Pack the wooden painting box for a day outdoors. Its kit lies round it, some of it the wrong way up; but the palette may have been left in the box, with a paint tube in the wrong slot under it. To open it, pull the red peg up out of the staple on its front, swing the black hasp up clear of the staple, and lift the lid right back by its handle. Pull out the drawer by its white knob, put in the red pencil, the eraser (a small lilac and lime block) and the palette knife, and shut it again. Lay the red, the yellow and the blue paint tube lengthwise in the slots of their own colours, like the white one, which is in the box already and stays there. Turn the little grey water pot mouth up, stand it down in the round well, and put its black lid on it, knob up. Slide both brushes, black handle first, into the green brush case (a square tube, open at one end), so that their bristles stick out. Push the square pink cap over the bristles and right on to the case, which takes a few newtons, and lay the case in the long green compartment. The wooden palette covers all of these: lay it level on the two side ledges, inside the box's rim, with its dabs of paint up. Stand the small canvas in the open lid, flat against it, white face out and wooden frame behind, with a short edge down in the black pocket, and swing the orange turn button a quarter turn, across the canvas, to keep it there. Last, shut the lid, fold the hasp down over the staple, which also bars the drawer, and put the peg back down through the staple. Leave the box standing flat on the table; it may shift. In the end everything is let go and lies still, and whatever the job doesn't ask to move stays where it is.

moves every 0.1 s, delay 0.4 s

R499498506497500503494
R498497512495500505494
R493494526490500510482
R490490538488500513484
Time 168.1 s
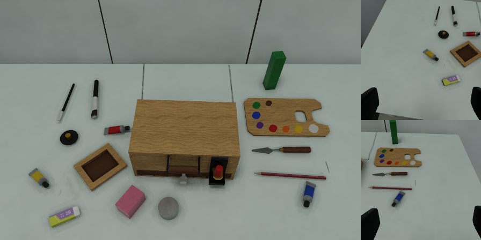C553 R583597277516550585599487490100 L415594278490569572599499515100

R481491549486500513478
R480495549487500511484
R483496538492501506493
R472501540492501505484
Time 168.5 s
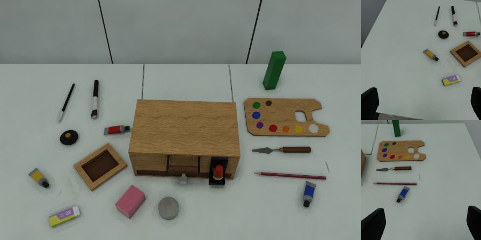C553 R580597282510562578600495491080 L415594278490569572599499515100

R464506546491503504484
R453515549489503502478
R444521548490501501485
R437528540491500500488
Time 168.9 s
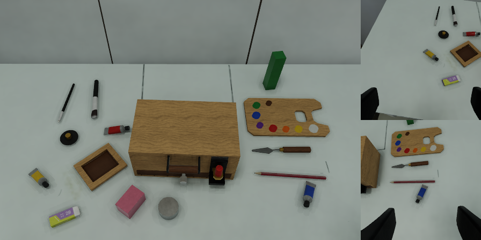C553 R572597295501575567600505493058 L415594278490569572599499515100

R435532534492499500494
R434538525493499498500
R433540518495498498500
R435544509496498497500
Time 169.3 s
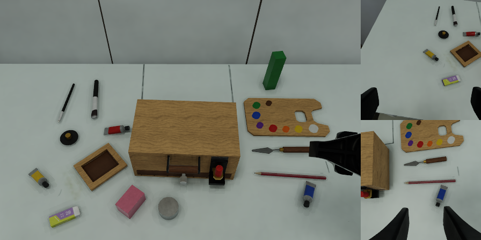C553 R555604308502584553599504490033 L415594278490569572599499515100

R437546504496498497500
R450538500498498498500
R461529499499498499500
R478515501
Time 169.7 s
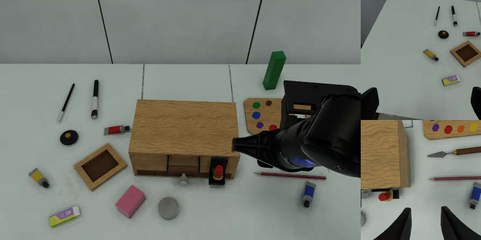C553 R534619313505589544600499491031 L415594278490569572599499515100

R489505503
R495500504
R496499504
R496499504
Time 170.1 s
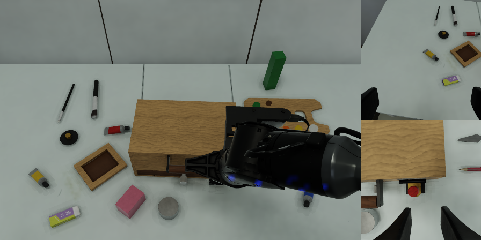C553 R521631312507591541600496493031 L415594278490569572599499515100

R496499504
R497499503
R498499501
hold
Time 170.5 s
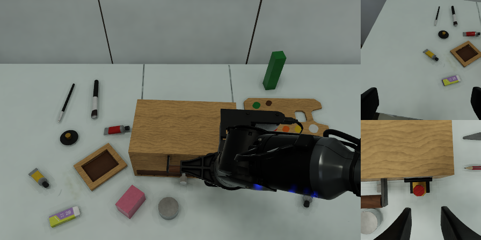C553 R520631312507591541600496492031 L415594278490569572599499515100

hold
hold
hold
R501506504
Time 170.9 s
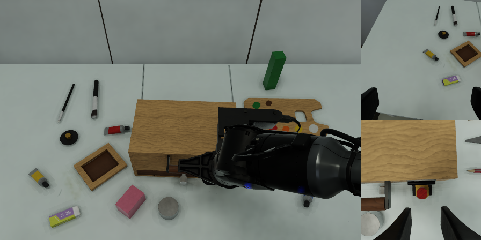C553 R520631313506590542600496493031 L415594278490569572599499515100

R501511507
R500519511
R501524513
R502523512
R503520509
R505515505
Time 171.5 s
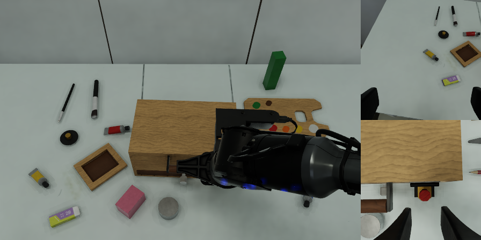C553 R519633314506590542600497494031 L415594278490569572599499515100

R505512503
R506508501 L500496506498500498500
R505505500 L501492511496500497500
R506504499 L504484525492499494490
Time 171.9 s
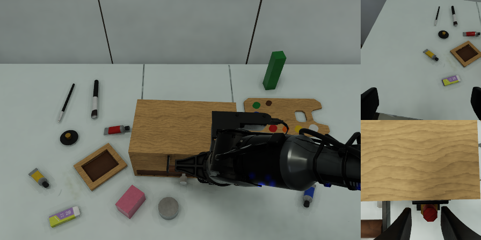C553 R518640318505590543600497494031 L415594278490569572599499515100

R506503499 L506477537490498493490
R506503499500502499477 L514476550490498494488
R506503499500501499477 L520479555490499495492
R504502499500501499490 L517486540494499498500
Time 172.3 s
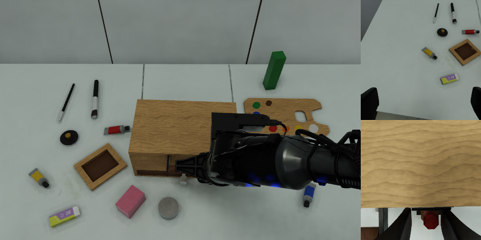C553 R518641319505590543600497494031 L416594281492573567599497515095

R502502499499500500495 L526490542496497499493
R502502499499500500495 L534492547495497500493
R501497498500500500495 L548498551495498500489
R500493497 L557502551496499501492
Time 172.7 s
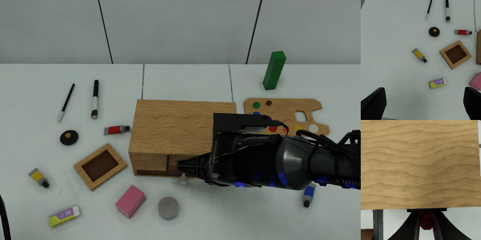C553 R519641319506590543600497493014 L421588296498582557599492515084

R500484497 L565508546498500501489
R500475498 L569512540499501502492
R499473499 L572518532500501502490
R500475499 L573521526501502502493
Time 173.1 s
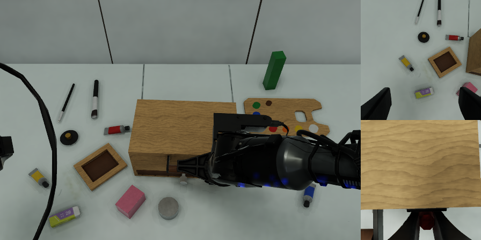C553 R519641319506590543600497493014 L434588311496586551598495517070

R512481497 L574524518502502501493
R524484495500499500490 L574527512503503501500
R548486488500497499490 L574530504504504501500
R566487483500496499490 L573533499504504501500
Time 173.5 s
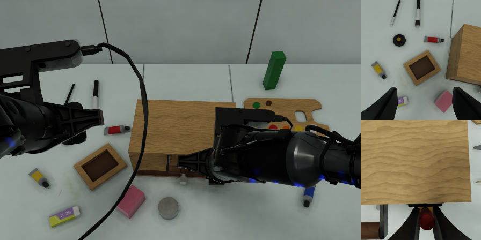C553 R519636318506590543600497493014 L457594323493588548599500516057

R574485480500495500490 L571535492504504500500
R574484481501494501490 L569537488504504500500
R569484482501493501490 L566540482504505500500
R564486483502493500490 L564542478504505499500
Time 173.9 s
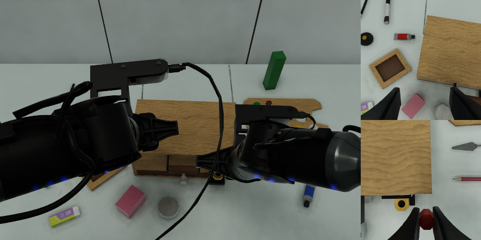C553 R534632314507591542600495494014 L482605324493586550599502511053

R555487485502493500490 L557543477504505499500
R548488487502493500490 L551543479504505499500
R534489491502494501490 L535541495504503499500
R524491493501495501490 L521540511503502499500
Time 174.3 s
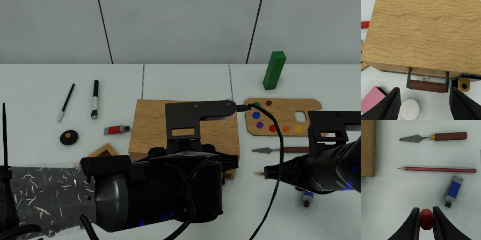C553 R560628307505591541600496498014 L503619319494585553600503506053

R511494496500496500490 L510530518
R503496498500497500490 L505522520
R498496499 L503511514
R498496499 L503504508
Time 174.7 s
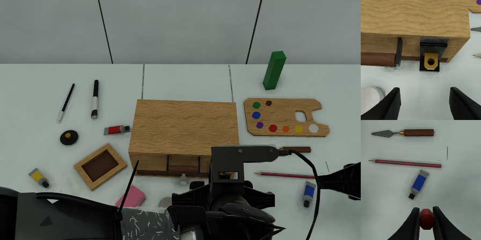C553 R575625304502590543600497502014 L517634314498583555600503500053

R498496499 L503500503
R498496500 L503500502
R498497500 L502500502
R499497501
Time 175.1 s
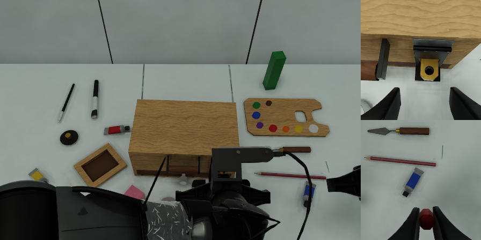C553 R576625304502591542600496504014 L517640319498583556600502500053

R499497501
R499498502
R500498502
R500498502
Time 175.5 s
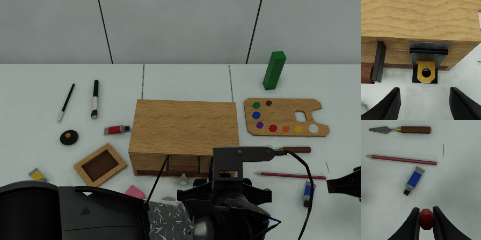C553 R576625303501591542600496505014 L518640319498583556600502500053

hold
hold
hold
hold
L500505503
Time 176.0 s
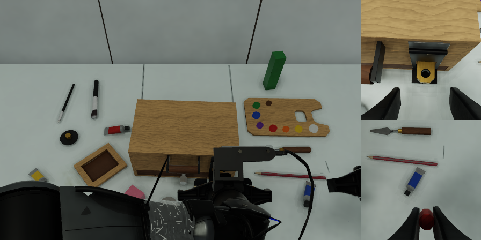C553 R576624303501590543600497505014 L518640320498583556600502500053

L500509506
L501516511
L502521514501500500500
L502520514
L502517512
L502511508
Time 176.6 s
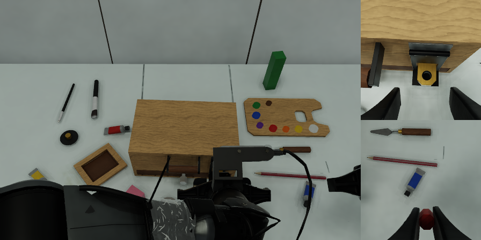C553 R576624303501590543600497505014 L517642321498582556600502501053

L502507506
L501503503
L501502501
hold
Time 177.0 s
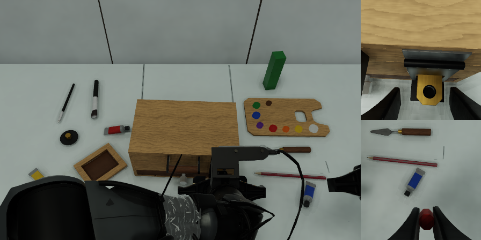C553 R576624303501590543600497505014 L517649326497582557600503501053

hold
L501500499500500500478
L501500499500500500478
L501500499500500500490
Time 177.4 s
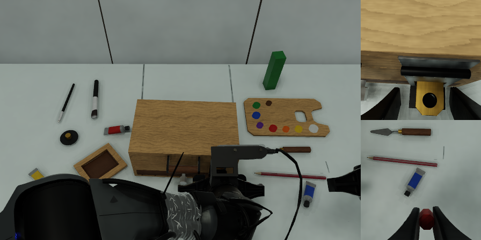C553 R576624303501590543600497505014 L518650326498582557600502501053

hold
L500499495
L501499492
L501497484498500500506
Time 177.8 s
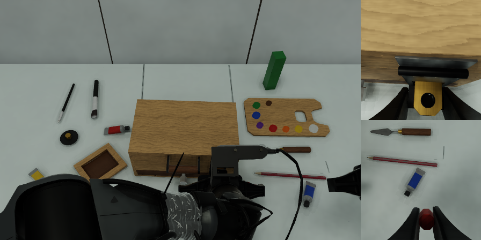C553 R576624303501590543600497505014 L518650326498582557600502501035

L500495476496501500500
L498490470485500501500
L498486467474499500500
L498482469462498500500
L498478471455497501500
L498479476460497500500
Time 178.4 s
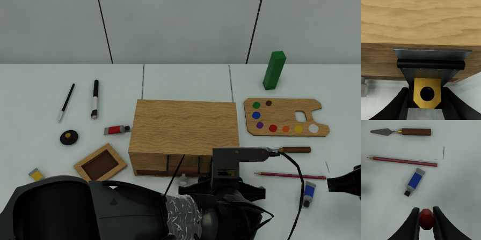C553 R576624303501590543600497505014 L518649323497584554600505498035

L498481481468497500500
L498489487481497500500
L499494490490497500500
L499497493495497500500
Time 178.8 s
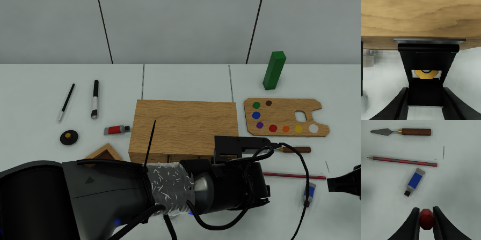C553 R576624303501590543600497505014 L518645316495599515600506496035

L499497494497497500500
L499497494497498500500
L499498494497497500500
L499498495498498500500
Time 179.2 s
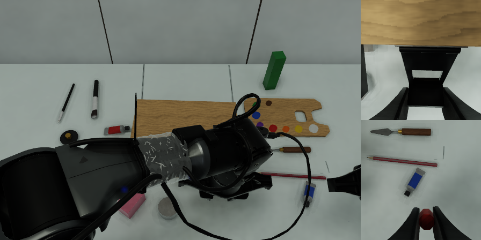C553 R576624303501590543600497505014 L517643315495600501600505496035

L499498495
L499499496
L499499496
L499499496
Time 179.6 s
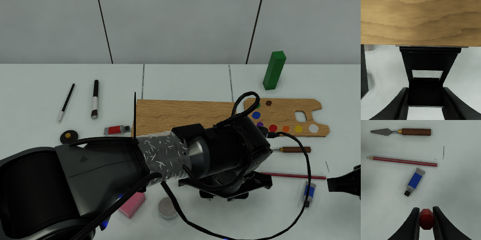C553 R576624303501590543600497505014 L517643315495600500600505496035

L499499496
L499499497499498500518
L499499497499499500518
L500501501501503500509
L502501507503505499500
L503494507503505499500
L503488505503505499500
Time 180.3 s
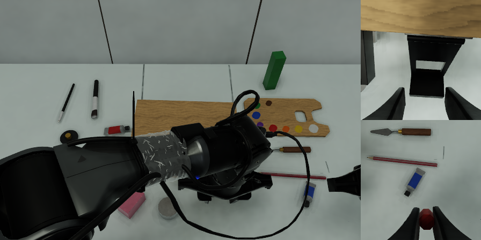C553 R576624303501590543600497505014 L517643311495600496600506503051

L502476504504512500500
L502465504506520500500
L497460506508535503500
L493460509511547505500
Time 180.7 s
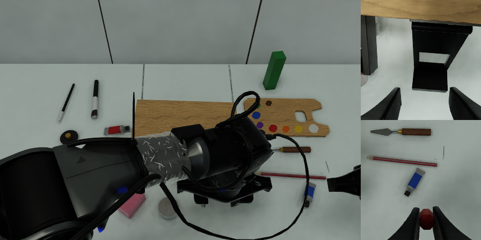C553 R576624303501590543600497505014 L517642311494600496600506501052

L486465513511554509494
L480470515511556512494
L473479517510557514482
L470486518510558514484
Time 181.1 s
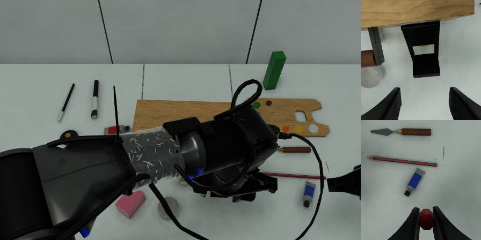C553 R576624303501590543600497505014 L517630312493600504595508470052

L470498520510558513491
L474506522511557510500
L482511519510547507500
L490511515508537505500
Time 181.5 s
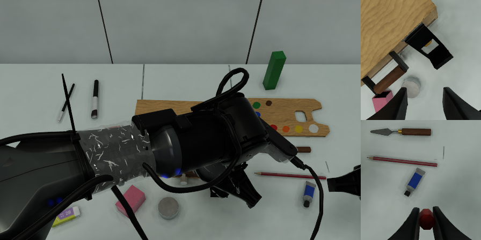C553 R576624303501590543600497505014 L511622314487597519556523421032

L498506511506522502500
L502502508504511500500
L503499507502505499500
L502498506502502499500
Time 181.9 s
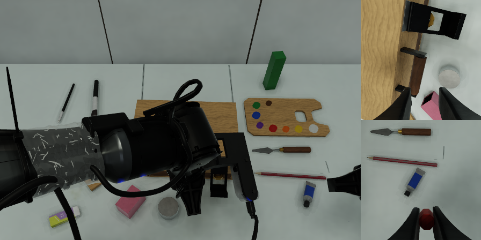C553 R576624303501590543600497505014 L503625317492594532504533406030

L502498506
L502498505
L502498505
L501499504
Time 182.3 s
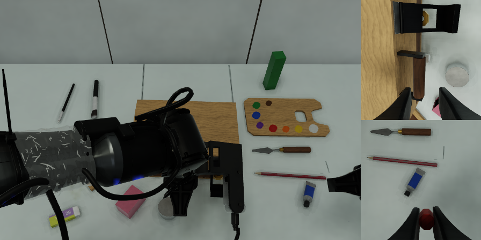C553 R576624303501590543600497505014 L503626317494594534495534406030

L501499502
hold
hold
hold
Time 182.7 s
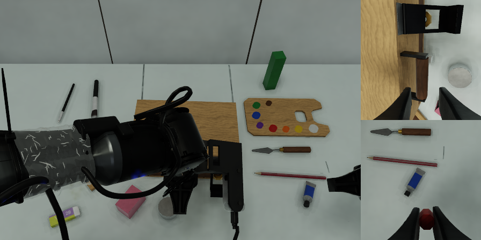C553 R576624303501590543600497505014 L503626318495593535495535406030

L501504502
L502509503
L502517506501501500500
L501525507
L500527506
L499525504
L498520502
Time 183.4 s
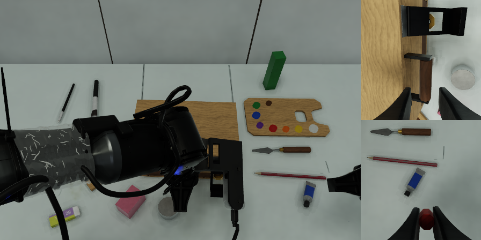C553 R576624303501590543600497505014 L504626320497593537495537407030

L498516501
L497513500
L497511499
L497509498
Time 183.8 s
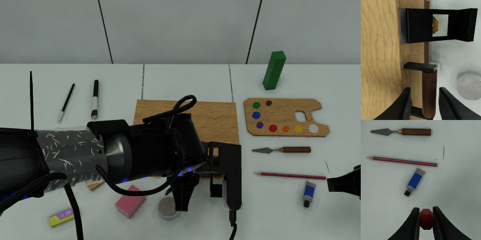C553 R576624303501590543600497505014 L505632322497593538494538408030

L497509498
L497509498499498501481
L497507498499499501481
L498504499499499501492
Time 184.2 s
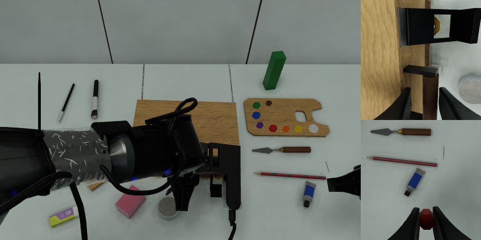C553 R576624303501590543600497505014 L505633322497592538494538408030

L499503500500500500495
L500499499500500500495
L501495498501500500495
L500481502504500500505
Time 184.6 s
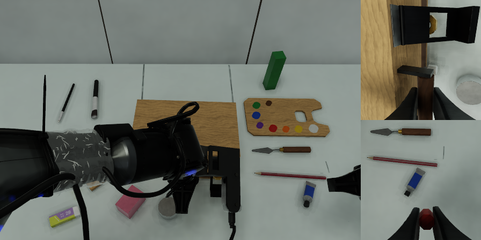C553 R576624303501590543600497505014 L504634322496593537494537407016

L500467506507500500500
L499450515511499500500
L499436523514499499500
L500432533515500498500
L500433540516500498500
R492501501500498500490 L501438549517500498500
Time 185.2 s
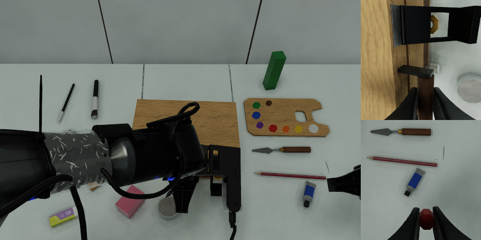C553 R576624303501590543600497505014 L504630322496591540494540409016

R485502503500496500490 L501442556518501498500
R468504508501494501490 L501451562518501498500
R458505512501492501490 L501462564516501499500
R446506518502490501490 L502474563515500499500
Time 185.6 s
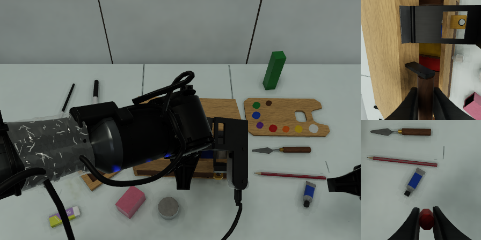C553 R575624303501590543600497505014 L505612330495586552495551414016

R438506520503488501490 L502482563514500499500
R432506522503487501490 L502491563513500500500
R429506522504486501490 L502498563513500500500
R427507521503486502490 L502504555511500500500
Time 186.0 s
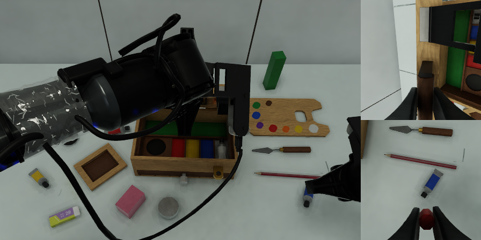C553 R563626305496591541599497515014 L506597350498574567495567426016

R426507521503486502490 L502508547510500500500
R435508518503487502490 L502508534507500500500
R445509515503489502490 L501507524505500500500
R464509509502493501490 L500506516
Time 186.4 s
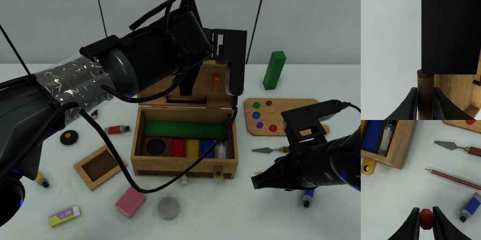C553 R541629313490591541595497531014 L507595371498563578496578437016

R479508505501496501490 L499504511
R490505503 L499503506
R495502502 L499501503
R495500501
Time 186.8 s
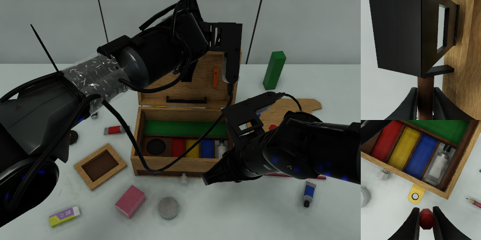C553 R524633318484590541590497543014 L507598381499558582496582442016

R496499501
R496499501
R496499501
R497499501
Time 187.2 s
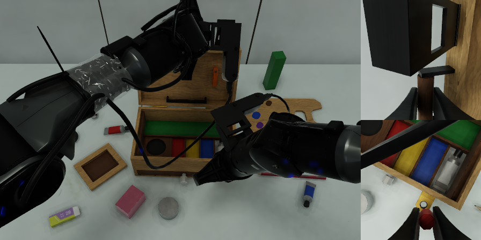C553 R522634318483590540590497544014 L507598382499557582496582443016

R498500500
hold
hold
hold
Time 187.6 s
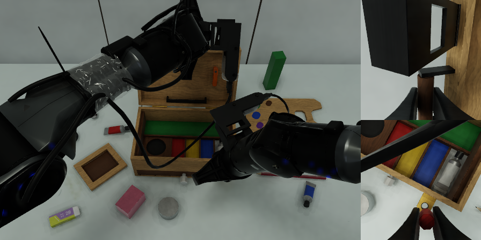C553 R522634319482590541590498544014 L507598383499557582496582443016

hold
R501500502
R501500505
R500500505
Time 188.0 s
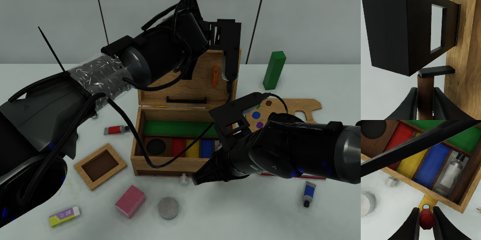C553 R521634319482589541590498544014 L507598383499557582496582443016

R500499504
R501501502
R501502501
R502505500499501499490
R503507499
R503509499498501498490
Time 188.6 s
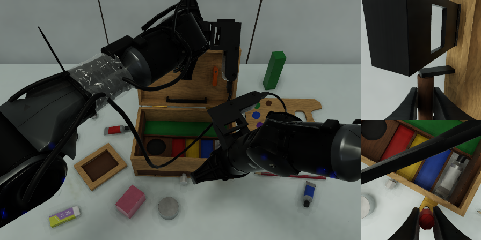C553 R521634320482589541589497545014 L507598383499557582496582443016

R503509499498501498490
R503508498498500498490
R503506499
R502503499
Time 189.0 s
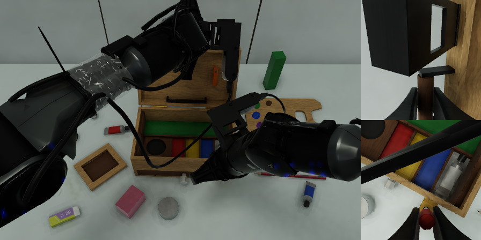C553 R521636320483590540589497545014 L507598383499557582496582443016

R502502499
R503502499
R503502499
R503502499
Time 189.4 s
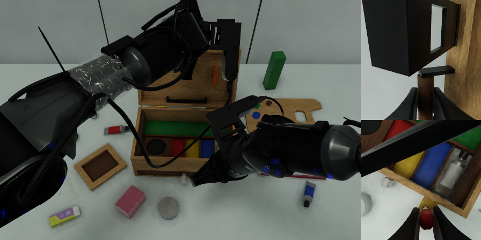C553 R521637319484591539589497545014 L507598383499557582496582443016

R503502499
R502502499
R502502499
R502501499
R502501499
R502501499
R502501499
R502501499
R502501499
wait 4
R501504500 L500500500501500500514
R501508500 L500500500501500500513
R500511500500501500490 L501500500501500500507
R500512501501501501490 L502500500
R500509500 L504497494
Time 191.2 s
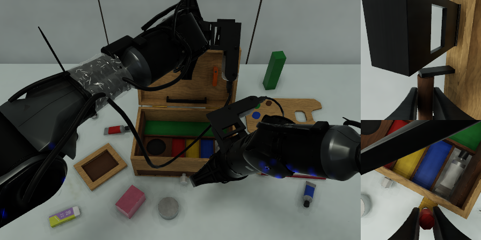C553 R521638319484590539590497544014 L507599382498558582496582442022

R500505500 L505494489
R500503500500501500514 L497489483498501498500
L488485478495501497500
L465492475487501496500
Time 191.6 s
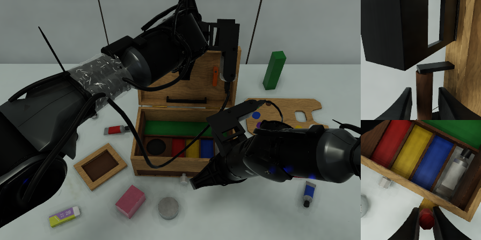C553 R521641319483590540589497545014 L506599382497558582495581442028

R498499502500500501493 L447501474480501495500
R497493500501500501493 L436518476475501494500
R497489498 L433529477472501494500
R499484486500497501500 L440545477471502494506
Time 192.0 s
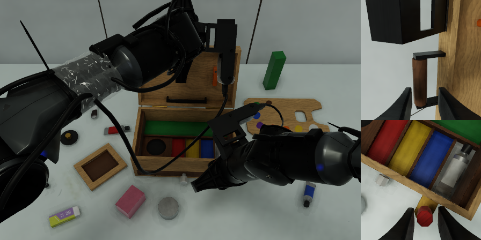C553 R522642319484590540590496544026 L502596376498562579496579438028

R502479475500494501500 L448555477470503494506
R500484454500488500500 L459564479470503494505
R497491439499483500500 L467569482470503493500
R484497435499479499500 L477577485470503493500
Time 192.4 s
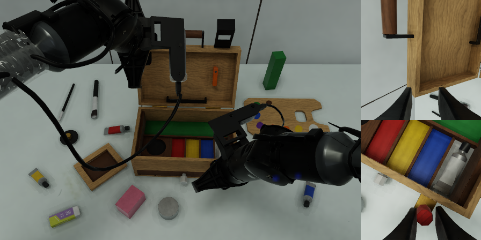C553 R523640318485591540590496544020 L478603369502582557501557418031

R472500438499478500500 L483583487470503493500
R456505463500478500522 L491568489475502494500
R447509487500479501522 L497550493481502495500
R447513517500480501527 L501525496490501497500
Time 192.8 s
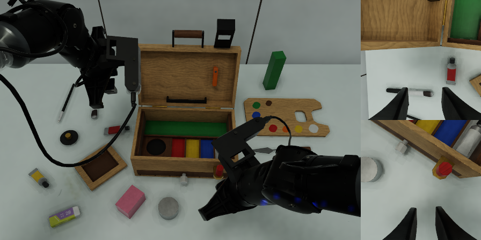C553 R523637301480591535581496558020 L464623364509596528503527404036

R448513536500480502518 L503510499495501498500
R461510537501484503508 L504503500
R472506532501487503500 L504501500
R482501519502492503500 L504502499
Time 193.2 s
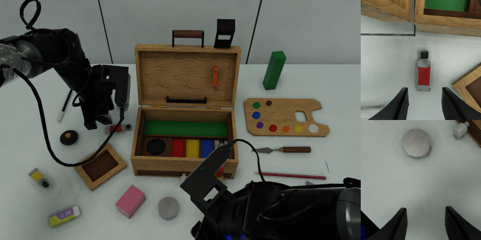C553 R511641294475593527565495576049 L460643361513599505504504400036

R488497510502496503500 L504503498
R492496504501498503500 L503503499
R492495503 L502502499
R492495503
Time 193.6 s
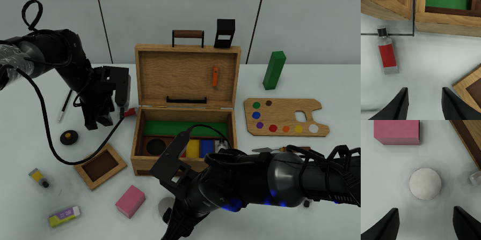C553 R502646305471593522553496585057 L460643361514599504504503400036

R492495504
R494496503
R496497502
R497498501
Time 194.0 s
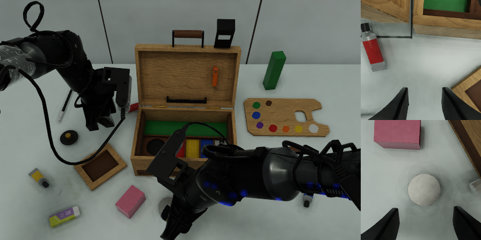C553 R502646305470593521551497586057 L461643361514599503504502400036

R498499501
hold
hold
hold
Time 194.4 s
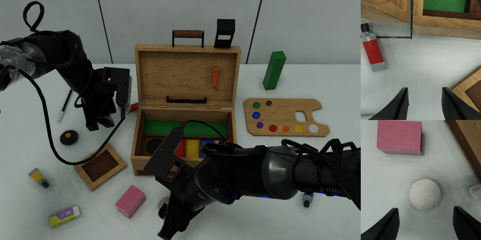C553 R500645305469593522551497586057 L461643361515599503504502400036

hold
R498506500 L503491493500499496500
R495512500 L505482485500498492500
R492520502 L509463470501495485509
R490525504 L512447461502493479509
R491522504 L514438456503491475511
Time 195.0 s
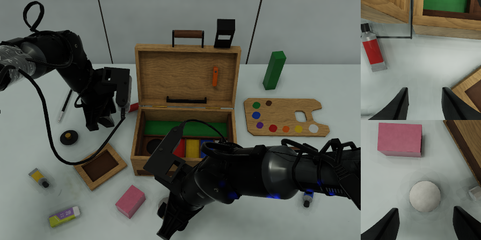C553 R500645306468592522551497586057 L461643360515599502504502400036

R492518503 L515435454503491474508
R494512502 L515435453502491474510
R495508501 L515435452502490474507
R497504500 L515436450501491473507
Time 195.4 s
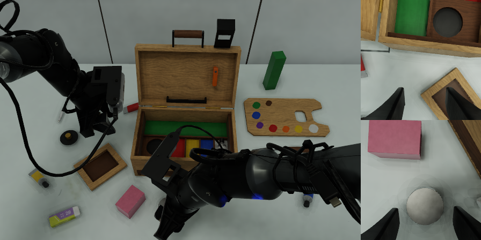C553 R498653307469593522551497586057 L466628347535594502509499400048

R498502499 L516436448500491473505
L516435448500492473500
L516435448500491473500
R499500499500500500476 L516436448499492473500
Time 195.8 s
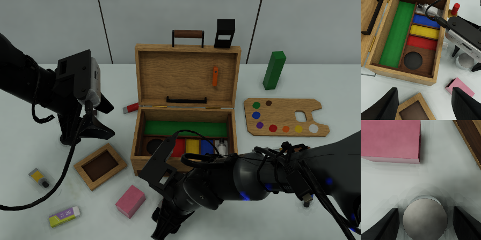C553 R497657308469592522551497586057 L470605332560579510520497402060

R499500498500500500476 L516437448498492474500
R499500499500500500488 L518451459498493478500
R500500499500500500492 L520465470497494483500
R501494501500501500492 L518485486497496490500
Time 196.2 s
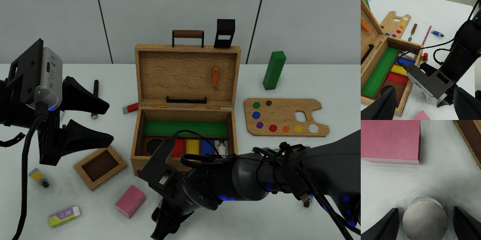C553 R496657308469592522551497586046 L475583315580558518527493404062

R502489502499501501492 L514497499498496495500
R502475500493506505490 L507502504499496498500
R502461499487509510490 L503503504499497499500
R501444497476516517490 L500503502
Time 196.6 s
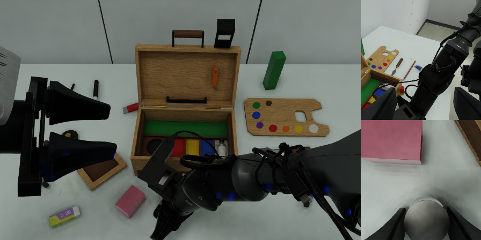C553 R496657308469592522552497586042 L481569303589540520528486405062

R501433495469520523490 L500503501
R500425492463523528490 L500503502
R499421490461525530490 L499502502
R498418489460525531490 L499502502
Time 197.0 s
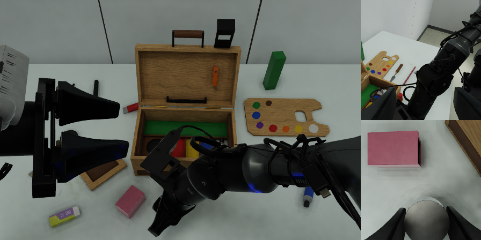C553 R496648307462591515560512579042 L483569304589539523530486406062

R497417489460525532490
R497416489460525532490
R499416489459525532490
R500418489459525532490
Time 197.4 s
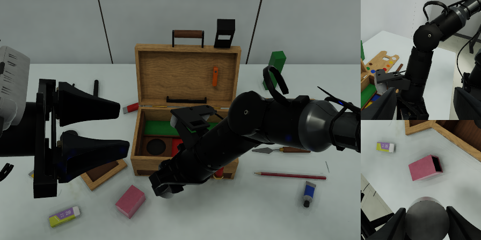C553 R493623305437577497569558542042 L483569304589539523531485406062

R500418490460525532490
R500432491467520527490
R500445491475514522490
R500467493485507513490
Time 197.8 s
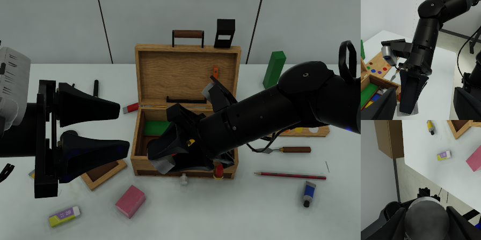C553 R490596303413548495549587489042 L483569304589539523531485406062

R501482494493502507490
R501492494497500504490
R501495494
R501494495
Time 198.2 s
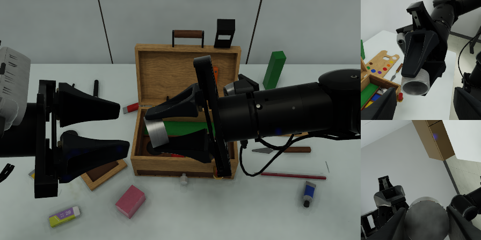C553 R489576303403526504521587455042 L483569304589539523531485406062

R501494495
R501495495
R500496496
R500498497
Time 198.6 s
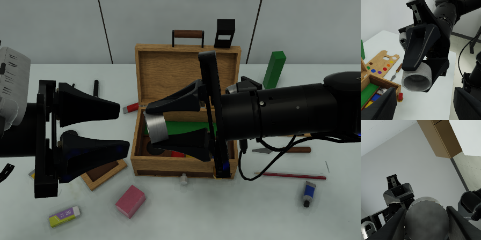C553 R489575303403524504520586452042 L483569304589539523531485406062

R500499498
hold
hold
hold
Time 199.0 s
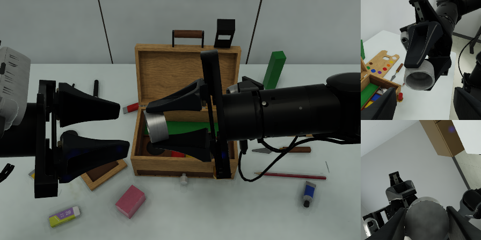C553 R489574302403523504518586452042 L483569304589539523531485406062

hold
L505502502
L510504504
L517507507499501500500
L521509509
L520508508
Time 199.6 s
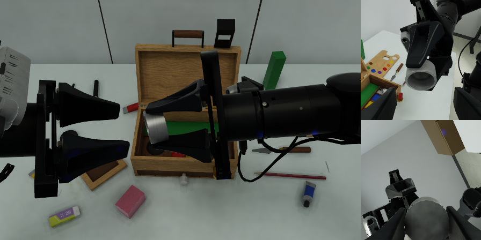C553 R489574301403523503518586453042 L483569304589539523531485406062

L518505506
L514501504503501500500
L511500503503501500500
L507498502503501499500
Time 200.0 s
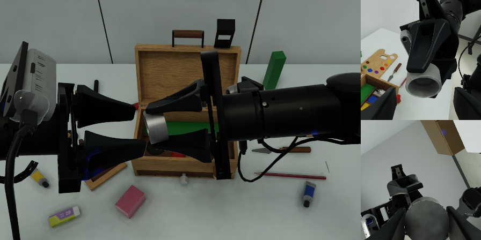C553 R489574301403523503518586453042 L489573306589540522531481407062

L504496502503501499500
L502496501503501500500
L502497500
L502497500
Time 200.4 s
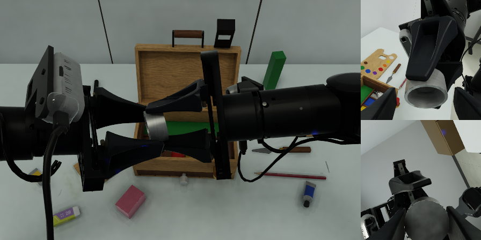C553 R489574301403523503518586453042 L492575307589540522531481407062

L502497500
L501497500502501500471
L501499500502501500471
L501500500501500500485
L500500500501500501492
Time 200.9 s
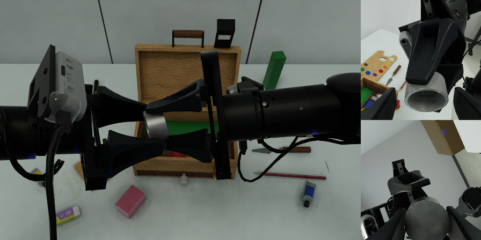C553 R489574301403523503518586453042 L493574308589539522531482407062

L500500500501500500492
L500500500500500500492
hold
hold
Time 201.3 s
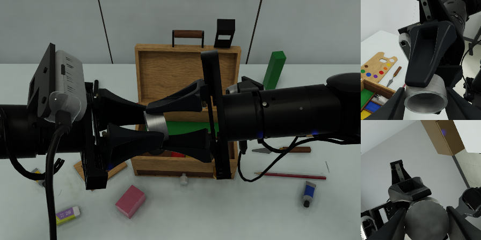C553 R489574301403523503518586453042 L493573308590539522531483406042

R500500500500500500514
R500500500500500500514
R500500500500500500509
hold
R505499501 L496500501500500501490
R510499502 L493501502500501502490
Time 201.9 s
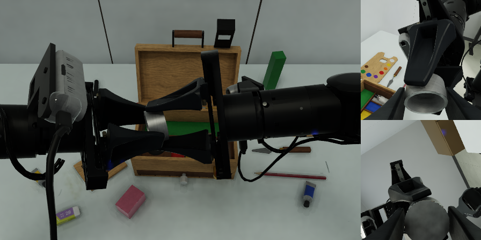C553 R489574301403522503518586453053 L493573308589539522530484406042

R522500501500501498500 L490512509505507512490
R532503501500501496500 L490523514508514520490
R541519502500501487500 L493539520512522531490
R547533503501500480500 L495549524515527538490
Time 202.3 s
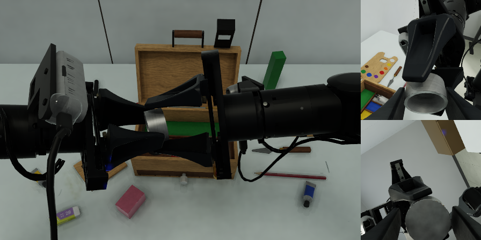C553 R490573302402522503518586453054 L493574308589540523531485406042

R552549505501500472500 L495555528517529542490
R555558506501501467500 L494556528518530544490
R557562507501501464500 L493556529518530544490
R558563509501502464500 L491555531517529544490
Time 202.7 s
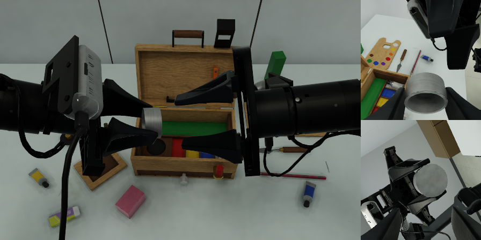C553 R502576303405531505525585453054 L492584315577562513513504401042

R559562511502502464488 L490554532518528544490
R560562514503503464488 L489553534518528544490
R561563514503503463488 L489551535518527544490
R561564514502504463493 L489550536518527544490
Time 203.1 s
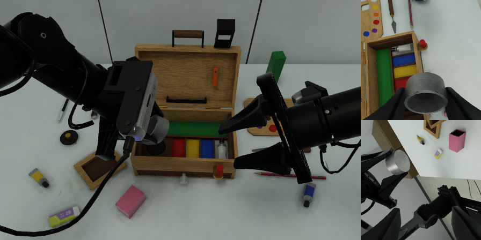C553 R519595303422563504554570454054 L492604324542591508471521407042

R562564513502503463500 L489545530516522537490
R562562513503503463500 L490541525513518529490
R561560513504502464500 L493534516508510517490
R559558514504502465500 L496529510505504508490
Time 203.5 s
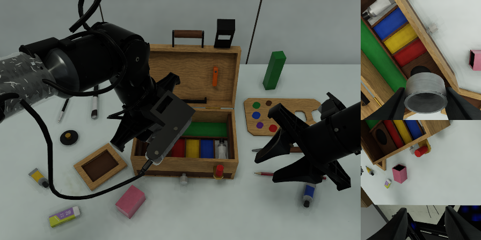C553 R537614305452588506577545455037 L490625335499598521432514428042

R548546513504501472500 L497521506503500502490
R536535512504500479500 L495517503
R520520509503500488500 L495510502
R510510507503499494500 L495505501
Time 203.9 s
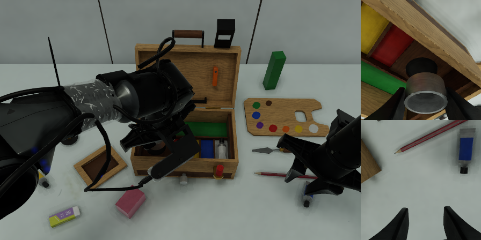C553 R557635307490599507588512453037 L488639340479593531419501441042

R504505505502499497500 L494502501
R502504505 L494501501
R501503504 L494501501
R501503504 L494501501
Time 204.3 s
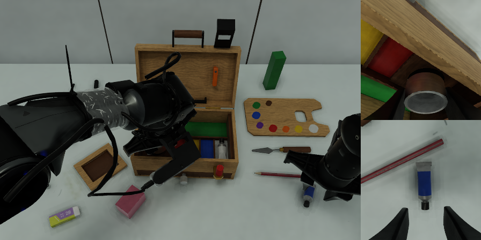C553 R566643309508599508588497453037 L488643340479592532419502442042

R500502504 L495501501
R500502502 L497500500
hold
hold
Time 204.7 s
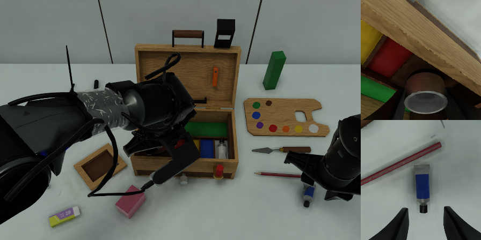C553 R566644309509599509588496453037 L487643340478592532419502441042

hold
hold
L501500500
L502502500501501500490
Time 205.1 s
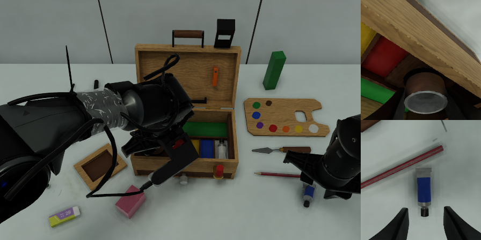C553 R566644310510599510588496453037 L486644340478592532419501441042

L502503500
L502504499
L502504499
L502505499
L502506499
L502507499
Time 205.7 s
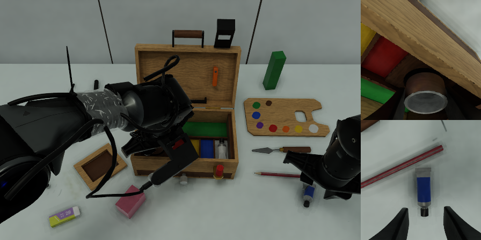C553 R566644310510599510588496453037 L486644341478592533419502441042

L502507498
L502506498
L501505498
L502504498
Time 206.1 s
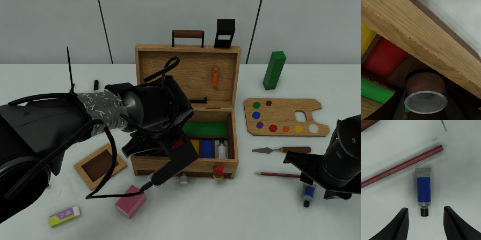C553 R566644310510599510588496453037 L487645341478592534419503441042

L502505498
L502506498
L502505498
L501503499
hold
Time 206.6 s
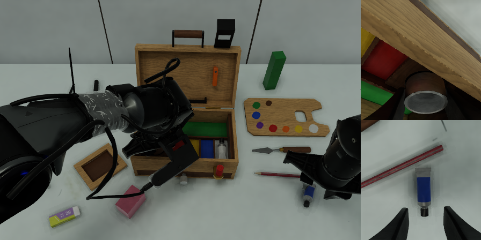C553 R566644310510599510588496453037 L487646341478592533419502441042

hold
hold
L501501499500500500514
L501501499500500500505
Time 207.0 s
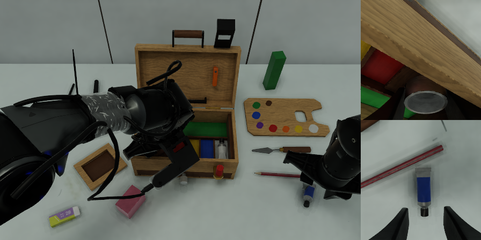C553 R566644310510599510588496453037 L487647341478592533419502441042

hold
L499501498
L501496497
L502491496
L503478494499498499500
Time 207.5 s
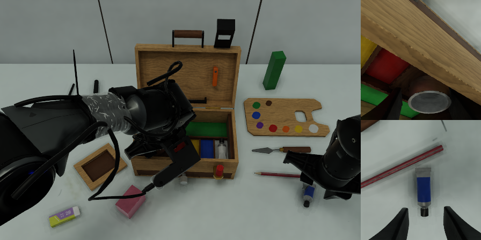C553 R566644310510599510588496453037 L488647341479592534419503442047

L503465492499496498500
L494447500497486491500
L484434510495477485500
L467439524495470479500
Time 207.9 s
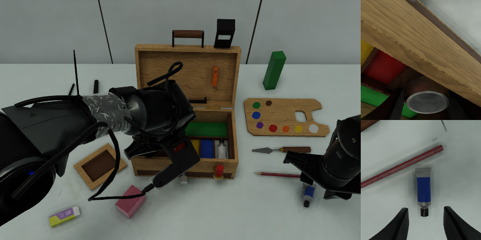C553 R566644310510599510588496453037 L487646340478592534419502442046

L452449533494467477500
L446480537492465477493
L447504537490465478493
L458531531489465478494
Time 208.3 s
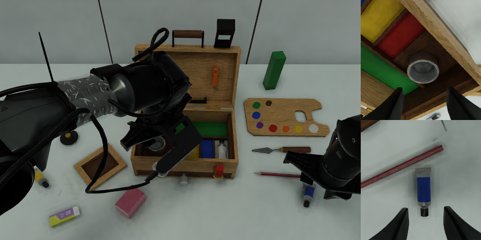C553 R566644310510599510588496453037 L485629342483595525434508425046

L467552527488465479500
L483550519491472482500
L491541514495478485500
L498521508499487491500
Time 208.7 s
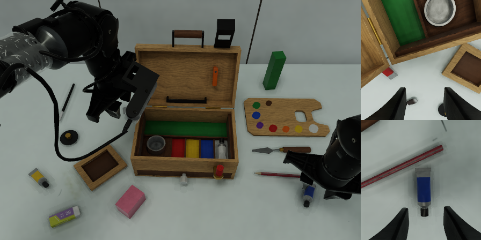C553 R566644310510599510588496453037 L466628355498600509472509404039

L501506507501493495500
L501498506502497497500
L500496505502498498500
L500496505
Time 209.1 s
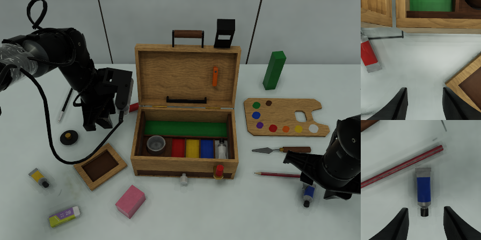C553 R566644310510599510588496453037 L461644359513599501500501400038

L499496504
L499497504
L500497503
L500497503
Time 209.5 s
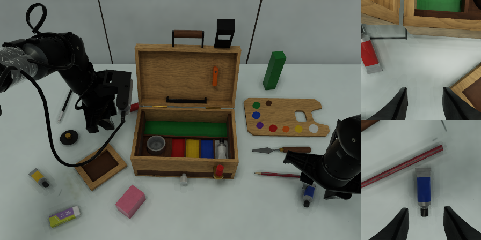C553 R566644310510599510588496453037 L461644360514599502501501400038

L500497502
L500498501
L500498501
L500498501
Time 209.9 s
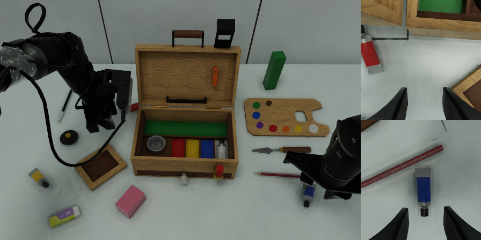C553 R566644310510599510588496453037 L462644360515599502502502400038

L500498501
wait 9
L503500508500497494495
L506501516501495489495
L511503531503489478493
L516508541503486470495
L515510540503486471500
L513508533502489476500
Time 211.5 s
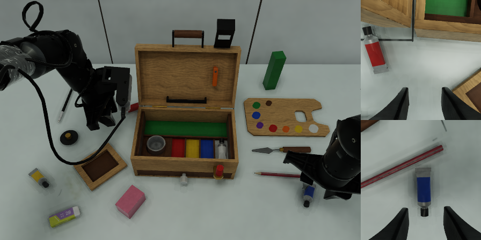C553 R566644310510599510588496453037 L462642363520598505506504400033

L508507518501494486500
L506506506500498494500
L504506500
L502506499
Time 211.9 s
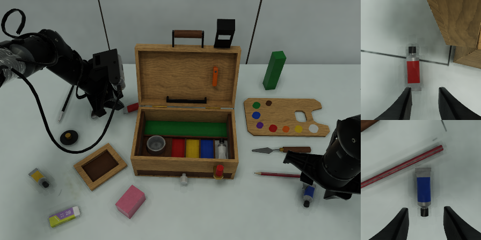C553 R566644310510599510588496453037 L465642377547587515524504403029

L502507499
L502507499
L502506499
L502504499
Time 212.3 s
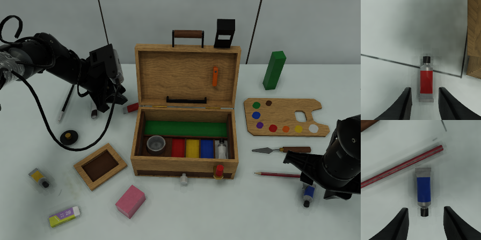C553 R566644310510599510588496453037 L466642379551584517526504404029

L502502499
hold
hold
hold
hold
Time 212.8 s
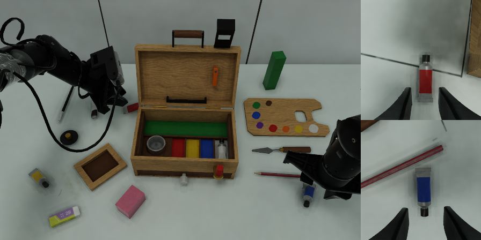C553 R566644310510599510588496453037 L466643379551585516526503403029

hold
L505505500
L510510500500502500500
L515517502
L518521503500502500500
L516519504
L512516504
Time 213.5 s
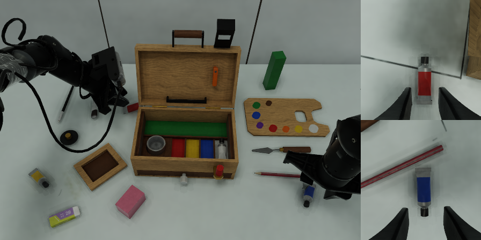C553 R566644310510599510588496453037 L468644378551585515525502403029

L508510504
L505506503
L505505501
L505505500
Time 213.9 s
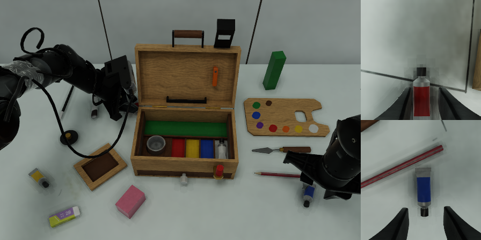C553 R566644310510599510588496453037 L473651379551585514523502403029

L505505500
L505505500
L505505499499500500483
L505504499499500500483
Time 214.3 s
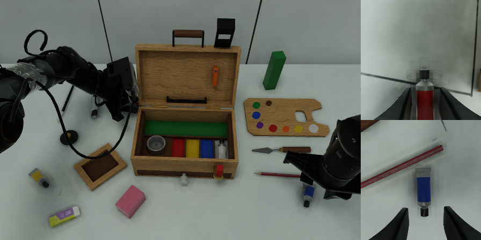C553 R566644310510599510588496453037 L473652380552584515522503403029

L505503498499500500492
L505503498499500500493
L503498496498499501493
L501492495497498501493
L490478483493491509490
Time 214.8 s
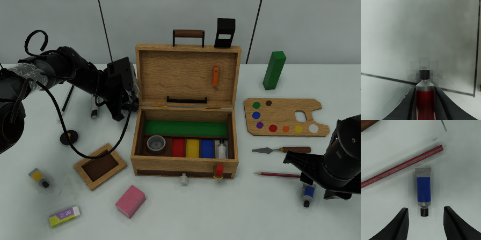C553 R566644310510599510588496453037 L473652380552584515522504403019

L479465471489484516490
L469453461490476525504
L460448457492471531500
L463454460500468531490
L470462465506467530490
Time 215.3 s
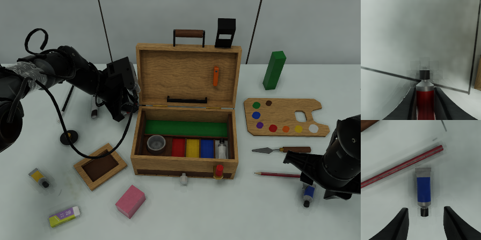C553 R566644310510599510588496453037 L471650376543589512531498405019

L493471472513469521504
L513476479517471513500
L535481484519471501490
L548485486519470493490
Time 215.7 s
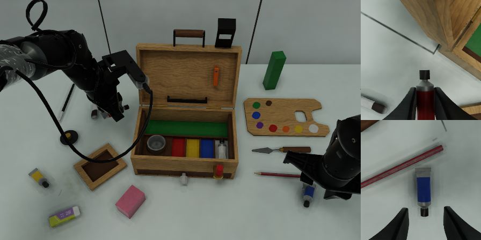C553 R566644310510599510588496453037 L463636363506599515558509419019

L557489484516468484504
L560491481513466478500
L556496479509465475490
L551502477505465475490
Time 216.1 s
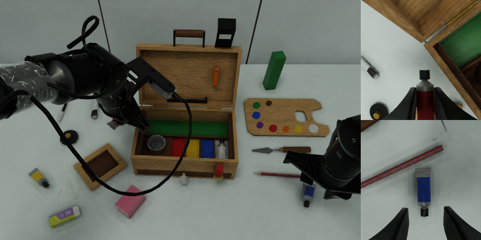C553 R566644310510599510588496453037 L474632355490595531579526444019

L533511485503474481504
L518515494503483488500
L503513504503492495490
L493512508502496499490
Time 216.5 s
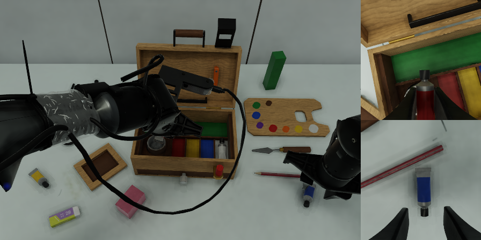C553 R566644310510599510588496453037 L495631346500592539598508481019

L491506508501498501504
L491501507
L490498507502499501490
L490497508
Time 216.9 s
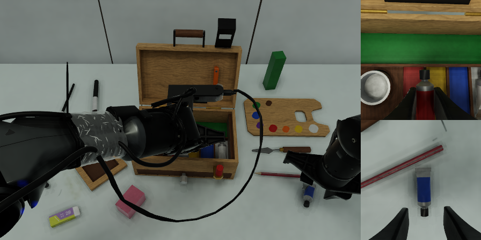C553 R566644310510599510588496453037 L500637343505591541600497495019

L490497508502499501504
L490496508
L492496506501499501490
L495496504
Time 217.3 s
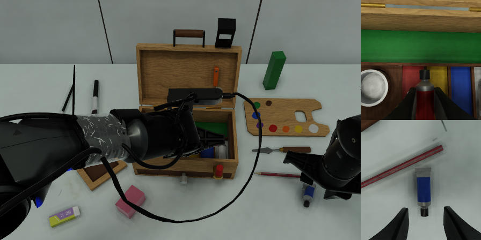C553 R566644310510599510588496453037 L501638343505591541600497495019

L497496502501500501504
L499496500
L500497500500500500490
hold
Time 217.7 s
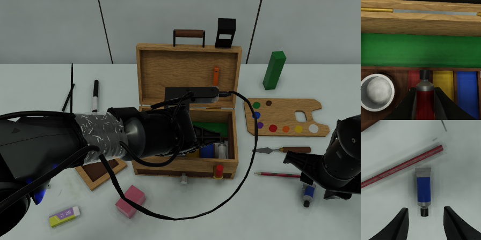C553 R566644310510599510588496453037 L498638345503591541600498497019

L500500499500500500504
hold
R501506501 L501501497500501500490
R502512502 L501503496501502501490
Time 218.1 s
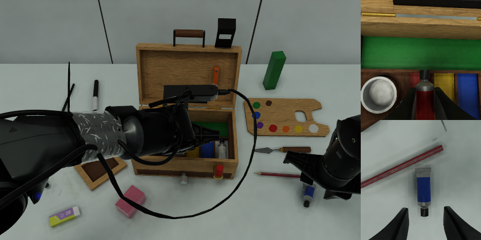C553 R566644310510599510588496453037 L498637345504591542600498496019

R502521503 L501508495501503502504
R502527504 L501512495501503502500
R502525505 L502515496500503502490
R502520505 L502518497499502502490
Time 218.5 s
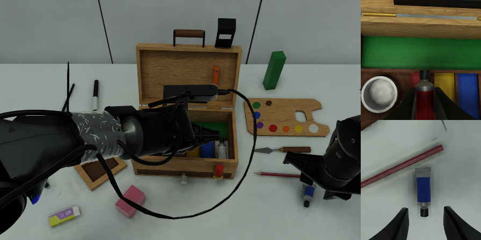C553 R566646310510599509589496454037 L498637345503591542600499496019

R502514504 L502518497498501502504
R502510503 L502517497
R502505502 L503512498499501500490
R502502502 L503509498
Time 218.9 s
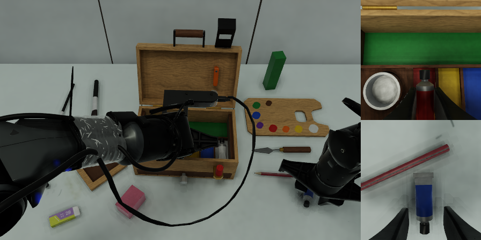C553 R566654310510599509589495454037 L497640344501590543600502493019

R502501502 L503507498500501500514
R502500501 L503507499500501500505
R502500501501501501475 L503507499
R501500501501501501475 L503507498
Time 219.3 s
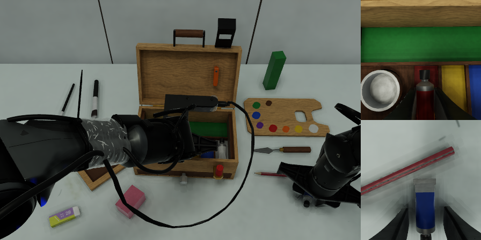C553 R566657311510599509589496454037 L497642344500591542600503493019

R501500501501500500487 L502501496
R500500501501500500493 L501495494
R499494500501500500493 L497483491499499500500
R497488499500499500493 L493471488499497500500
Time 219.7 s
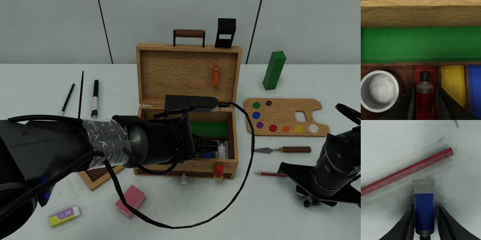C553 R567657311510599510588496454019 L497643344500591542600503493023

R491470495501496501490 L473462495498490500500
R484454491501493501490 L454458504497483499500
R468444491500490501490 L434466512496477499500
R455442494500488501490 L421475517495473499500
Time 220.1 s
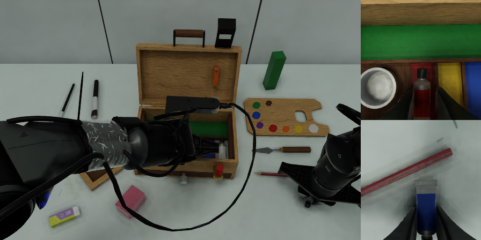C553 R567656311509599511589497454019 L498640342501591542600502493023

R442450503500487501490 L415487518494472500504
R435458510501488501490 L415495517494472499500
R431470519501489501490 L417505516494473499505
R430481525500489500490 L418511516495473499500
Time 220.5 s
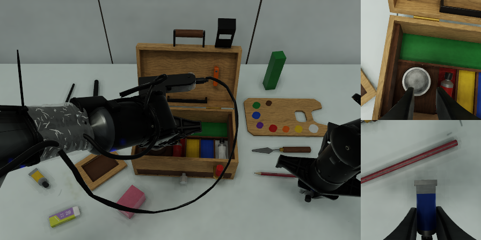C553 R559641309507599513593498463019 L480628345494592539599499515023

R432492532500488500490 L425523515495473498500
R435499537501488500490 L431534514495473498500
R445506539501489499490 L449538509495478498500
R453512539501489499490 L466535506497483498500
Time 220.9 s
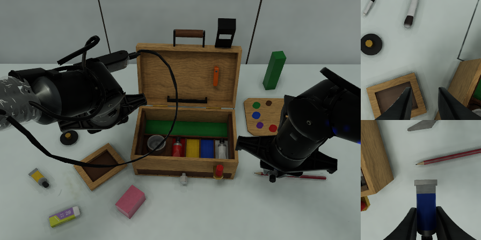C553 R536630316503599517597501477019 L452629351484594530589500545029

R471517528500492499490 L484521504499490498500
R485521517500494499490 L494510502500495499500
R494517507500497499490 L497503501
R495512504 L498500501
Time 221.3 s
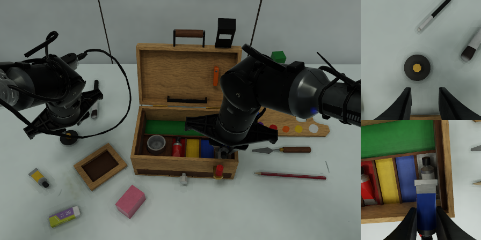C553 R517633330500598518599502488019 L431639354478595520574503567029

R495504503 L498500501
R496499502 L498501501
R498498501 L498501501
R498498501
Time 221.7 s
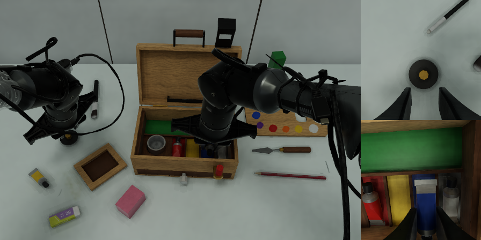C553 R515640333501599517600500492019 L430642354478596519571502570029

R498498501
R498498500
R498498501
R499498501
R499498501
R499498501
R499498501
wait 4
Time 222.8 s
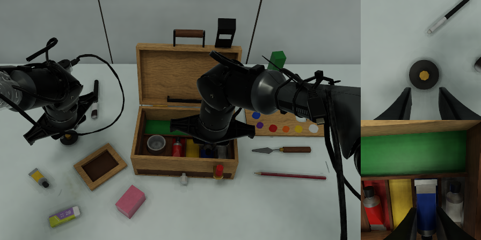C553 R514641334501598518600501492019 L430642354478596519571503570029

R499502498499499500490 L499505502
R499504497498498500490 L497511504
R499509496496498499490 L495520506
R500515494494498498490 L493525508
R501518493493499498490 L494523507
R502519492494500498490 L495519506
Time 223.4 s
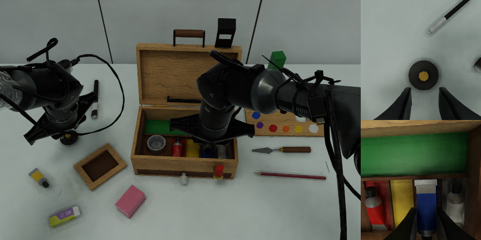C553 R514641334501598518600501494019 L430644354478596519571503570029

R503515494495501498490 L497512505
R502511495496501499490 L498508504
R502507496497501499490 L499504502
R501504497
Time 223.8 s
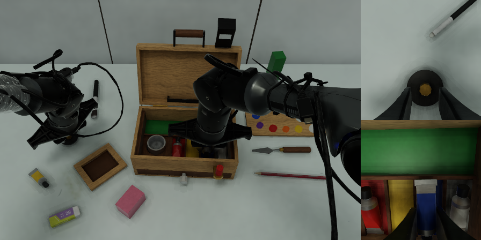C553 R514645333502599514600498497019 L427652356478596518571503570029

R501504496498501500514
R502504497
R502504497 L500502499500500500478
R503504496498502499494 L500501500500500500478
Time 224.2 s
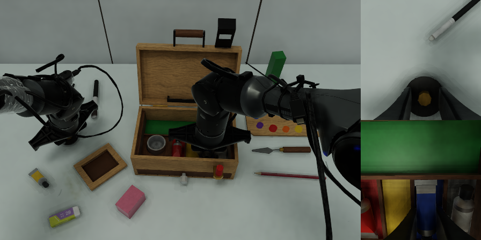C553 R514647333503599512600497497019 L427653357478596519571502570029

R503499496498501499494 L501502499500500500491
R502493495 L501502499499500500495
R505479496 L502494499499501500495
R509466497501501499500 L504487498499503500495
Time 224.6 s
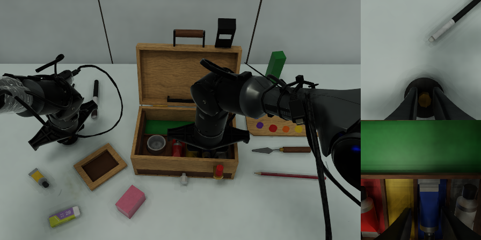C553 R513647333502599512600498497029 L427653358478596520571502570013

R523453502507499499500 L513466495497509500490
R535445509513496500500 L521446494496516501490
R555451513517494499500 L539434490495523501490
R567460516519493498500 L553434486494528501490
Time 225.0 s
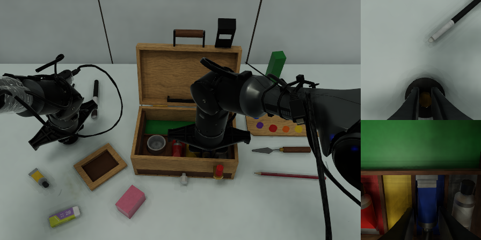C553 R515644331504599510600496497026 L427653358478596519572502570013

R574471519521493499512 L566446481492530502490
R576477522522492499512 L574457478492530502490
R576483523523492499513 L579472475491530502490
R575486524523491498507 L581481474492530502490
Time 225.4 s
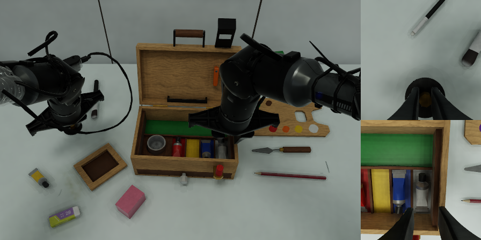C553 R530629333504597523600496500026 L438637357482596519585506553013

R557491537526492499500 L576498476492529502490
R540495549529493501500 L571511476491527502490
R516501565534495503500 L549521482493519502490
R501507574537497504500 L531525487495513502490
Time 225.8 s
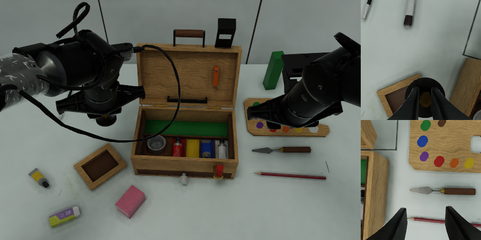C553 R558626339503590543600494506043 L465626352486598517597510521013

R494513571538498506500 L513520494497506501490
R494515565538499506500 L505514499
R496517551537499506500 L503506500
R498518540536499506500 L502501499
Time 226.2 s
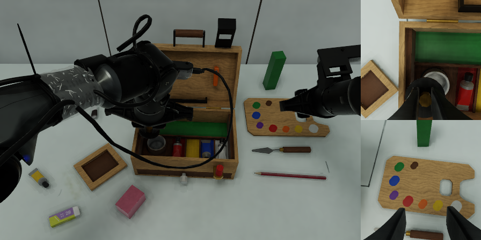C553 R567630359497572569599494510043 L484633346487598512599514495013

R499513531530500506500 L500499498
R498508527524500505500 L499499497
R496498524516499504500 L500499497
R495491521511499502500 L500499498
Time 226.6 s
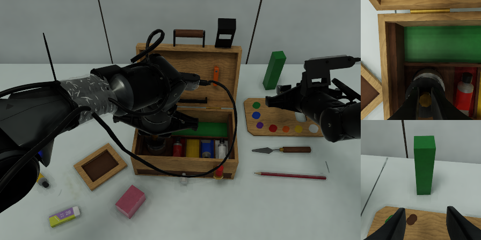C553 R566642378494542591600496509043 L485637347487598512599513494013

R496488514507499502500 L500498498
R497488509506499501500 L500498498
R497489505505500502500 L500498499
R497490504504500501500 L500497500
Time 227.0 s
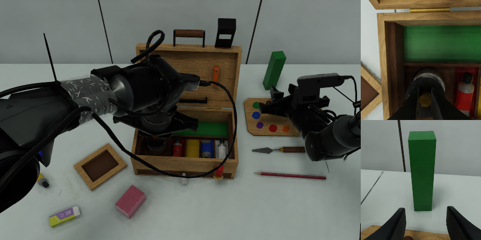C553 R565648386493526596600497508043 L485637346487598512599514493013

R497490503504500501500 L500497501
R497490503504499501500 L500497501
R498490503504500501500 L500498500
R499493502
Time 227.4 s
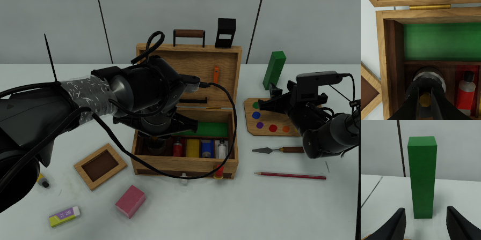C553 R565648387492525597600497509043 L485638346487599511599514493013

R499496501
R499498501
hold
hold
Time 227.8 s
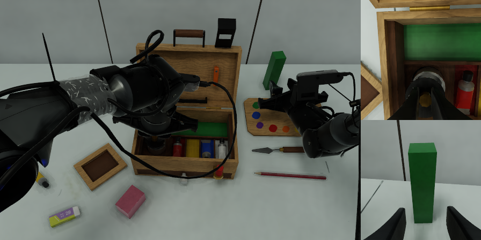C553 R565646388492522597600497509043 L485637346487599512599513493013

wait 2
L502502500
L503503500
L503506501501500500490
L504509501
L504510501
L502510500
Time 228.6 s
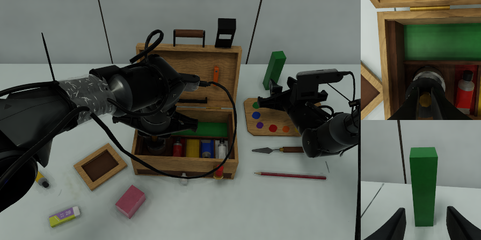C553 R564645388492521597600498508043 L485637346487599512599514493013

L501509501
L501508503500499501490
L502507504
L503505506
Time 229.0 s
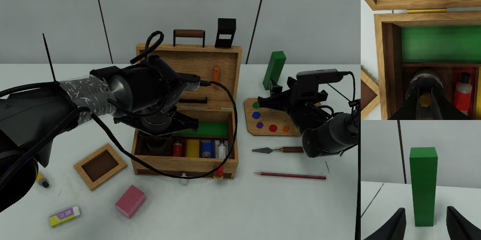C553 R564645388492521597600498508043 L485638347489599513599512493013

L503503506
L502503504
L500503502
L500504502
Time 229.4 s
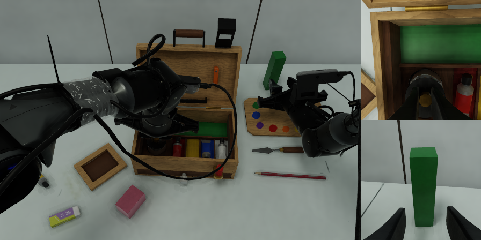C553 R564645388492521597600498508043 L486639347488599512599513493013

L501504501502500500490
L502504500503500498490
L502504500506500496490
L500505498508500495490
L500505497509500495490
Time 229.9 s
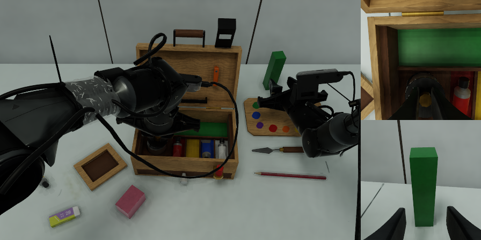C553 R564645388492521597600498508043 L486639348489599513599512493013

L500505498509500494490
L500505498508501495490
L500505499507501496490
L500505499504501497490
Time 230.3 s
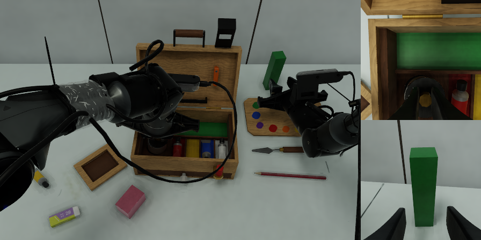C553 R564645388492521597600498508043 L486639348494598521600507495013

L501504499
L500504497
L499504497
L499504497
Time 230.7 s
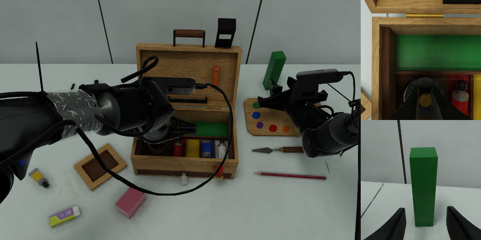C553 R564645388492521597600498508043 L486639348499596529600502495013

L499504497
L499504498
L499503498
L499503498
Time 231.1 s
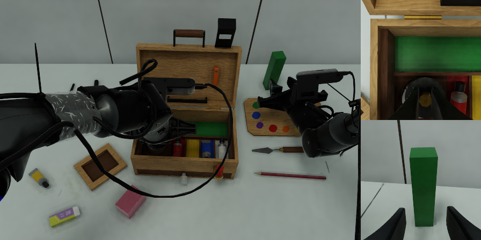C553 R564645388492521597600498508043 L487639348500595530600502494013

L498503498
L496502498
L495502497
L493501496
L492501496
L491501496
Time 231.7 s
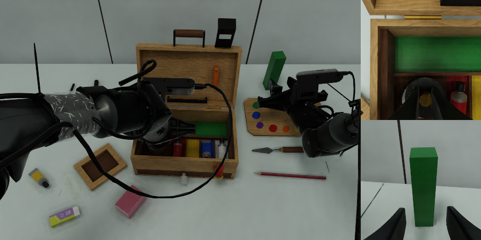C553 R564645388492521597600498508043 L486639348501595531600501494013

L492501496
L493501497
L495499499
L496498500
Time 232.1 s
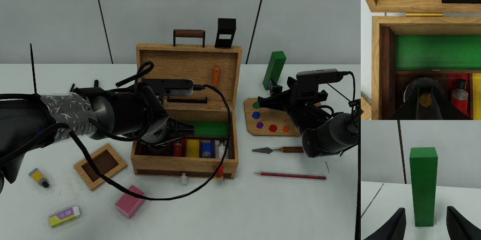C553 R564645388492521597600498508043 L486639347502595531600500494013

L497499500
L497500500
L497500500
L497500500
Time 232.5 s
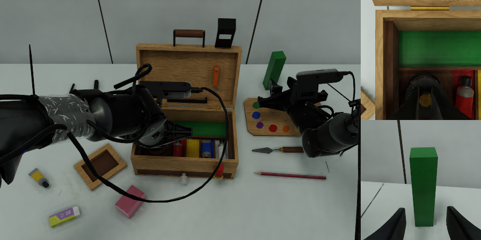C553 R564645388492521597600498508043 L485640346501595530600501494013

L497500500
L497500500
L497500500
L498500500
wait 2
L502499501500499501514
L505499501500500501505
L504499501500500501508
L506499502
L506494500
L506490499
L498478496501497499500
L490466493501493499500
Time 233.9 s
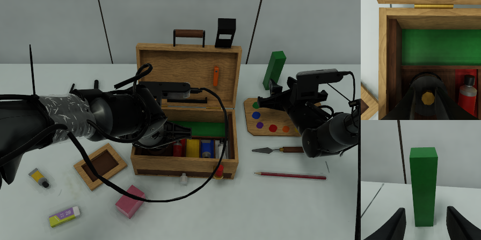C553 R564645388492521597600498508043 L484640346499596529600502495023

L472458490502485497500
L457456487502479497500
L442467485502475497500
L434476485502473498500
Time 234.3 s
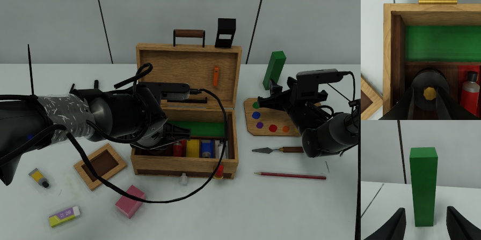C553 R564645388492521597600498508043 L482637344496596528600505497024

L430488485502473498509
L430495486503473498509
L432505487503473498508
L435512488504474498500
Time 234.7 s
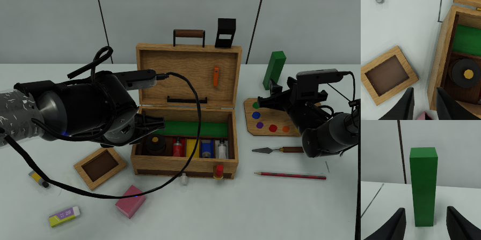C553 R564645388492521597600498508043 L462627337489596525597505523024

L444524492505475497500
L451533495505475497500
L467531501506480497500
L480528504505486498500
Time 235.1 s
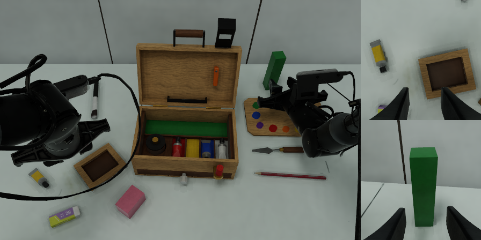C553 R564645388492521597600498508043 L436630329480596518584507554036

L493516507504493498500
L500506509504498498500
L504500510504500498500
L505499509503501499500
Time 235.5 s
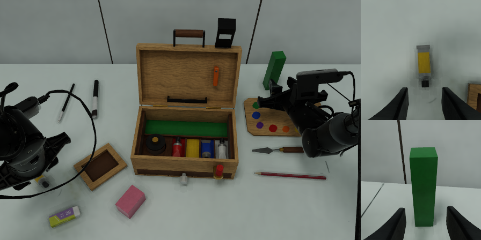C553 R564645388492521597600498508043 L420641324476596515567506574036

L505499508503501499500
L504498508502501499500
L504498507
L504498506
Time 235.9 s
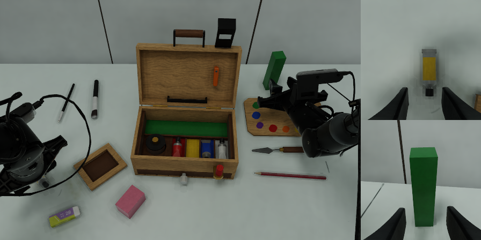C553 R564645388492521597600498508043 L419643324476596515565504576036

L503498505
L502498504
L501499502
hold
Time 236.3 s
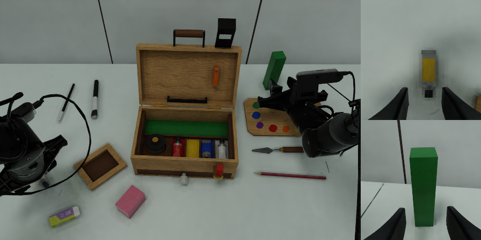C553 R564645388492521597600498508043 L419643325476596516565504576036

hold
hold
L499506501
L498512503
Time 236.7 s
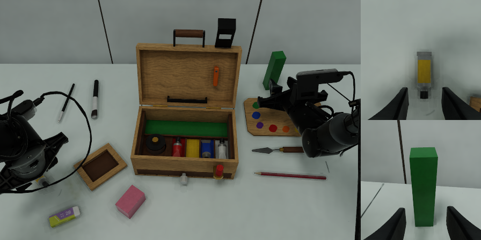C553 R564645388492521597600498508043 L420643326476596517565503576036

L495520505500501500500
L493525506
L492523505
L492520502
L492515500
L493511498
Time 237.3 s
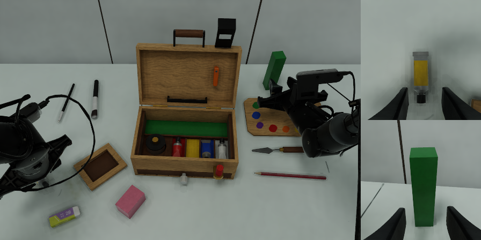C553 R564645388492521597600498508043 L420648328477596518567503574036

L494507497
L495504496
L496503495
L496502495
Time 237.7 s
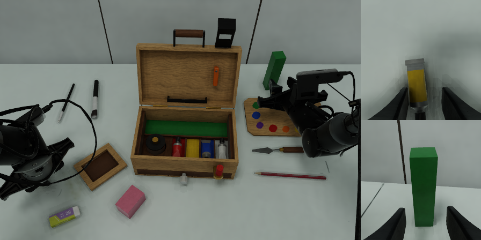C553 R564645388492521597600498508043 L419653330478596519567501574036

L496502495499499500475
L497502496500499500475
L498501497500500500488
L499501498500500500493
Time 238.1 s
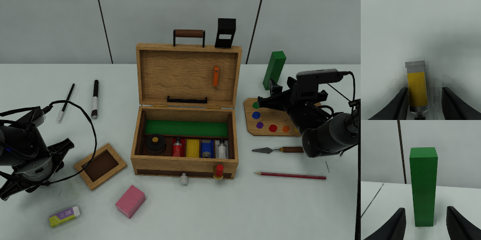C553 R564645388492521597600498508043 L419654330478596519567501574036

L501494498500501500493
L503487498500501500493
L515469500500507500490
L525452502500512500490
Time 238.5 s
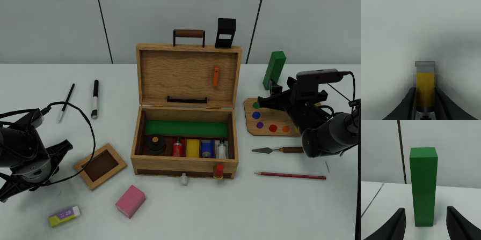C553 R564645388492521597600498508043 L418654330477596519567501574019

L545445506501518500490
L559445509502521499490
L571454510502522499490
L577461510502522499490
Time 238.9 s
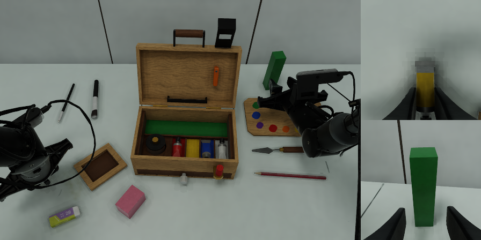C553 R564645388492521597600498508043 L421648329478596519571502570019

L580469509501522499490
L582476509501523500490
L582484508501523500490
L583489508501523500490
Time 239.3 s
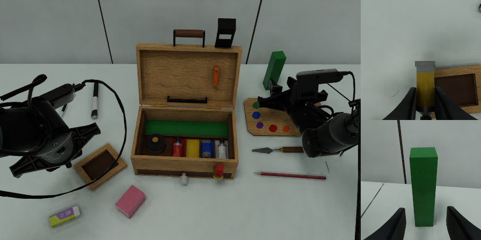C553 R564645388492521597600498508043 L443633333485595526586499551019

L584494508501523500490
L584497508501523500490
L579504507501522500490
L574509507501521499490
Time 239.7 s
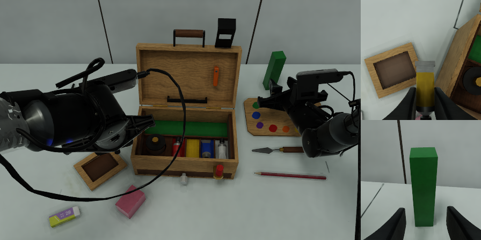C553 R564645388492521597600498508043 L471627338493595531596498528019

L553516504500515499490
L535520502500510500490
L518517502500505499490
L510511503501503498490
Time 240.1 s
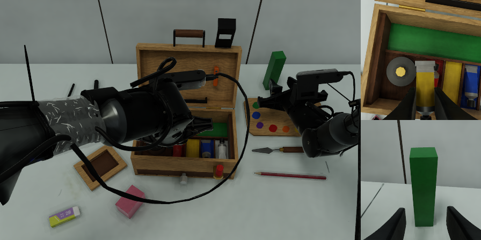C553 R564645388492521597600498508043 L498630342501595533600498503019

L508502503502502498490
L506497503502501498490
L504496502
L504496501
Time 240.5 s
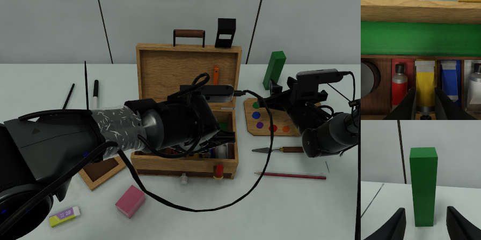C553 R564645388492521597600498508043 L505638342501595531600500496019

L504496501
L504496501
L503496501
L503496501
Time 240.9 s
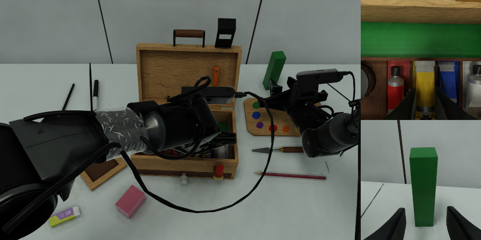C553 R564645388492521597600498508043 L505639342502595531600499495019

L502497500
L502497500
L502497500
L502497500
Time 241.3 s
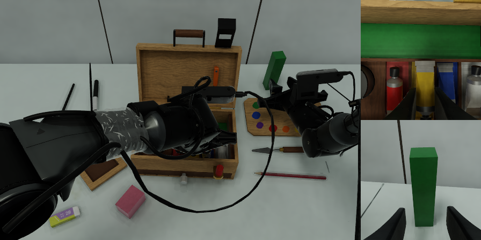C553 R564645388492521597600498508043 L506639342503595532600499495019

L501497501
L501497501
L501498501
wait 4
R499501505502499501500 L499501499499500500490
R499502510504499501500 L499503499498500501490
R497505518508499502500 L499508498497501502490
R495506523511498502500 L497514496495500503490
R495505522510499502500 L495521495494500505490
R496503519508499501500 L493525494494499506490
R497501513506499500500 L492522495495499505490
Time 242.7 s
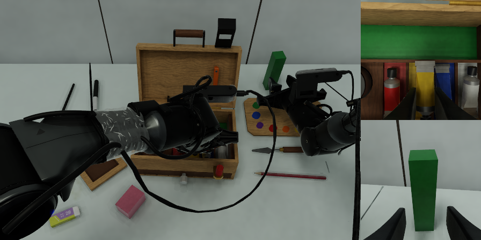C553 R564646392492518598600499508043 L507638343504595532600498494019

R498500510505499500500 L493518496496499504490
R498500505503499500500 L494513497497499503490
R498500502 L494511497497499503490
R498500500 L495510498497499502514
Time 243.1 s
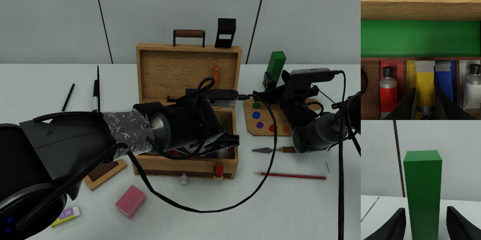C553 R563648399492509599600500509043 L507642342501596529600501494019

R498500499 L495509498497499502500
R498501499501499500476 L495509498497499502500
R498501499501499500476 L494509498497499502494
R499500500501500500488 L496504495498500502494
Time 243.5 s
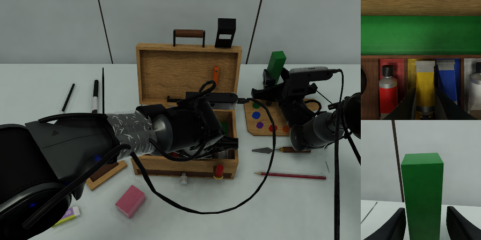C553 R563648401491507599600500509043 L507643342501596528600501494022

R500500500500500500492 L498496494
R500494500499500500492 L497484492
R500488499498500500492 L495474491501500500500
R500475494491500498490 L482463501506499499500
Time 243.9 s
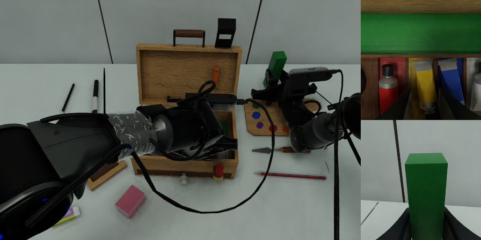C553 R563648401491506599600500509028 L506644341500596527600502494026

R499462489484500497490 L469459511511498498500
R500456474475500495490 L451465525514496498500
R502457461469501494490 L441471536516494497500
R504469443465501494490 L435480541516493498500
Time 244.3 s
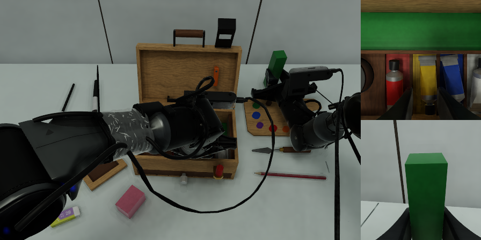C553 R563645400491508599600499509028 L504638340499596528600502495026

R507480430462501494490 L434487541515493499500
R509493419462502494490 L435495540513494499505
R511500414463502493490 L436501539511494499505
R512503414466502494490 L437509538509495500500
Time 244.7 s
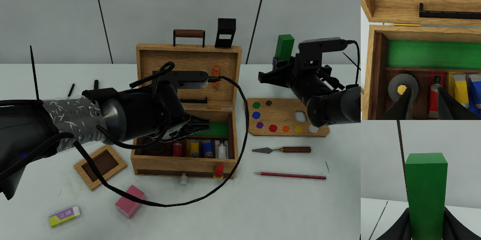C553 R563628389492537593600497509028 L486628349498591542600502501026

R510503415468501494490 L439516537508495500500
R507492428477501497490 L445528533504497500500
R504481440484501499490 L451541529
R494476455488507511490 L466541520
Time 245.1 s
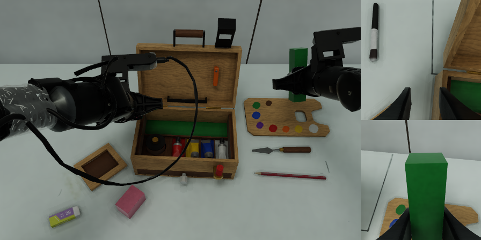C553 R566623362497570572599494510028 L463628362493585552600502509030

R484476464490513521490 L479536512498502500500
R469477469489519534490 L492521505
R460475472488523543490 L499510501
R453468473487525549490 L502502501
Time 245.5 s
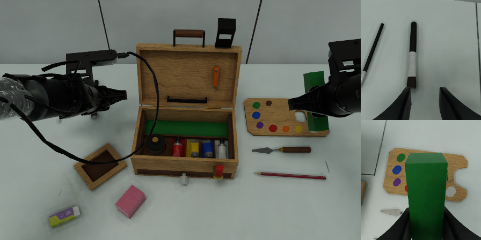C553 R567617341499582557600496508028 L444638373490583555599503514030

R449461473486524552490 L503500501
R448453470486521553490 L503500500
R449447467485519554490 L503500500
R454444462484516554490 L502500500
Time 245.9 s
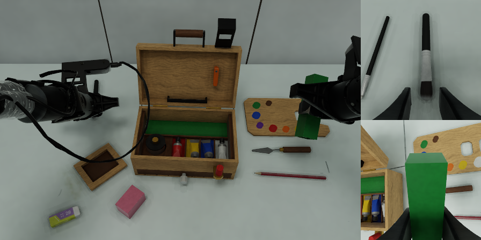C553 R554609332477584550592536483028 L441644374490584553599504513030

R458442458483514555490
R468447454482513554490
R476451452481513554490
R489470453480515552490
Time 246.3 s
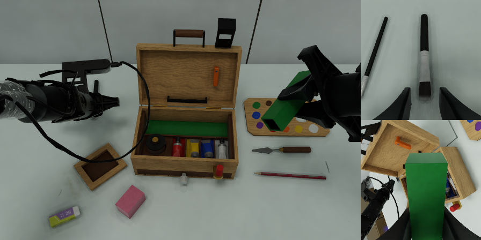C553 R536590324444567549550574455028 L442644374491584554599503512030

R498487455478517550490
R504502466481515539490
R506509475484512530490
R503505485491506517490
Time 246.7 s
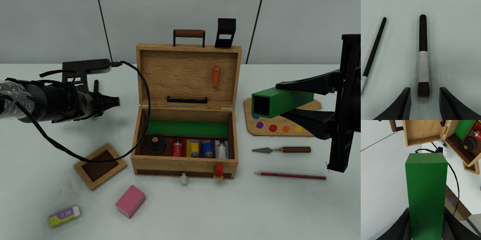C553 R528572312424537554492576436028 L442644374491584554599502512030

R499499491496501510490
R496495494500498505490
R496495495501497504490
R496496495501497504490
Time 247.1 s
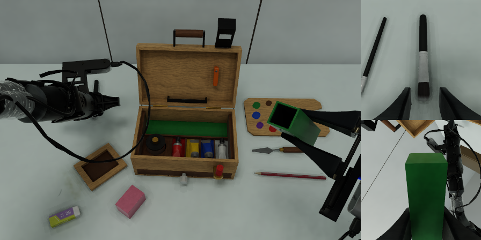C553 R531574305425522563456554428028 L442644374491584554599502512030

R496496495501497503490
R497497496501498502490
R498498498
hold
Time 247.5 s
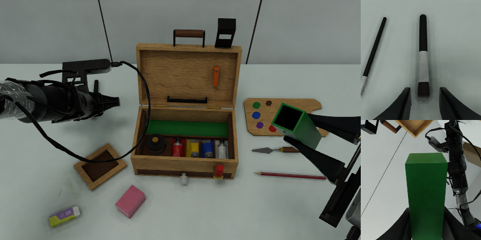C553 R531573304425520562455553428028 L442644374491584554599503512030

hold
hold
L500505504
L499510508
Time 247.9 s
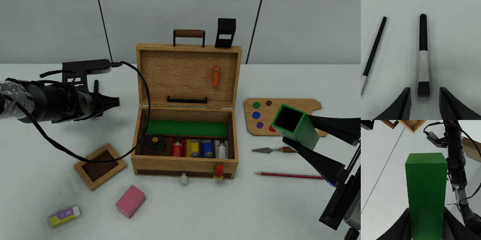C553 R531572303423518561455552428028 L442644374491584554599503512030

L499517514
L499520520
L498517520
L498514517
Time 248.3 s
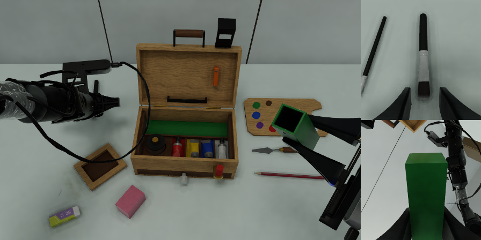C553 R531572303423518562455552428028 L442645374491584553599503512030

L499509513
L499505511
L499501508
L500499506
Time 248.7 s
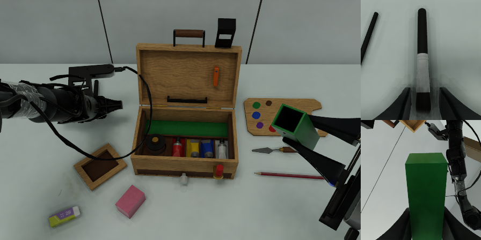C553 R531572303423518561455553428028 L442652379491584553599503511030

L500499504
L500499504
L499499504501500499478
L499499504501500499478
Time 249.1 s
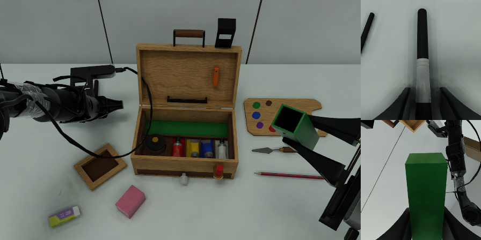C553 R531572303423518561455553428028 L442654381492584553599503511030

L500500503501500500491
L500500502500500500494
L502494500500500500494
L504488498500500499494
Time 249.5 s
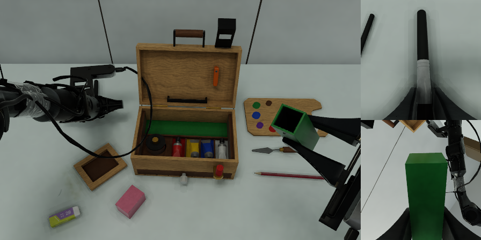C553 R531572303423518561455553428028 L442654381492584554599502511015

L511472487500495495490
L519457477500491490490
L528445464499486485490
L533442456498483481490
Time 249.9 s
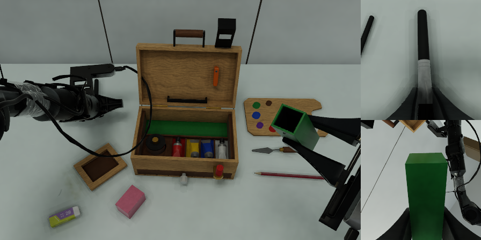C553 R531572303423518561455553428028 L442654381492584553599502512015

L535443450496483478490
L535444449495483475490
L535445448494484473490
L535445448494485472490
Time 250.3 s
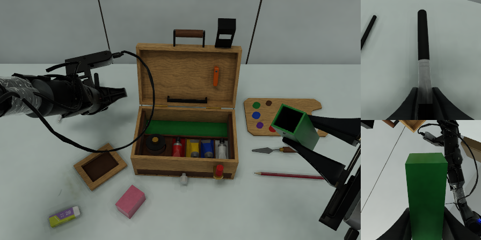C553 R531572303423518561455553428028 L449638373498584554596486525015

L536445448492488470490
L536445448491489469490
L537445447489491467490
L537445447488493467490
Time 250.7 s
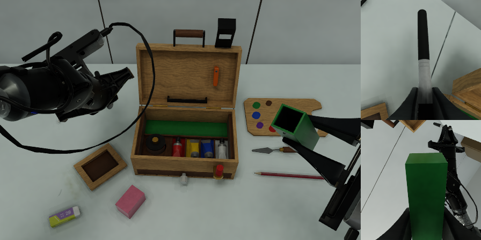C553 R531572303423518561455553428028 L460619358513585551581461544015

L537443447487496466490
L539440448486497466490
L540438448485500466490
L539438448484503466490
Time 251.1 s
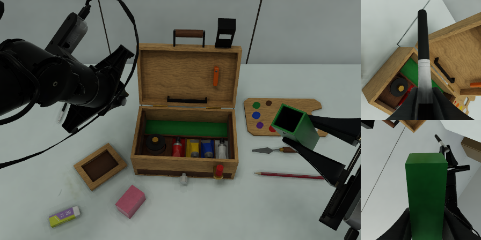C553 R531572303423518562455553428028 L471601343536581547557441557015

L539438447483506467490
L539437447482508468490
L539436446481511469490
L537436445480513469490
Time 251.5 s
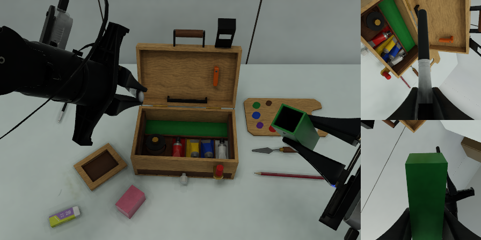C553 R531572303423518562455553428028 L484583327564568537530434569015

L537435444479517470490
L536435444479519471490
L534443450481519475490
L532455457482519478490
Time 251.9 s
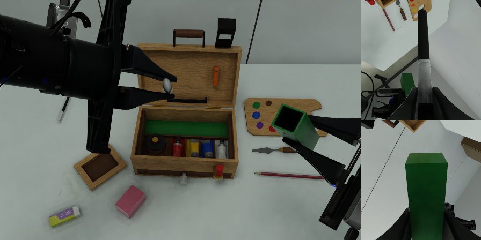C553 R531572303423518562455553428028 L498565312586547518515442580015

L524476473487514486490
L516491484492509492490
L509498491497505496490
L504499494499503498490
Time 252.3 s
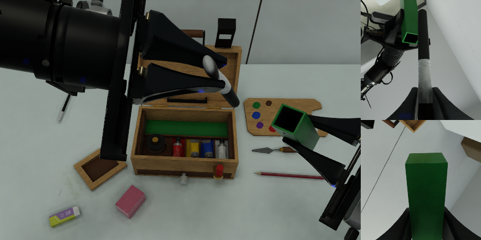C553 R531572303423518562455553428028 L510546297598520494514455588015

L502499495
L502500495
L502500495
L502500495
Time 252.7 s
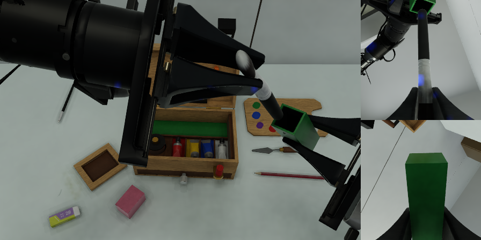C553 R531572303423518562455553428028 L514544294598514487517460590015

L502500497
L501501498
L500502499
L500502499
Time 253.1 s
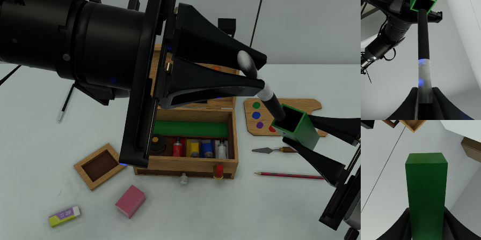C553 R531572303423518562455553428028 L514544293598513487517460590015

hold
hold
hold
L501501502
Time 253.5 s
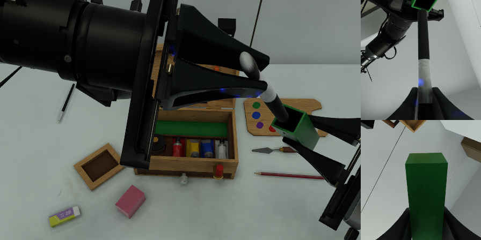C553 R531572303423518562455553428028 L515544293598512486518460590015

L501502504
L504504505500500499490
L506505505
L507508505
L508511505
L511516508
L514520511
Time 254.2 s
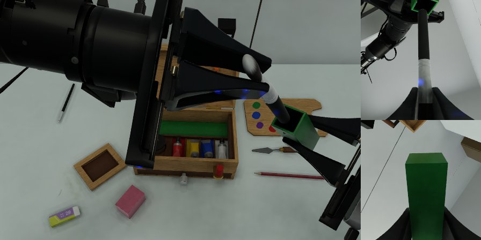C553 R531572303423518562455553428028 L516545294598512485518460590015

L516525513
L518528513
L519529513
L519529513
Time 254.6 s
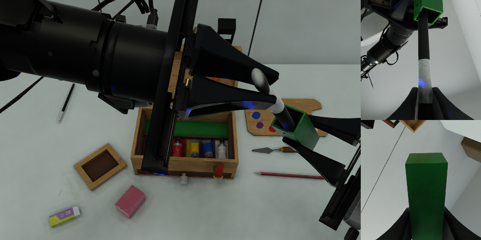C553 R531572303423518562455553428028 L519551294598512484520461590015

L515523511
L511517509
L506507506
L503502503
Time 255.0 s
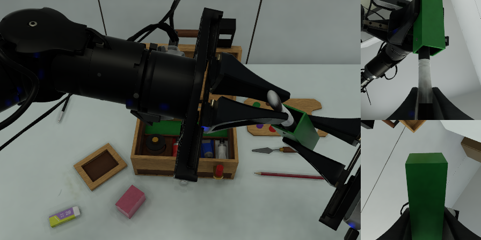C553 R531572303423518562455553428028 L525561298598512484519461590015

L501499502
L500499502
L500499503
L500499503
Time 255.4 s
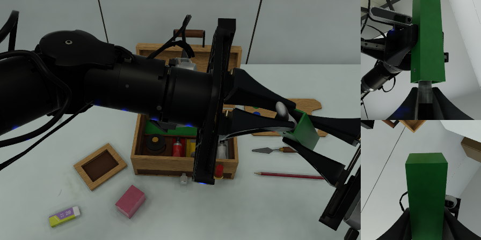C553 R531572303423518562455552428028 L528565300598512485518461590015

L500499502
hold
hold
hold
hold
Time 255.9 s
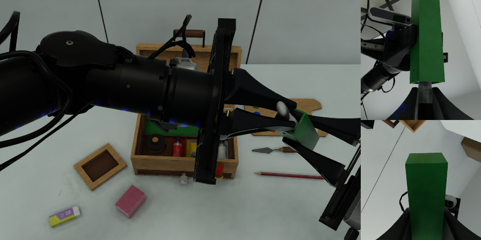C553 R531572303423518562455552428028 L528565300598512486518460590015

L500499500500501499514
L500499500500501499509
hold
hold
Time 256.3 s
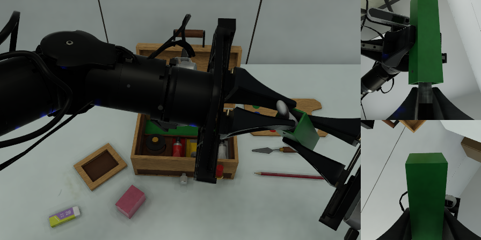C553 R531572303423518562455552428028 L528565300598512486517460590015

L494500501
L488499503500500500500
L475505508503501503500
L464510511506502506500
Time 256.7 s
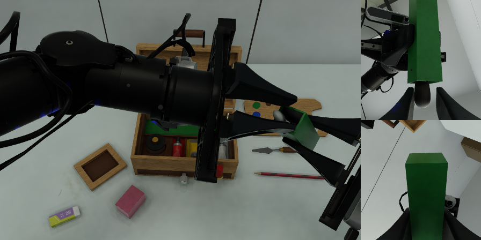C553 R531572303423518562455552428028 L528565300598511486517460590024

L454523518513506513500
L448535524518509518500
L445543528522510522500
L444547532523510523500
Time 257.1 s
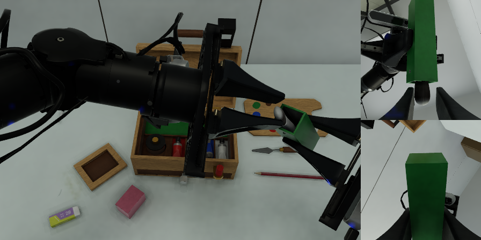C553 R531572303423518562455552428028 L522566304598514486518460590024

R499501499 L444550534523509524500
R498501498500499500490 L444550535523509524500
R498501498501498500490 L443550535523509524500
R498501498 L443549536523510524500
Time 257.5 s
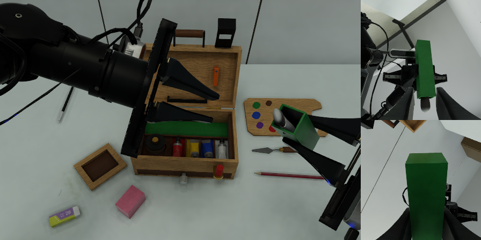C553 R531572303423518562455552428028 L504578314591537483536447577024

R498501498 L442548536522512524500
R498501498 L442548537521513525500
R498500498 L441548538521513525500
R498500498 L440548540521512524500
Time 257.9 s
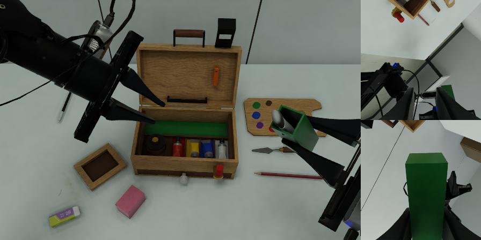C553 R530572303423518561455553428028 L485594326577563487557442559024

R498500499 L440547542523511524500
L440546543524510524500
L440547542524510524500
L439548541523510525500
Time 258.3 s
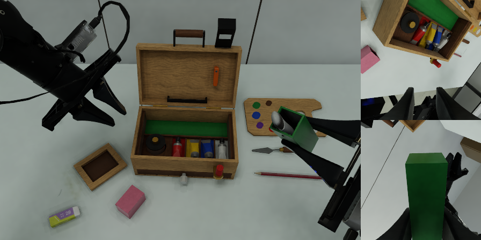C553 R530572303423518561456554428028 L466609337556583493579450536024

L439548541523510525500
L439547541523510525500
L440544541523511524500
L440543541523511524500
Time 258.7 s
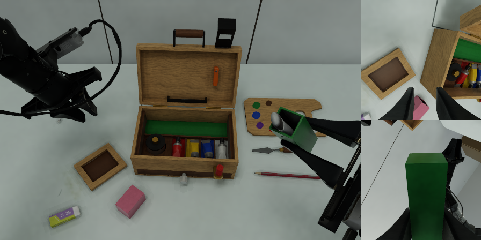C553 R530572302422518560456554428028 L448623351534594510592465515024

L452533534519509520500
L463524526516507516500
L478512515510504509500
L489504508506503505500
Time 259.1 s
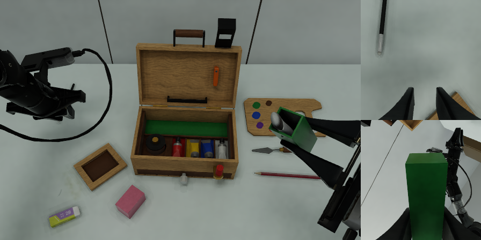C553 R530572302422518560456553428028 L429638363512595530599488498024

L495500504503501502500
L497499502
L498500502
L498500502
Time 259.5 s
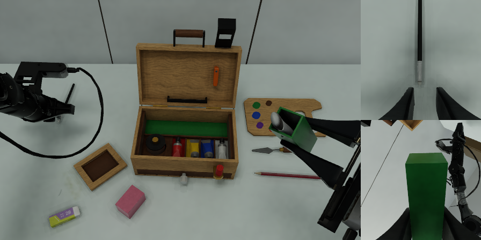C553 R530572302422518560456553428028 L420644369503591541600501491024

hold
hold
hold
hold
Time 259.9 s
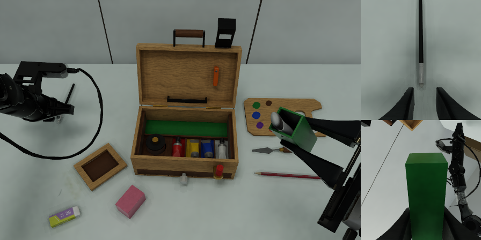C553 R530572302422518560456553428028 L420644369502591542600502491024

hold
L501505503
L502511506
L502518510
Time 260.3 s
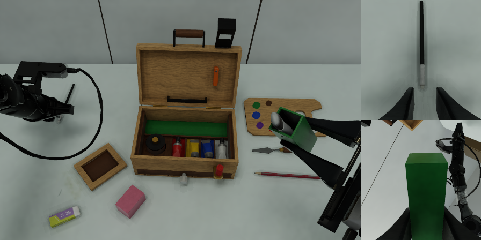C553 R530572302422518560456553428028 L420644369502591542600502491024

L501521516
L502517517
L502513516
L503507513
L503503511
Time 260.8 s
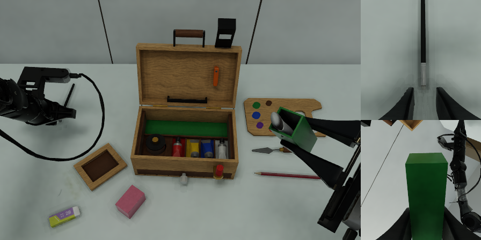C553 R530572302422518560456553428028 L420651370502591541600502492024

L503502507
L504502504
L504502502
L504502501
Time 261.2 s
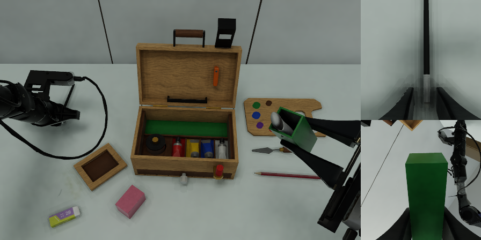C553 R530572302422518560456553428028 L420654374501591542600502492023

L504502501499501500477
L504502501499501500477
L504502500499501500492
L503502499
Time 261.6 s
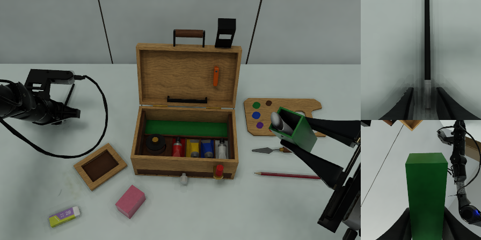C553 R530572302422518560456553428028 L420654375501590543600502492023

L505495498498500499500
L506489496
L516472486493498494496
L525456476489497489496
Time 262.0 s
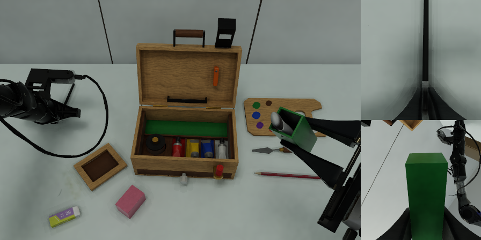C553 R530572302422518560456553428028 L420654375501590543600503492006

L535442467485495484496
L540434464483493481496
L544432460481492479496
L546433457480491478496
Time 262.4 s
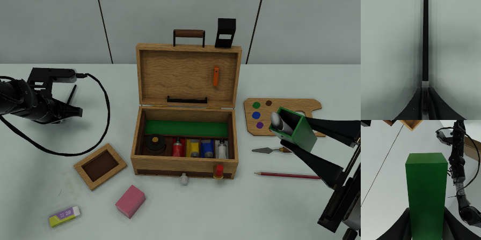C553 R530572302422518560456553428028 L424651371505593535600497493006

L547433456480491478496
L547433456480492478496
L547432456483491478496
L547432456485489478496
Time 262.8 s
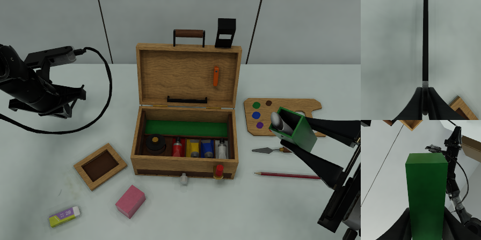C553 R530572302422518560456553428028 L437632359523596516597476504006

L547431456489486477496
L547431457492484476496
L547432456491483475496
L546434455489483473496
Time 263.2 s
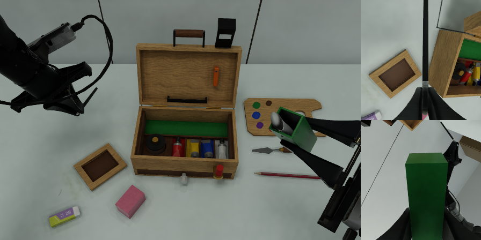C553 R530572302422518560456553428028 L452613346544590500588457522006

L546434455486484472496
L546434454484486471496
L545433454481490470496
L545433453479493470496
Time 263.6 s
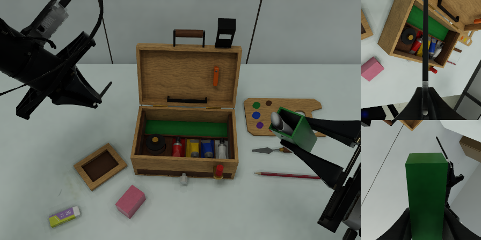C553 R530572302422518560456553428028 L467592333566575504567439543006

L544433453476498471496
L543433452475501472496
L542432452474506475496
L542429452475509476496
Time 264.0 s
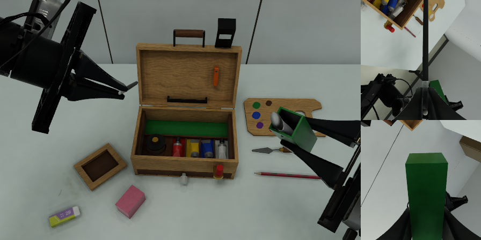C553 R530572302422518560456553428028 L482572320586552503538433563006

L540430453478509478496
L539435456479508479496
L533456471484504484496
L527475485488500488496
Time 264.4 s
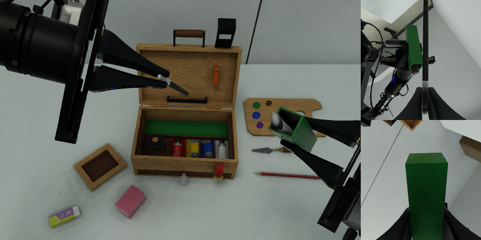C553 R530572302422518560456553428028 L499553305596525489523446581006

L518492497494498493496
L512502503497498496496
L506504504
L502501502
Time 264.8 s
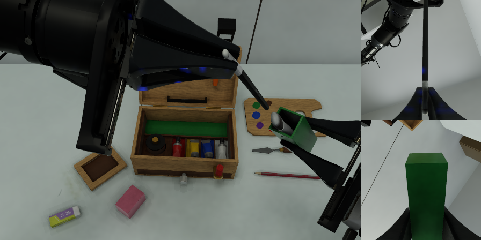C553 R530572302422518560456553428028 L511538292598504478521458588006

hold
L499497499
L499497499
L499497499
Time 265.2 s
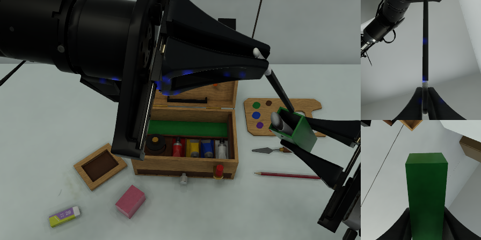C553 R530572302422518560456553428028 L515540293598501480519460590006

L499497499
L499497499
L499498499
L499498499
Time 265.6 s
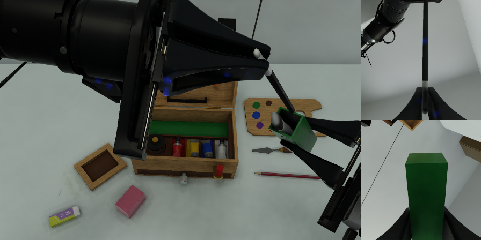C553 R530572302422518560456553428028 L515540293598501480519460590006

L499498499
L499498499
L499498499
hold
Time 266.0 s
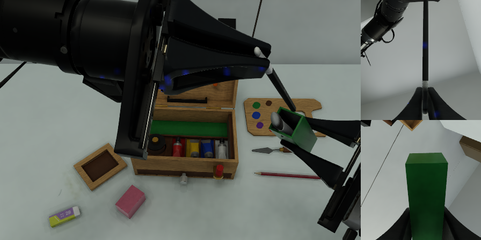C553 R530572302422518560456553428028 L515539293598500480518460590006

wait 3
L499502501
L499504502
L499508502499500500496
L499511502
L502513502
L505513502500501500496
L508515505
L511519507
L516528511
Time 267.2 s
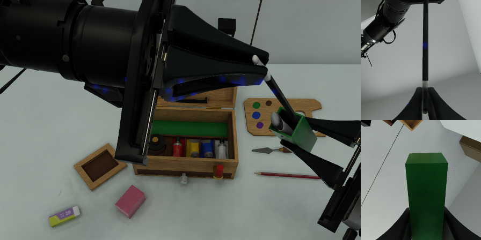C553 R530572302422518560456553428028 L515542292598500480518461590006

L519534513
L521537514
L522537513
L518531511
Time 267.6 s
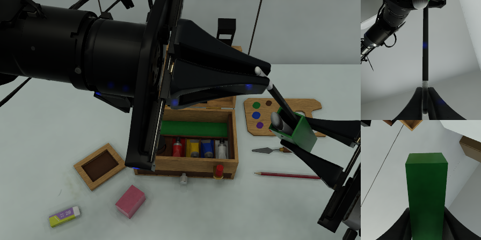C553 R530572302422518560456553428028 L517546293598499479518459589006

L514525508
L508515505
L505510503
L503507501
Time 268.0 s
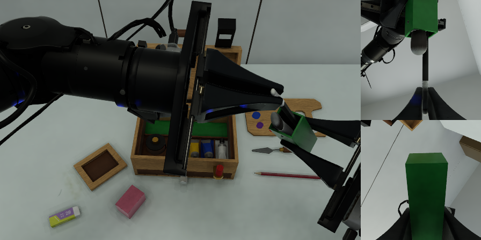C553 R530572302422518560456553428028 L523557298598499480518460590006

L503506501
L503507501
L502507501
L502505501
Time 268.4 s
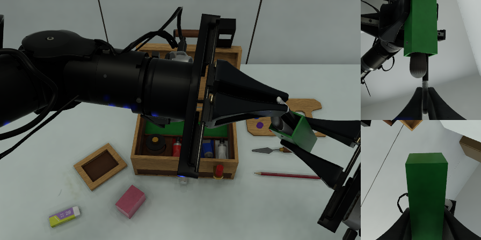C553 R530572302422518560456553428028 L525559298598499480518459590006

L501503501
hold
hold
hold
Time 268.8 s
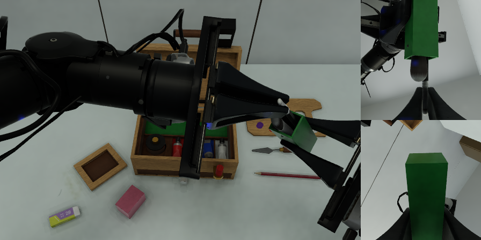C553 R530572302422518560456553428028 L525560299598500480518460590006

hold
L500500500500500500514
L500500499500500500509
hold
hold
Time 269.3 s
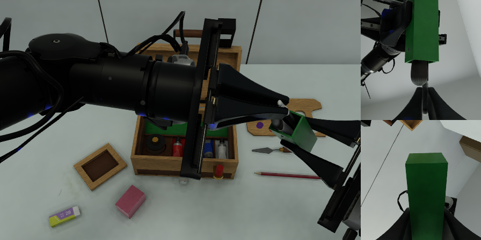C553 R530572302422518560456553428028 L525561299598500480518460590006

L494500502
L487500504
L476511505506504504500
L466521505513508508500
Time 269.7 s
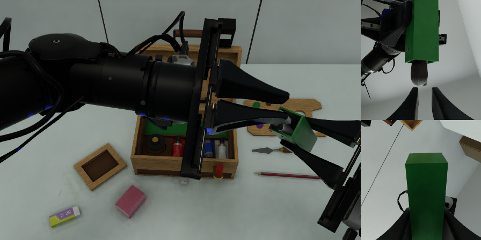C553 R530572302422518560456553428028 L525561299598500480518460590014

L460543504526514516500
L458560503536518522500
L458572504542521526500
L458576507544523528500
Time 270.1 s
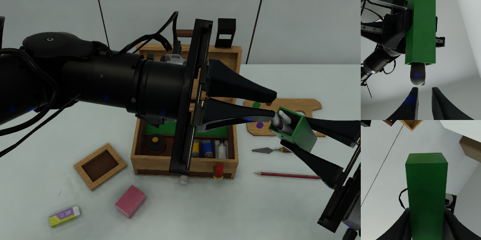C553 R530572302422518560456553428028 L520564301597504478522458588014

L457577508543527528521
L457576509541531528521
L456576510538534528524
L455576511537534528515
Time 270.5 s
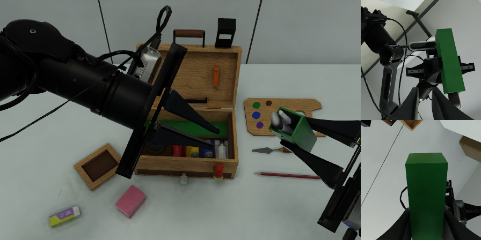C553 R530572302422518560456553428028 L506584303585541467552437557014

L455577512538532528507
L455578515540530527500
L457575517542529526500
L458571518543529524500
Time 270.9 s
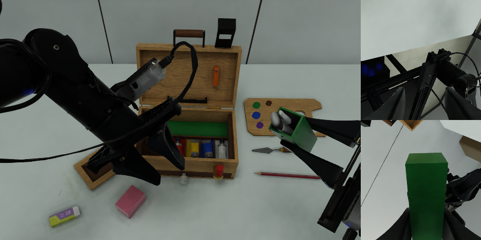C553 R530572302422518560456553428028 L492608306554577466583444504049

L468552517536523518500
L478536516528518512500
L490516513517509506500
L497506509509504502500
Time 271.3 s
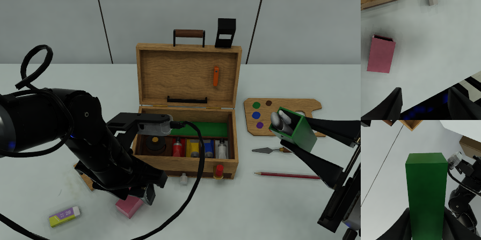C553 R530572302422518560456553428028 L478634308517598491589481458049

L500501505504501500500
L501500503
L500500502
L500500502
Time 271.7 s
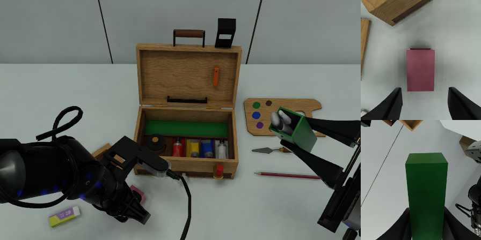C553 R530572302422518560456553428028 L472642311507599512581502441049

hold
hold
hold
hold
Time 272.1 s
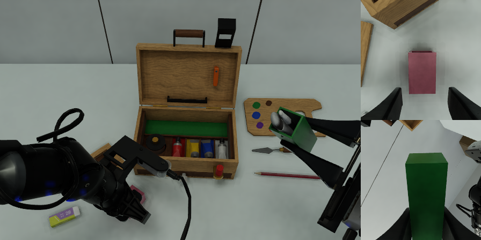C553 R530572302422518560456553428028 L472642311507599513581502442049

hold
L500506502
L500512504
L501521506
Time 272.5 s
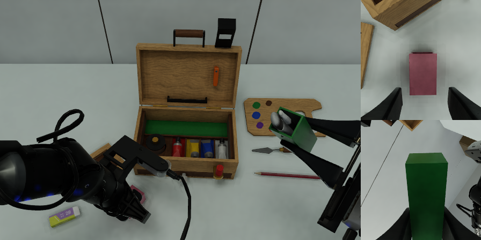C553 R530572302422518560456553428028 L472642312507599514581502442049

L501527507
L501525506
L501521506
L500514505
L500510504
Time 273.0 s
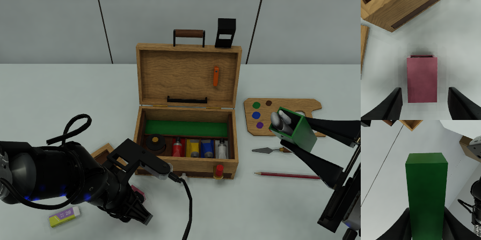C553 R530572302422518560456553428028 L473648312507599514581502441049

L499506502
L499503502
L498502501
L498501501
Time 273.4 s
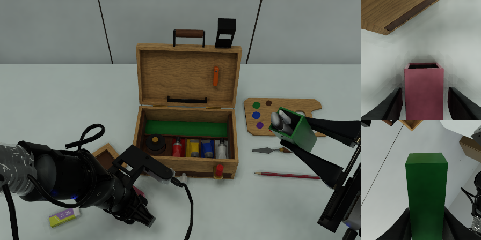C553 R530572302422518560456553428028 L474653314507599514581502441049

L498501501500499500476
L498501501500499500476
L498501501500499500489
L498501500500499500492
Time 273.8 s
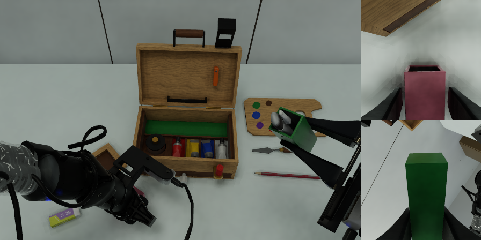C553 R530572302422518560456553428028 L474654314507599514581502441049

R496504500501498498490 L499496498499500500492
R492507501502496496490 L499491497498500500492
R483517504505493490490 L499476486494500497490
R477525507507491485490 L501462476490500493490
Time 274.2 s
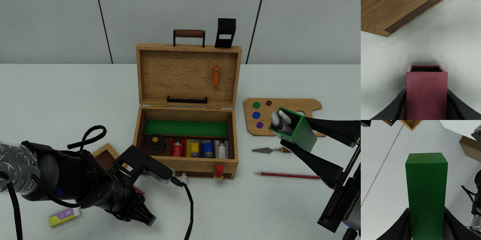C553 R530572302422518560456553428028 L474654314508599514581502442034

R469534510510487478490 L505449462484500483490
R464539511513484474490 L506444452479500476490
R458542513515482471490 L508441445478500467490
R455544514516480471490 L511439444479499461490
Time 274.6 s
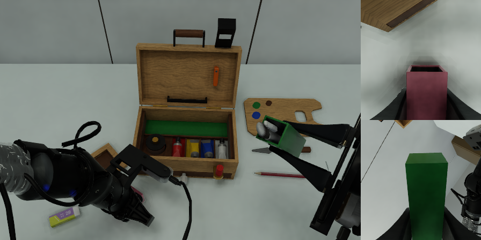C553 R524577302418522553468559426028 L473649311510599509582497442034

R452547515516480470490 L514445453484498460490
R451548515515480471490 L516451464489497462490
R452548514515480471490 L515466482495498474490
R454547513516479470490 L513478494499500484490
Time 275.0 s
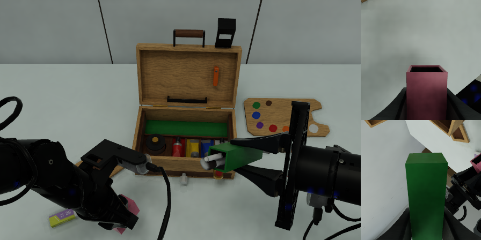C553 R510594303417542538505572430028 L473631297540591489578460451034

R465537511514483475490 L509487499501501491490
R475527509511487481490 L506490499501502495490
R488513507507494490490 L505492497500502496490
R495504506505498495490 L505493496500502497490
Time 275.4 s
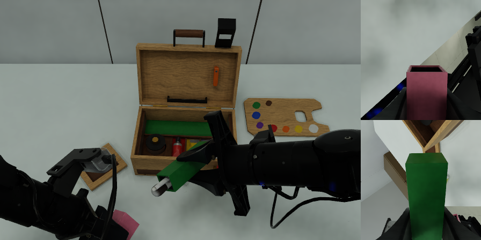C553 R493612306427563525544572447028 L477621289566574484564434460034

R499499506503500498490 L504493497500502497490
R500498506 L504493497500502497490
R500498506 L504494498500502497490
R501498505 L503495499
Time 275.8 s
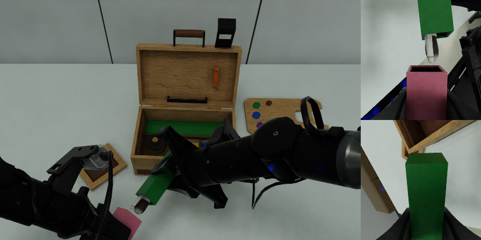C553 R488620306434572521561567458028 L477620290567572485563433460034

R501498504 L502496501
R501498503 L501497501
R500498502 L500498502
L500499502
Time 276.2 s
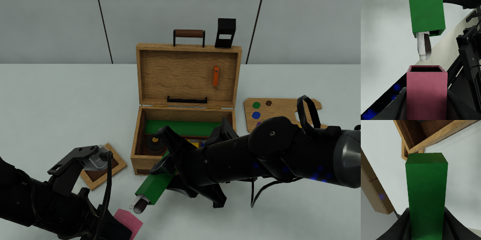C553 R487620307434572521561567458028 L478619288569571483561431460034

hold
hold
hold
L503501503
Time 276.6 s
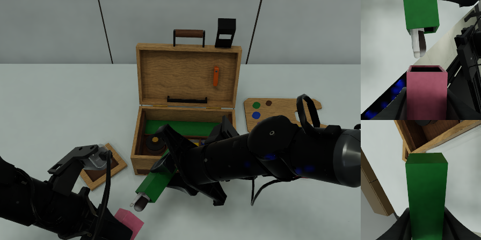C553 R487620307435573522561568459028 L478619289569570483560431459034

L505501507
L508503512500499499490
L509505515
L509507515
L508507514
L506506511
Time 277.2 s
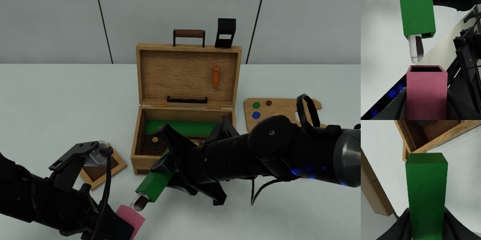C553 R487620307435573522561568459028 L479618291570570483559431459034

L504506508
L502503505
L501501504
L501499503
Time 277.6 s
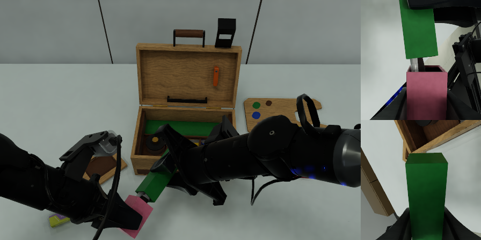C553 R487620307435573522561568459028 L482619295571569484559430459034

L501498502
hold
hold
L500500500499500501490
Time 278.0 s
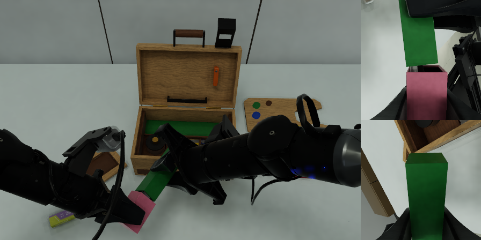C553 R488620308435572524561568459028 L483618296571569484559430459034

L501500500497500502490
L501499501495500503490
L501499502492500505490
L501500502491500506490
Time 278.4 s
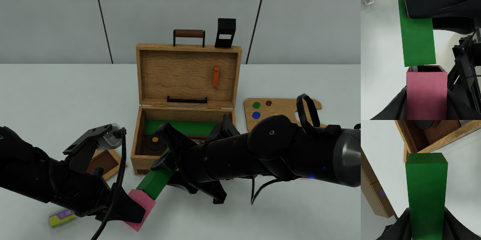C553 R488620308435572524561568459028 L483618296570569484559430460034

L501501501490500506490
L502503503492500504490
L503505505495499503490
L504507508497499502490
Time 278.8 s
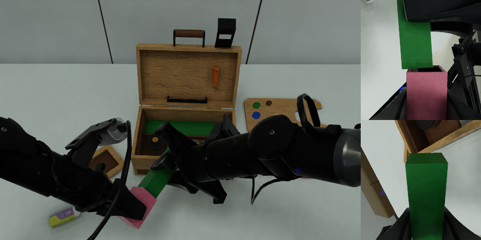C553 R488620308435572524561568459028 L483617297567571479562430464034

R499500498 L505508510
R498500497 L506508513
R498500496 L507507517
R497500495 L507506517
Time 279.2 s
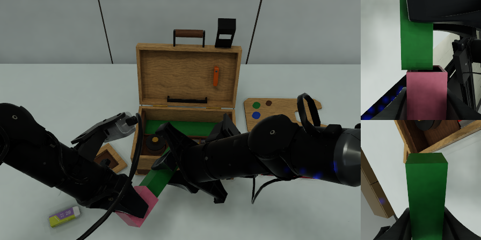C553 R488620309436573524561568459028 L484617297565571474564430468034

R496500494 L507505516502498501490
R495499491498497501490 L505504514502497500490
R494499490498497502490 L504504512502497500490
R493499489498496502490 L504504511502497500490
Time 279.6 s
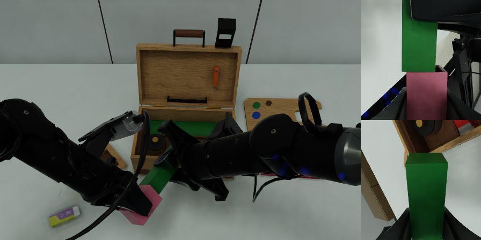C553 R489620311437573527561568459028 L485618299564571470564429469034

R493499489498496501490 L504504511502496500490
R493498489498496501490 L503504511502496500490
R493498489498497501490 L503504511503496500490
R492498490499496501490 L503503511503496500490
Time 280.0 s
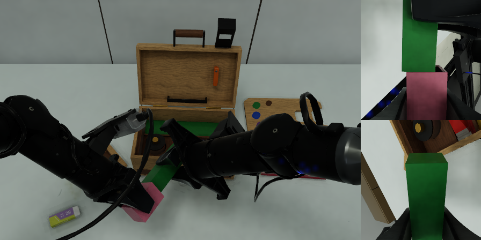C553 R490620311437573527560568458028 L486619299564571470564430468034

R493498490499496501490 L503503511502496500490
R493498490499496501490 L504504512503496500490
R493498490499496501490 L505504513503496500490
R493498490499496501490 L506504516503496500490
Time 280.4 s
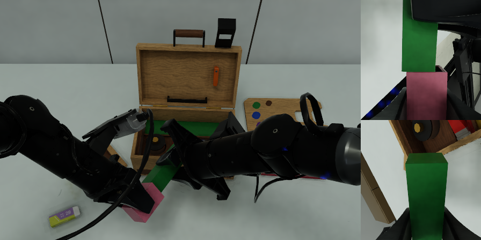C553 R490621311437573527560568458028 L486619299564571470564430468034

R493498490499496501490 L507504518503496500490
R493498490498496501490 L507504518503496500490
R492498488498496502490 L507503518503496500490
R491497487498495502490 L506503516503496500490
R490497487498495502490 L506503515503496500490
R490497486497495502490 L506503515503496500490
R490497486497495502490 L506503515503496500490
R490497486497495502490 L506503515503495500490
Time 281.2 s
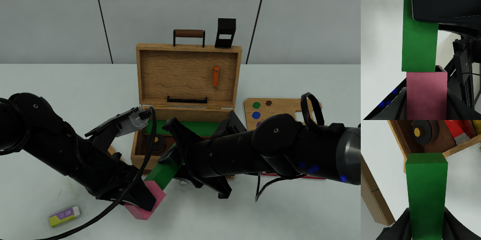C553 R490621312438573529560568458028 L486619300563571469563429468034

R490497486497495502490 L505503515503495500490
R490497486497495502490 L505503515503495500490
R490497486497495502490 L505503515503495500490
R490497486497495502490 L506503515503495500490
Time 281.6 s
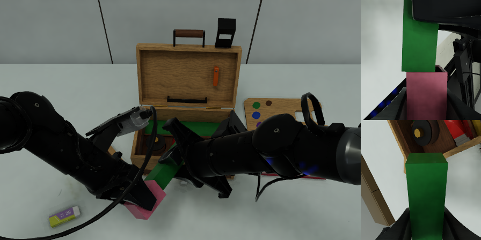C553 R491621312438573529560568458028 L486619301563571469563430468034

R490497486497495502490 L507503517503495500490
R490497486497495502490 L508503519503495500490
R489497485497495502490 L509503520504496500490
R489497484497495502490 L509504520504496500490
R488497483497494502490 L508504520504496499490
R487497482496494502490 L508503518504496499490
R486496481496494503490 L507503517505496499490
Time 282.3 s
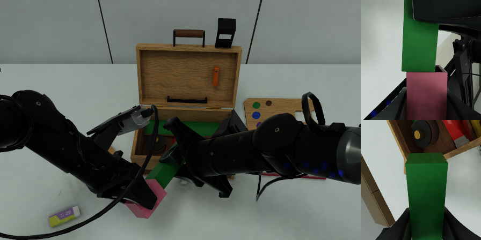C553 R491621313438573530560568458028 L487619301563571468564430469034

R486496481496493503490 L507502517505495499490
R486496481496493503490 L507502517505495499490
R486496481496494503490 L507502517505495499490
R486496481496494503490 L507502517505496499490
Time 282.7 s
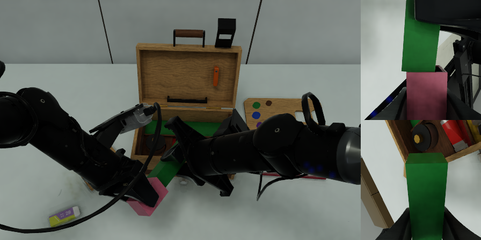C553 R491621314439573531560568458028 L487619302563571467564429470034

R486496481496493503490 L507502517505495499490
R486496481496493503490 L507502517505495499490
R486496481496494503490 L507502518505496499490
R486496481496494503490 L508502519505496499490
R486496481496493503490 L509503521505495499490
R486496480496493503490 L510503523505495499490
R485496480496493503490 L510502523505496499490
R485496479495493503490 L510502523506495499490
R484495477495492503490 L509502521506495499490
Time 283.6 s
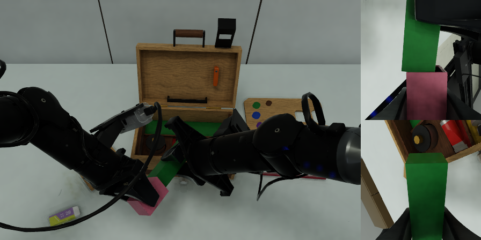C553 R492621314439573531560568458028 L487619302563571467564429470034

R483495476495492504490 L509502520506495499490
R483495476495492504490 L509502520506495499490
R483495476495492504490 L509502520506496499490
R483495476495491504490 L508502519507496499490
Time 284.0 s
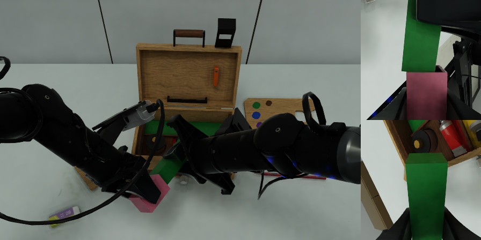C553 R492622315440573532560568458028 L488620303562571467564429470034

R483495476495491503490 L508502519507496499490
R482495476495491503490 L508502519506495499490
R483495476495492504490 L508502519506495499490
R482495476495491504490 L508502519507495499490
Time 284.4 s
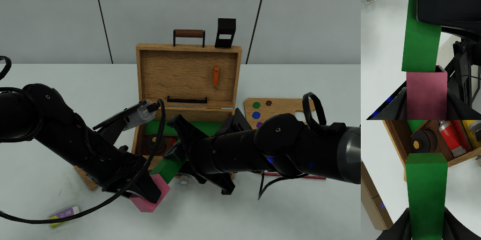C553 R492622315440573533560568457028 L488620304562571466564429470034

R482495476495491504490 L508502519507495498490
R482495476495491504490 L509502520507496498490
R482495476495491504490 L509502521507496499490
R482495476495492504490 L511502524507496499490
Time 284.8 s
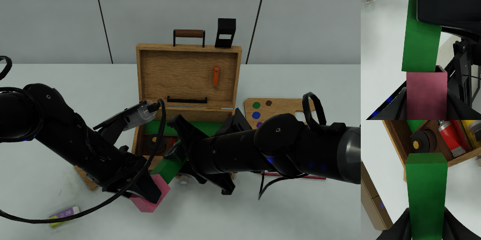C553 R492622315440573533560568458028 L488620303562571466564429471034

R482494476495492504490 L512502525507495498490
R482494475495491504490 L512502525507495498490
R481494473494491504490 L512502524507495498490
R480494472494490504490 L511502523507495498490
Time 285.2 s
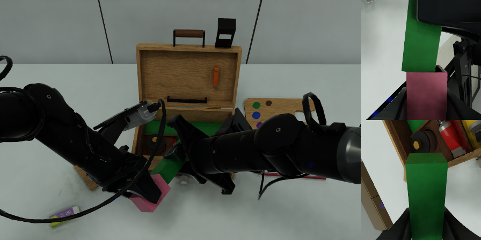C553 R493622315440573533560568458028 L488620304562571466565430470034

R480495472494490504490 L510501522507495498490
R479494471494490504490 L510501522507495498490
R479494471494490504490 L510501522507495498490
R479494471494490504490 L510501522507495498490
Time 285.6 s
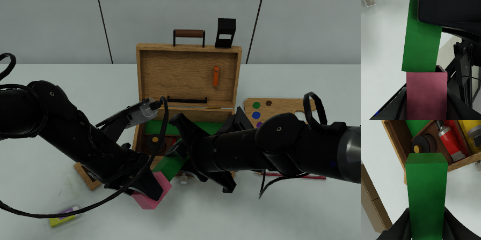C553 R493622316441573534560568457028 L489620305562571466564430470034

R479494471494490504490 L510501522507495498490
R479494471494490504490 L510501522507495498490
R479494471494490504490 L510501522507495498490
R479494471494490505490 L507501519507494498490
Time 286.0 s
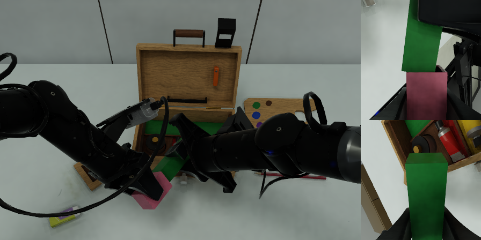C553 R493622316441573534560568457028 L489620305562571466564430470034

R479494472494490505490 L504500515507494498490
R479494471494490504490 L499500506507494498490
R479493472494490504490 L494499498507494499490
R481493475495491504490 L491499493507495499490
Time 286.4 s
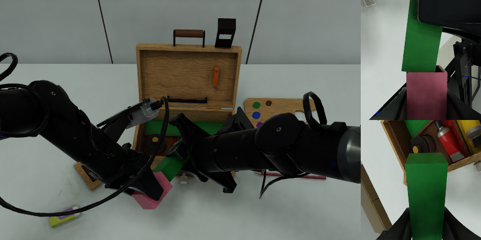C553 R493622316441574534560568457028 L489620305562571465564429470034

R485493480496492504490 L489498491507495499490
R489494486498494503490 L489499491506496498490
R493495492499496502490 L489500490505496499490
R497496498 L490502493506496498490
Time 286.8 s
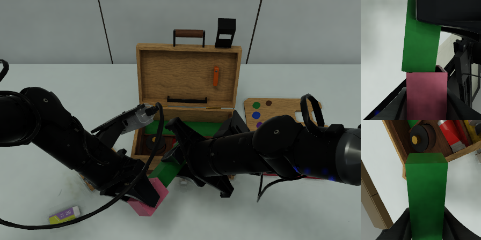C553 R491622312439573529560567457028 L487620300562571467565430471034

R500498502 L492504496506496498490
R503500506 L494506499509497496490
R505502508501503499490 L496508501512497495490
R505502508501503499490 L497507502511498495490
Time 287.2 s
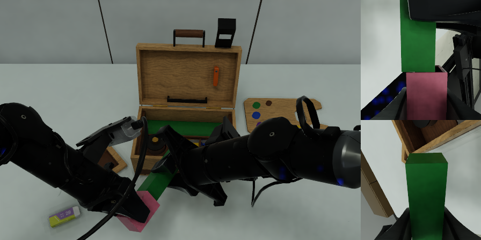C553 R487620307435572522561568459028 L483618295564571470564430468034

R505502507501503499490 L497507501509498496490
R504502506 L497505500505499497490
R503502506 L498504500503499499490
R503502504 L498503500
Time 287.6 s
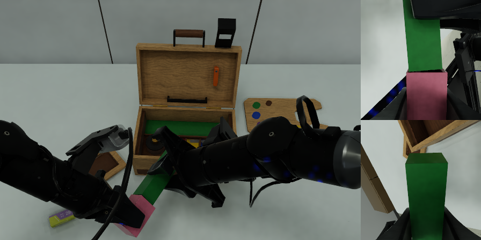C553 R487619306434572521561568460028 L482619294568570480561430462034

R502502504 L498504500
R502502503 L497504500
R501501502 L498503499
L499502500
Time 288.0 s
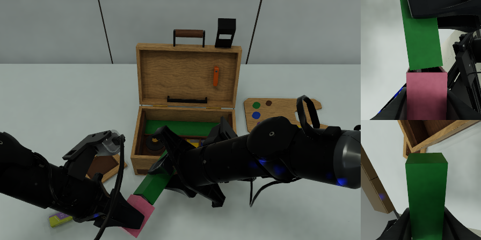C553 R487619306434572522561568459028 L482619295570569483559430459034

hold
hold
hold
hold
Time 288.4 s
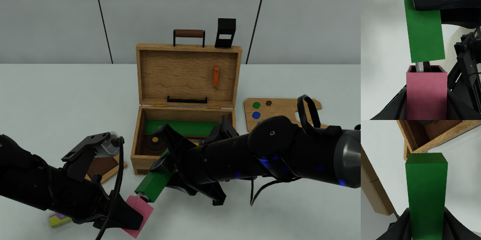C553 R487619307434572523561568459028 L482620294570570484559431459034

L501500500
hold
L502500503
L503500505
L503500505500501501490
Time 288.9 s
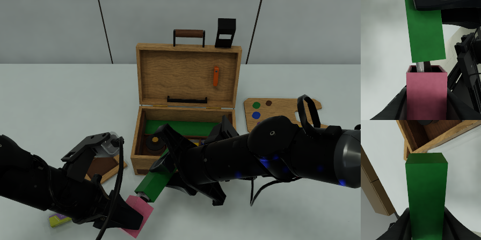C553 R487619307434572523561568459028 L482620295570570484559431459034

L503500506
L503500505
L502501502
L502499501
L502497501
L502494502
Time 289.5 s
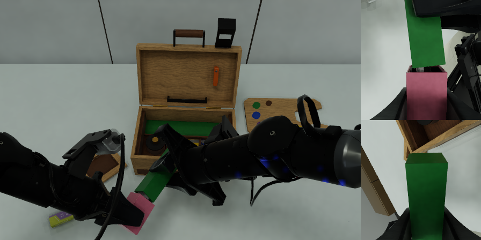C553 R487619307434572523560568459028 L482620296570570485559431459034

L502493501
L502494501
L502494500
L502495500
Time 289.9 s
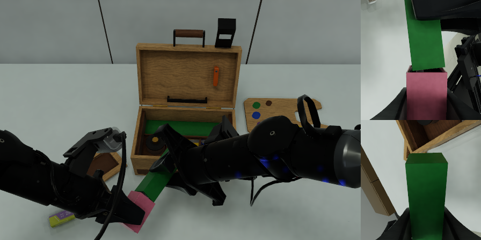C553 R487619307435572523560568459028 L482619296570570484560431459034

L502495500
L502495500
L502495500
L502496500
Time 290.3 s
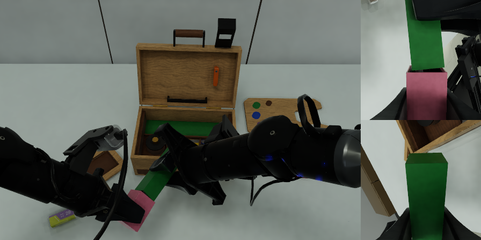C553 R487619308435572523560568459028 L482619297569570484561431460034

L502497500
L501498500
L501498500
L501498500
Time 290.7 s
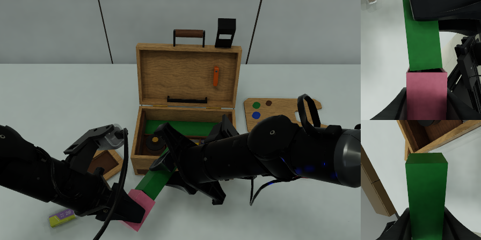C553 R487619308434572523560568459028 L482619297569570483560431459034

L501498500
L501498500
L501498500
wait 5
L501499500499500500490
L501498500498500501490
L501498500495500502490
L502498501493500503490
R501502499 L502499501491500504490
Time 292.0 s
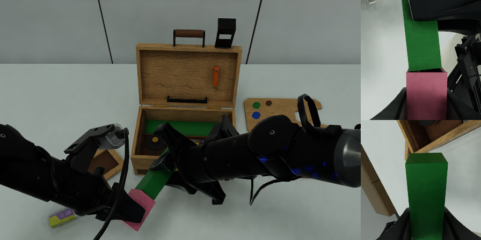C553 R487619308434572523560568459028 L482618297569571483561432459034

R501503499 L502499501491500505490
R501503499 L503501502493500504490
R501503499 L504502503494500503490
R501503499 L505504506496500501490
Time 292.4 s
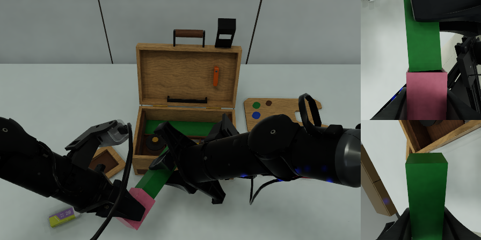C553 R487618308434571524560569459028 L482618297566572479563431463034

R500503498 L506505508
R499502497 L508505511
R499502498 L508505513
R499501498 L507505511
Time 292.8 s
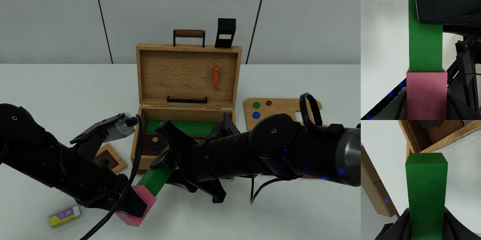C553 R487619309434572524560569459028 L483618298564573475565431468034

R498501497 L507505510
R498501496 L505504508
R497500496 L504503507
R497500496 L504503505
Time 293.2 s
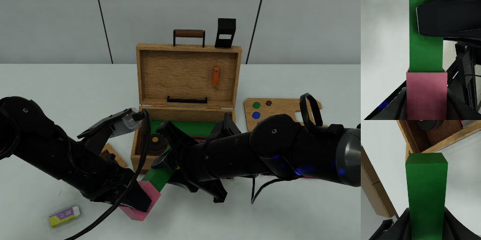C553 R488619309435572525560569459028 L485618300563573473565431468034

R498500496 L503503505
R498500497 L503503505
R498500497 L503502505
R498500497 L502502504
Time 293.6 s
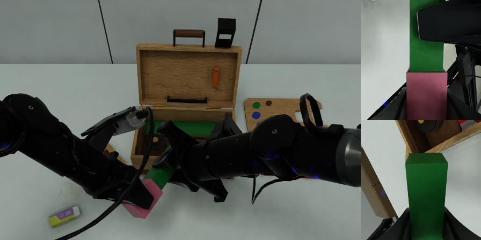C553 R488619309435572525560569459028 L485619301563573472565431468034

R498499497 L501501503
R499499498 L501501502
R499499498 L501501502
R499499498 L502501504
R499499498 L503501505
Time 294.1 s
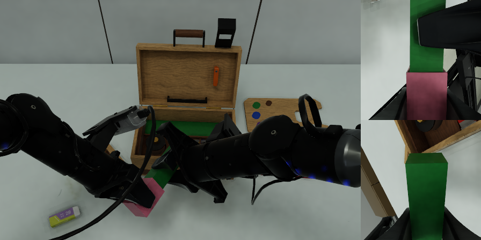C553 R488620309435572525560568459028 L486619302563572473565431468034

R498498498 L503501507
R498498498 L504500508
R497497498 L502499506
R496497496 L499499504
R496497496 L496499499
R496497496 L494499495
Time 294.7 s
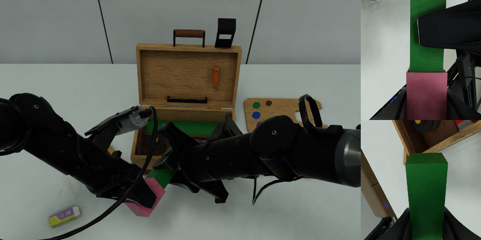C553 R489620309436573525560568458028 L486620302563572472565431468034

R495497496 L493499494
R496497497 L493498494
R498497499 L494499496
R499497501 L495499498
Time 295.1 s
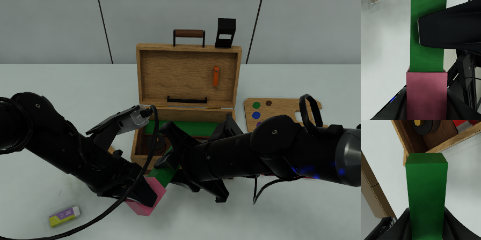C553 R489620309436573525561568459028 L486620302563572472565431468034

R500498502 L496499499501499500514
R500498503 L496499500501499500512
R501498503 L496500500501499501507
R503497507 L493504498
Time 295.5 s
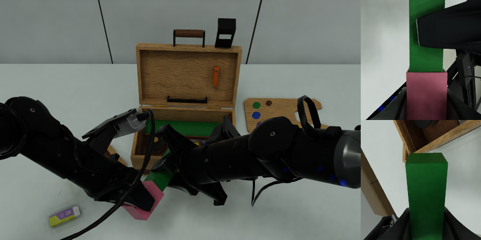C553 R488620307435572523561568459028 L486619300564572472565431469034

R503497507 L490500499
R502497506 L487496500
R502497505 L474492503501498505500
R502498505 L463489505502497509500
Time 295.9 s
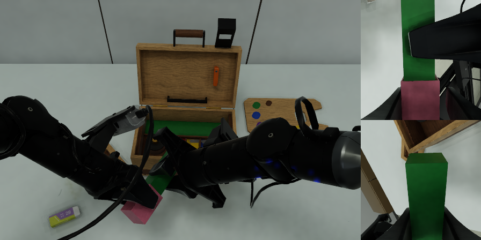C553 R487620306435573521561567459028 L486618301565571474564430468045

R503498509503496497490 L443495509507492518500
R504498512505491494490 L429502513511488525500
R507499519509480487490 L446506508508490520500
R509503521512470480490 L470508502503494512500
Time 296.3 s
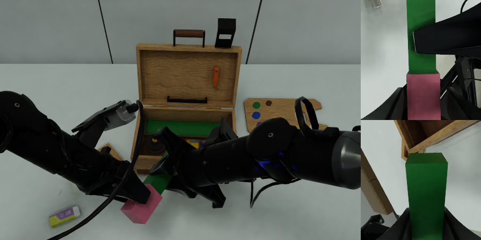C553 R487620306435573522561567459028 L480615303564574479567433467045

R512505525514462475490 L488508498499498506500
R514507527515459472490 L494507497498499503500
R515508527516457470490 L495507497498499503500
R515508527516456470490 L495507497498499503500
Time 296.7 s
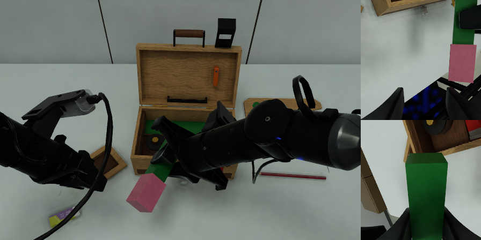C553 R489619313438577518573564478028 L463613307550587494581451467045

R516508529517456470490 L496505498498499502500
R516509529517456470490 L497504499
R516510530518456471490 L499502500
R515510530519456472490
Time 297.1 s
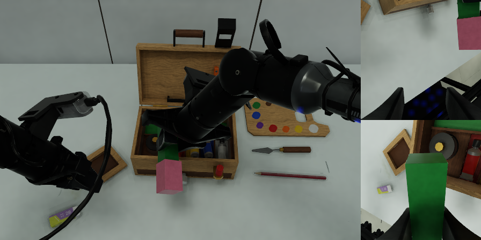C553 R495621324458590508588539527028 L462614307548587493582453468045

R515512530519456472490
R514512531519456472490
R512516529517458472490
R510519527515461472490
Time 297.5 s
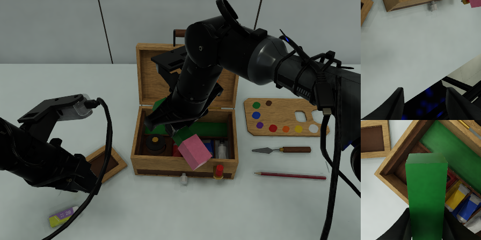C553 R502623337482598512569504572028 L462614306547588493583453469045

R507522521510472478490
R504523517507481484490
R501518514505490492490
R500513512504495497490
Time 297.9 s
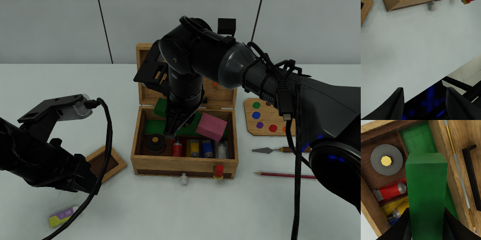C553 R507628349501596527525474593028 L462614306547588493583453469045

R499506508503497499490
R499503505
R499502503
R499501502
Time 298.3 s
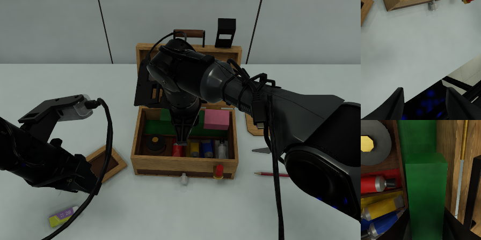C553 R509634354509594531506468595028 L462614306547588492583453469045

R500501502
R500501502
hold
hold
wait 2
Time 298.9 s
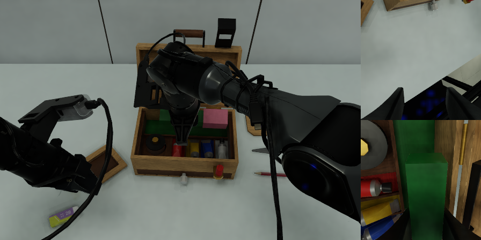C553 R508634355509594533505466594028 L462614306547588492583453469045

hold
hold
hold
hold
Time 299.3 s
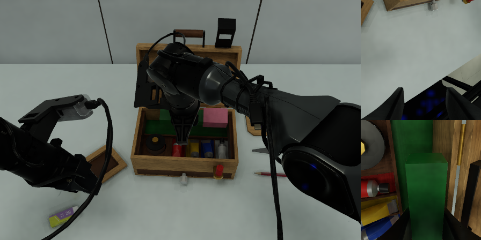C553 R509635355509594534504466594028 L462614306547588492583453469045

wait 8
L472502507507494511500
L444504514514488522500
L423504519519483529500
L416503521521482532500
L431501517518486526500
L446500514515489520500
L470499508509494512500
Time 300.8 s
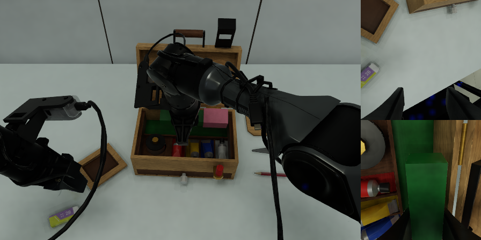C553 R509635355509594533504466594028 L448616310530595506592472473045

L486498504506497505500
L495497502503499502500
L498497501
L499497501
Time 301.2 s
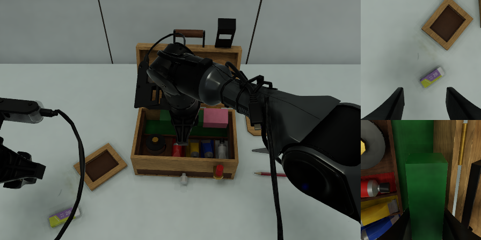C553 R509635355509594533504466594028 L428616314503597523599500484045

L499497501
L499498501
hold
hold
hold
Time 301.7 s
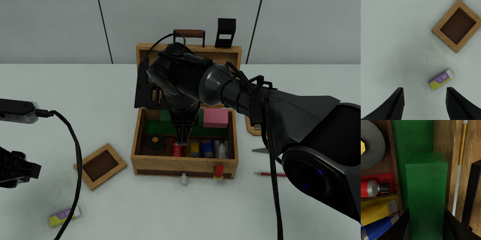C553 R509635355509594533504466594028 L428616314502597524599502485045

hold
R498503500
R496507499
R496513500
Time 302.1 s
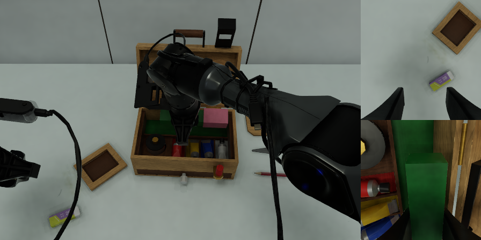C553 R509635355509594533504466594028 L427616315502597525599502485045

R496519500
R496520500
R497518499501500501490
R497513499
R497509499
R497504500
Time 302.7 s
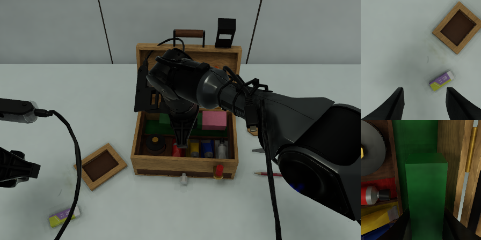C553 R508639355509594533503466594028 L427616315502597525599502485045

R498502500
R498502499500501500514
R499502499
R499502499
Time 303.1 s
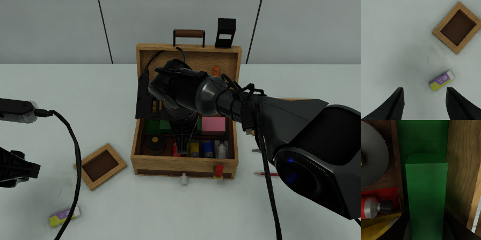C553 R508643355508594534503465594028 L427616315502597525599502485045

R499503497499501500494
R498498496499501500494
R498493494
R502483491 L510503501
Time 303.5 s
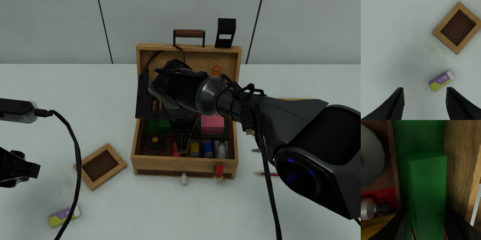C553 R508643356508593535503464593039 L427616315502597525599502485045

R504473488498500501500 L519506502501500500500
R524469482495501503500 L538513504501499499495
R543470479493501504500 L552520506501498499495
R562480475491500505500 L565527508501497499493
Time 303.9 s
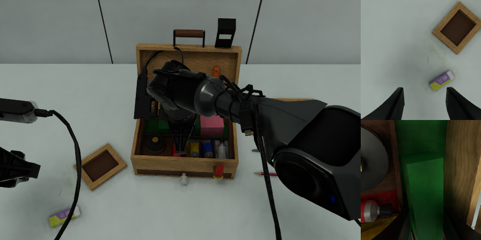C553 R507642355508593535503464593034 L428616315502597525599502485045

R572487476491500506500 L571530509501496499495
R573495476492499507494 L576530509502496499495
R572500475492499508494 L579528511503496499500
R570506475492498509493 L581526512503496498500
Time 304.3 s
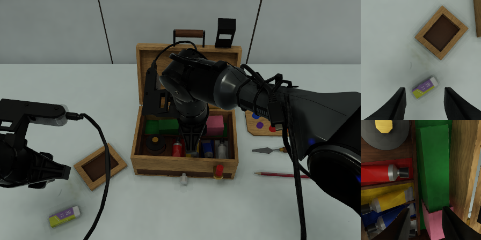C553 R518633347506596528505472596034 L443621316502596527599502485038

R569511475492498509495 L581527512503496498500
R565520477492498508500 L580527511503496499500
R562527478492498508500 L579527511503496499500
R546527484494498507500 L563522508502497500500
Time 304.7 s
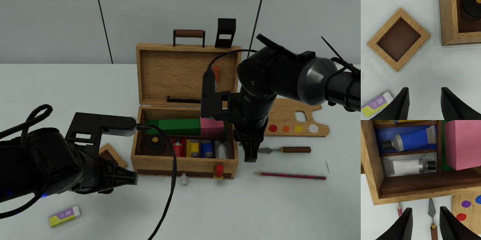C553 R544633338499599517508483598026 L468631319501596529599503489034

R532524489496498506500 L546518506501497501500
R516514495499499503500 L523511503500498502500
R507508498 L508506501500498503500
R502503499 L500503500500499503500
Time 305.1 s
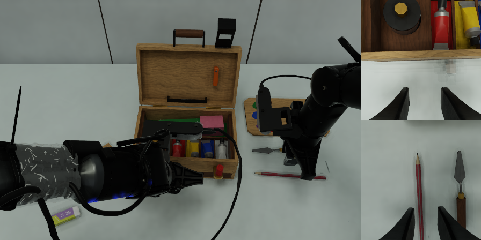C553 R565642329490599506510495599024 L495640323503595532600499492034

R501502500 L499502500
R501502499
R501502499
R501502499
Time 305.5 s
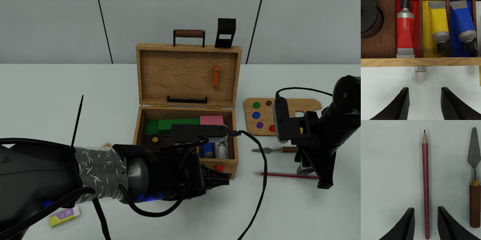C553 R568645329488599505509496600024 L501642323502595532600500494034

hold
hold
hold
hold
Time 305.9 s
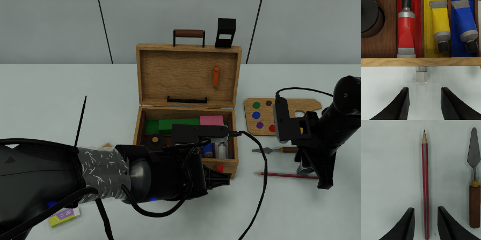C553 R568645328487599505508496600024 L501643323501595532600501494034

L499505503
L498510505
L499517509
L499521511
L500520511
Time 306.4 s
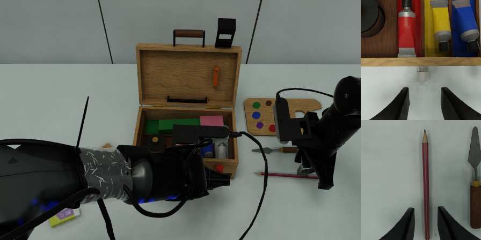C553 R568645328487599505508496600024 L501643323500595532600502494034

L501516510
L502511508
L503507506
L503503504
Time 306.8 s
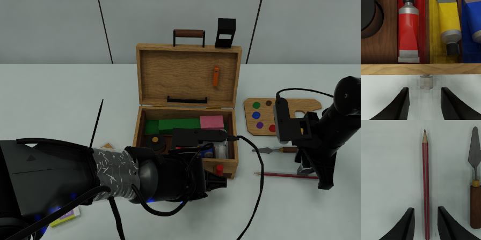C553 R568645328487599505508496600024 L499649326498595532600504494034

L502501503
L502500503
L502500503
L501500503500499498475
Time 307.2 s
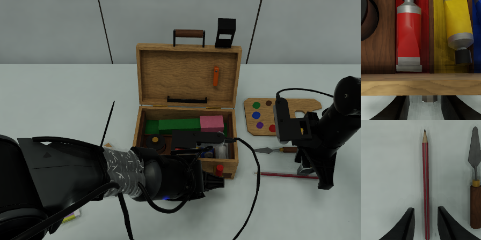C553 R568645328487599505508496600024 L499653327498595532600504494034

L501500502500499499475
L501500501500499499489
L500500501500499500495
L499500498500499500495
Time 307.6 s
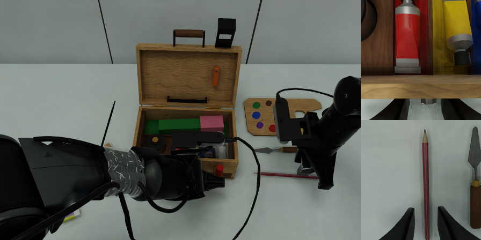C553 R568645328487599505508496600024 L500653327499595532600503494020

L499499495500500500495
L499500483
L498500472
L497500458
L496500451
L496500448
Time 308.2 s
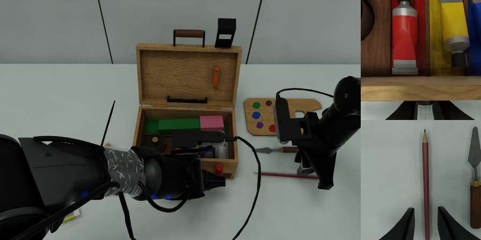C553 R568645328487599505508496600024 L500653327500594533600502494015

L496500448
L497500457
L498500466
L499500479
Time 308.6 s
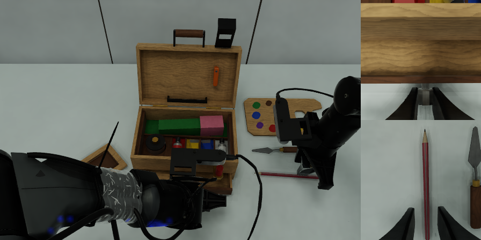C553 R568645328487599505508496600024 L499653314500594533600503494015

L499499488
L500499492
L500499493
L500499494
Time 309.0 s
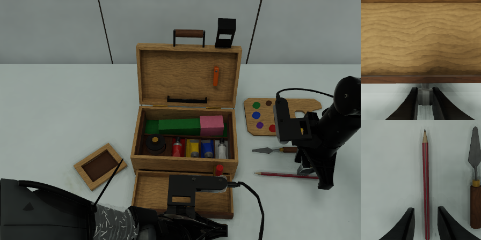C553 R568645328487599505508496600024 L499653303499594533600503494015

L500499494
L500499495
L500499496
hold
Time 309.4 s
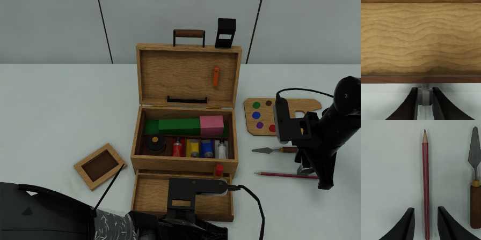C553 R568645328487599505508496600024 L499653302499594533600503494015

hold
hold
hold
R499506500 L500499501499500500516
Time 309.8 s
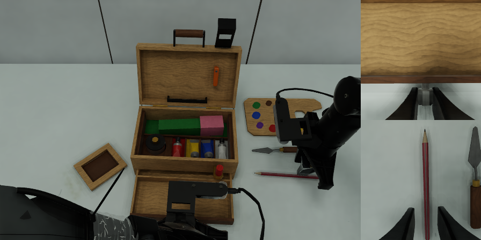C553 R568645328487599505508496600024 L499653301500594533600503494015

R499512500 L500500501499500500516
R498521501 L500500501500500500509
R497527502 L499500502
R497525502 L499495500
R497521502 L499489498
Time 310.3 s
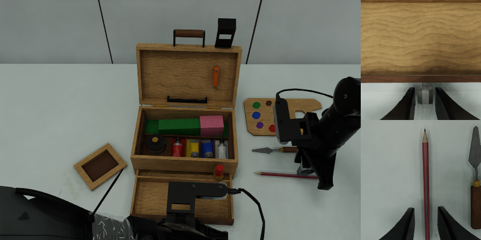C553 R568647328487599505509496600024 L499652300500595532600502494030

R497514502 L491479497498504502500
R497509502 L483472496496507504500
R497505501 L466474500493515508500
R497503501 L453479505490520511500
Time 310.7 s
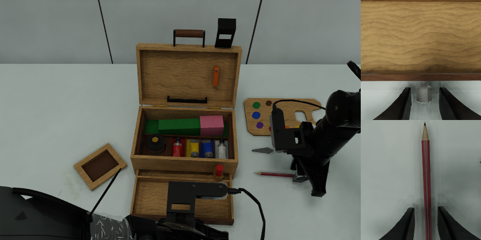C553 R568655328487599504510497599024 L499651300501595532600501494030

R497503501 L444487508488525513500
R497503500 L442492508487527513500
R497503500500498500477 L440497507487528512507
R497503501500498500477 L439499507486529512507
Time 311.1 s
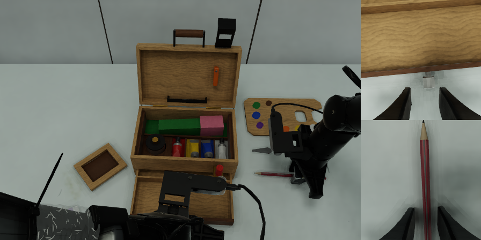C553 R568657329487599505510496599024 L493641300502596526598504479030

R497503498499498500491 L436502507485531513505
R498503497499499500494 L433503507484533513500
R497497495499499501494 L429509508482535514500
R496491494499499501494 L427513508481537514500
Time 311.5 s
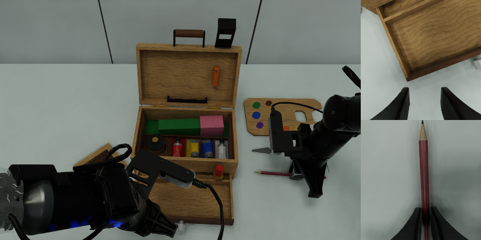C553 R568657330487599507510495599007 L475639304496599513586510449036

R488478484 L439515505483531512500
R479464477 L452517502486525510500
R463457470 L473513499491515507500
R451458466499500500494 L486508498494507504500
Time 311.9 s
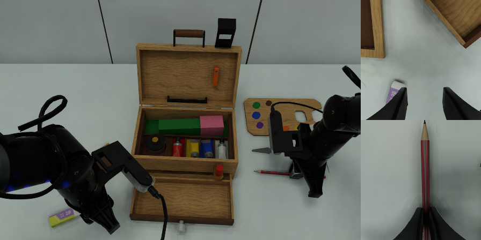C553 R568657329487599506509495599007 L454641308485599500559509420038

R441467468 L493506496496502503500
R435474472 L495504496497501502500
R430481481500501500494 L495504496497500502500
R426484490 L495504496497500502500
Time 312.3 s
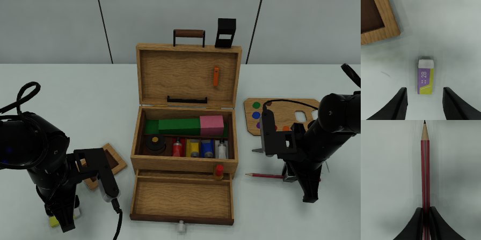C553 R556646321486599506507495600007 L444644309477597495540505408038

R425492500501501501494 L496504496497500502500
R427499505 L497502497
R438506513 L498501498
R449511518
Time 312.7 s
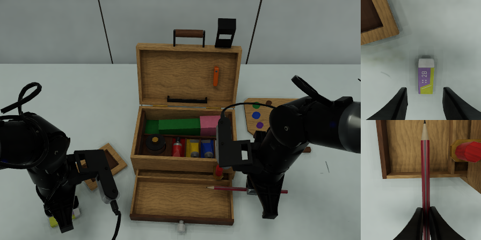C553 R532640313486599504505496600007 L443645308477597494540504408038

R469510515
R485507511
R496501506
R498496505
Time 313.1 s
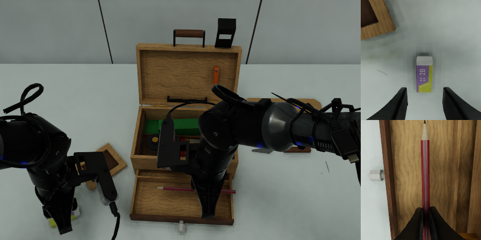C553 R509644315485599503505497600007 L443645308475597492540503408038

R499493505
R499493505
R499493504
R499493504
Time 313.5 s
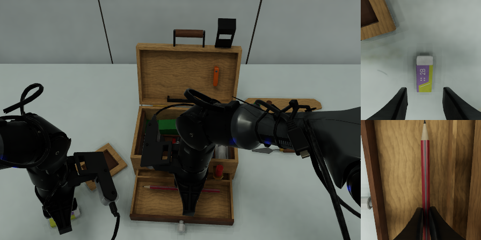C553 R506648317487599503506498600007 L443645308475597492540503408038

R499494503
R499495502
R500496501
R500497501
R499497500
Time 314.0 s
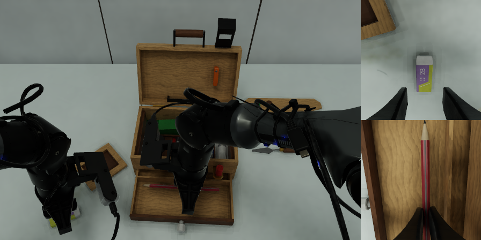C553 R506647318486599504506497600007 L443645308475597492540502408038

R500498500
hold
hold
hold
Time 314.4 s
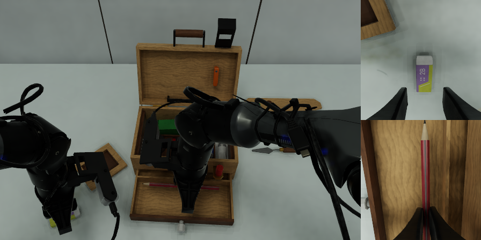C553 R506646318487599504506497600007 L443645308475597492540502408038

hold
R501504501 L499506500
R502507502 L498512499
R503513503 L497520500
R504518502 L497526502
R503522502 L498524503
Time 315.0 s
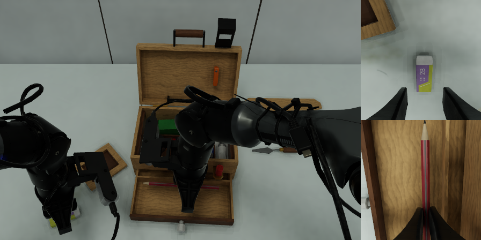C553 R506646318486599504506496600007 L442646307475596491540502408038

R503522502 L499520503503499498500
R502519501 L501514504503499498500
R501515501 L501510504
R501511501 L502506504
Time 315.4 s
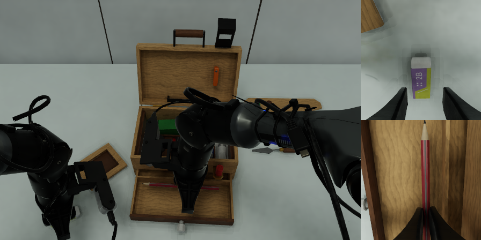C553 R506649318487599504506497600007 L440653306474596490538500408038

R502509501 L502503503
R502508500500499500514 L502502503
R502508500500499500505 L502502502
R502507500 L502502502501499499475
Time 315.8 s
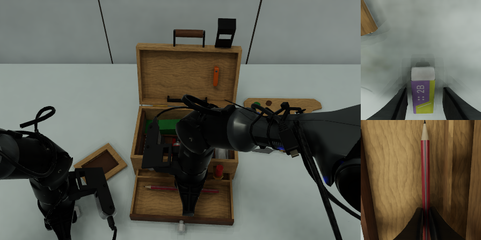C553 R506652319487599504506497600007 L440657306475596491538501408038

R501504500 L502502502501499499475
R501497500 L501502501501499500488
R501491500 L501501501501499500493
R506484492499500499500 L503495501500500499494
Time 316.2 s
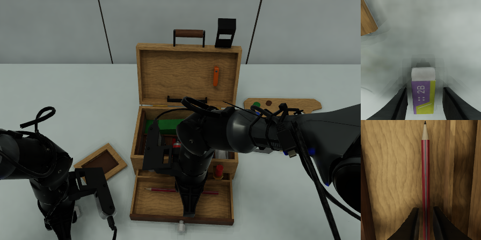C553 R507653319487599504505496600012 L440657306475596491538502408026

R512477483 L505489500500502499494
R530478472499499497500 L520476502501508498504
R546483465499500496500 L535463505501512496500
R560489472499499495500 L556460508502518494490
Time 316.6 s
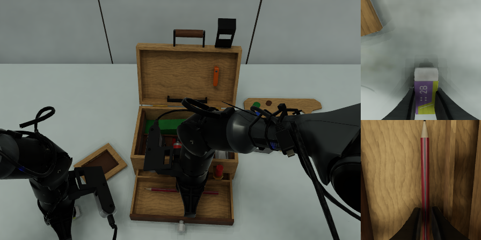C553 R507653319486599505505496600012 L439657306475596491540502408020

R568492484500499495500 L570464509502521493490
R571494506502499495510 L579472508502522492490
R571495519502498496510 L582479508501523492490
R568496532502497496513 L574489506500521494490
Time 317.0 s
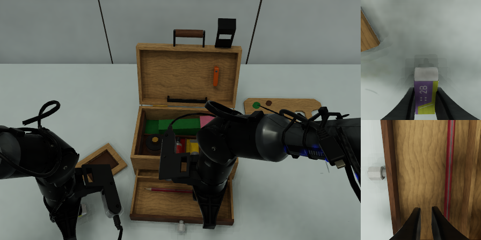C553 R521647308491600502505499600012 L449650307477597495529502404021

R565496539502497496509 L566495504500519495490
R558496547502496495505 L544499502500513497490
R553496554501496494500 L525501501500508498490
R543497559500497494500 L511498500500503499490
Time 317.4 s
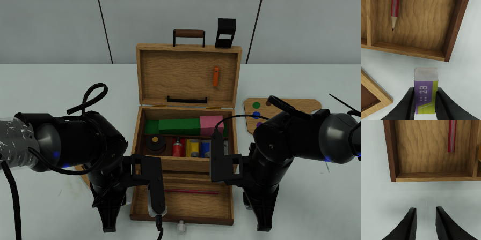C553 R545646312495600502505498600025 L475644310484599502505503400021

R536497561499497494500 L507496500
R524497550499497495500 L507493501
R515497537498498496500 L507493501
R508498518498499497500 L507493502
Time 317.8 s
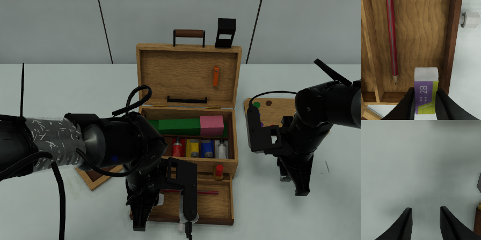C553 R562645331499600506503494600029 L484646310486599503494502400021

R504498506 L507493502
R502498499 L505494501
R502498499 L502496499
R502498499 L500497499
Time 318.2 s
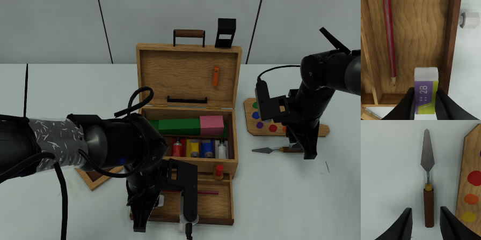C553 R568645346502600506501494600029 L485646310486599503494502400021

R502498499 L500497500
R501498499 L500497500
L500498500
hold
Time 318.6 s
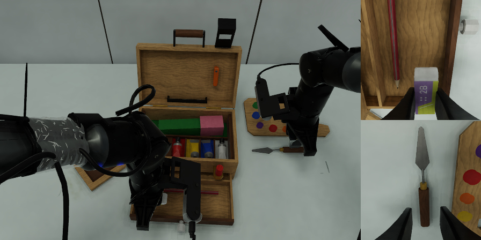C553 R568645346503600505501495600029 L486645310487599503494503400021

hold
hold
hold
hold
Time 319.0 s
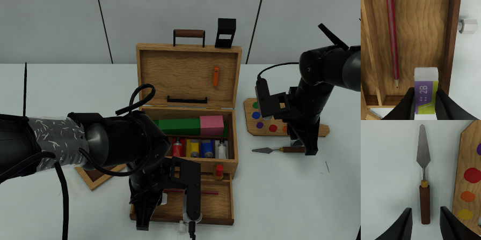C553 R569644346504600504501496600029 L486645310487599504494503400021

hold
R500506500 L499505500
R501512500 L498509500500500499490
R503522500500499501500 L497516500
R504528500 L496522500499501498490
R504528501 L496524502
R502524501 L497524501
R501516501 L497519501
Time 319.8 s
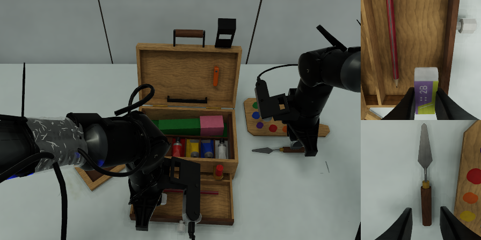C553 R569647346504600503500497600029 L486646310488599504493503400021

R501512501 L498515501
R501507501 L498511501
R502505501 L497509501500499501504
R502503500 L497508500500499501514
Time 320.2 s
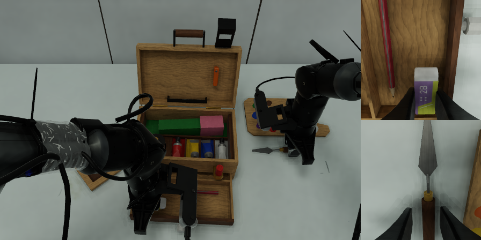C553 R570655346504600502500498600029 L486651310490599503492502400021

R502503500 L497507500
R502503500501500500478 L497507500
R501503500501500500478 L497507500500499501494
R501503499500500500491 L497501500500500501494
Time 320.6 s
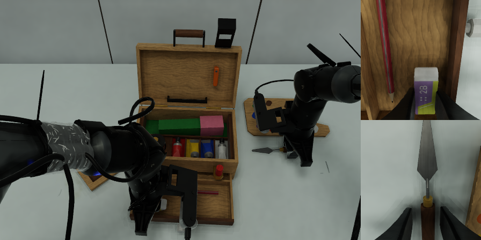C553 R570656346504600503500497600029 L486652310490599503492503400025

R501502498500500500495 L498494500
R500498496500500500495 L489482501501493499500
R499493494500500500495 L481471502502485497500
R495485478499501500490 L461462502505470494500
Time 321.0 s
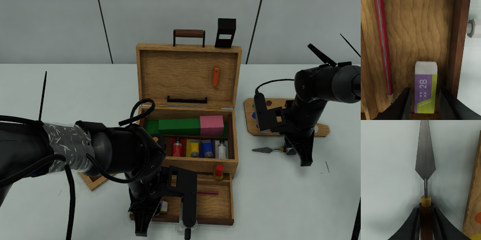C553 R570656346503600504500496600013 L486653310490599503492502400028

R492478463499503500490 L445460502506458491500
R482475448500504500490 L435460501507450489500
R473475441501505500490 L434459503509447487500
R463478439501506501490 L435459504510446486500
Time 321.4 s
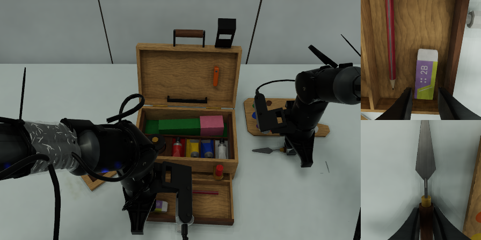C553 R570656344503600504500496600013 L480646311492600505506506400028

R456480443502507501490 L435459504510446486500
R447483449503507502490 L435460504510447487500
R442485452502508502490 L435460502509448487500
R435487460502508502490 L447468499507458490500
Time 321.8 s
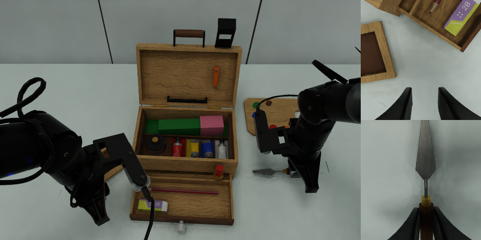C553 R564649323505600500504499600014 L456632313498599511561510421028

R431488466501508502490 L461476497505468492500
R428489484500509501490 L480487497502482495500
R427490500500509501490 L492493498501491497500
R439494516500509501490 L499496498500497498500
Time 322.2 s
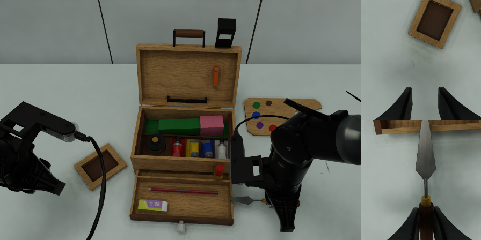C553 R546645306504600503509497600014 L432619315501597524595506470028

R453498526499508501490 L500496499
R472501520499506500490 L501496499
R485502512499504500490 L501496499
R494499503 L500496500
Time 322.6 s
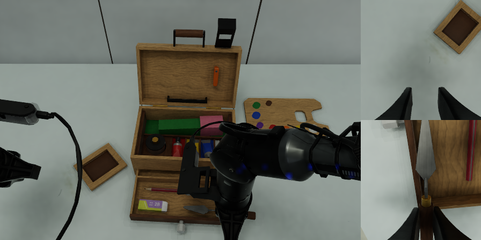C553 R523644304504600504515495599014 L427617315501597525599504484028

R496497501 L500497501
R496495501 L500498501
R496494501 L500498502
R496494500 L500498501
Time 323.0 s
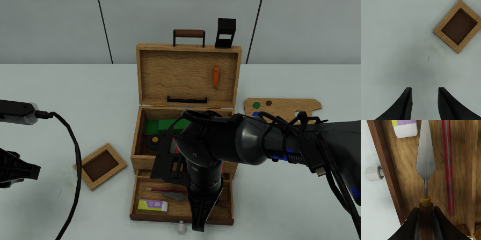C553 R517646310504600503518496598014 L427616314501597525599503485028

R496494500
R497495500
R498497500
R499498499
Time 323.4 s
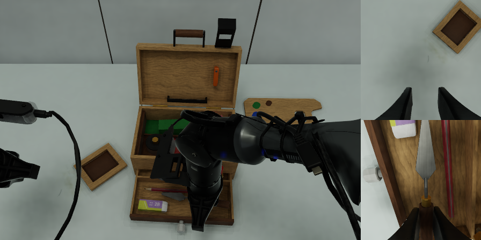C553 R516646310504600503519496598014 L427616314502597525599502485028

hold
hold
R500503500
R500507500
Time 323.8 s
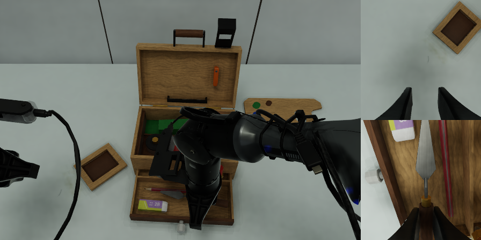C553 R516645310504600503520496598014 L427616314502597525599502485028

R500514501499500500490
R500520500
R500523500
R500521501
R500517501
R501513501
R501509501
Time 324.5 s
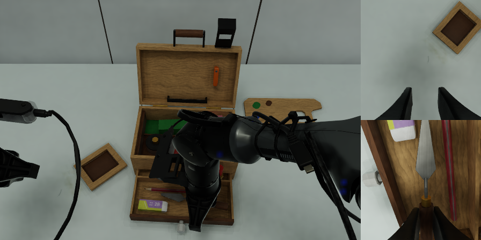C553 R516649309505600501521498598014 L427616314502597525599502485028

R501507500
R501506500500499500514 L511505497500500500495
R502505500 L521509494501499500495
R501505500 L534516490501498500492
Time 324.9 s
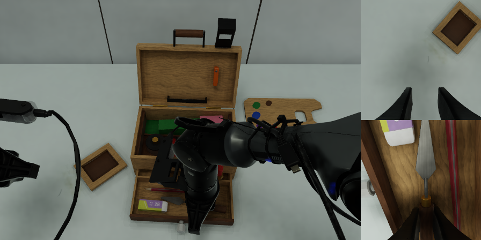C553 R516652309505600501521498598014 L427616314502597525599502485028

R501505500500499500495 L541521487502497500493
R501500500500499500494 L546523486502497499490
R500494499 L548525485502497499493
R506481499501502501500 L552528484501496500494
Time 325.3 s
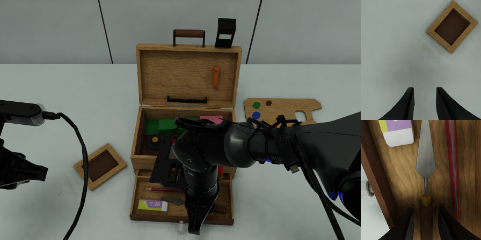C553 R516653309505600501521498598026 L433617313502597525599502484020

R513468499502505502500 L555530482501496500500
R531460505504514504500 L561532481501496500493
R547458511504522505500 L564533479502496499495
R560466522505530506500 L569532479503496499500
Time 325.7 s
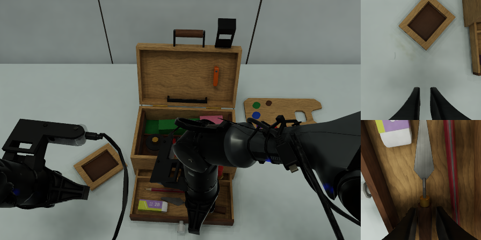C553 R516652310504600502521497598021 L450624308502596528599502486008

R564473530505535506500 L572531479503497498500
R565481537506537506500 L572531479503497498500
R563485543507538506500 L571532478502497498500
R561490547507537506509 L555532484502498499500
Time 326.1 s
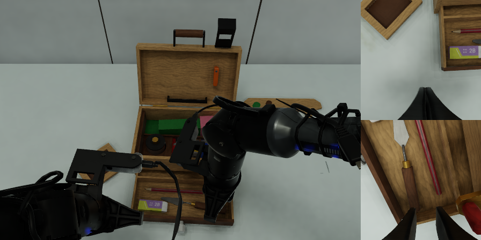C553 R528640313499600507541494591021 L470634301500596529599503490000

R559493549507536505509 L540531490
R557496553508534505508 L519527498
R556499556508533505500 L508523502501499501500
R554505558508530504500 L503515505
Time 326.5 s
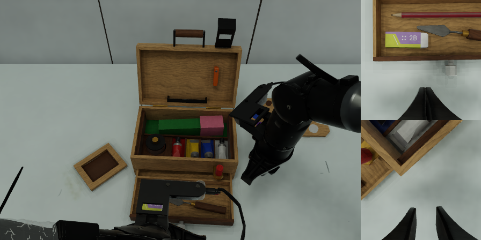C553 R550636323499599513576493565025 L494644294501595531600501493000

R552508559508528504500 L501509507
R547513560508525504500 L501505514
R543516560508523504500 L501505519
R531516550507517503500 L502505529
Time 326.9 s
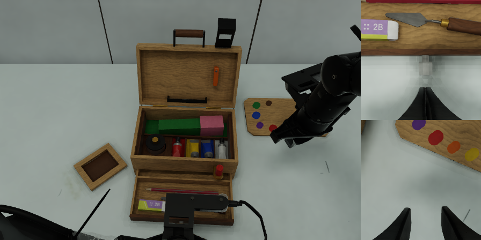C553 R568637339501598520595493530032 L498650294500595532600502494000

R521513539506512503500 L502504536
R510506523504507502500 L502504542
R504499513503503501500 L502504543
R501496508 L502504541
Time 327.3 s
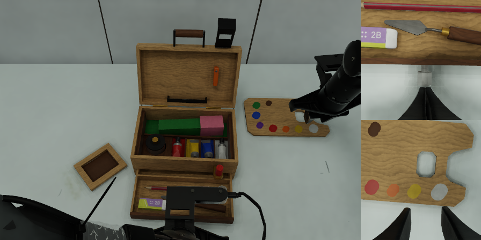C553 R581644357504597526600495504032 L499651300500595532600501496000

R500495506 L502504538
R500496506 L502504530
R500496505 L501504522
R500496504 L500504514
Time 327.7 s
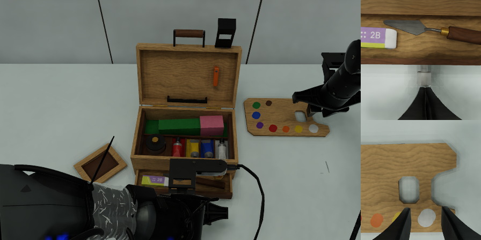C553 R583647361504596527600496498032 L500651314500595533600501496000

R500498503 L500505509
R500498502 L500505505
L500504503
L499503503
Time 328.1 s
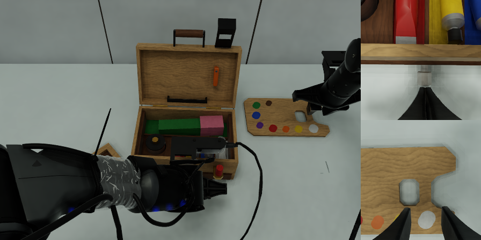C553 R583647362504596528600496498032 L500650323500595532600501495000

L499503503
L499503503
L499503503
L499503503
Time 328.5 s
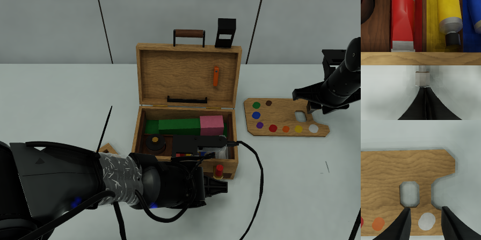C553 R583646363504596529600496498032 L501651323500595532600502495000

L499503503
L499501503
L498501503
L498500503
L498500503
R500506502 L498497498
R501512504 L499493494
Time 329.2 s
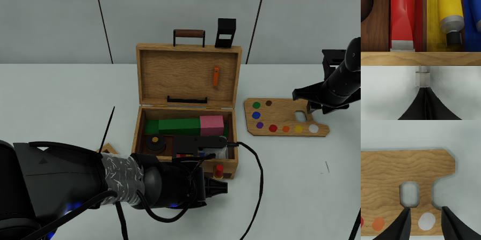C553 R583646363504596529600496498032 L501652323500595531600502494000

R500521506 L488488487501504500500
R499528507 L479483481501509500500
R499527507 L459485481500518500500
R498523506 L446490484499525500500
R498515504 L443495493499528500514
R498510503 L447496500499527500507
R498506502 L460496505499523500526
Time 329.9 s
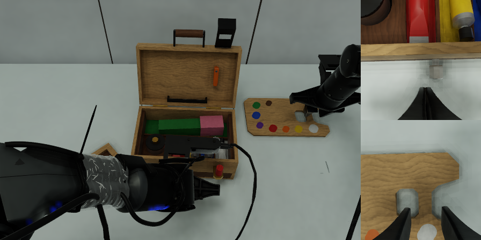C553 R584654365504596529600496498032 L493648321501595533599503487000

R498504502 L470496507499519499523
R497503501 L477496507499516499540
R497502500 L480496508500515499539
R497502500499500500477 L481496511500515499540
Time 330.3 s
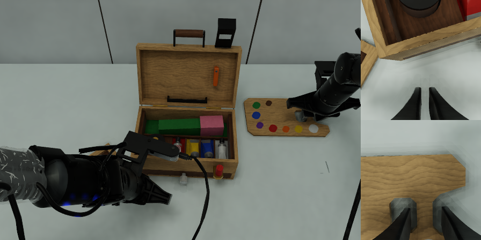C553 R584657366504596529600496497032 L474646322508595529591505460019

R497503499499500500477 L482497513500515499528
R498503499499500500489 L481495521500517498516
R499502498499500500494 L479495526499519499506
R500496496499500500494 L483497523498518499500
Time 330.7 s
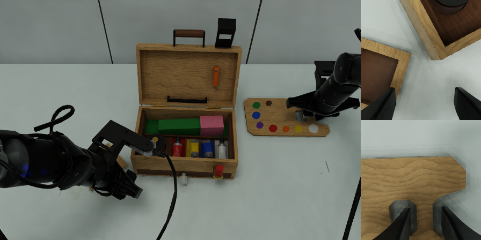C553 R584657366504596529600497497021 L465646327512596526583504444077

R502490495499500500494 L488499518498516499500
R501473482497496498490 L497501507498510499500
R499457469495492496490 L504502499498505499500
R493442458495489494490 L507502494497502498500
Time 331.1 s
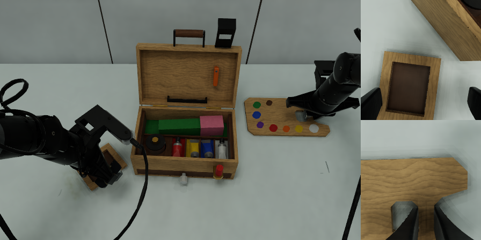C553 R584658367504596529600497497016 L456644337517595524571505430093

R489435454495487493490 L508501493497501498500
R475436457496488495490 L508501493
R464438461496490497490 L508501494
R451446469498494499490 L506501495
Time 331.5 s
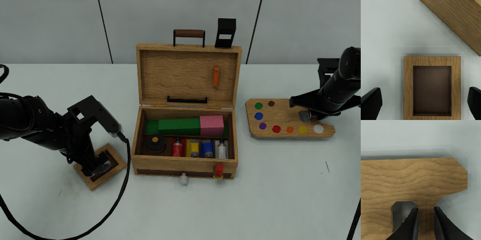C553 R583647359505597526600495501016 L454644340519596523565505424093

R442452475498498501490 L505501496
R434462483499502503490 L504501497
R429470488500505503490 L502501497
R427483489499508502490 L501501498
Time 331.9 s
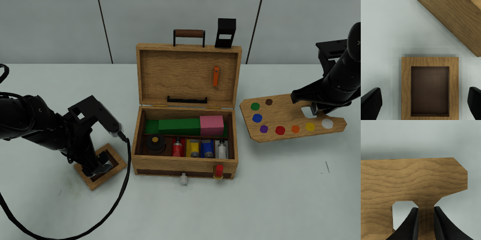C553 R572627348505597523599492514016 L455644340520596522565504424093

R426493488498510501490
R430509486497511499490
R433519483497512497490
R450524488498510496490
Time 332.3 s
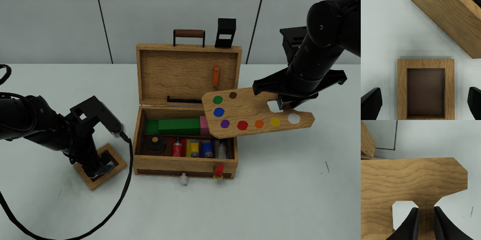C553 R547617344502597523599495511016 L456644339520596521565503424093

R465526493498509495490
R485519500499506496490
R499512506500504497490
R505503506501502498490
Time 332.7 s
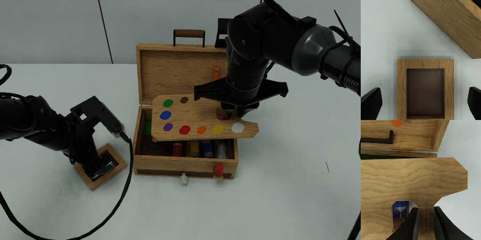C553 R521623339506598519600494500016 L456644339520596521565503424093

R506498505
R506496504
R506495504
R506495503
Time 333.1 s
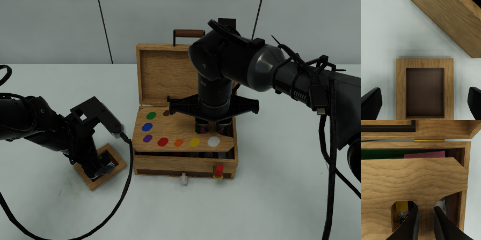C553 R516630338510598517599491496016 L456644339520596521565503424093

R506495503
R504496503
R503496502
R501496501
R500497500
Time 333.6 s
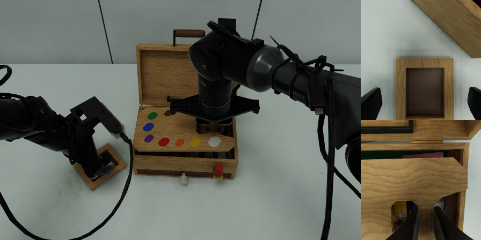C553 R517630339511598517599490496016 L456644339520596521565503424093

R500497500
hold
hold
hold
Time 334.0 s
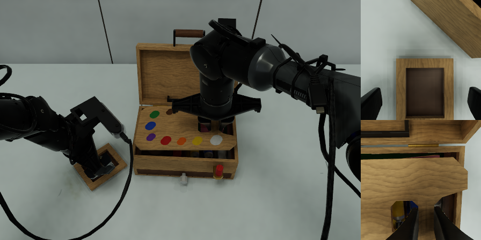C553 R518629339511598518599490495016 L456644339520596521565503424093

hold
R500502500499500499490
R501503501498499498490
R501507500498499498490
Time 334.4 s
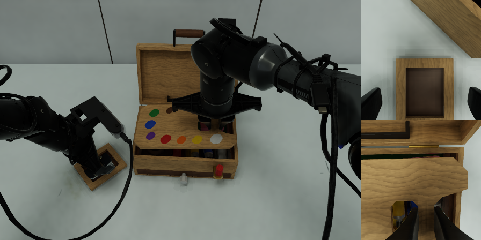C553 R518629339510598518599490495016 L456644339520596521565503424093

R502513499497499497490
R502516498496499497490
R502516498496499497490
R502511498497499498490
R501507498
R501505499
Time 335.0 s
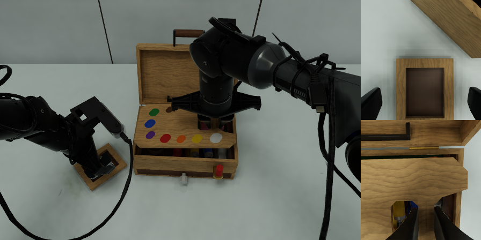C553 R518630340512598517599489495016 L456644339520596521565503424093

R501505499
R497505499
R494505499
R492504499
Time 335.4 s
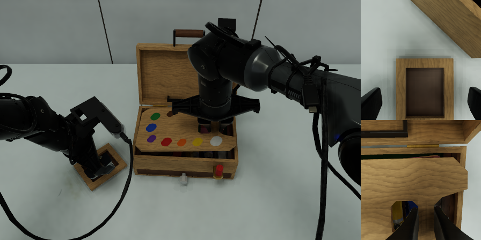C553 R518631339513598516599488495016 L456644339520596521565503424093

R492503499
R494503500
R497504501
R497505503
R498506504
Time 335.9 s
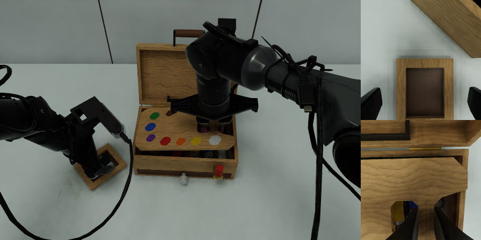C553 R517631340513598516599487496016 L456644339520596521565503424093

R498507503501499501490
R498509502503499502490
R497512501505500503490
R495511500506499504490
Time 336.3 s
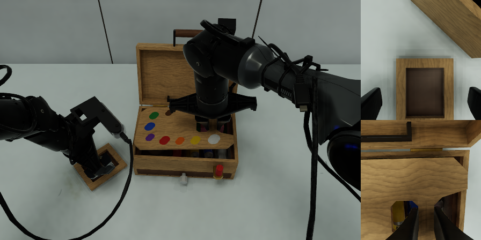C553 R517631341514598515599486495016 L456644339520596521565503424093

R495510500507500505490
R496510501507500505490
R497510500507500505490
R497510500507500504490
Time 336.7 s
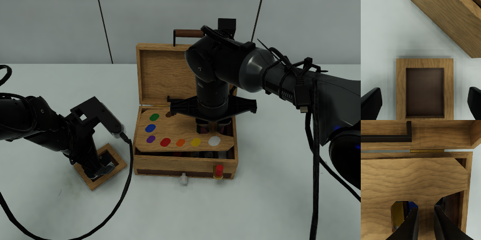C553 R517634341512598518599488496016 L456644339520596521565503424093

R499508500505500503490
R501507500504501503490
R501505500503500502490
R501504498
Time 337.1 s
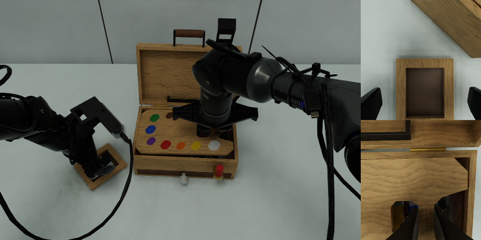C553 R517637341508597524600493495016 L456644339520596521565503424093

R501503499
R500502499
R500502499
R500502499
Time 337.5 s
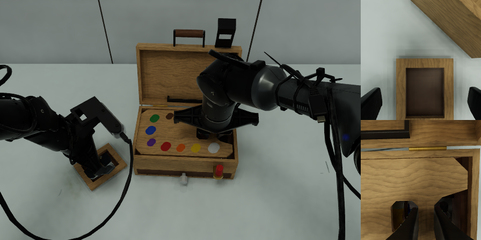C553 R517639341506596528600496495016 L456644339520596521565503424093

hold
hold
hold
hold
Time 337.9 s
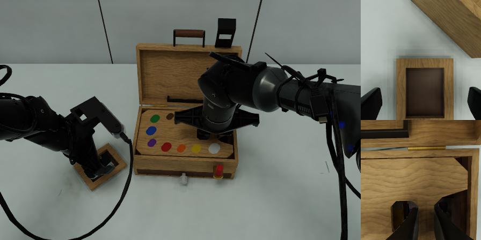C553 R518639340506596528600496495016 L456644339520596521565503424093

R500501499499500500514 L502506501
L504512502
R500501500499500500505 L506520503
L507525506
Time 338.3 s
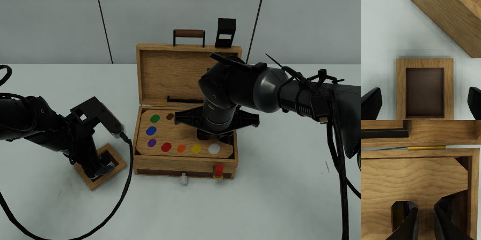C553 R518639340505596528600496494016 L456644339520596521565503424093

R499495498 L507523508
R498491496 L505519508
R499476488504494499500 L504512507
R499463481508488498500 L503507508
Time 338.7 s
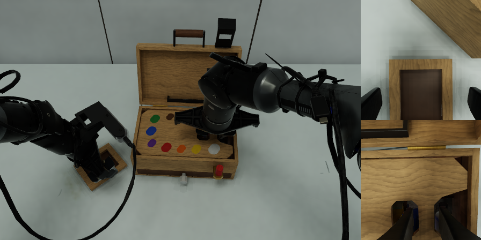C553 R518639340505596528600496494025 L458650338521596518564501423093

R500450468517476496500 L502503507
R501443459524466494500 L501502506
R500439455529459494504 L500502504
R498436455531457494500 L500502504
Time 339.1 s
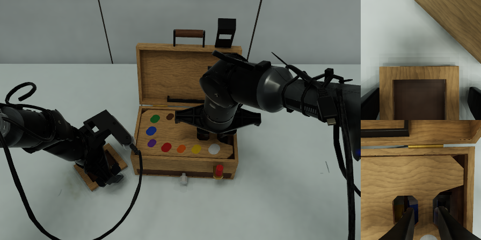C553 R518633338504595532600496498025 L459655339521596519564501423093

R498435455532456494533 L500502504501500500478
R498435454532456494531 L500502504501500500478
R499435453532456493540 L500502502500500500490
R499435452532456493535 L500502501500500500492
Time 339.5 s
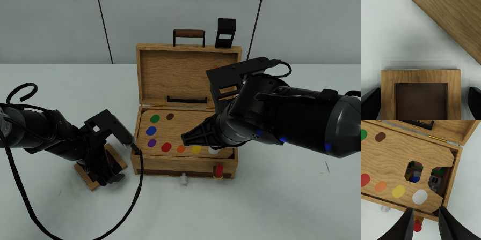C553 R521614324492582556592485535028 L459655340521596520564502423093

R499436452532457493528 L500497499499499499492
R498437452532457493513 L501492498499498499492
R495452465526465494505 L505480484492493495490
R491467477520473495500 L509468470486489491490
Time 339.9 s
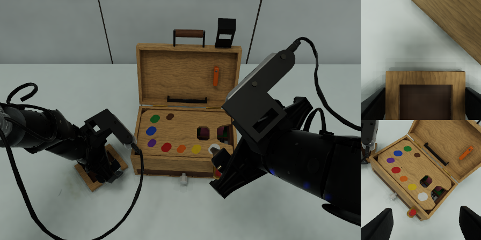C553 R523592311463560571565462566086 L460655340521596520564502423080

R487485491511484498500 L515457454478484486490
R487494500506492500500 L519453443473480483490
R490496502503497501500 L524450440469478482490
R493498501 L527447440468477481490
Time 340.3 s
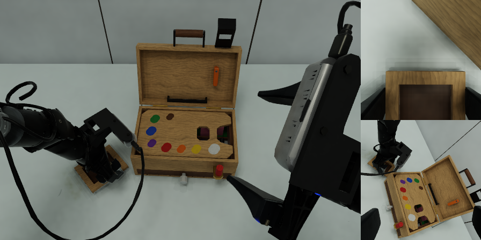C553 R522575301438543565531437571099 L460652337524596515569495427080

R495499501 L532443446468476481490
R495500500 L535441450468476481490
R495500500 L539438458468476480490
R495500500 L541435464468476480490
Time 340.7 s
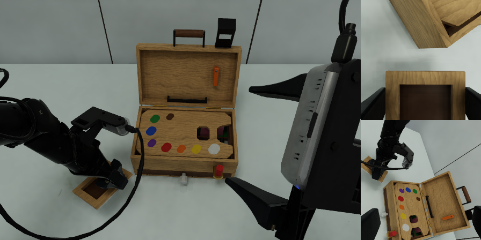C553 R520573302434539564527434570099 L467637320540591493579461452080

R496500500 L545433474468477480490
R497500500 L548430484469477480490
L550429497469477479490
L551429505470477479490
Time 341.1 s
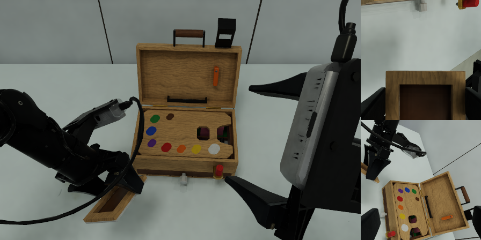C553 R520573302433539563527433570099 L478620306563575477576435494080

L550431514470477479490
L549435520470478480490
L539449521475481484490
L529462520481485488490
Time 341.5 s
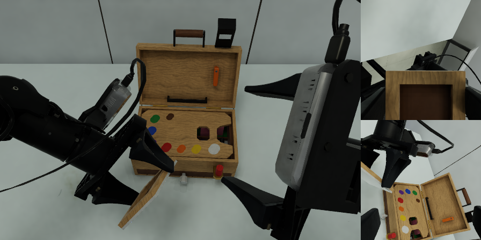C553 R519573302433539563527433570099 L494601303583550475556426538080

L516477513490491493490
L508486507496495496490
L503491503499498498490
L501492502
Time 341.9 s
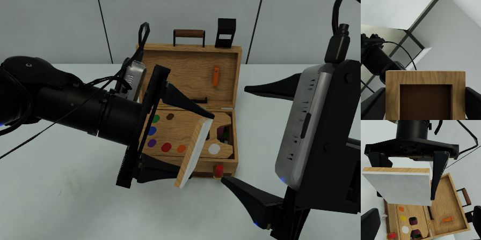C553 R519573302433539563527433570099 L508586309595528483532434568080

L501492501
L500492501
L500493501
L500495500
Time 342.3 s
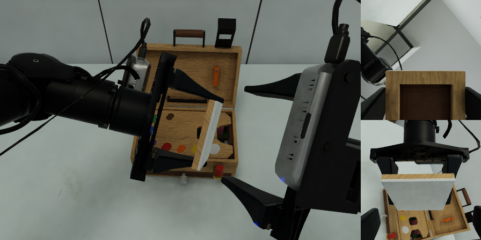C553 R519573302433539563527433570099 L510585310596525485528437572080

L500496500
L499497499
L499498499
L499498499
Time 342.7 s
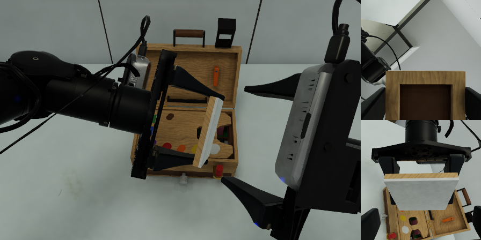C553 R519573302433539563527433570099 L510584310596525486527437572080

hold
hold
hold
hold
hold
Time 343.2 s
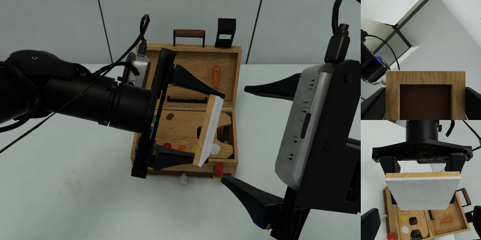C553 R519573302433539563527433570099 L510583310596524486527436572080

R497503503
R493506506
R488511511
R486514514
R486515513
R488514511
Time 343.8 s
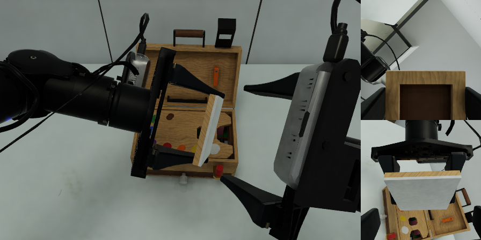C553 R518573303433539563527433570099 L510583310596524486527436572080

R492512507
R495508505
R498506502
R500505501
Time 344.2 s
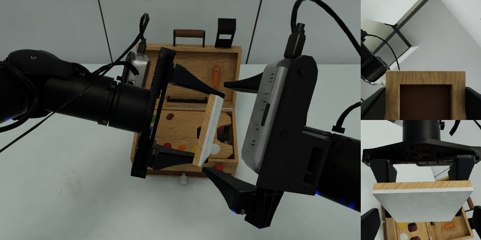C553 R513578307433540563526434570099 L510583310596524486527436572080

R501505500
R501505500
R501505500
R501505500
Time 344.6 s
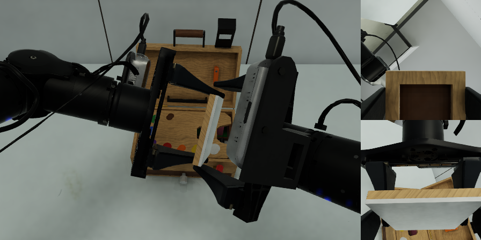C553 R511578309433539563527433570099 L510583310596524486527436572080

R501504500499500500472
R501502500499500500472
R500501499500499500485
R500500499500499500492
R500500499500500500492
R500500499500500500492
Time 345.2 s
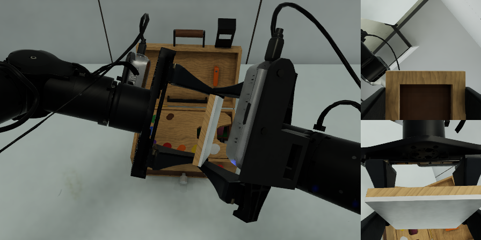C553 R512579309433540563527434570080 L510583310596524486527436572080

hold
hold
L500500500501500499514
L500500500501500499514
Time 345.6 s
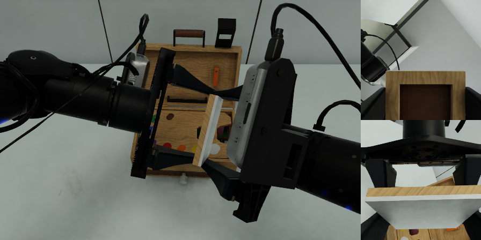C553 R512579309433540563527434570080 L510583310596524486527436572080

L501500500500500500509
hold
R502498499 L495500501
R504498498499501501490 L491498502
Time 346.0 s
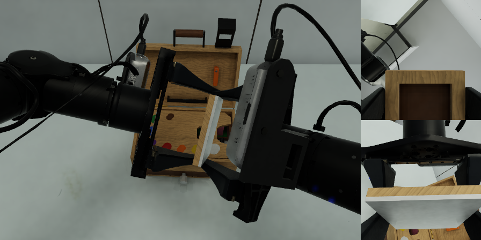C553 R512580309433540563526434570080 L510583310596524486526435572092

R505503508496508503490 L479498502501501502500
R505509518493514505490 L469499502502501504500
R502518533489522508490 L455509501508504512500
R499526544487527510490 L446520500514507520500
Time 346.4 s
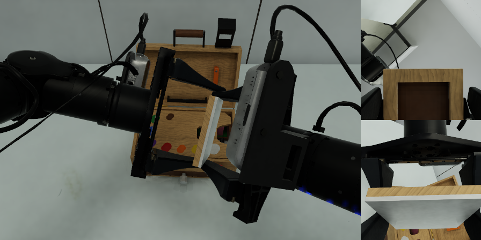C553 R512580309433540563526434570080 L509582311596523487526436572092

R497531557484534513490 L438532500522509529500
R496531566483538515490 L433538501528510534500
R496533573481542516490 L430540503530513536500
R497536575480545517490 L429540504529515537500
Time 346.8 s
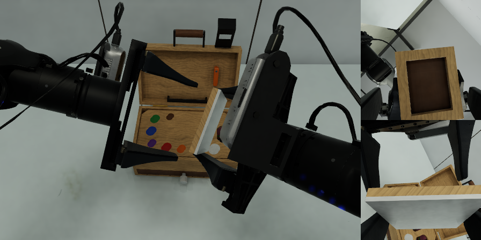C553 R512586315443543570545444570080 L496583312593533486534433566092

R499538575480546517490 L428541503526517538500
R500539573480546517490 L427541503523518538500
R501537567481542516490 L426541504522518538500
R501535560481539514490 L425540505523517537500
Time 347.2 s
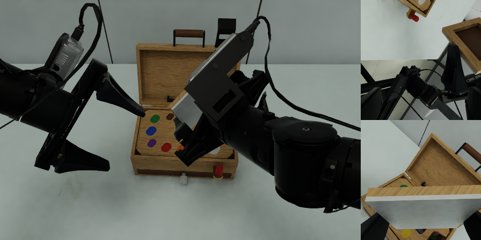C553 R508599335469552580579468552080 L473594313572569491567436538092

R503531549485530511490 L426538508526516536500
R504528539488522507490 L427535510528516535500
R505521526493512503490 L442527510523513529500
R504514518497505501490 L456519510519510522500
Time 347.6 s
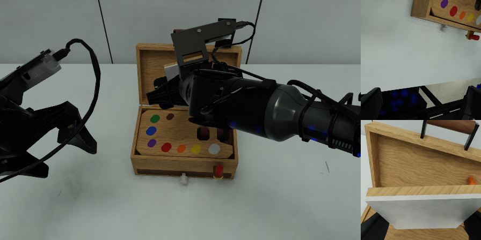C553 R504613357497566575599492511080 L450606312537593499593464508092

R504506509 L475509509512506513500
R503500505 L487503508507503507500
R502497504 L495499507504501503500
R501496504 L497499506503500501500
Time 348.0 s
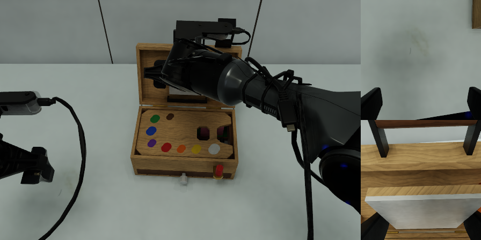C553 R504622366507574567600498492080 L430615312506598519599496488092

R501496503 L498499505
R502497503 L498499505503500501500
R502498502 L498499504
R502499501 L499500503
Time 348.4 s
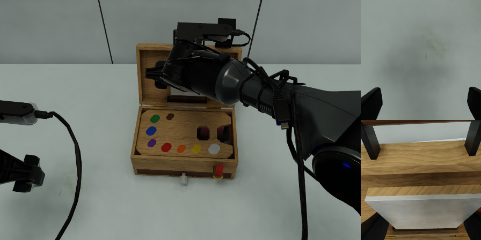C553 R504623367508574567600498491080 L428616313502597523599501485092

hold
hold
hold
hold
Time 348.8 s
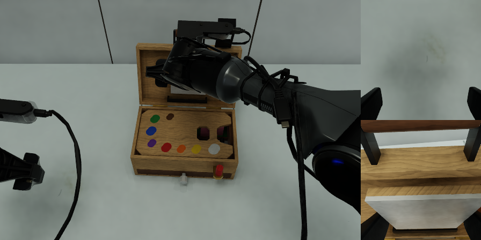C553 R504622367507574567600497492080 L428616314502597526599502485092

R498502501500499497490
R496504501499497494490
R495508501499496491490
R497511501499496489490
R497513498499497492490
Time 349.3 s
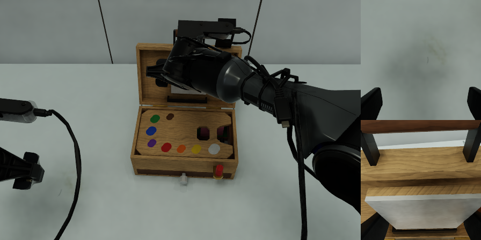C553 R504622368507574567600497492080 L427616315502597526599502485093

R497515497499498494490
R497515496499499497490
R498515496
R498511497
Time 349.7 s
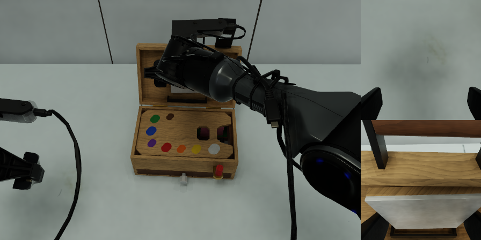C553 R504623369511573567599489495080 L427616315502597526599502485093

R496508498
R495506498500500500490
R494505499501501502490
R497505500501502505490
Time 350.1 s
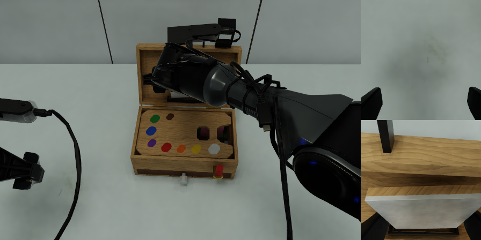C553 R504626368512574567599487496080 L427616315502597526599502485093

R500504500501503508490
R501505499501503509490
R502506498501502508490
R501506498501501506490
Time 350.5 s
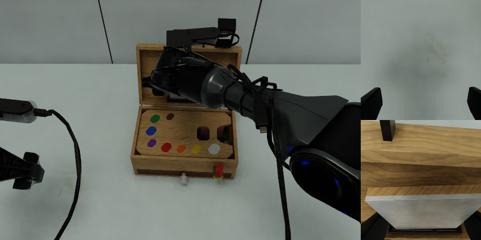C553 R503627367512574566599488495080 L427616315502597526599502485093

R501506498501500503490
R501505499
R500505499
R500505499
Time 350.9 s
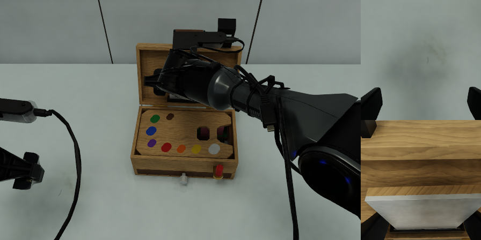C553 R503628367508574566600496492080 L427616315502597526599502485093

R500505499
R500505499
R500504499
R500504499
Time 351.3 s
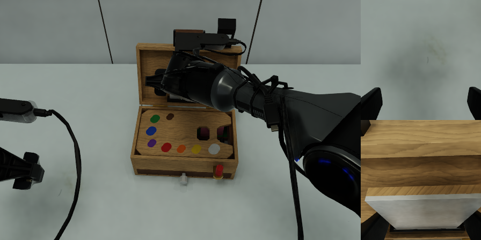C553 R503628367508574567600497492080 L427616315502597526599502485093

R500504499
R500504499
R500504499
R500503500499500500514
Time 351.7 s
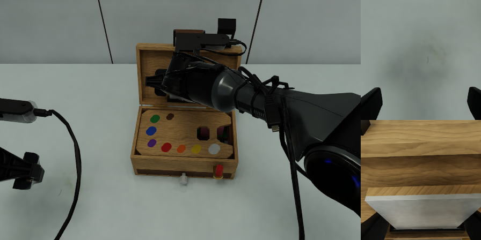C553 R503628367507574567600497492080 L427616315502597526599502485093

R500503500499500500509
R500503500
hold
R498492496
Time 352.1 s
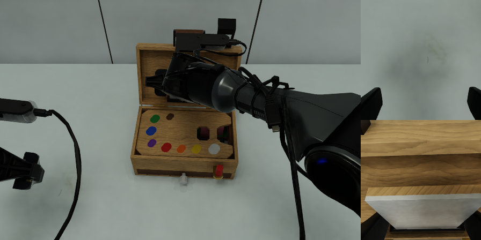C553 R503629367507573568600497493083 L427616315502597526599502485093

R497488492
R503483482
R509478472502500500500
R525477466504501500500
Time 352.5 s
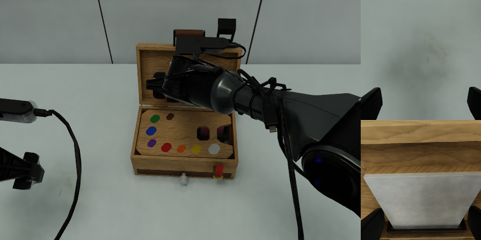C553 R504631367507574567600497493089 L427616315502597526599502485093

R539478466506501500500
R545478487508500500494
R545476507509500500494
R532480518507499500467
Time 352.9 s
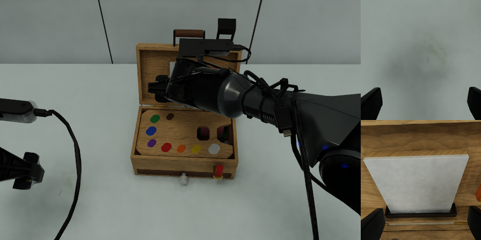C553 R507627359508574566600496492089 L427616315502597526599502485093

R519484517505499500469
R507489510503499500460
R501491505503498499461
R499491503502498499460
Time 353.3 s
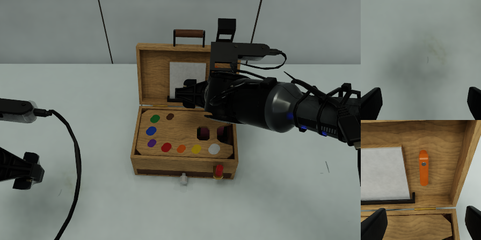C553 R522622357509570571599497490069 L427616315502597526599502485093

R498492502502498499477
R498492502502499499495
R499492502
R499492502
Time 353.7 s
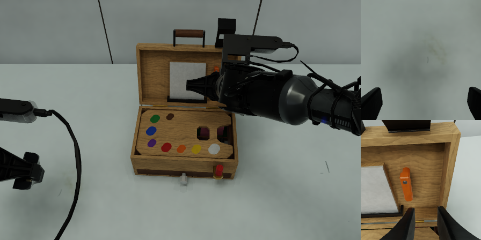C553 R524621359509569572600498490005 L427616315502597526599502485093

R499493501
R500495501
R500497501
R500499500
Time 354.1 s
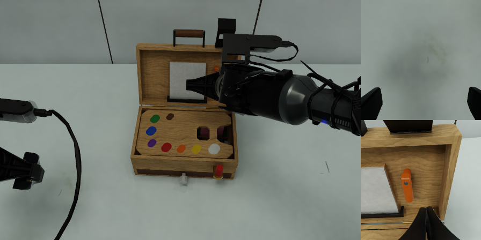C553 R524621359508568572600498491000 L427616315502597526599502485093

hold
hold
hold
R500504503
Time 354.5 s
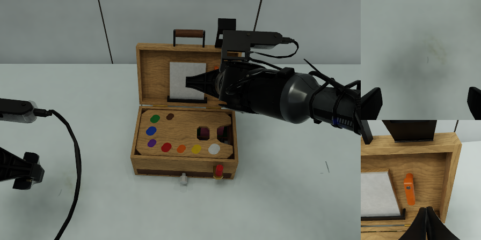C553 R523619360508568573600498491000 L427616315502597526599502485093

R500508506
R500513511499500500500
R500519515
R501519514
R501516511
R496511506
R491508503
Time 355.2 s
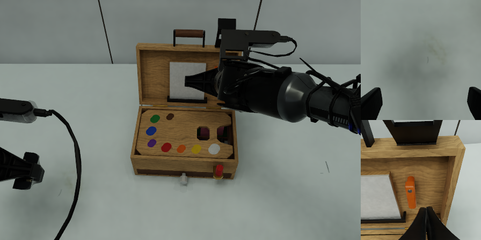C553 R523621362509567573600497491000 L427616315502597526599502485093

R485508502499499502500
R480508501
R478505501
R477502502
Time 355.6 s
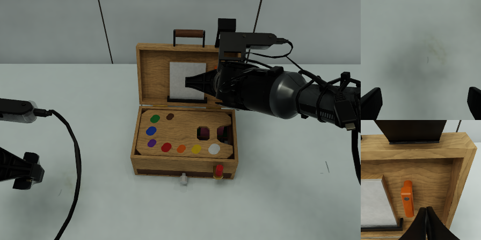C553 R523624365509568573600496492000 L427616315502597526599502485093

R480497503
R484494504
R491495503
R496498502
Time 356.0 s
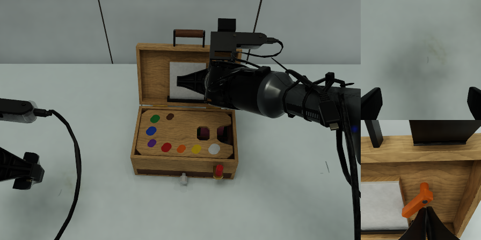C553 R518624366508568573600497492000 L427616315502597526599502485093

R498499502
R499499503
R499499503
R499499503
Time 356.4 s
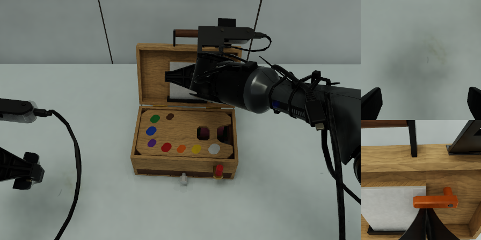C553 R513622366507568573600497492000 L427616315502597526599502485093

R499499502
R498499502
R498500502
R499499502
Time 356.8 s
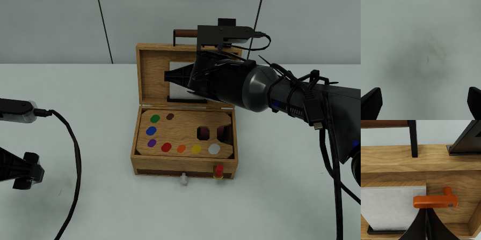C553 R513622366508569572600497492000 L427616315502597526599502485093

R499499502
hold
hold
R499496497
R499494493
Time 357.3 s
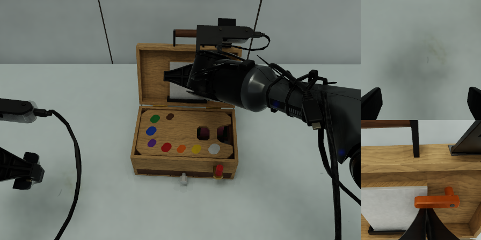C553 R513622366508569572600497492000 L427616315502597526599502485093

R499493479499500500500
R501491466497500500500
R506503446491501500500
R511518432486502500500
R515531421481503500514
R516535417480503499506
R516535417479503499517
R517533417479503499515
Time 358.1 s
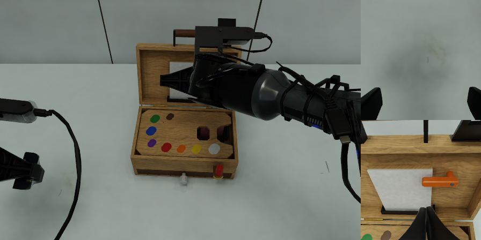C553 R512618354504572570600499496000 L427616315502597526599502485093

R516528432483503499517
R515523445486503499510
R513516466491503498505
R511510480494503498500
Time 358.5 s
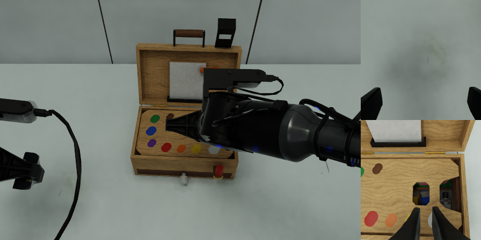C553 R515626327503584554600499496021 L427616315502597526599502485093

R510508488496503498500
R510507490497503497500
R510508491497503497500
R510508491497503497500
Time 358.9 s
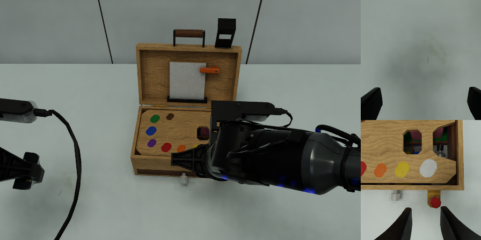C553 R516629316502589546600500496030 L427616315502597526599502485093

R508506493497502498500
R505503495
R502501498
hold
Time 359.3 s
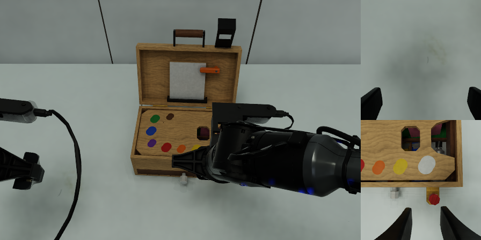C553 R517630315504589545600498495030 L427616315502597526599502485093

hold
hold
R501506503
R502511506500501499500
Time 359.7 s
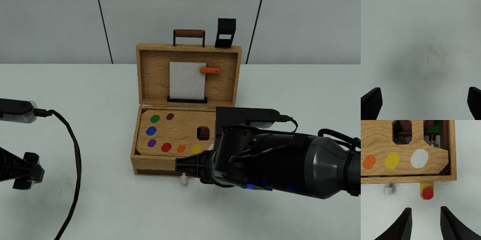C553 R518630313505590543600498494030 L427616315502597526599502485093

R502520509
R503526513
R501526513
R499522512
R497516509
R497512508
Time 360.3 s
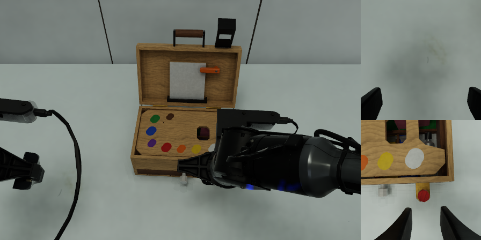C553 R520635315507590542600496492030 L427616315502597526599502485093

R497508505
R498506504
R498504503
R498504503
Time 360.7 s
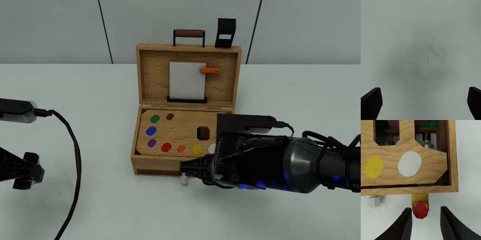C553 R520640317507590542600496492030 L427616315502597526599502485093

R498504503500499500478
R498504503500499500478
R498503502500499500490 L507498505501504502495
R502502502500500499495 L514495511503507505495
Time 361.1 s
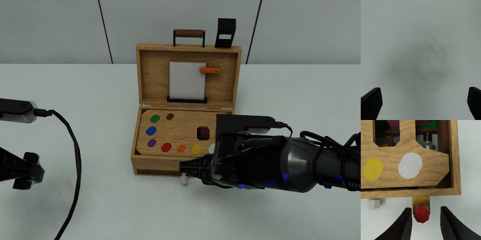C553 R520640317507590543600496492030 L427616315502597526599502485093

R501497501500500499495 L530489525507513510483
R501493500500500499495 L542483538511517513486
R501484500 L552478548514522516480
R500475500 L557477552516524517486
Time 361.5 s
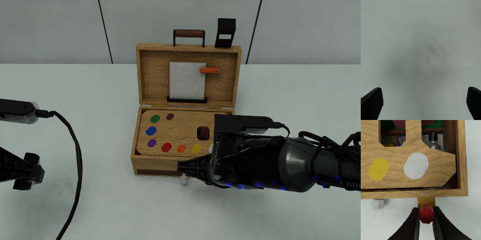C553 R519641318505590543600498493014 L429616315501597525598504481088

R500473500 L559476553516525518480
R501474500 L560475553516525518486
R512481498 L561475552516525518481
R522485495501498501490 L560475551516525519486
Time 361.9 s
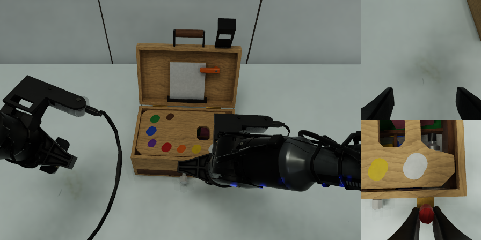C553 R519639318506590542600496493014 L445612328491592537588525459061

R542487488500497501490 L558475549515526520489
R557488483500496501490 L558474549515526521494
R564487481501495502490 L558474548515526521500
R566486480501494502490 L558474548515526521500
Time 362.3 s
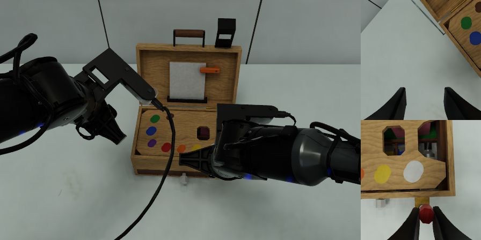C553 R523633318507590543600495493014 L467605345488582556565549442035

R563486481501493502490 L557474547515526521500
R560487482501493502490 L556473546515525521500
R552488485502493502490 L545477536512520516500
R546489487502493501490 L534480526510516512500
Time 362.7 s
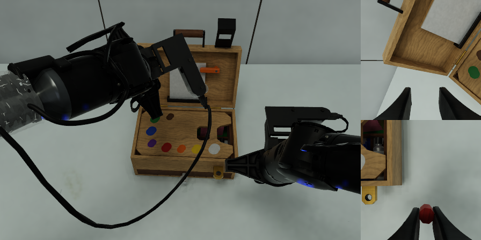C553 R546630312507590542600494496014 L488600362490569572531570436030

R531490491502494501490 L519486513506509506500
R520492494502495501490 L510489505503505502500
R509494496502497502490 L505490501
R502496497501498502490 L504491500
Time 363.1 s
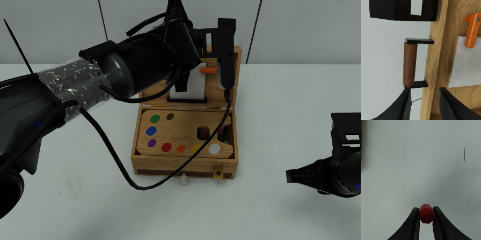C553 R567627306505591541600495500014 L504596375497558581500581442030

R498497498 L503491500
R497497499 L503492500
R497497499 L502494500
R496497499 L502496499
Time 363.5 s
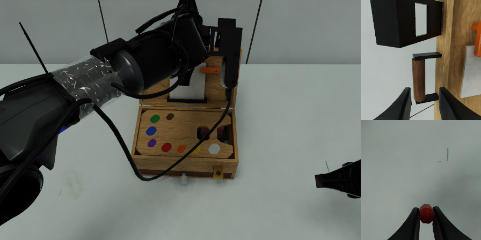C553 R573626305503591542600496503014 L506595376498557582494582443030

R497498499 L501497499
R498499499 L501497499
L501498499
L500498500
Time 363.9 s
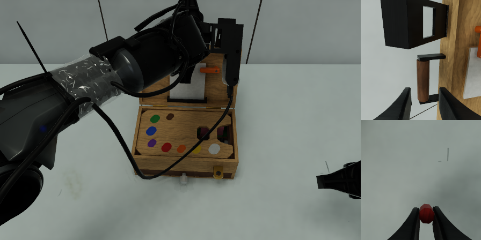C553 R573625305502590543600496504014 L507594376499556583495583444030

hold
hold
L499501504
L499504509500499500500
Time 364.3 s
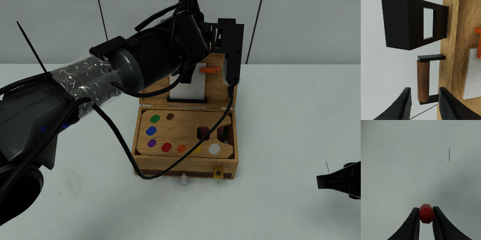C553 R572625305501590543600497504014 L507593376500556583495583444030

L499509515
L498516520
L497519519
L497517517
L497512513
L499509510
L499506506
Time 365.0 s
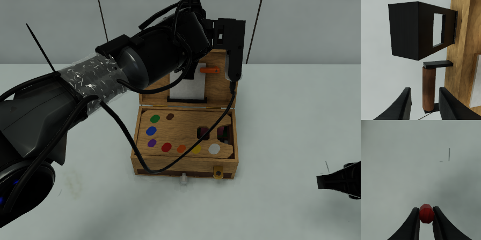C553 R572625305501590543600497504014 L508596380500556583496583444030

L498506504
L498505503
L497505503
L497505503500499501481
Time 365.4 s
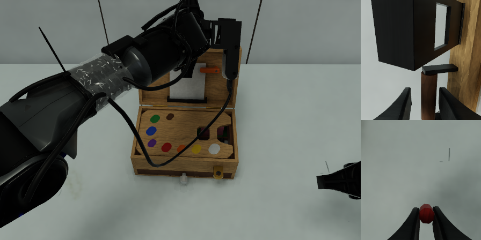C553 R572625305501590543600497504014 L508598384499556583496583444030

L497505503500499501481
L497504503500499500492
L498501503501499500495
L499499498500500500495
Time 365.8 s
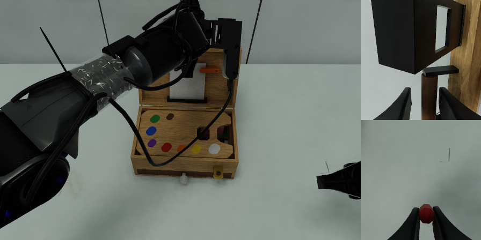C553 R572625305501590543600497504014 L508598384499556583496583444020

L500498493499500500495
L499495479496500500505
L496491467493500501500
L495491450489499501500
L495493439486499502500
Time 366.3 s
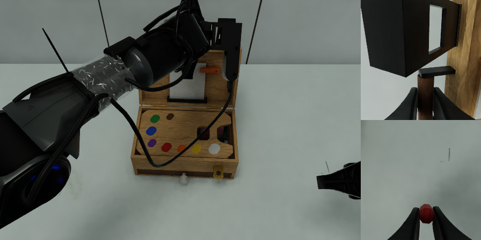C553 R572625305501590543600497504014 L508599384499556583496583444016

L495500433484499502500
L495507431484499502500
L494517432484499502500
L494525433484499502500
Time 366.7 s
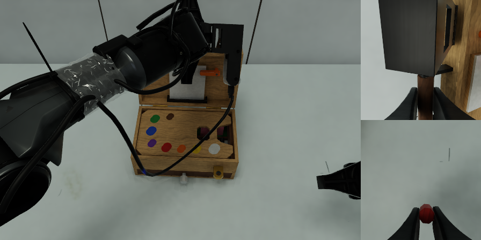C553 R572625305501590543600497504014 L507595372500562579495579438016

L494533437483500502500
L495540439483499502500
L495548444483499503500
L495554448483499503500
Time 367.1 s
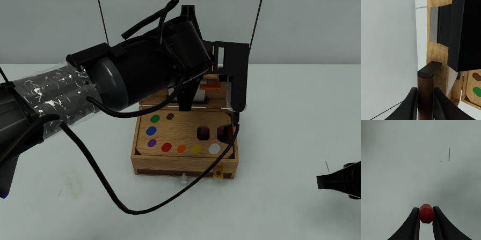C553 R572625305501590543600497504014 L506597352499572569495569428016

L496561456483499503500
L497564463484500502500
L498559474486500502500
L498553482488500501500
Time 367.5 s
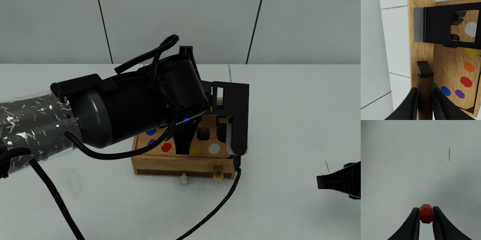C553 R572625305501590543600497504014 L505607334499582557494557418016

L498540490492500501500
L498528495494500501500
L498517498496500501500
L498512499
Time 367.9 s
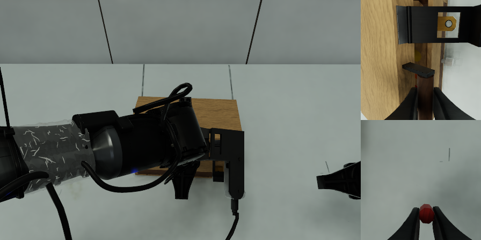C553 R572625305501590543600497504014 L504627323497591542494542409016

L498507499
L498504500
L498503500
L498502500
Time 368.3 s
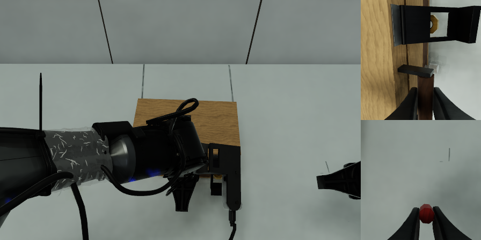C553 R572625305501590543600497504014 L504634322496593537494537407016

L498502500
L498502500
L498502500
L498502500
L498502500499500500514
L498502500499500500513
L499502499499500500507
L500501496
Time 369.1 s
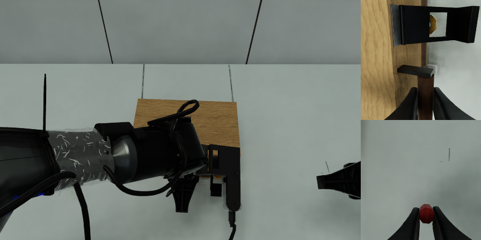C553 R572625305501590543600497504014 L504634322496593537494537407016

L501496493
L501491492
L505485487503501501500
L509477483506500500500
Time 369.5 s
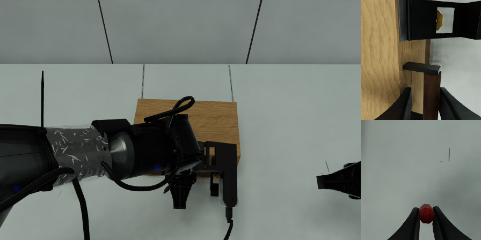C553 R572625305501590543600497504014 L503635324496593537495537407028

L523481476515499499500
L534489472523499498500
L539503472528498497500
L538514474530498497500
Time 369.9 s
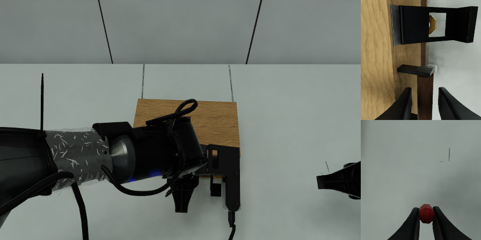C553 R572625305501590543600497504014 L506632320497592538493538408028

L525517485523497498483
L512513495516497499483
L503510507509497499487
L499510515506497499495
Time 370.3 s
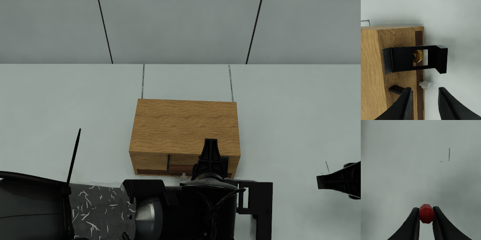C553 R572625305501590543600497504014 L519633310500579562493561421028

L498515519504497500500
L499519520
L501520522
L503518524
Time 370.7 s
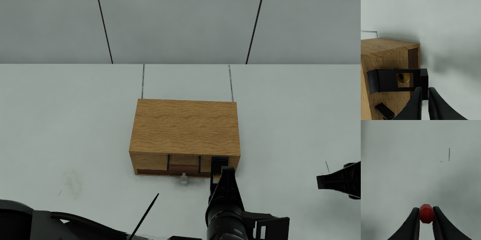C553 R572625305501590543600497504014 L522638309500570571494571430004

L505511524
L505507523502499497500
L504502518
L504499513
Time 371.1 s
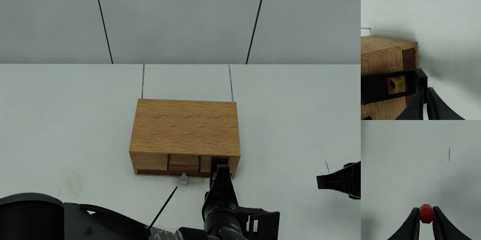C553 R572625305501590543600497504014 L521647315498570571493571430004

L504496508
L504494507
L503493507
L503493507
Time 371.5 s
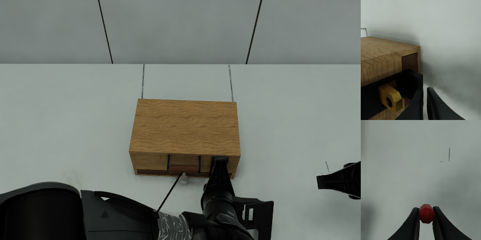C553 R572625305501590543600497504014 L521650320498570571494571430004

L503493507
L503494507
L502494506
L501494506
L501494506
L501494506
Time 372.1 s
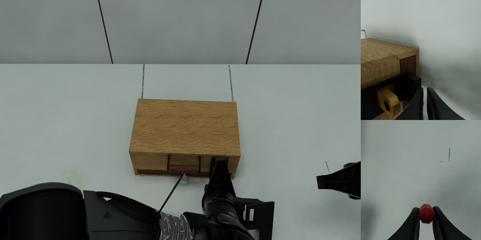C553 R572625305501590543600497504014 L522650320499570571495571430004

L500495505
L500495505
L500495505
L500491501
L500487496
R494500502 L488480491500496497500
R487501503 L476472486498491495500
R474503507501502500490 L450471487494482490500
R465504511501503500490 L431477487490474486500
R454504517502504501490 L419479489488469483505
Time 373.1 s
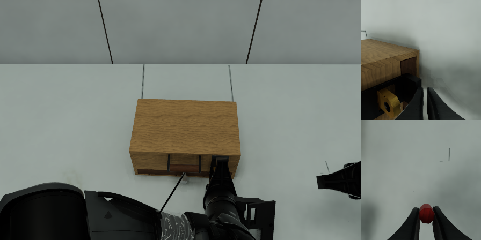C553 R572625305501590543600497505014 L522648320499570571496571430004

R446503522503505502490 L417481489487468481505
R438504524503505502490 L418482487486468480525
R433504524503506502490 L419483486486469479524
R430505523503506502490 L420482487486469479540
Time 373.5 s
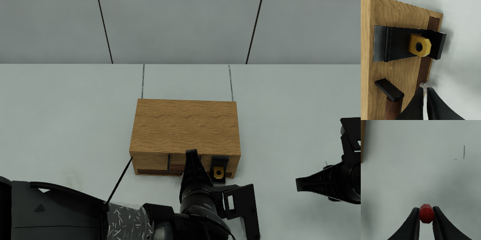C553 R561627305502591541600496504014 L503637319493575566524566428006

R431506522502506501490 L422483486486469480530
R441508519501505500490 L426484486487472481525
R452510516501505500490 L431485485487474481512
R471510510501504499490 L438487485488477483505
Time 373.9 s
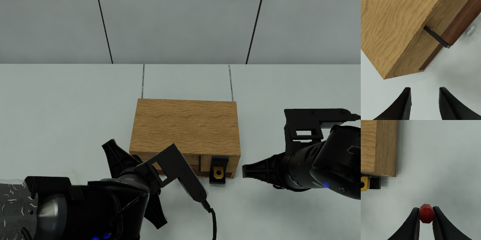C553 R538629312501590544600499499014 L474628319489584553563547438045

R486509507501503499490 L445488486489480484500
R496506505 L452490486490482486500
R499502504 L456492486490484486500
R499500504 L469493489492488488500
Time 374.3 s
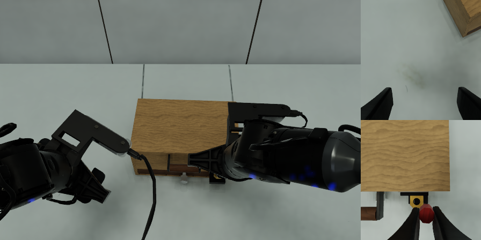C553 R520632317502590544600500495014 L447620318492592539589524462070

R499500504 L480493492495492491500
R500500504 L494496494497497494500
R500500504 L502499495499500496500
R500500503 L506500496499501497500
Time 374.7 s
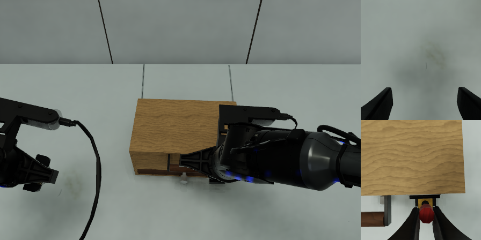C553 R519634317503590544600500494014 L429617316497596528598508483070

L507500497500502498500
L507500497500502498500
L507501497
L505501497
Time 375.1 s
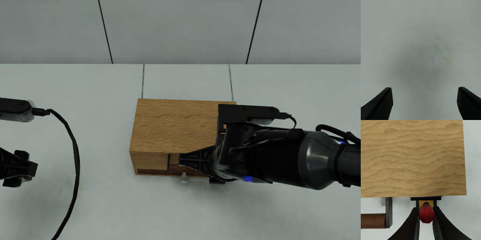C553 R519634318503589545600499494014 L425616315499597526599504487070

L504501498
L503502498
L501502498
L500502498
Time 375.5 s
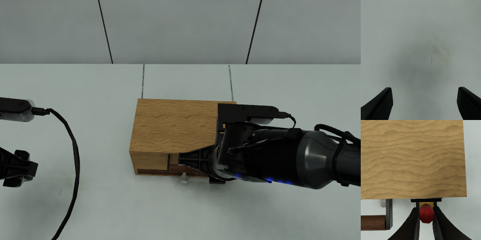C553 R519634318504589545600499494014 L426615315501597526599503486070

hold
hold
hold
hold
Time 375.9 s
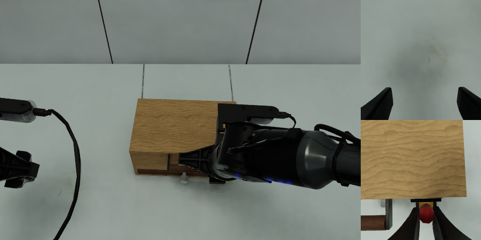C553 R519634318504589545600499494014 L427616315501597526599503485070

R499500499
R499500498
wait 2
R499501499
R500502499
R500505498499500499490
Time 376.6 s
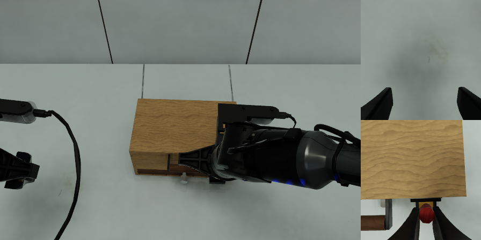C553 R519634318504589545600499493014 L427616314501597526599503485070

R501508498498499498490
R501510497498499498490
R501509498498500498490
R501508498
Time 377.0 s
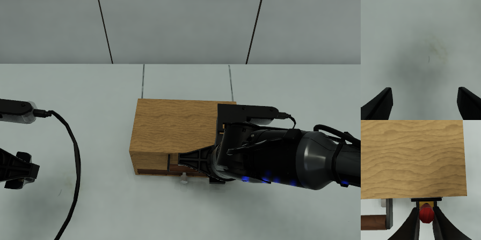C553 R519634318504589545600499493014 L427616314501597526599503485070

R501506498498500499490
R500504498
R500503498
R501503498
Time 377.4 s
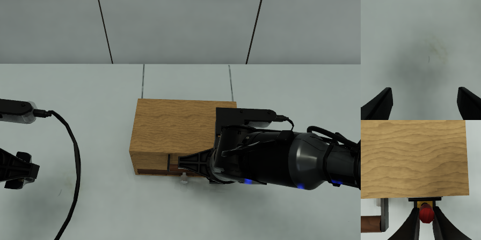C553 R520637318506590543600496493014 L427616314501597526599503485070

R501503498
R501502498
R501502498
R501502498
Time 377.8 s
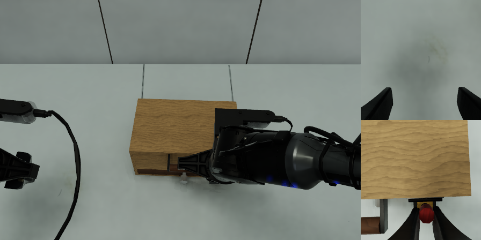C553 R519637318506590543600496493014 L427616314501597526599503485070

R501502498
R501502499
R501502499
R501502499
R500501499
hold
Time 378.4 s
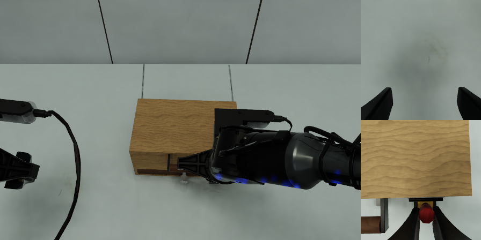C553 R519637318506590542600496494014 L427616314501597526599503485070

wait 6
R501503500
R501504500501500500490
R500508500502500500490
R500511500503500501490
R500510500503500501490
R500507500503500501490
R500503500
hold
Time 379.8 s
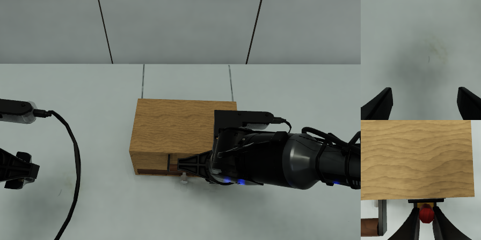C553 R519639318506590543600496493014 L427616314501597526599503485070

R500501500501499500514
hold
R500500501501499500508
R496496503
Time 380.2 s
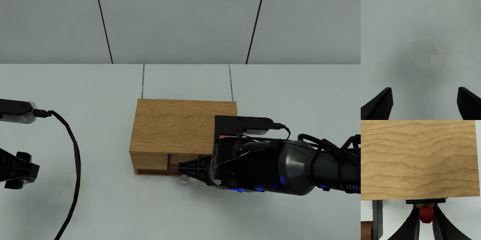C553 R519641318506589545600497493014 L427616314501597526599503485070

R495491502
R496487499
R503480487499496500500
R510475477497492498500
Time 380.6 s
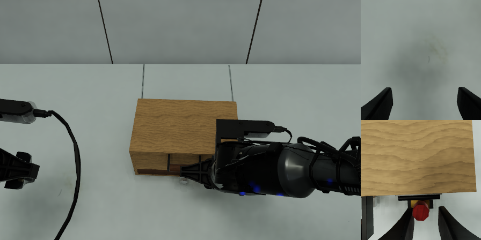C553 R521642317508590544600495493026 L427616314501597526599503485070

R527477460494484494500
R540482448491477492500
R550484445491475494500
R553484447492476497500
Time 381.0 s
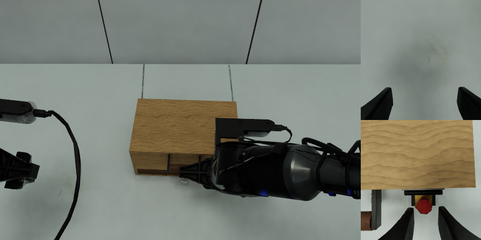C553 R521638314505590544600496497026 L427616314501597526599503485070

R554482459496483501524
R555481469500489504524
R553482484503498505531
R550482495505504505520
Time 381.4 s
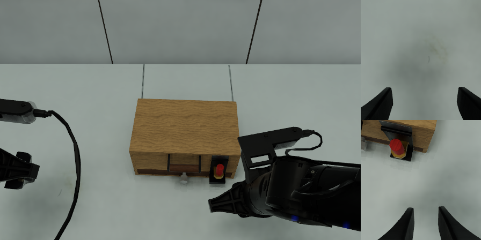C553 R537632297500593537597491524026 L427616314501597526599503485070

R545483509503509503511
R540483518502511502500
R536483529499510500500
R533480538498508500500
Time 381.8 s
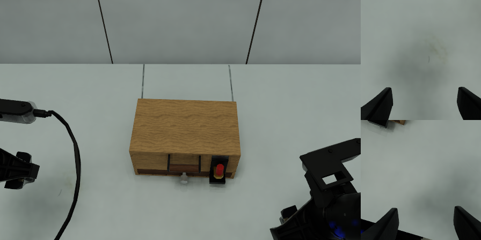C553 R556626290494592538596495527067 L427616314501597526599503485070

R525483537497504500500
R519487532497501501500
R510492519
R503494509
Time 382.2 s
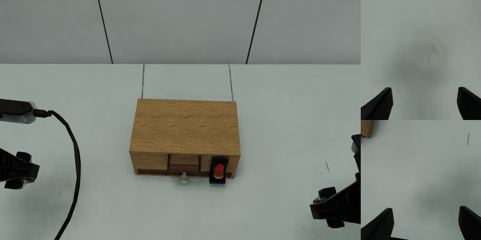C553 R569621298499592539599496513069 L427616314501597526599503485070

R499496503
R499496502
R499496503
R499496503
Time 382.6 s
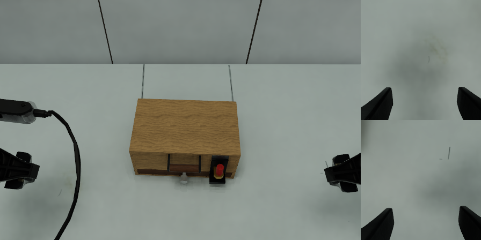C553 R574619305500594535599496512069 L427616314501597526599503485070

R499497502
R499498501
hold
hold
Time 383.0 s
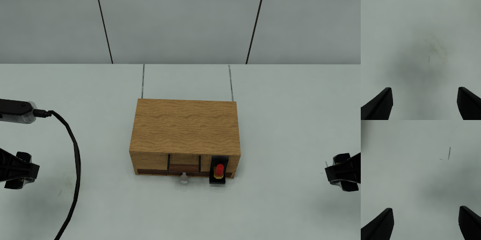C553 R573619305499594535599496513069 L427616314501597526599503485070

hold
hold
hold
hold
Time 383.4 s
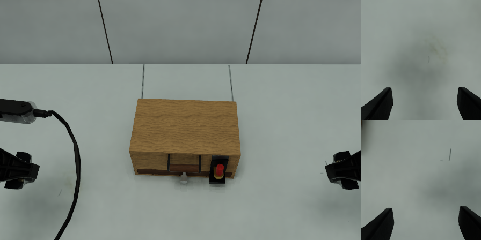C553 R573618306498594535599497513069 L427616314501597526599503485070

hold
hold
hold
hold
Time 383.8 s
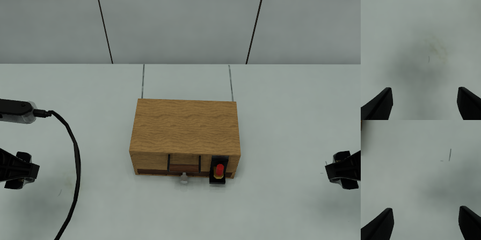C553 R573618306498594535599497513069 L427616314501597526599503485070

hold
hold
hold
hold
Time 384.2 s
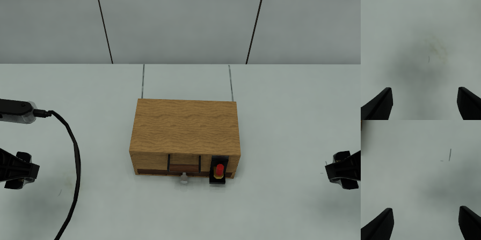C553 R573618306498594535599497513069 L427616314501597526599503485070

done
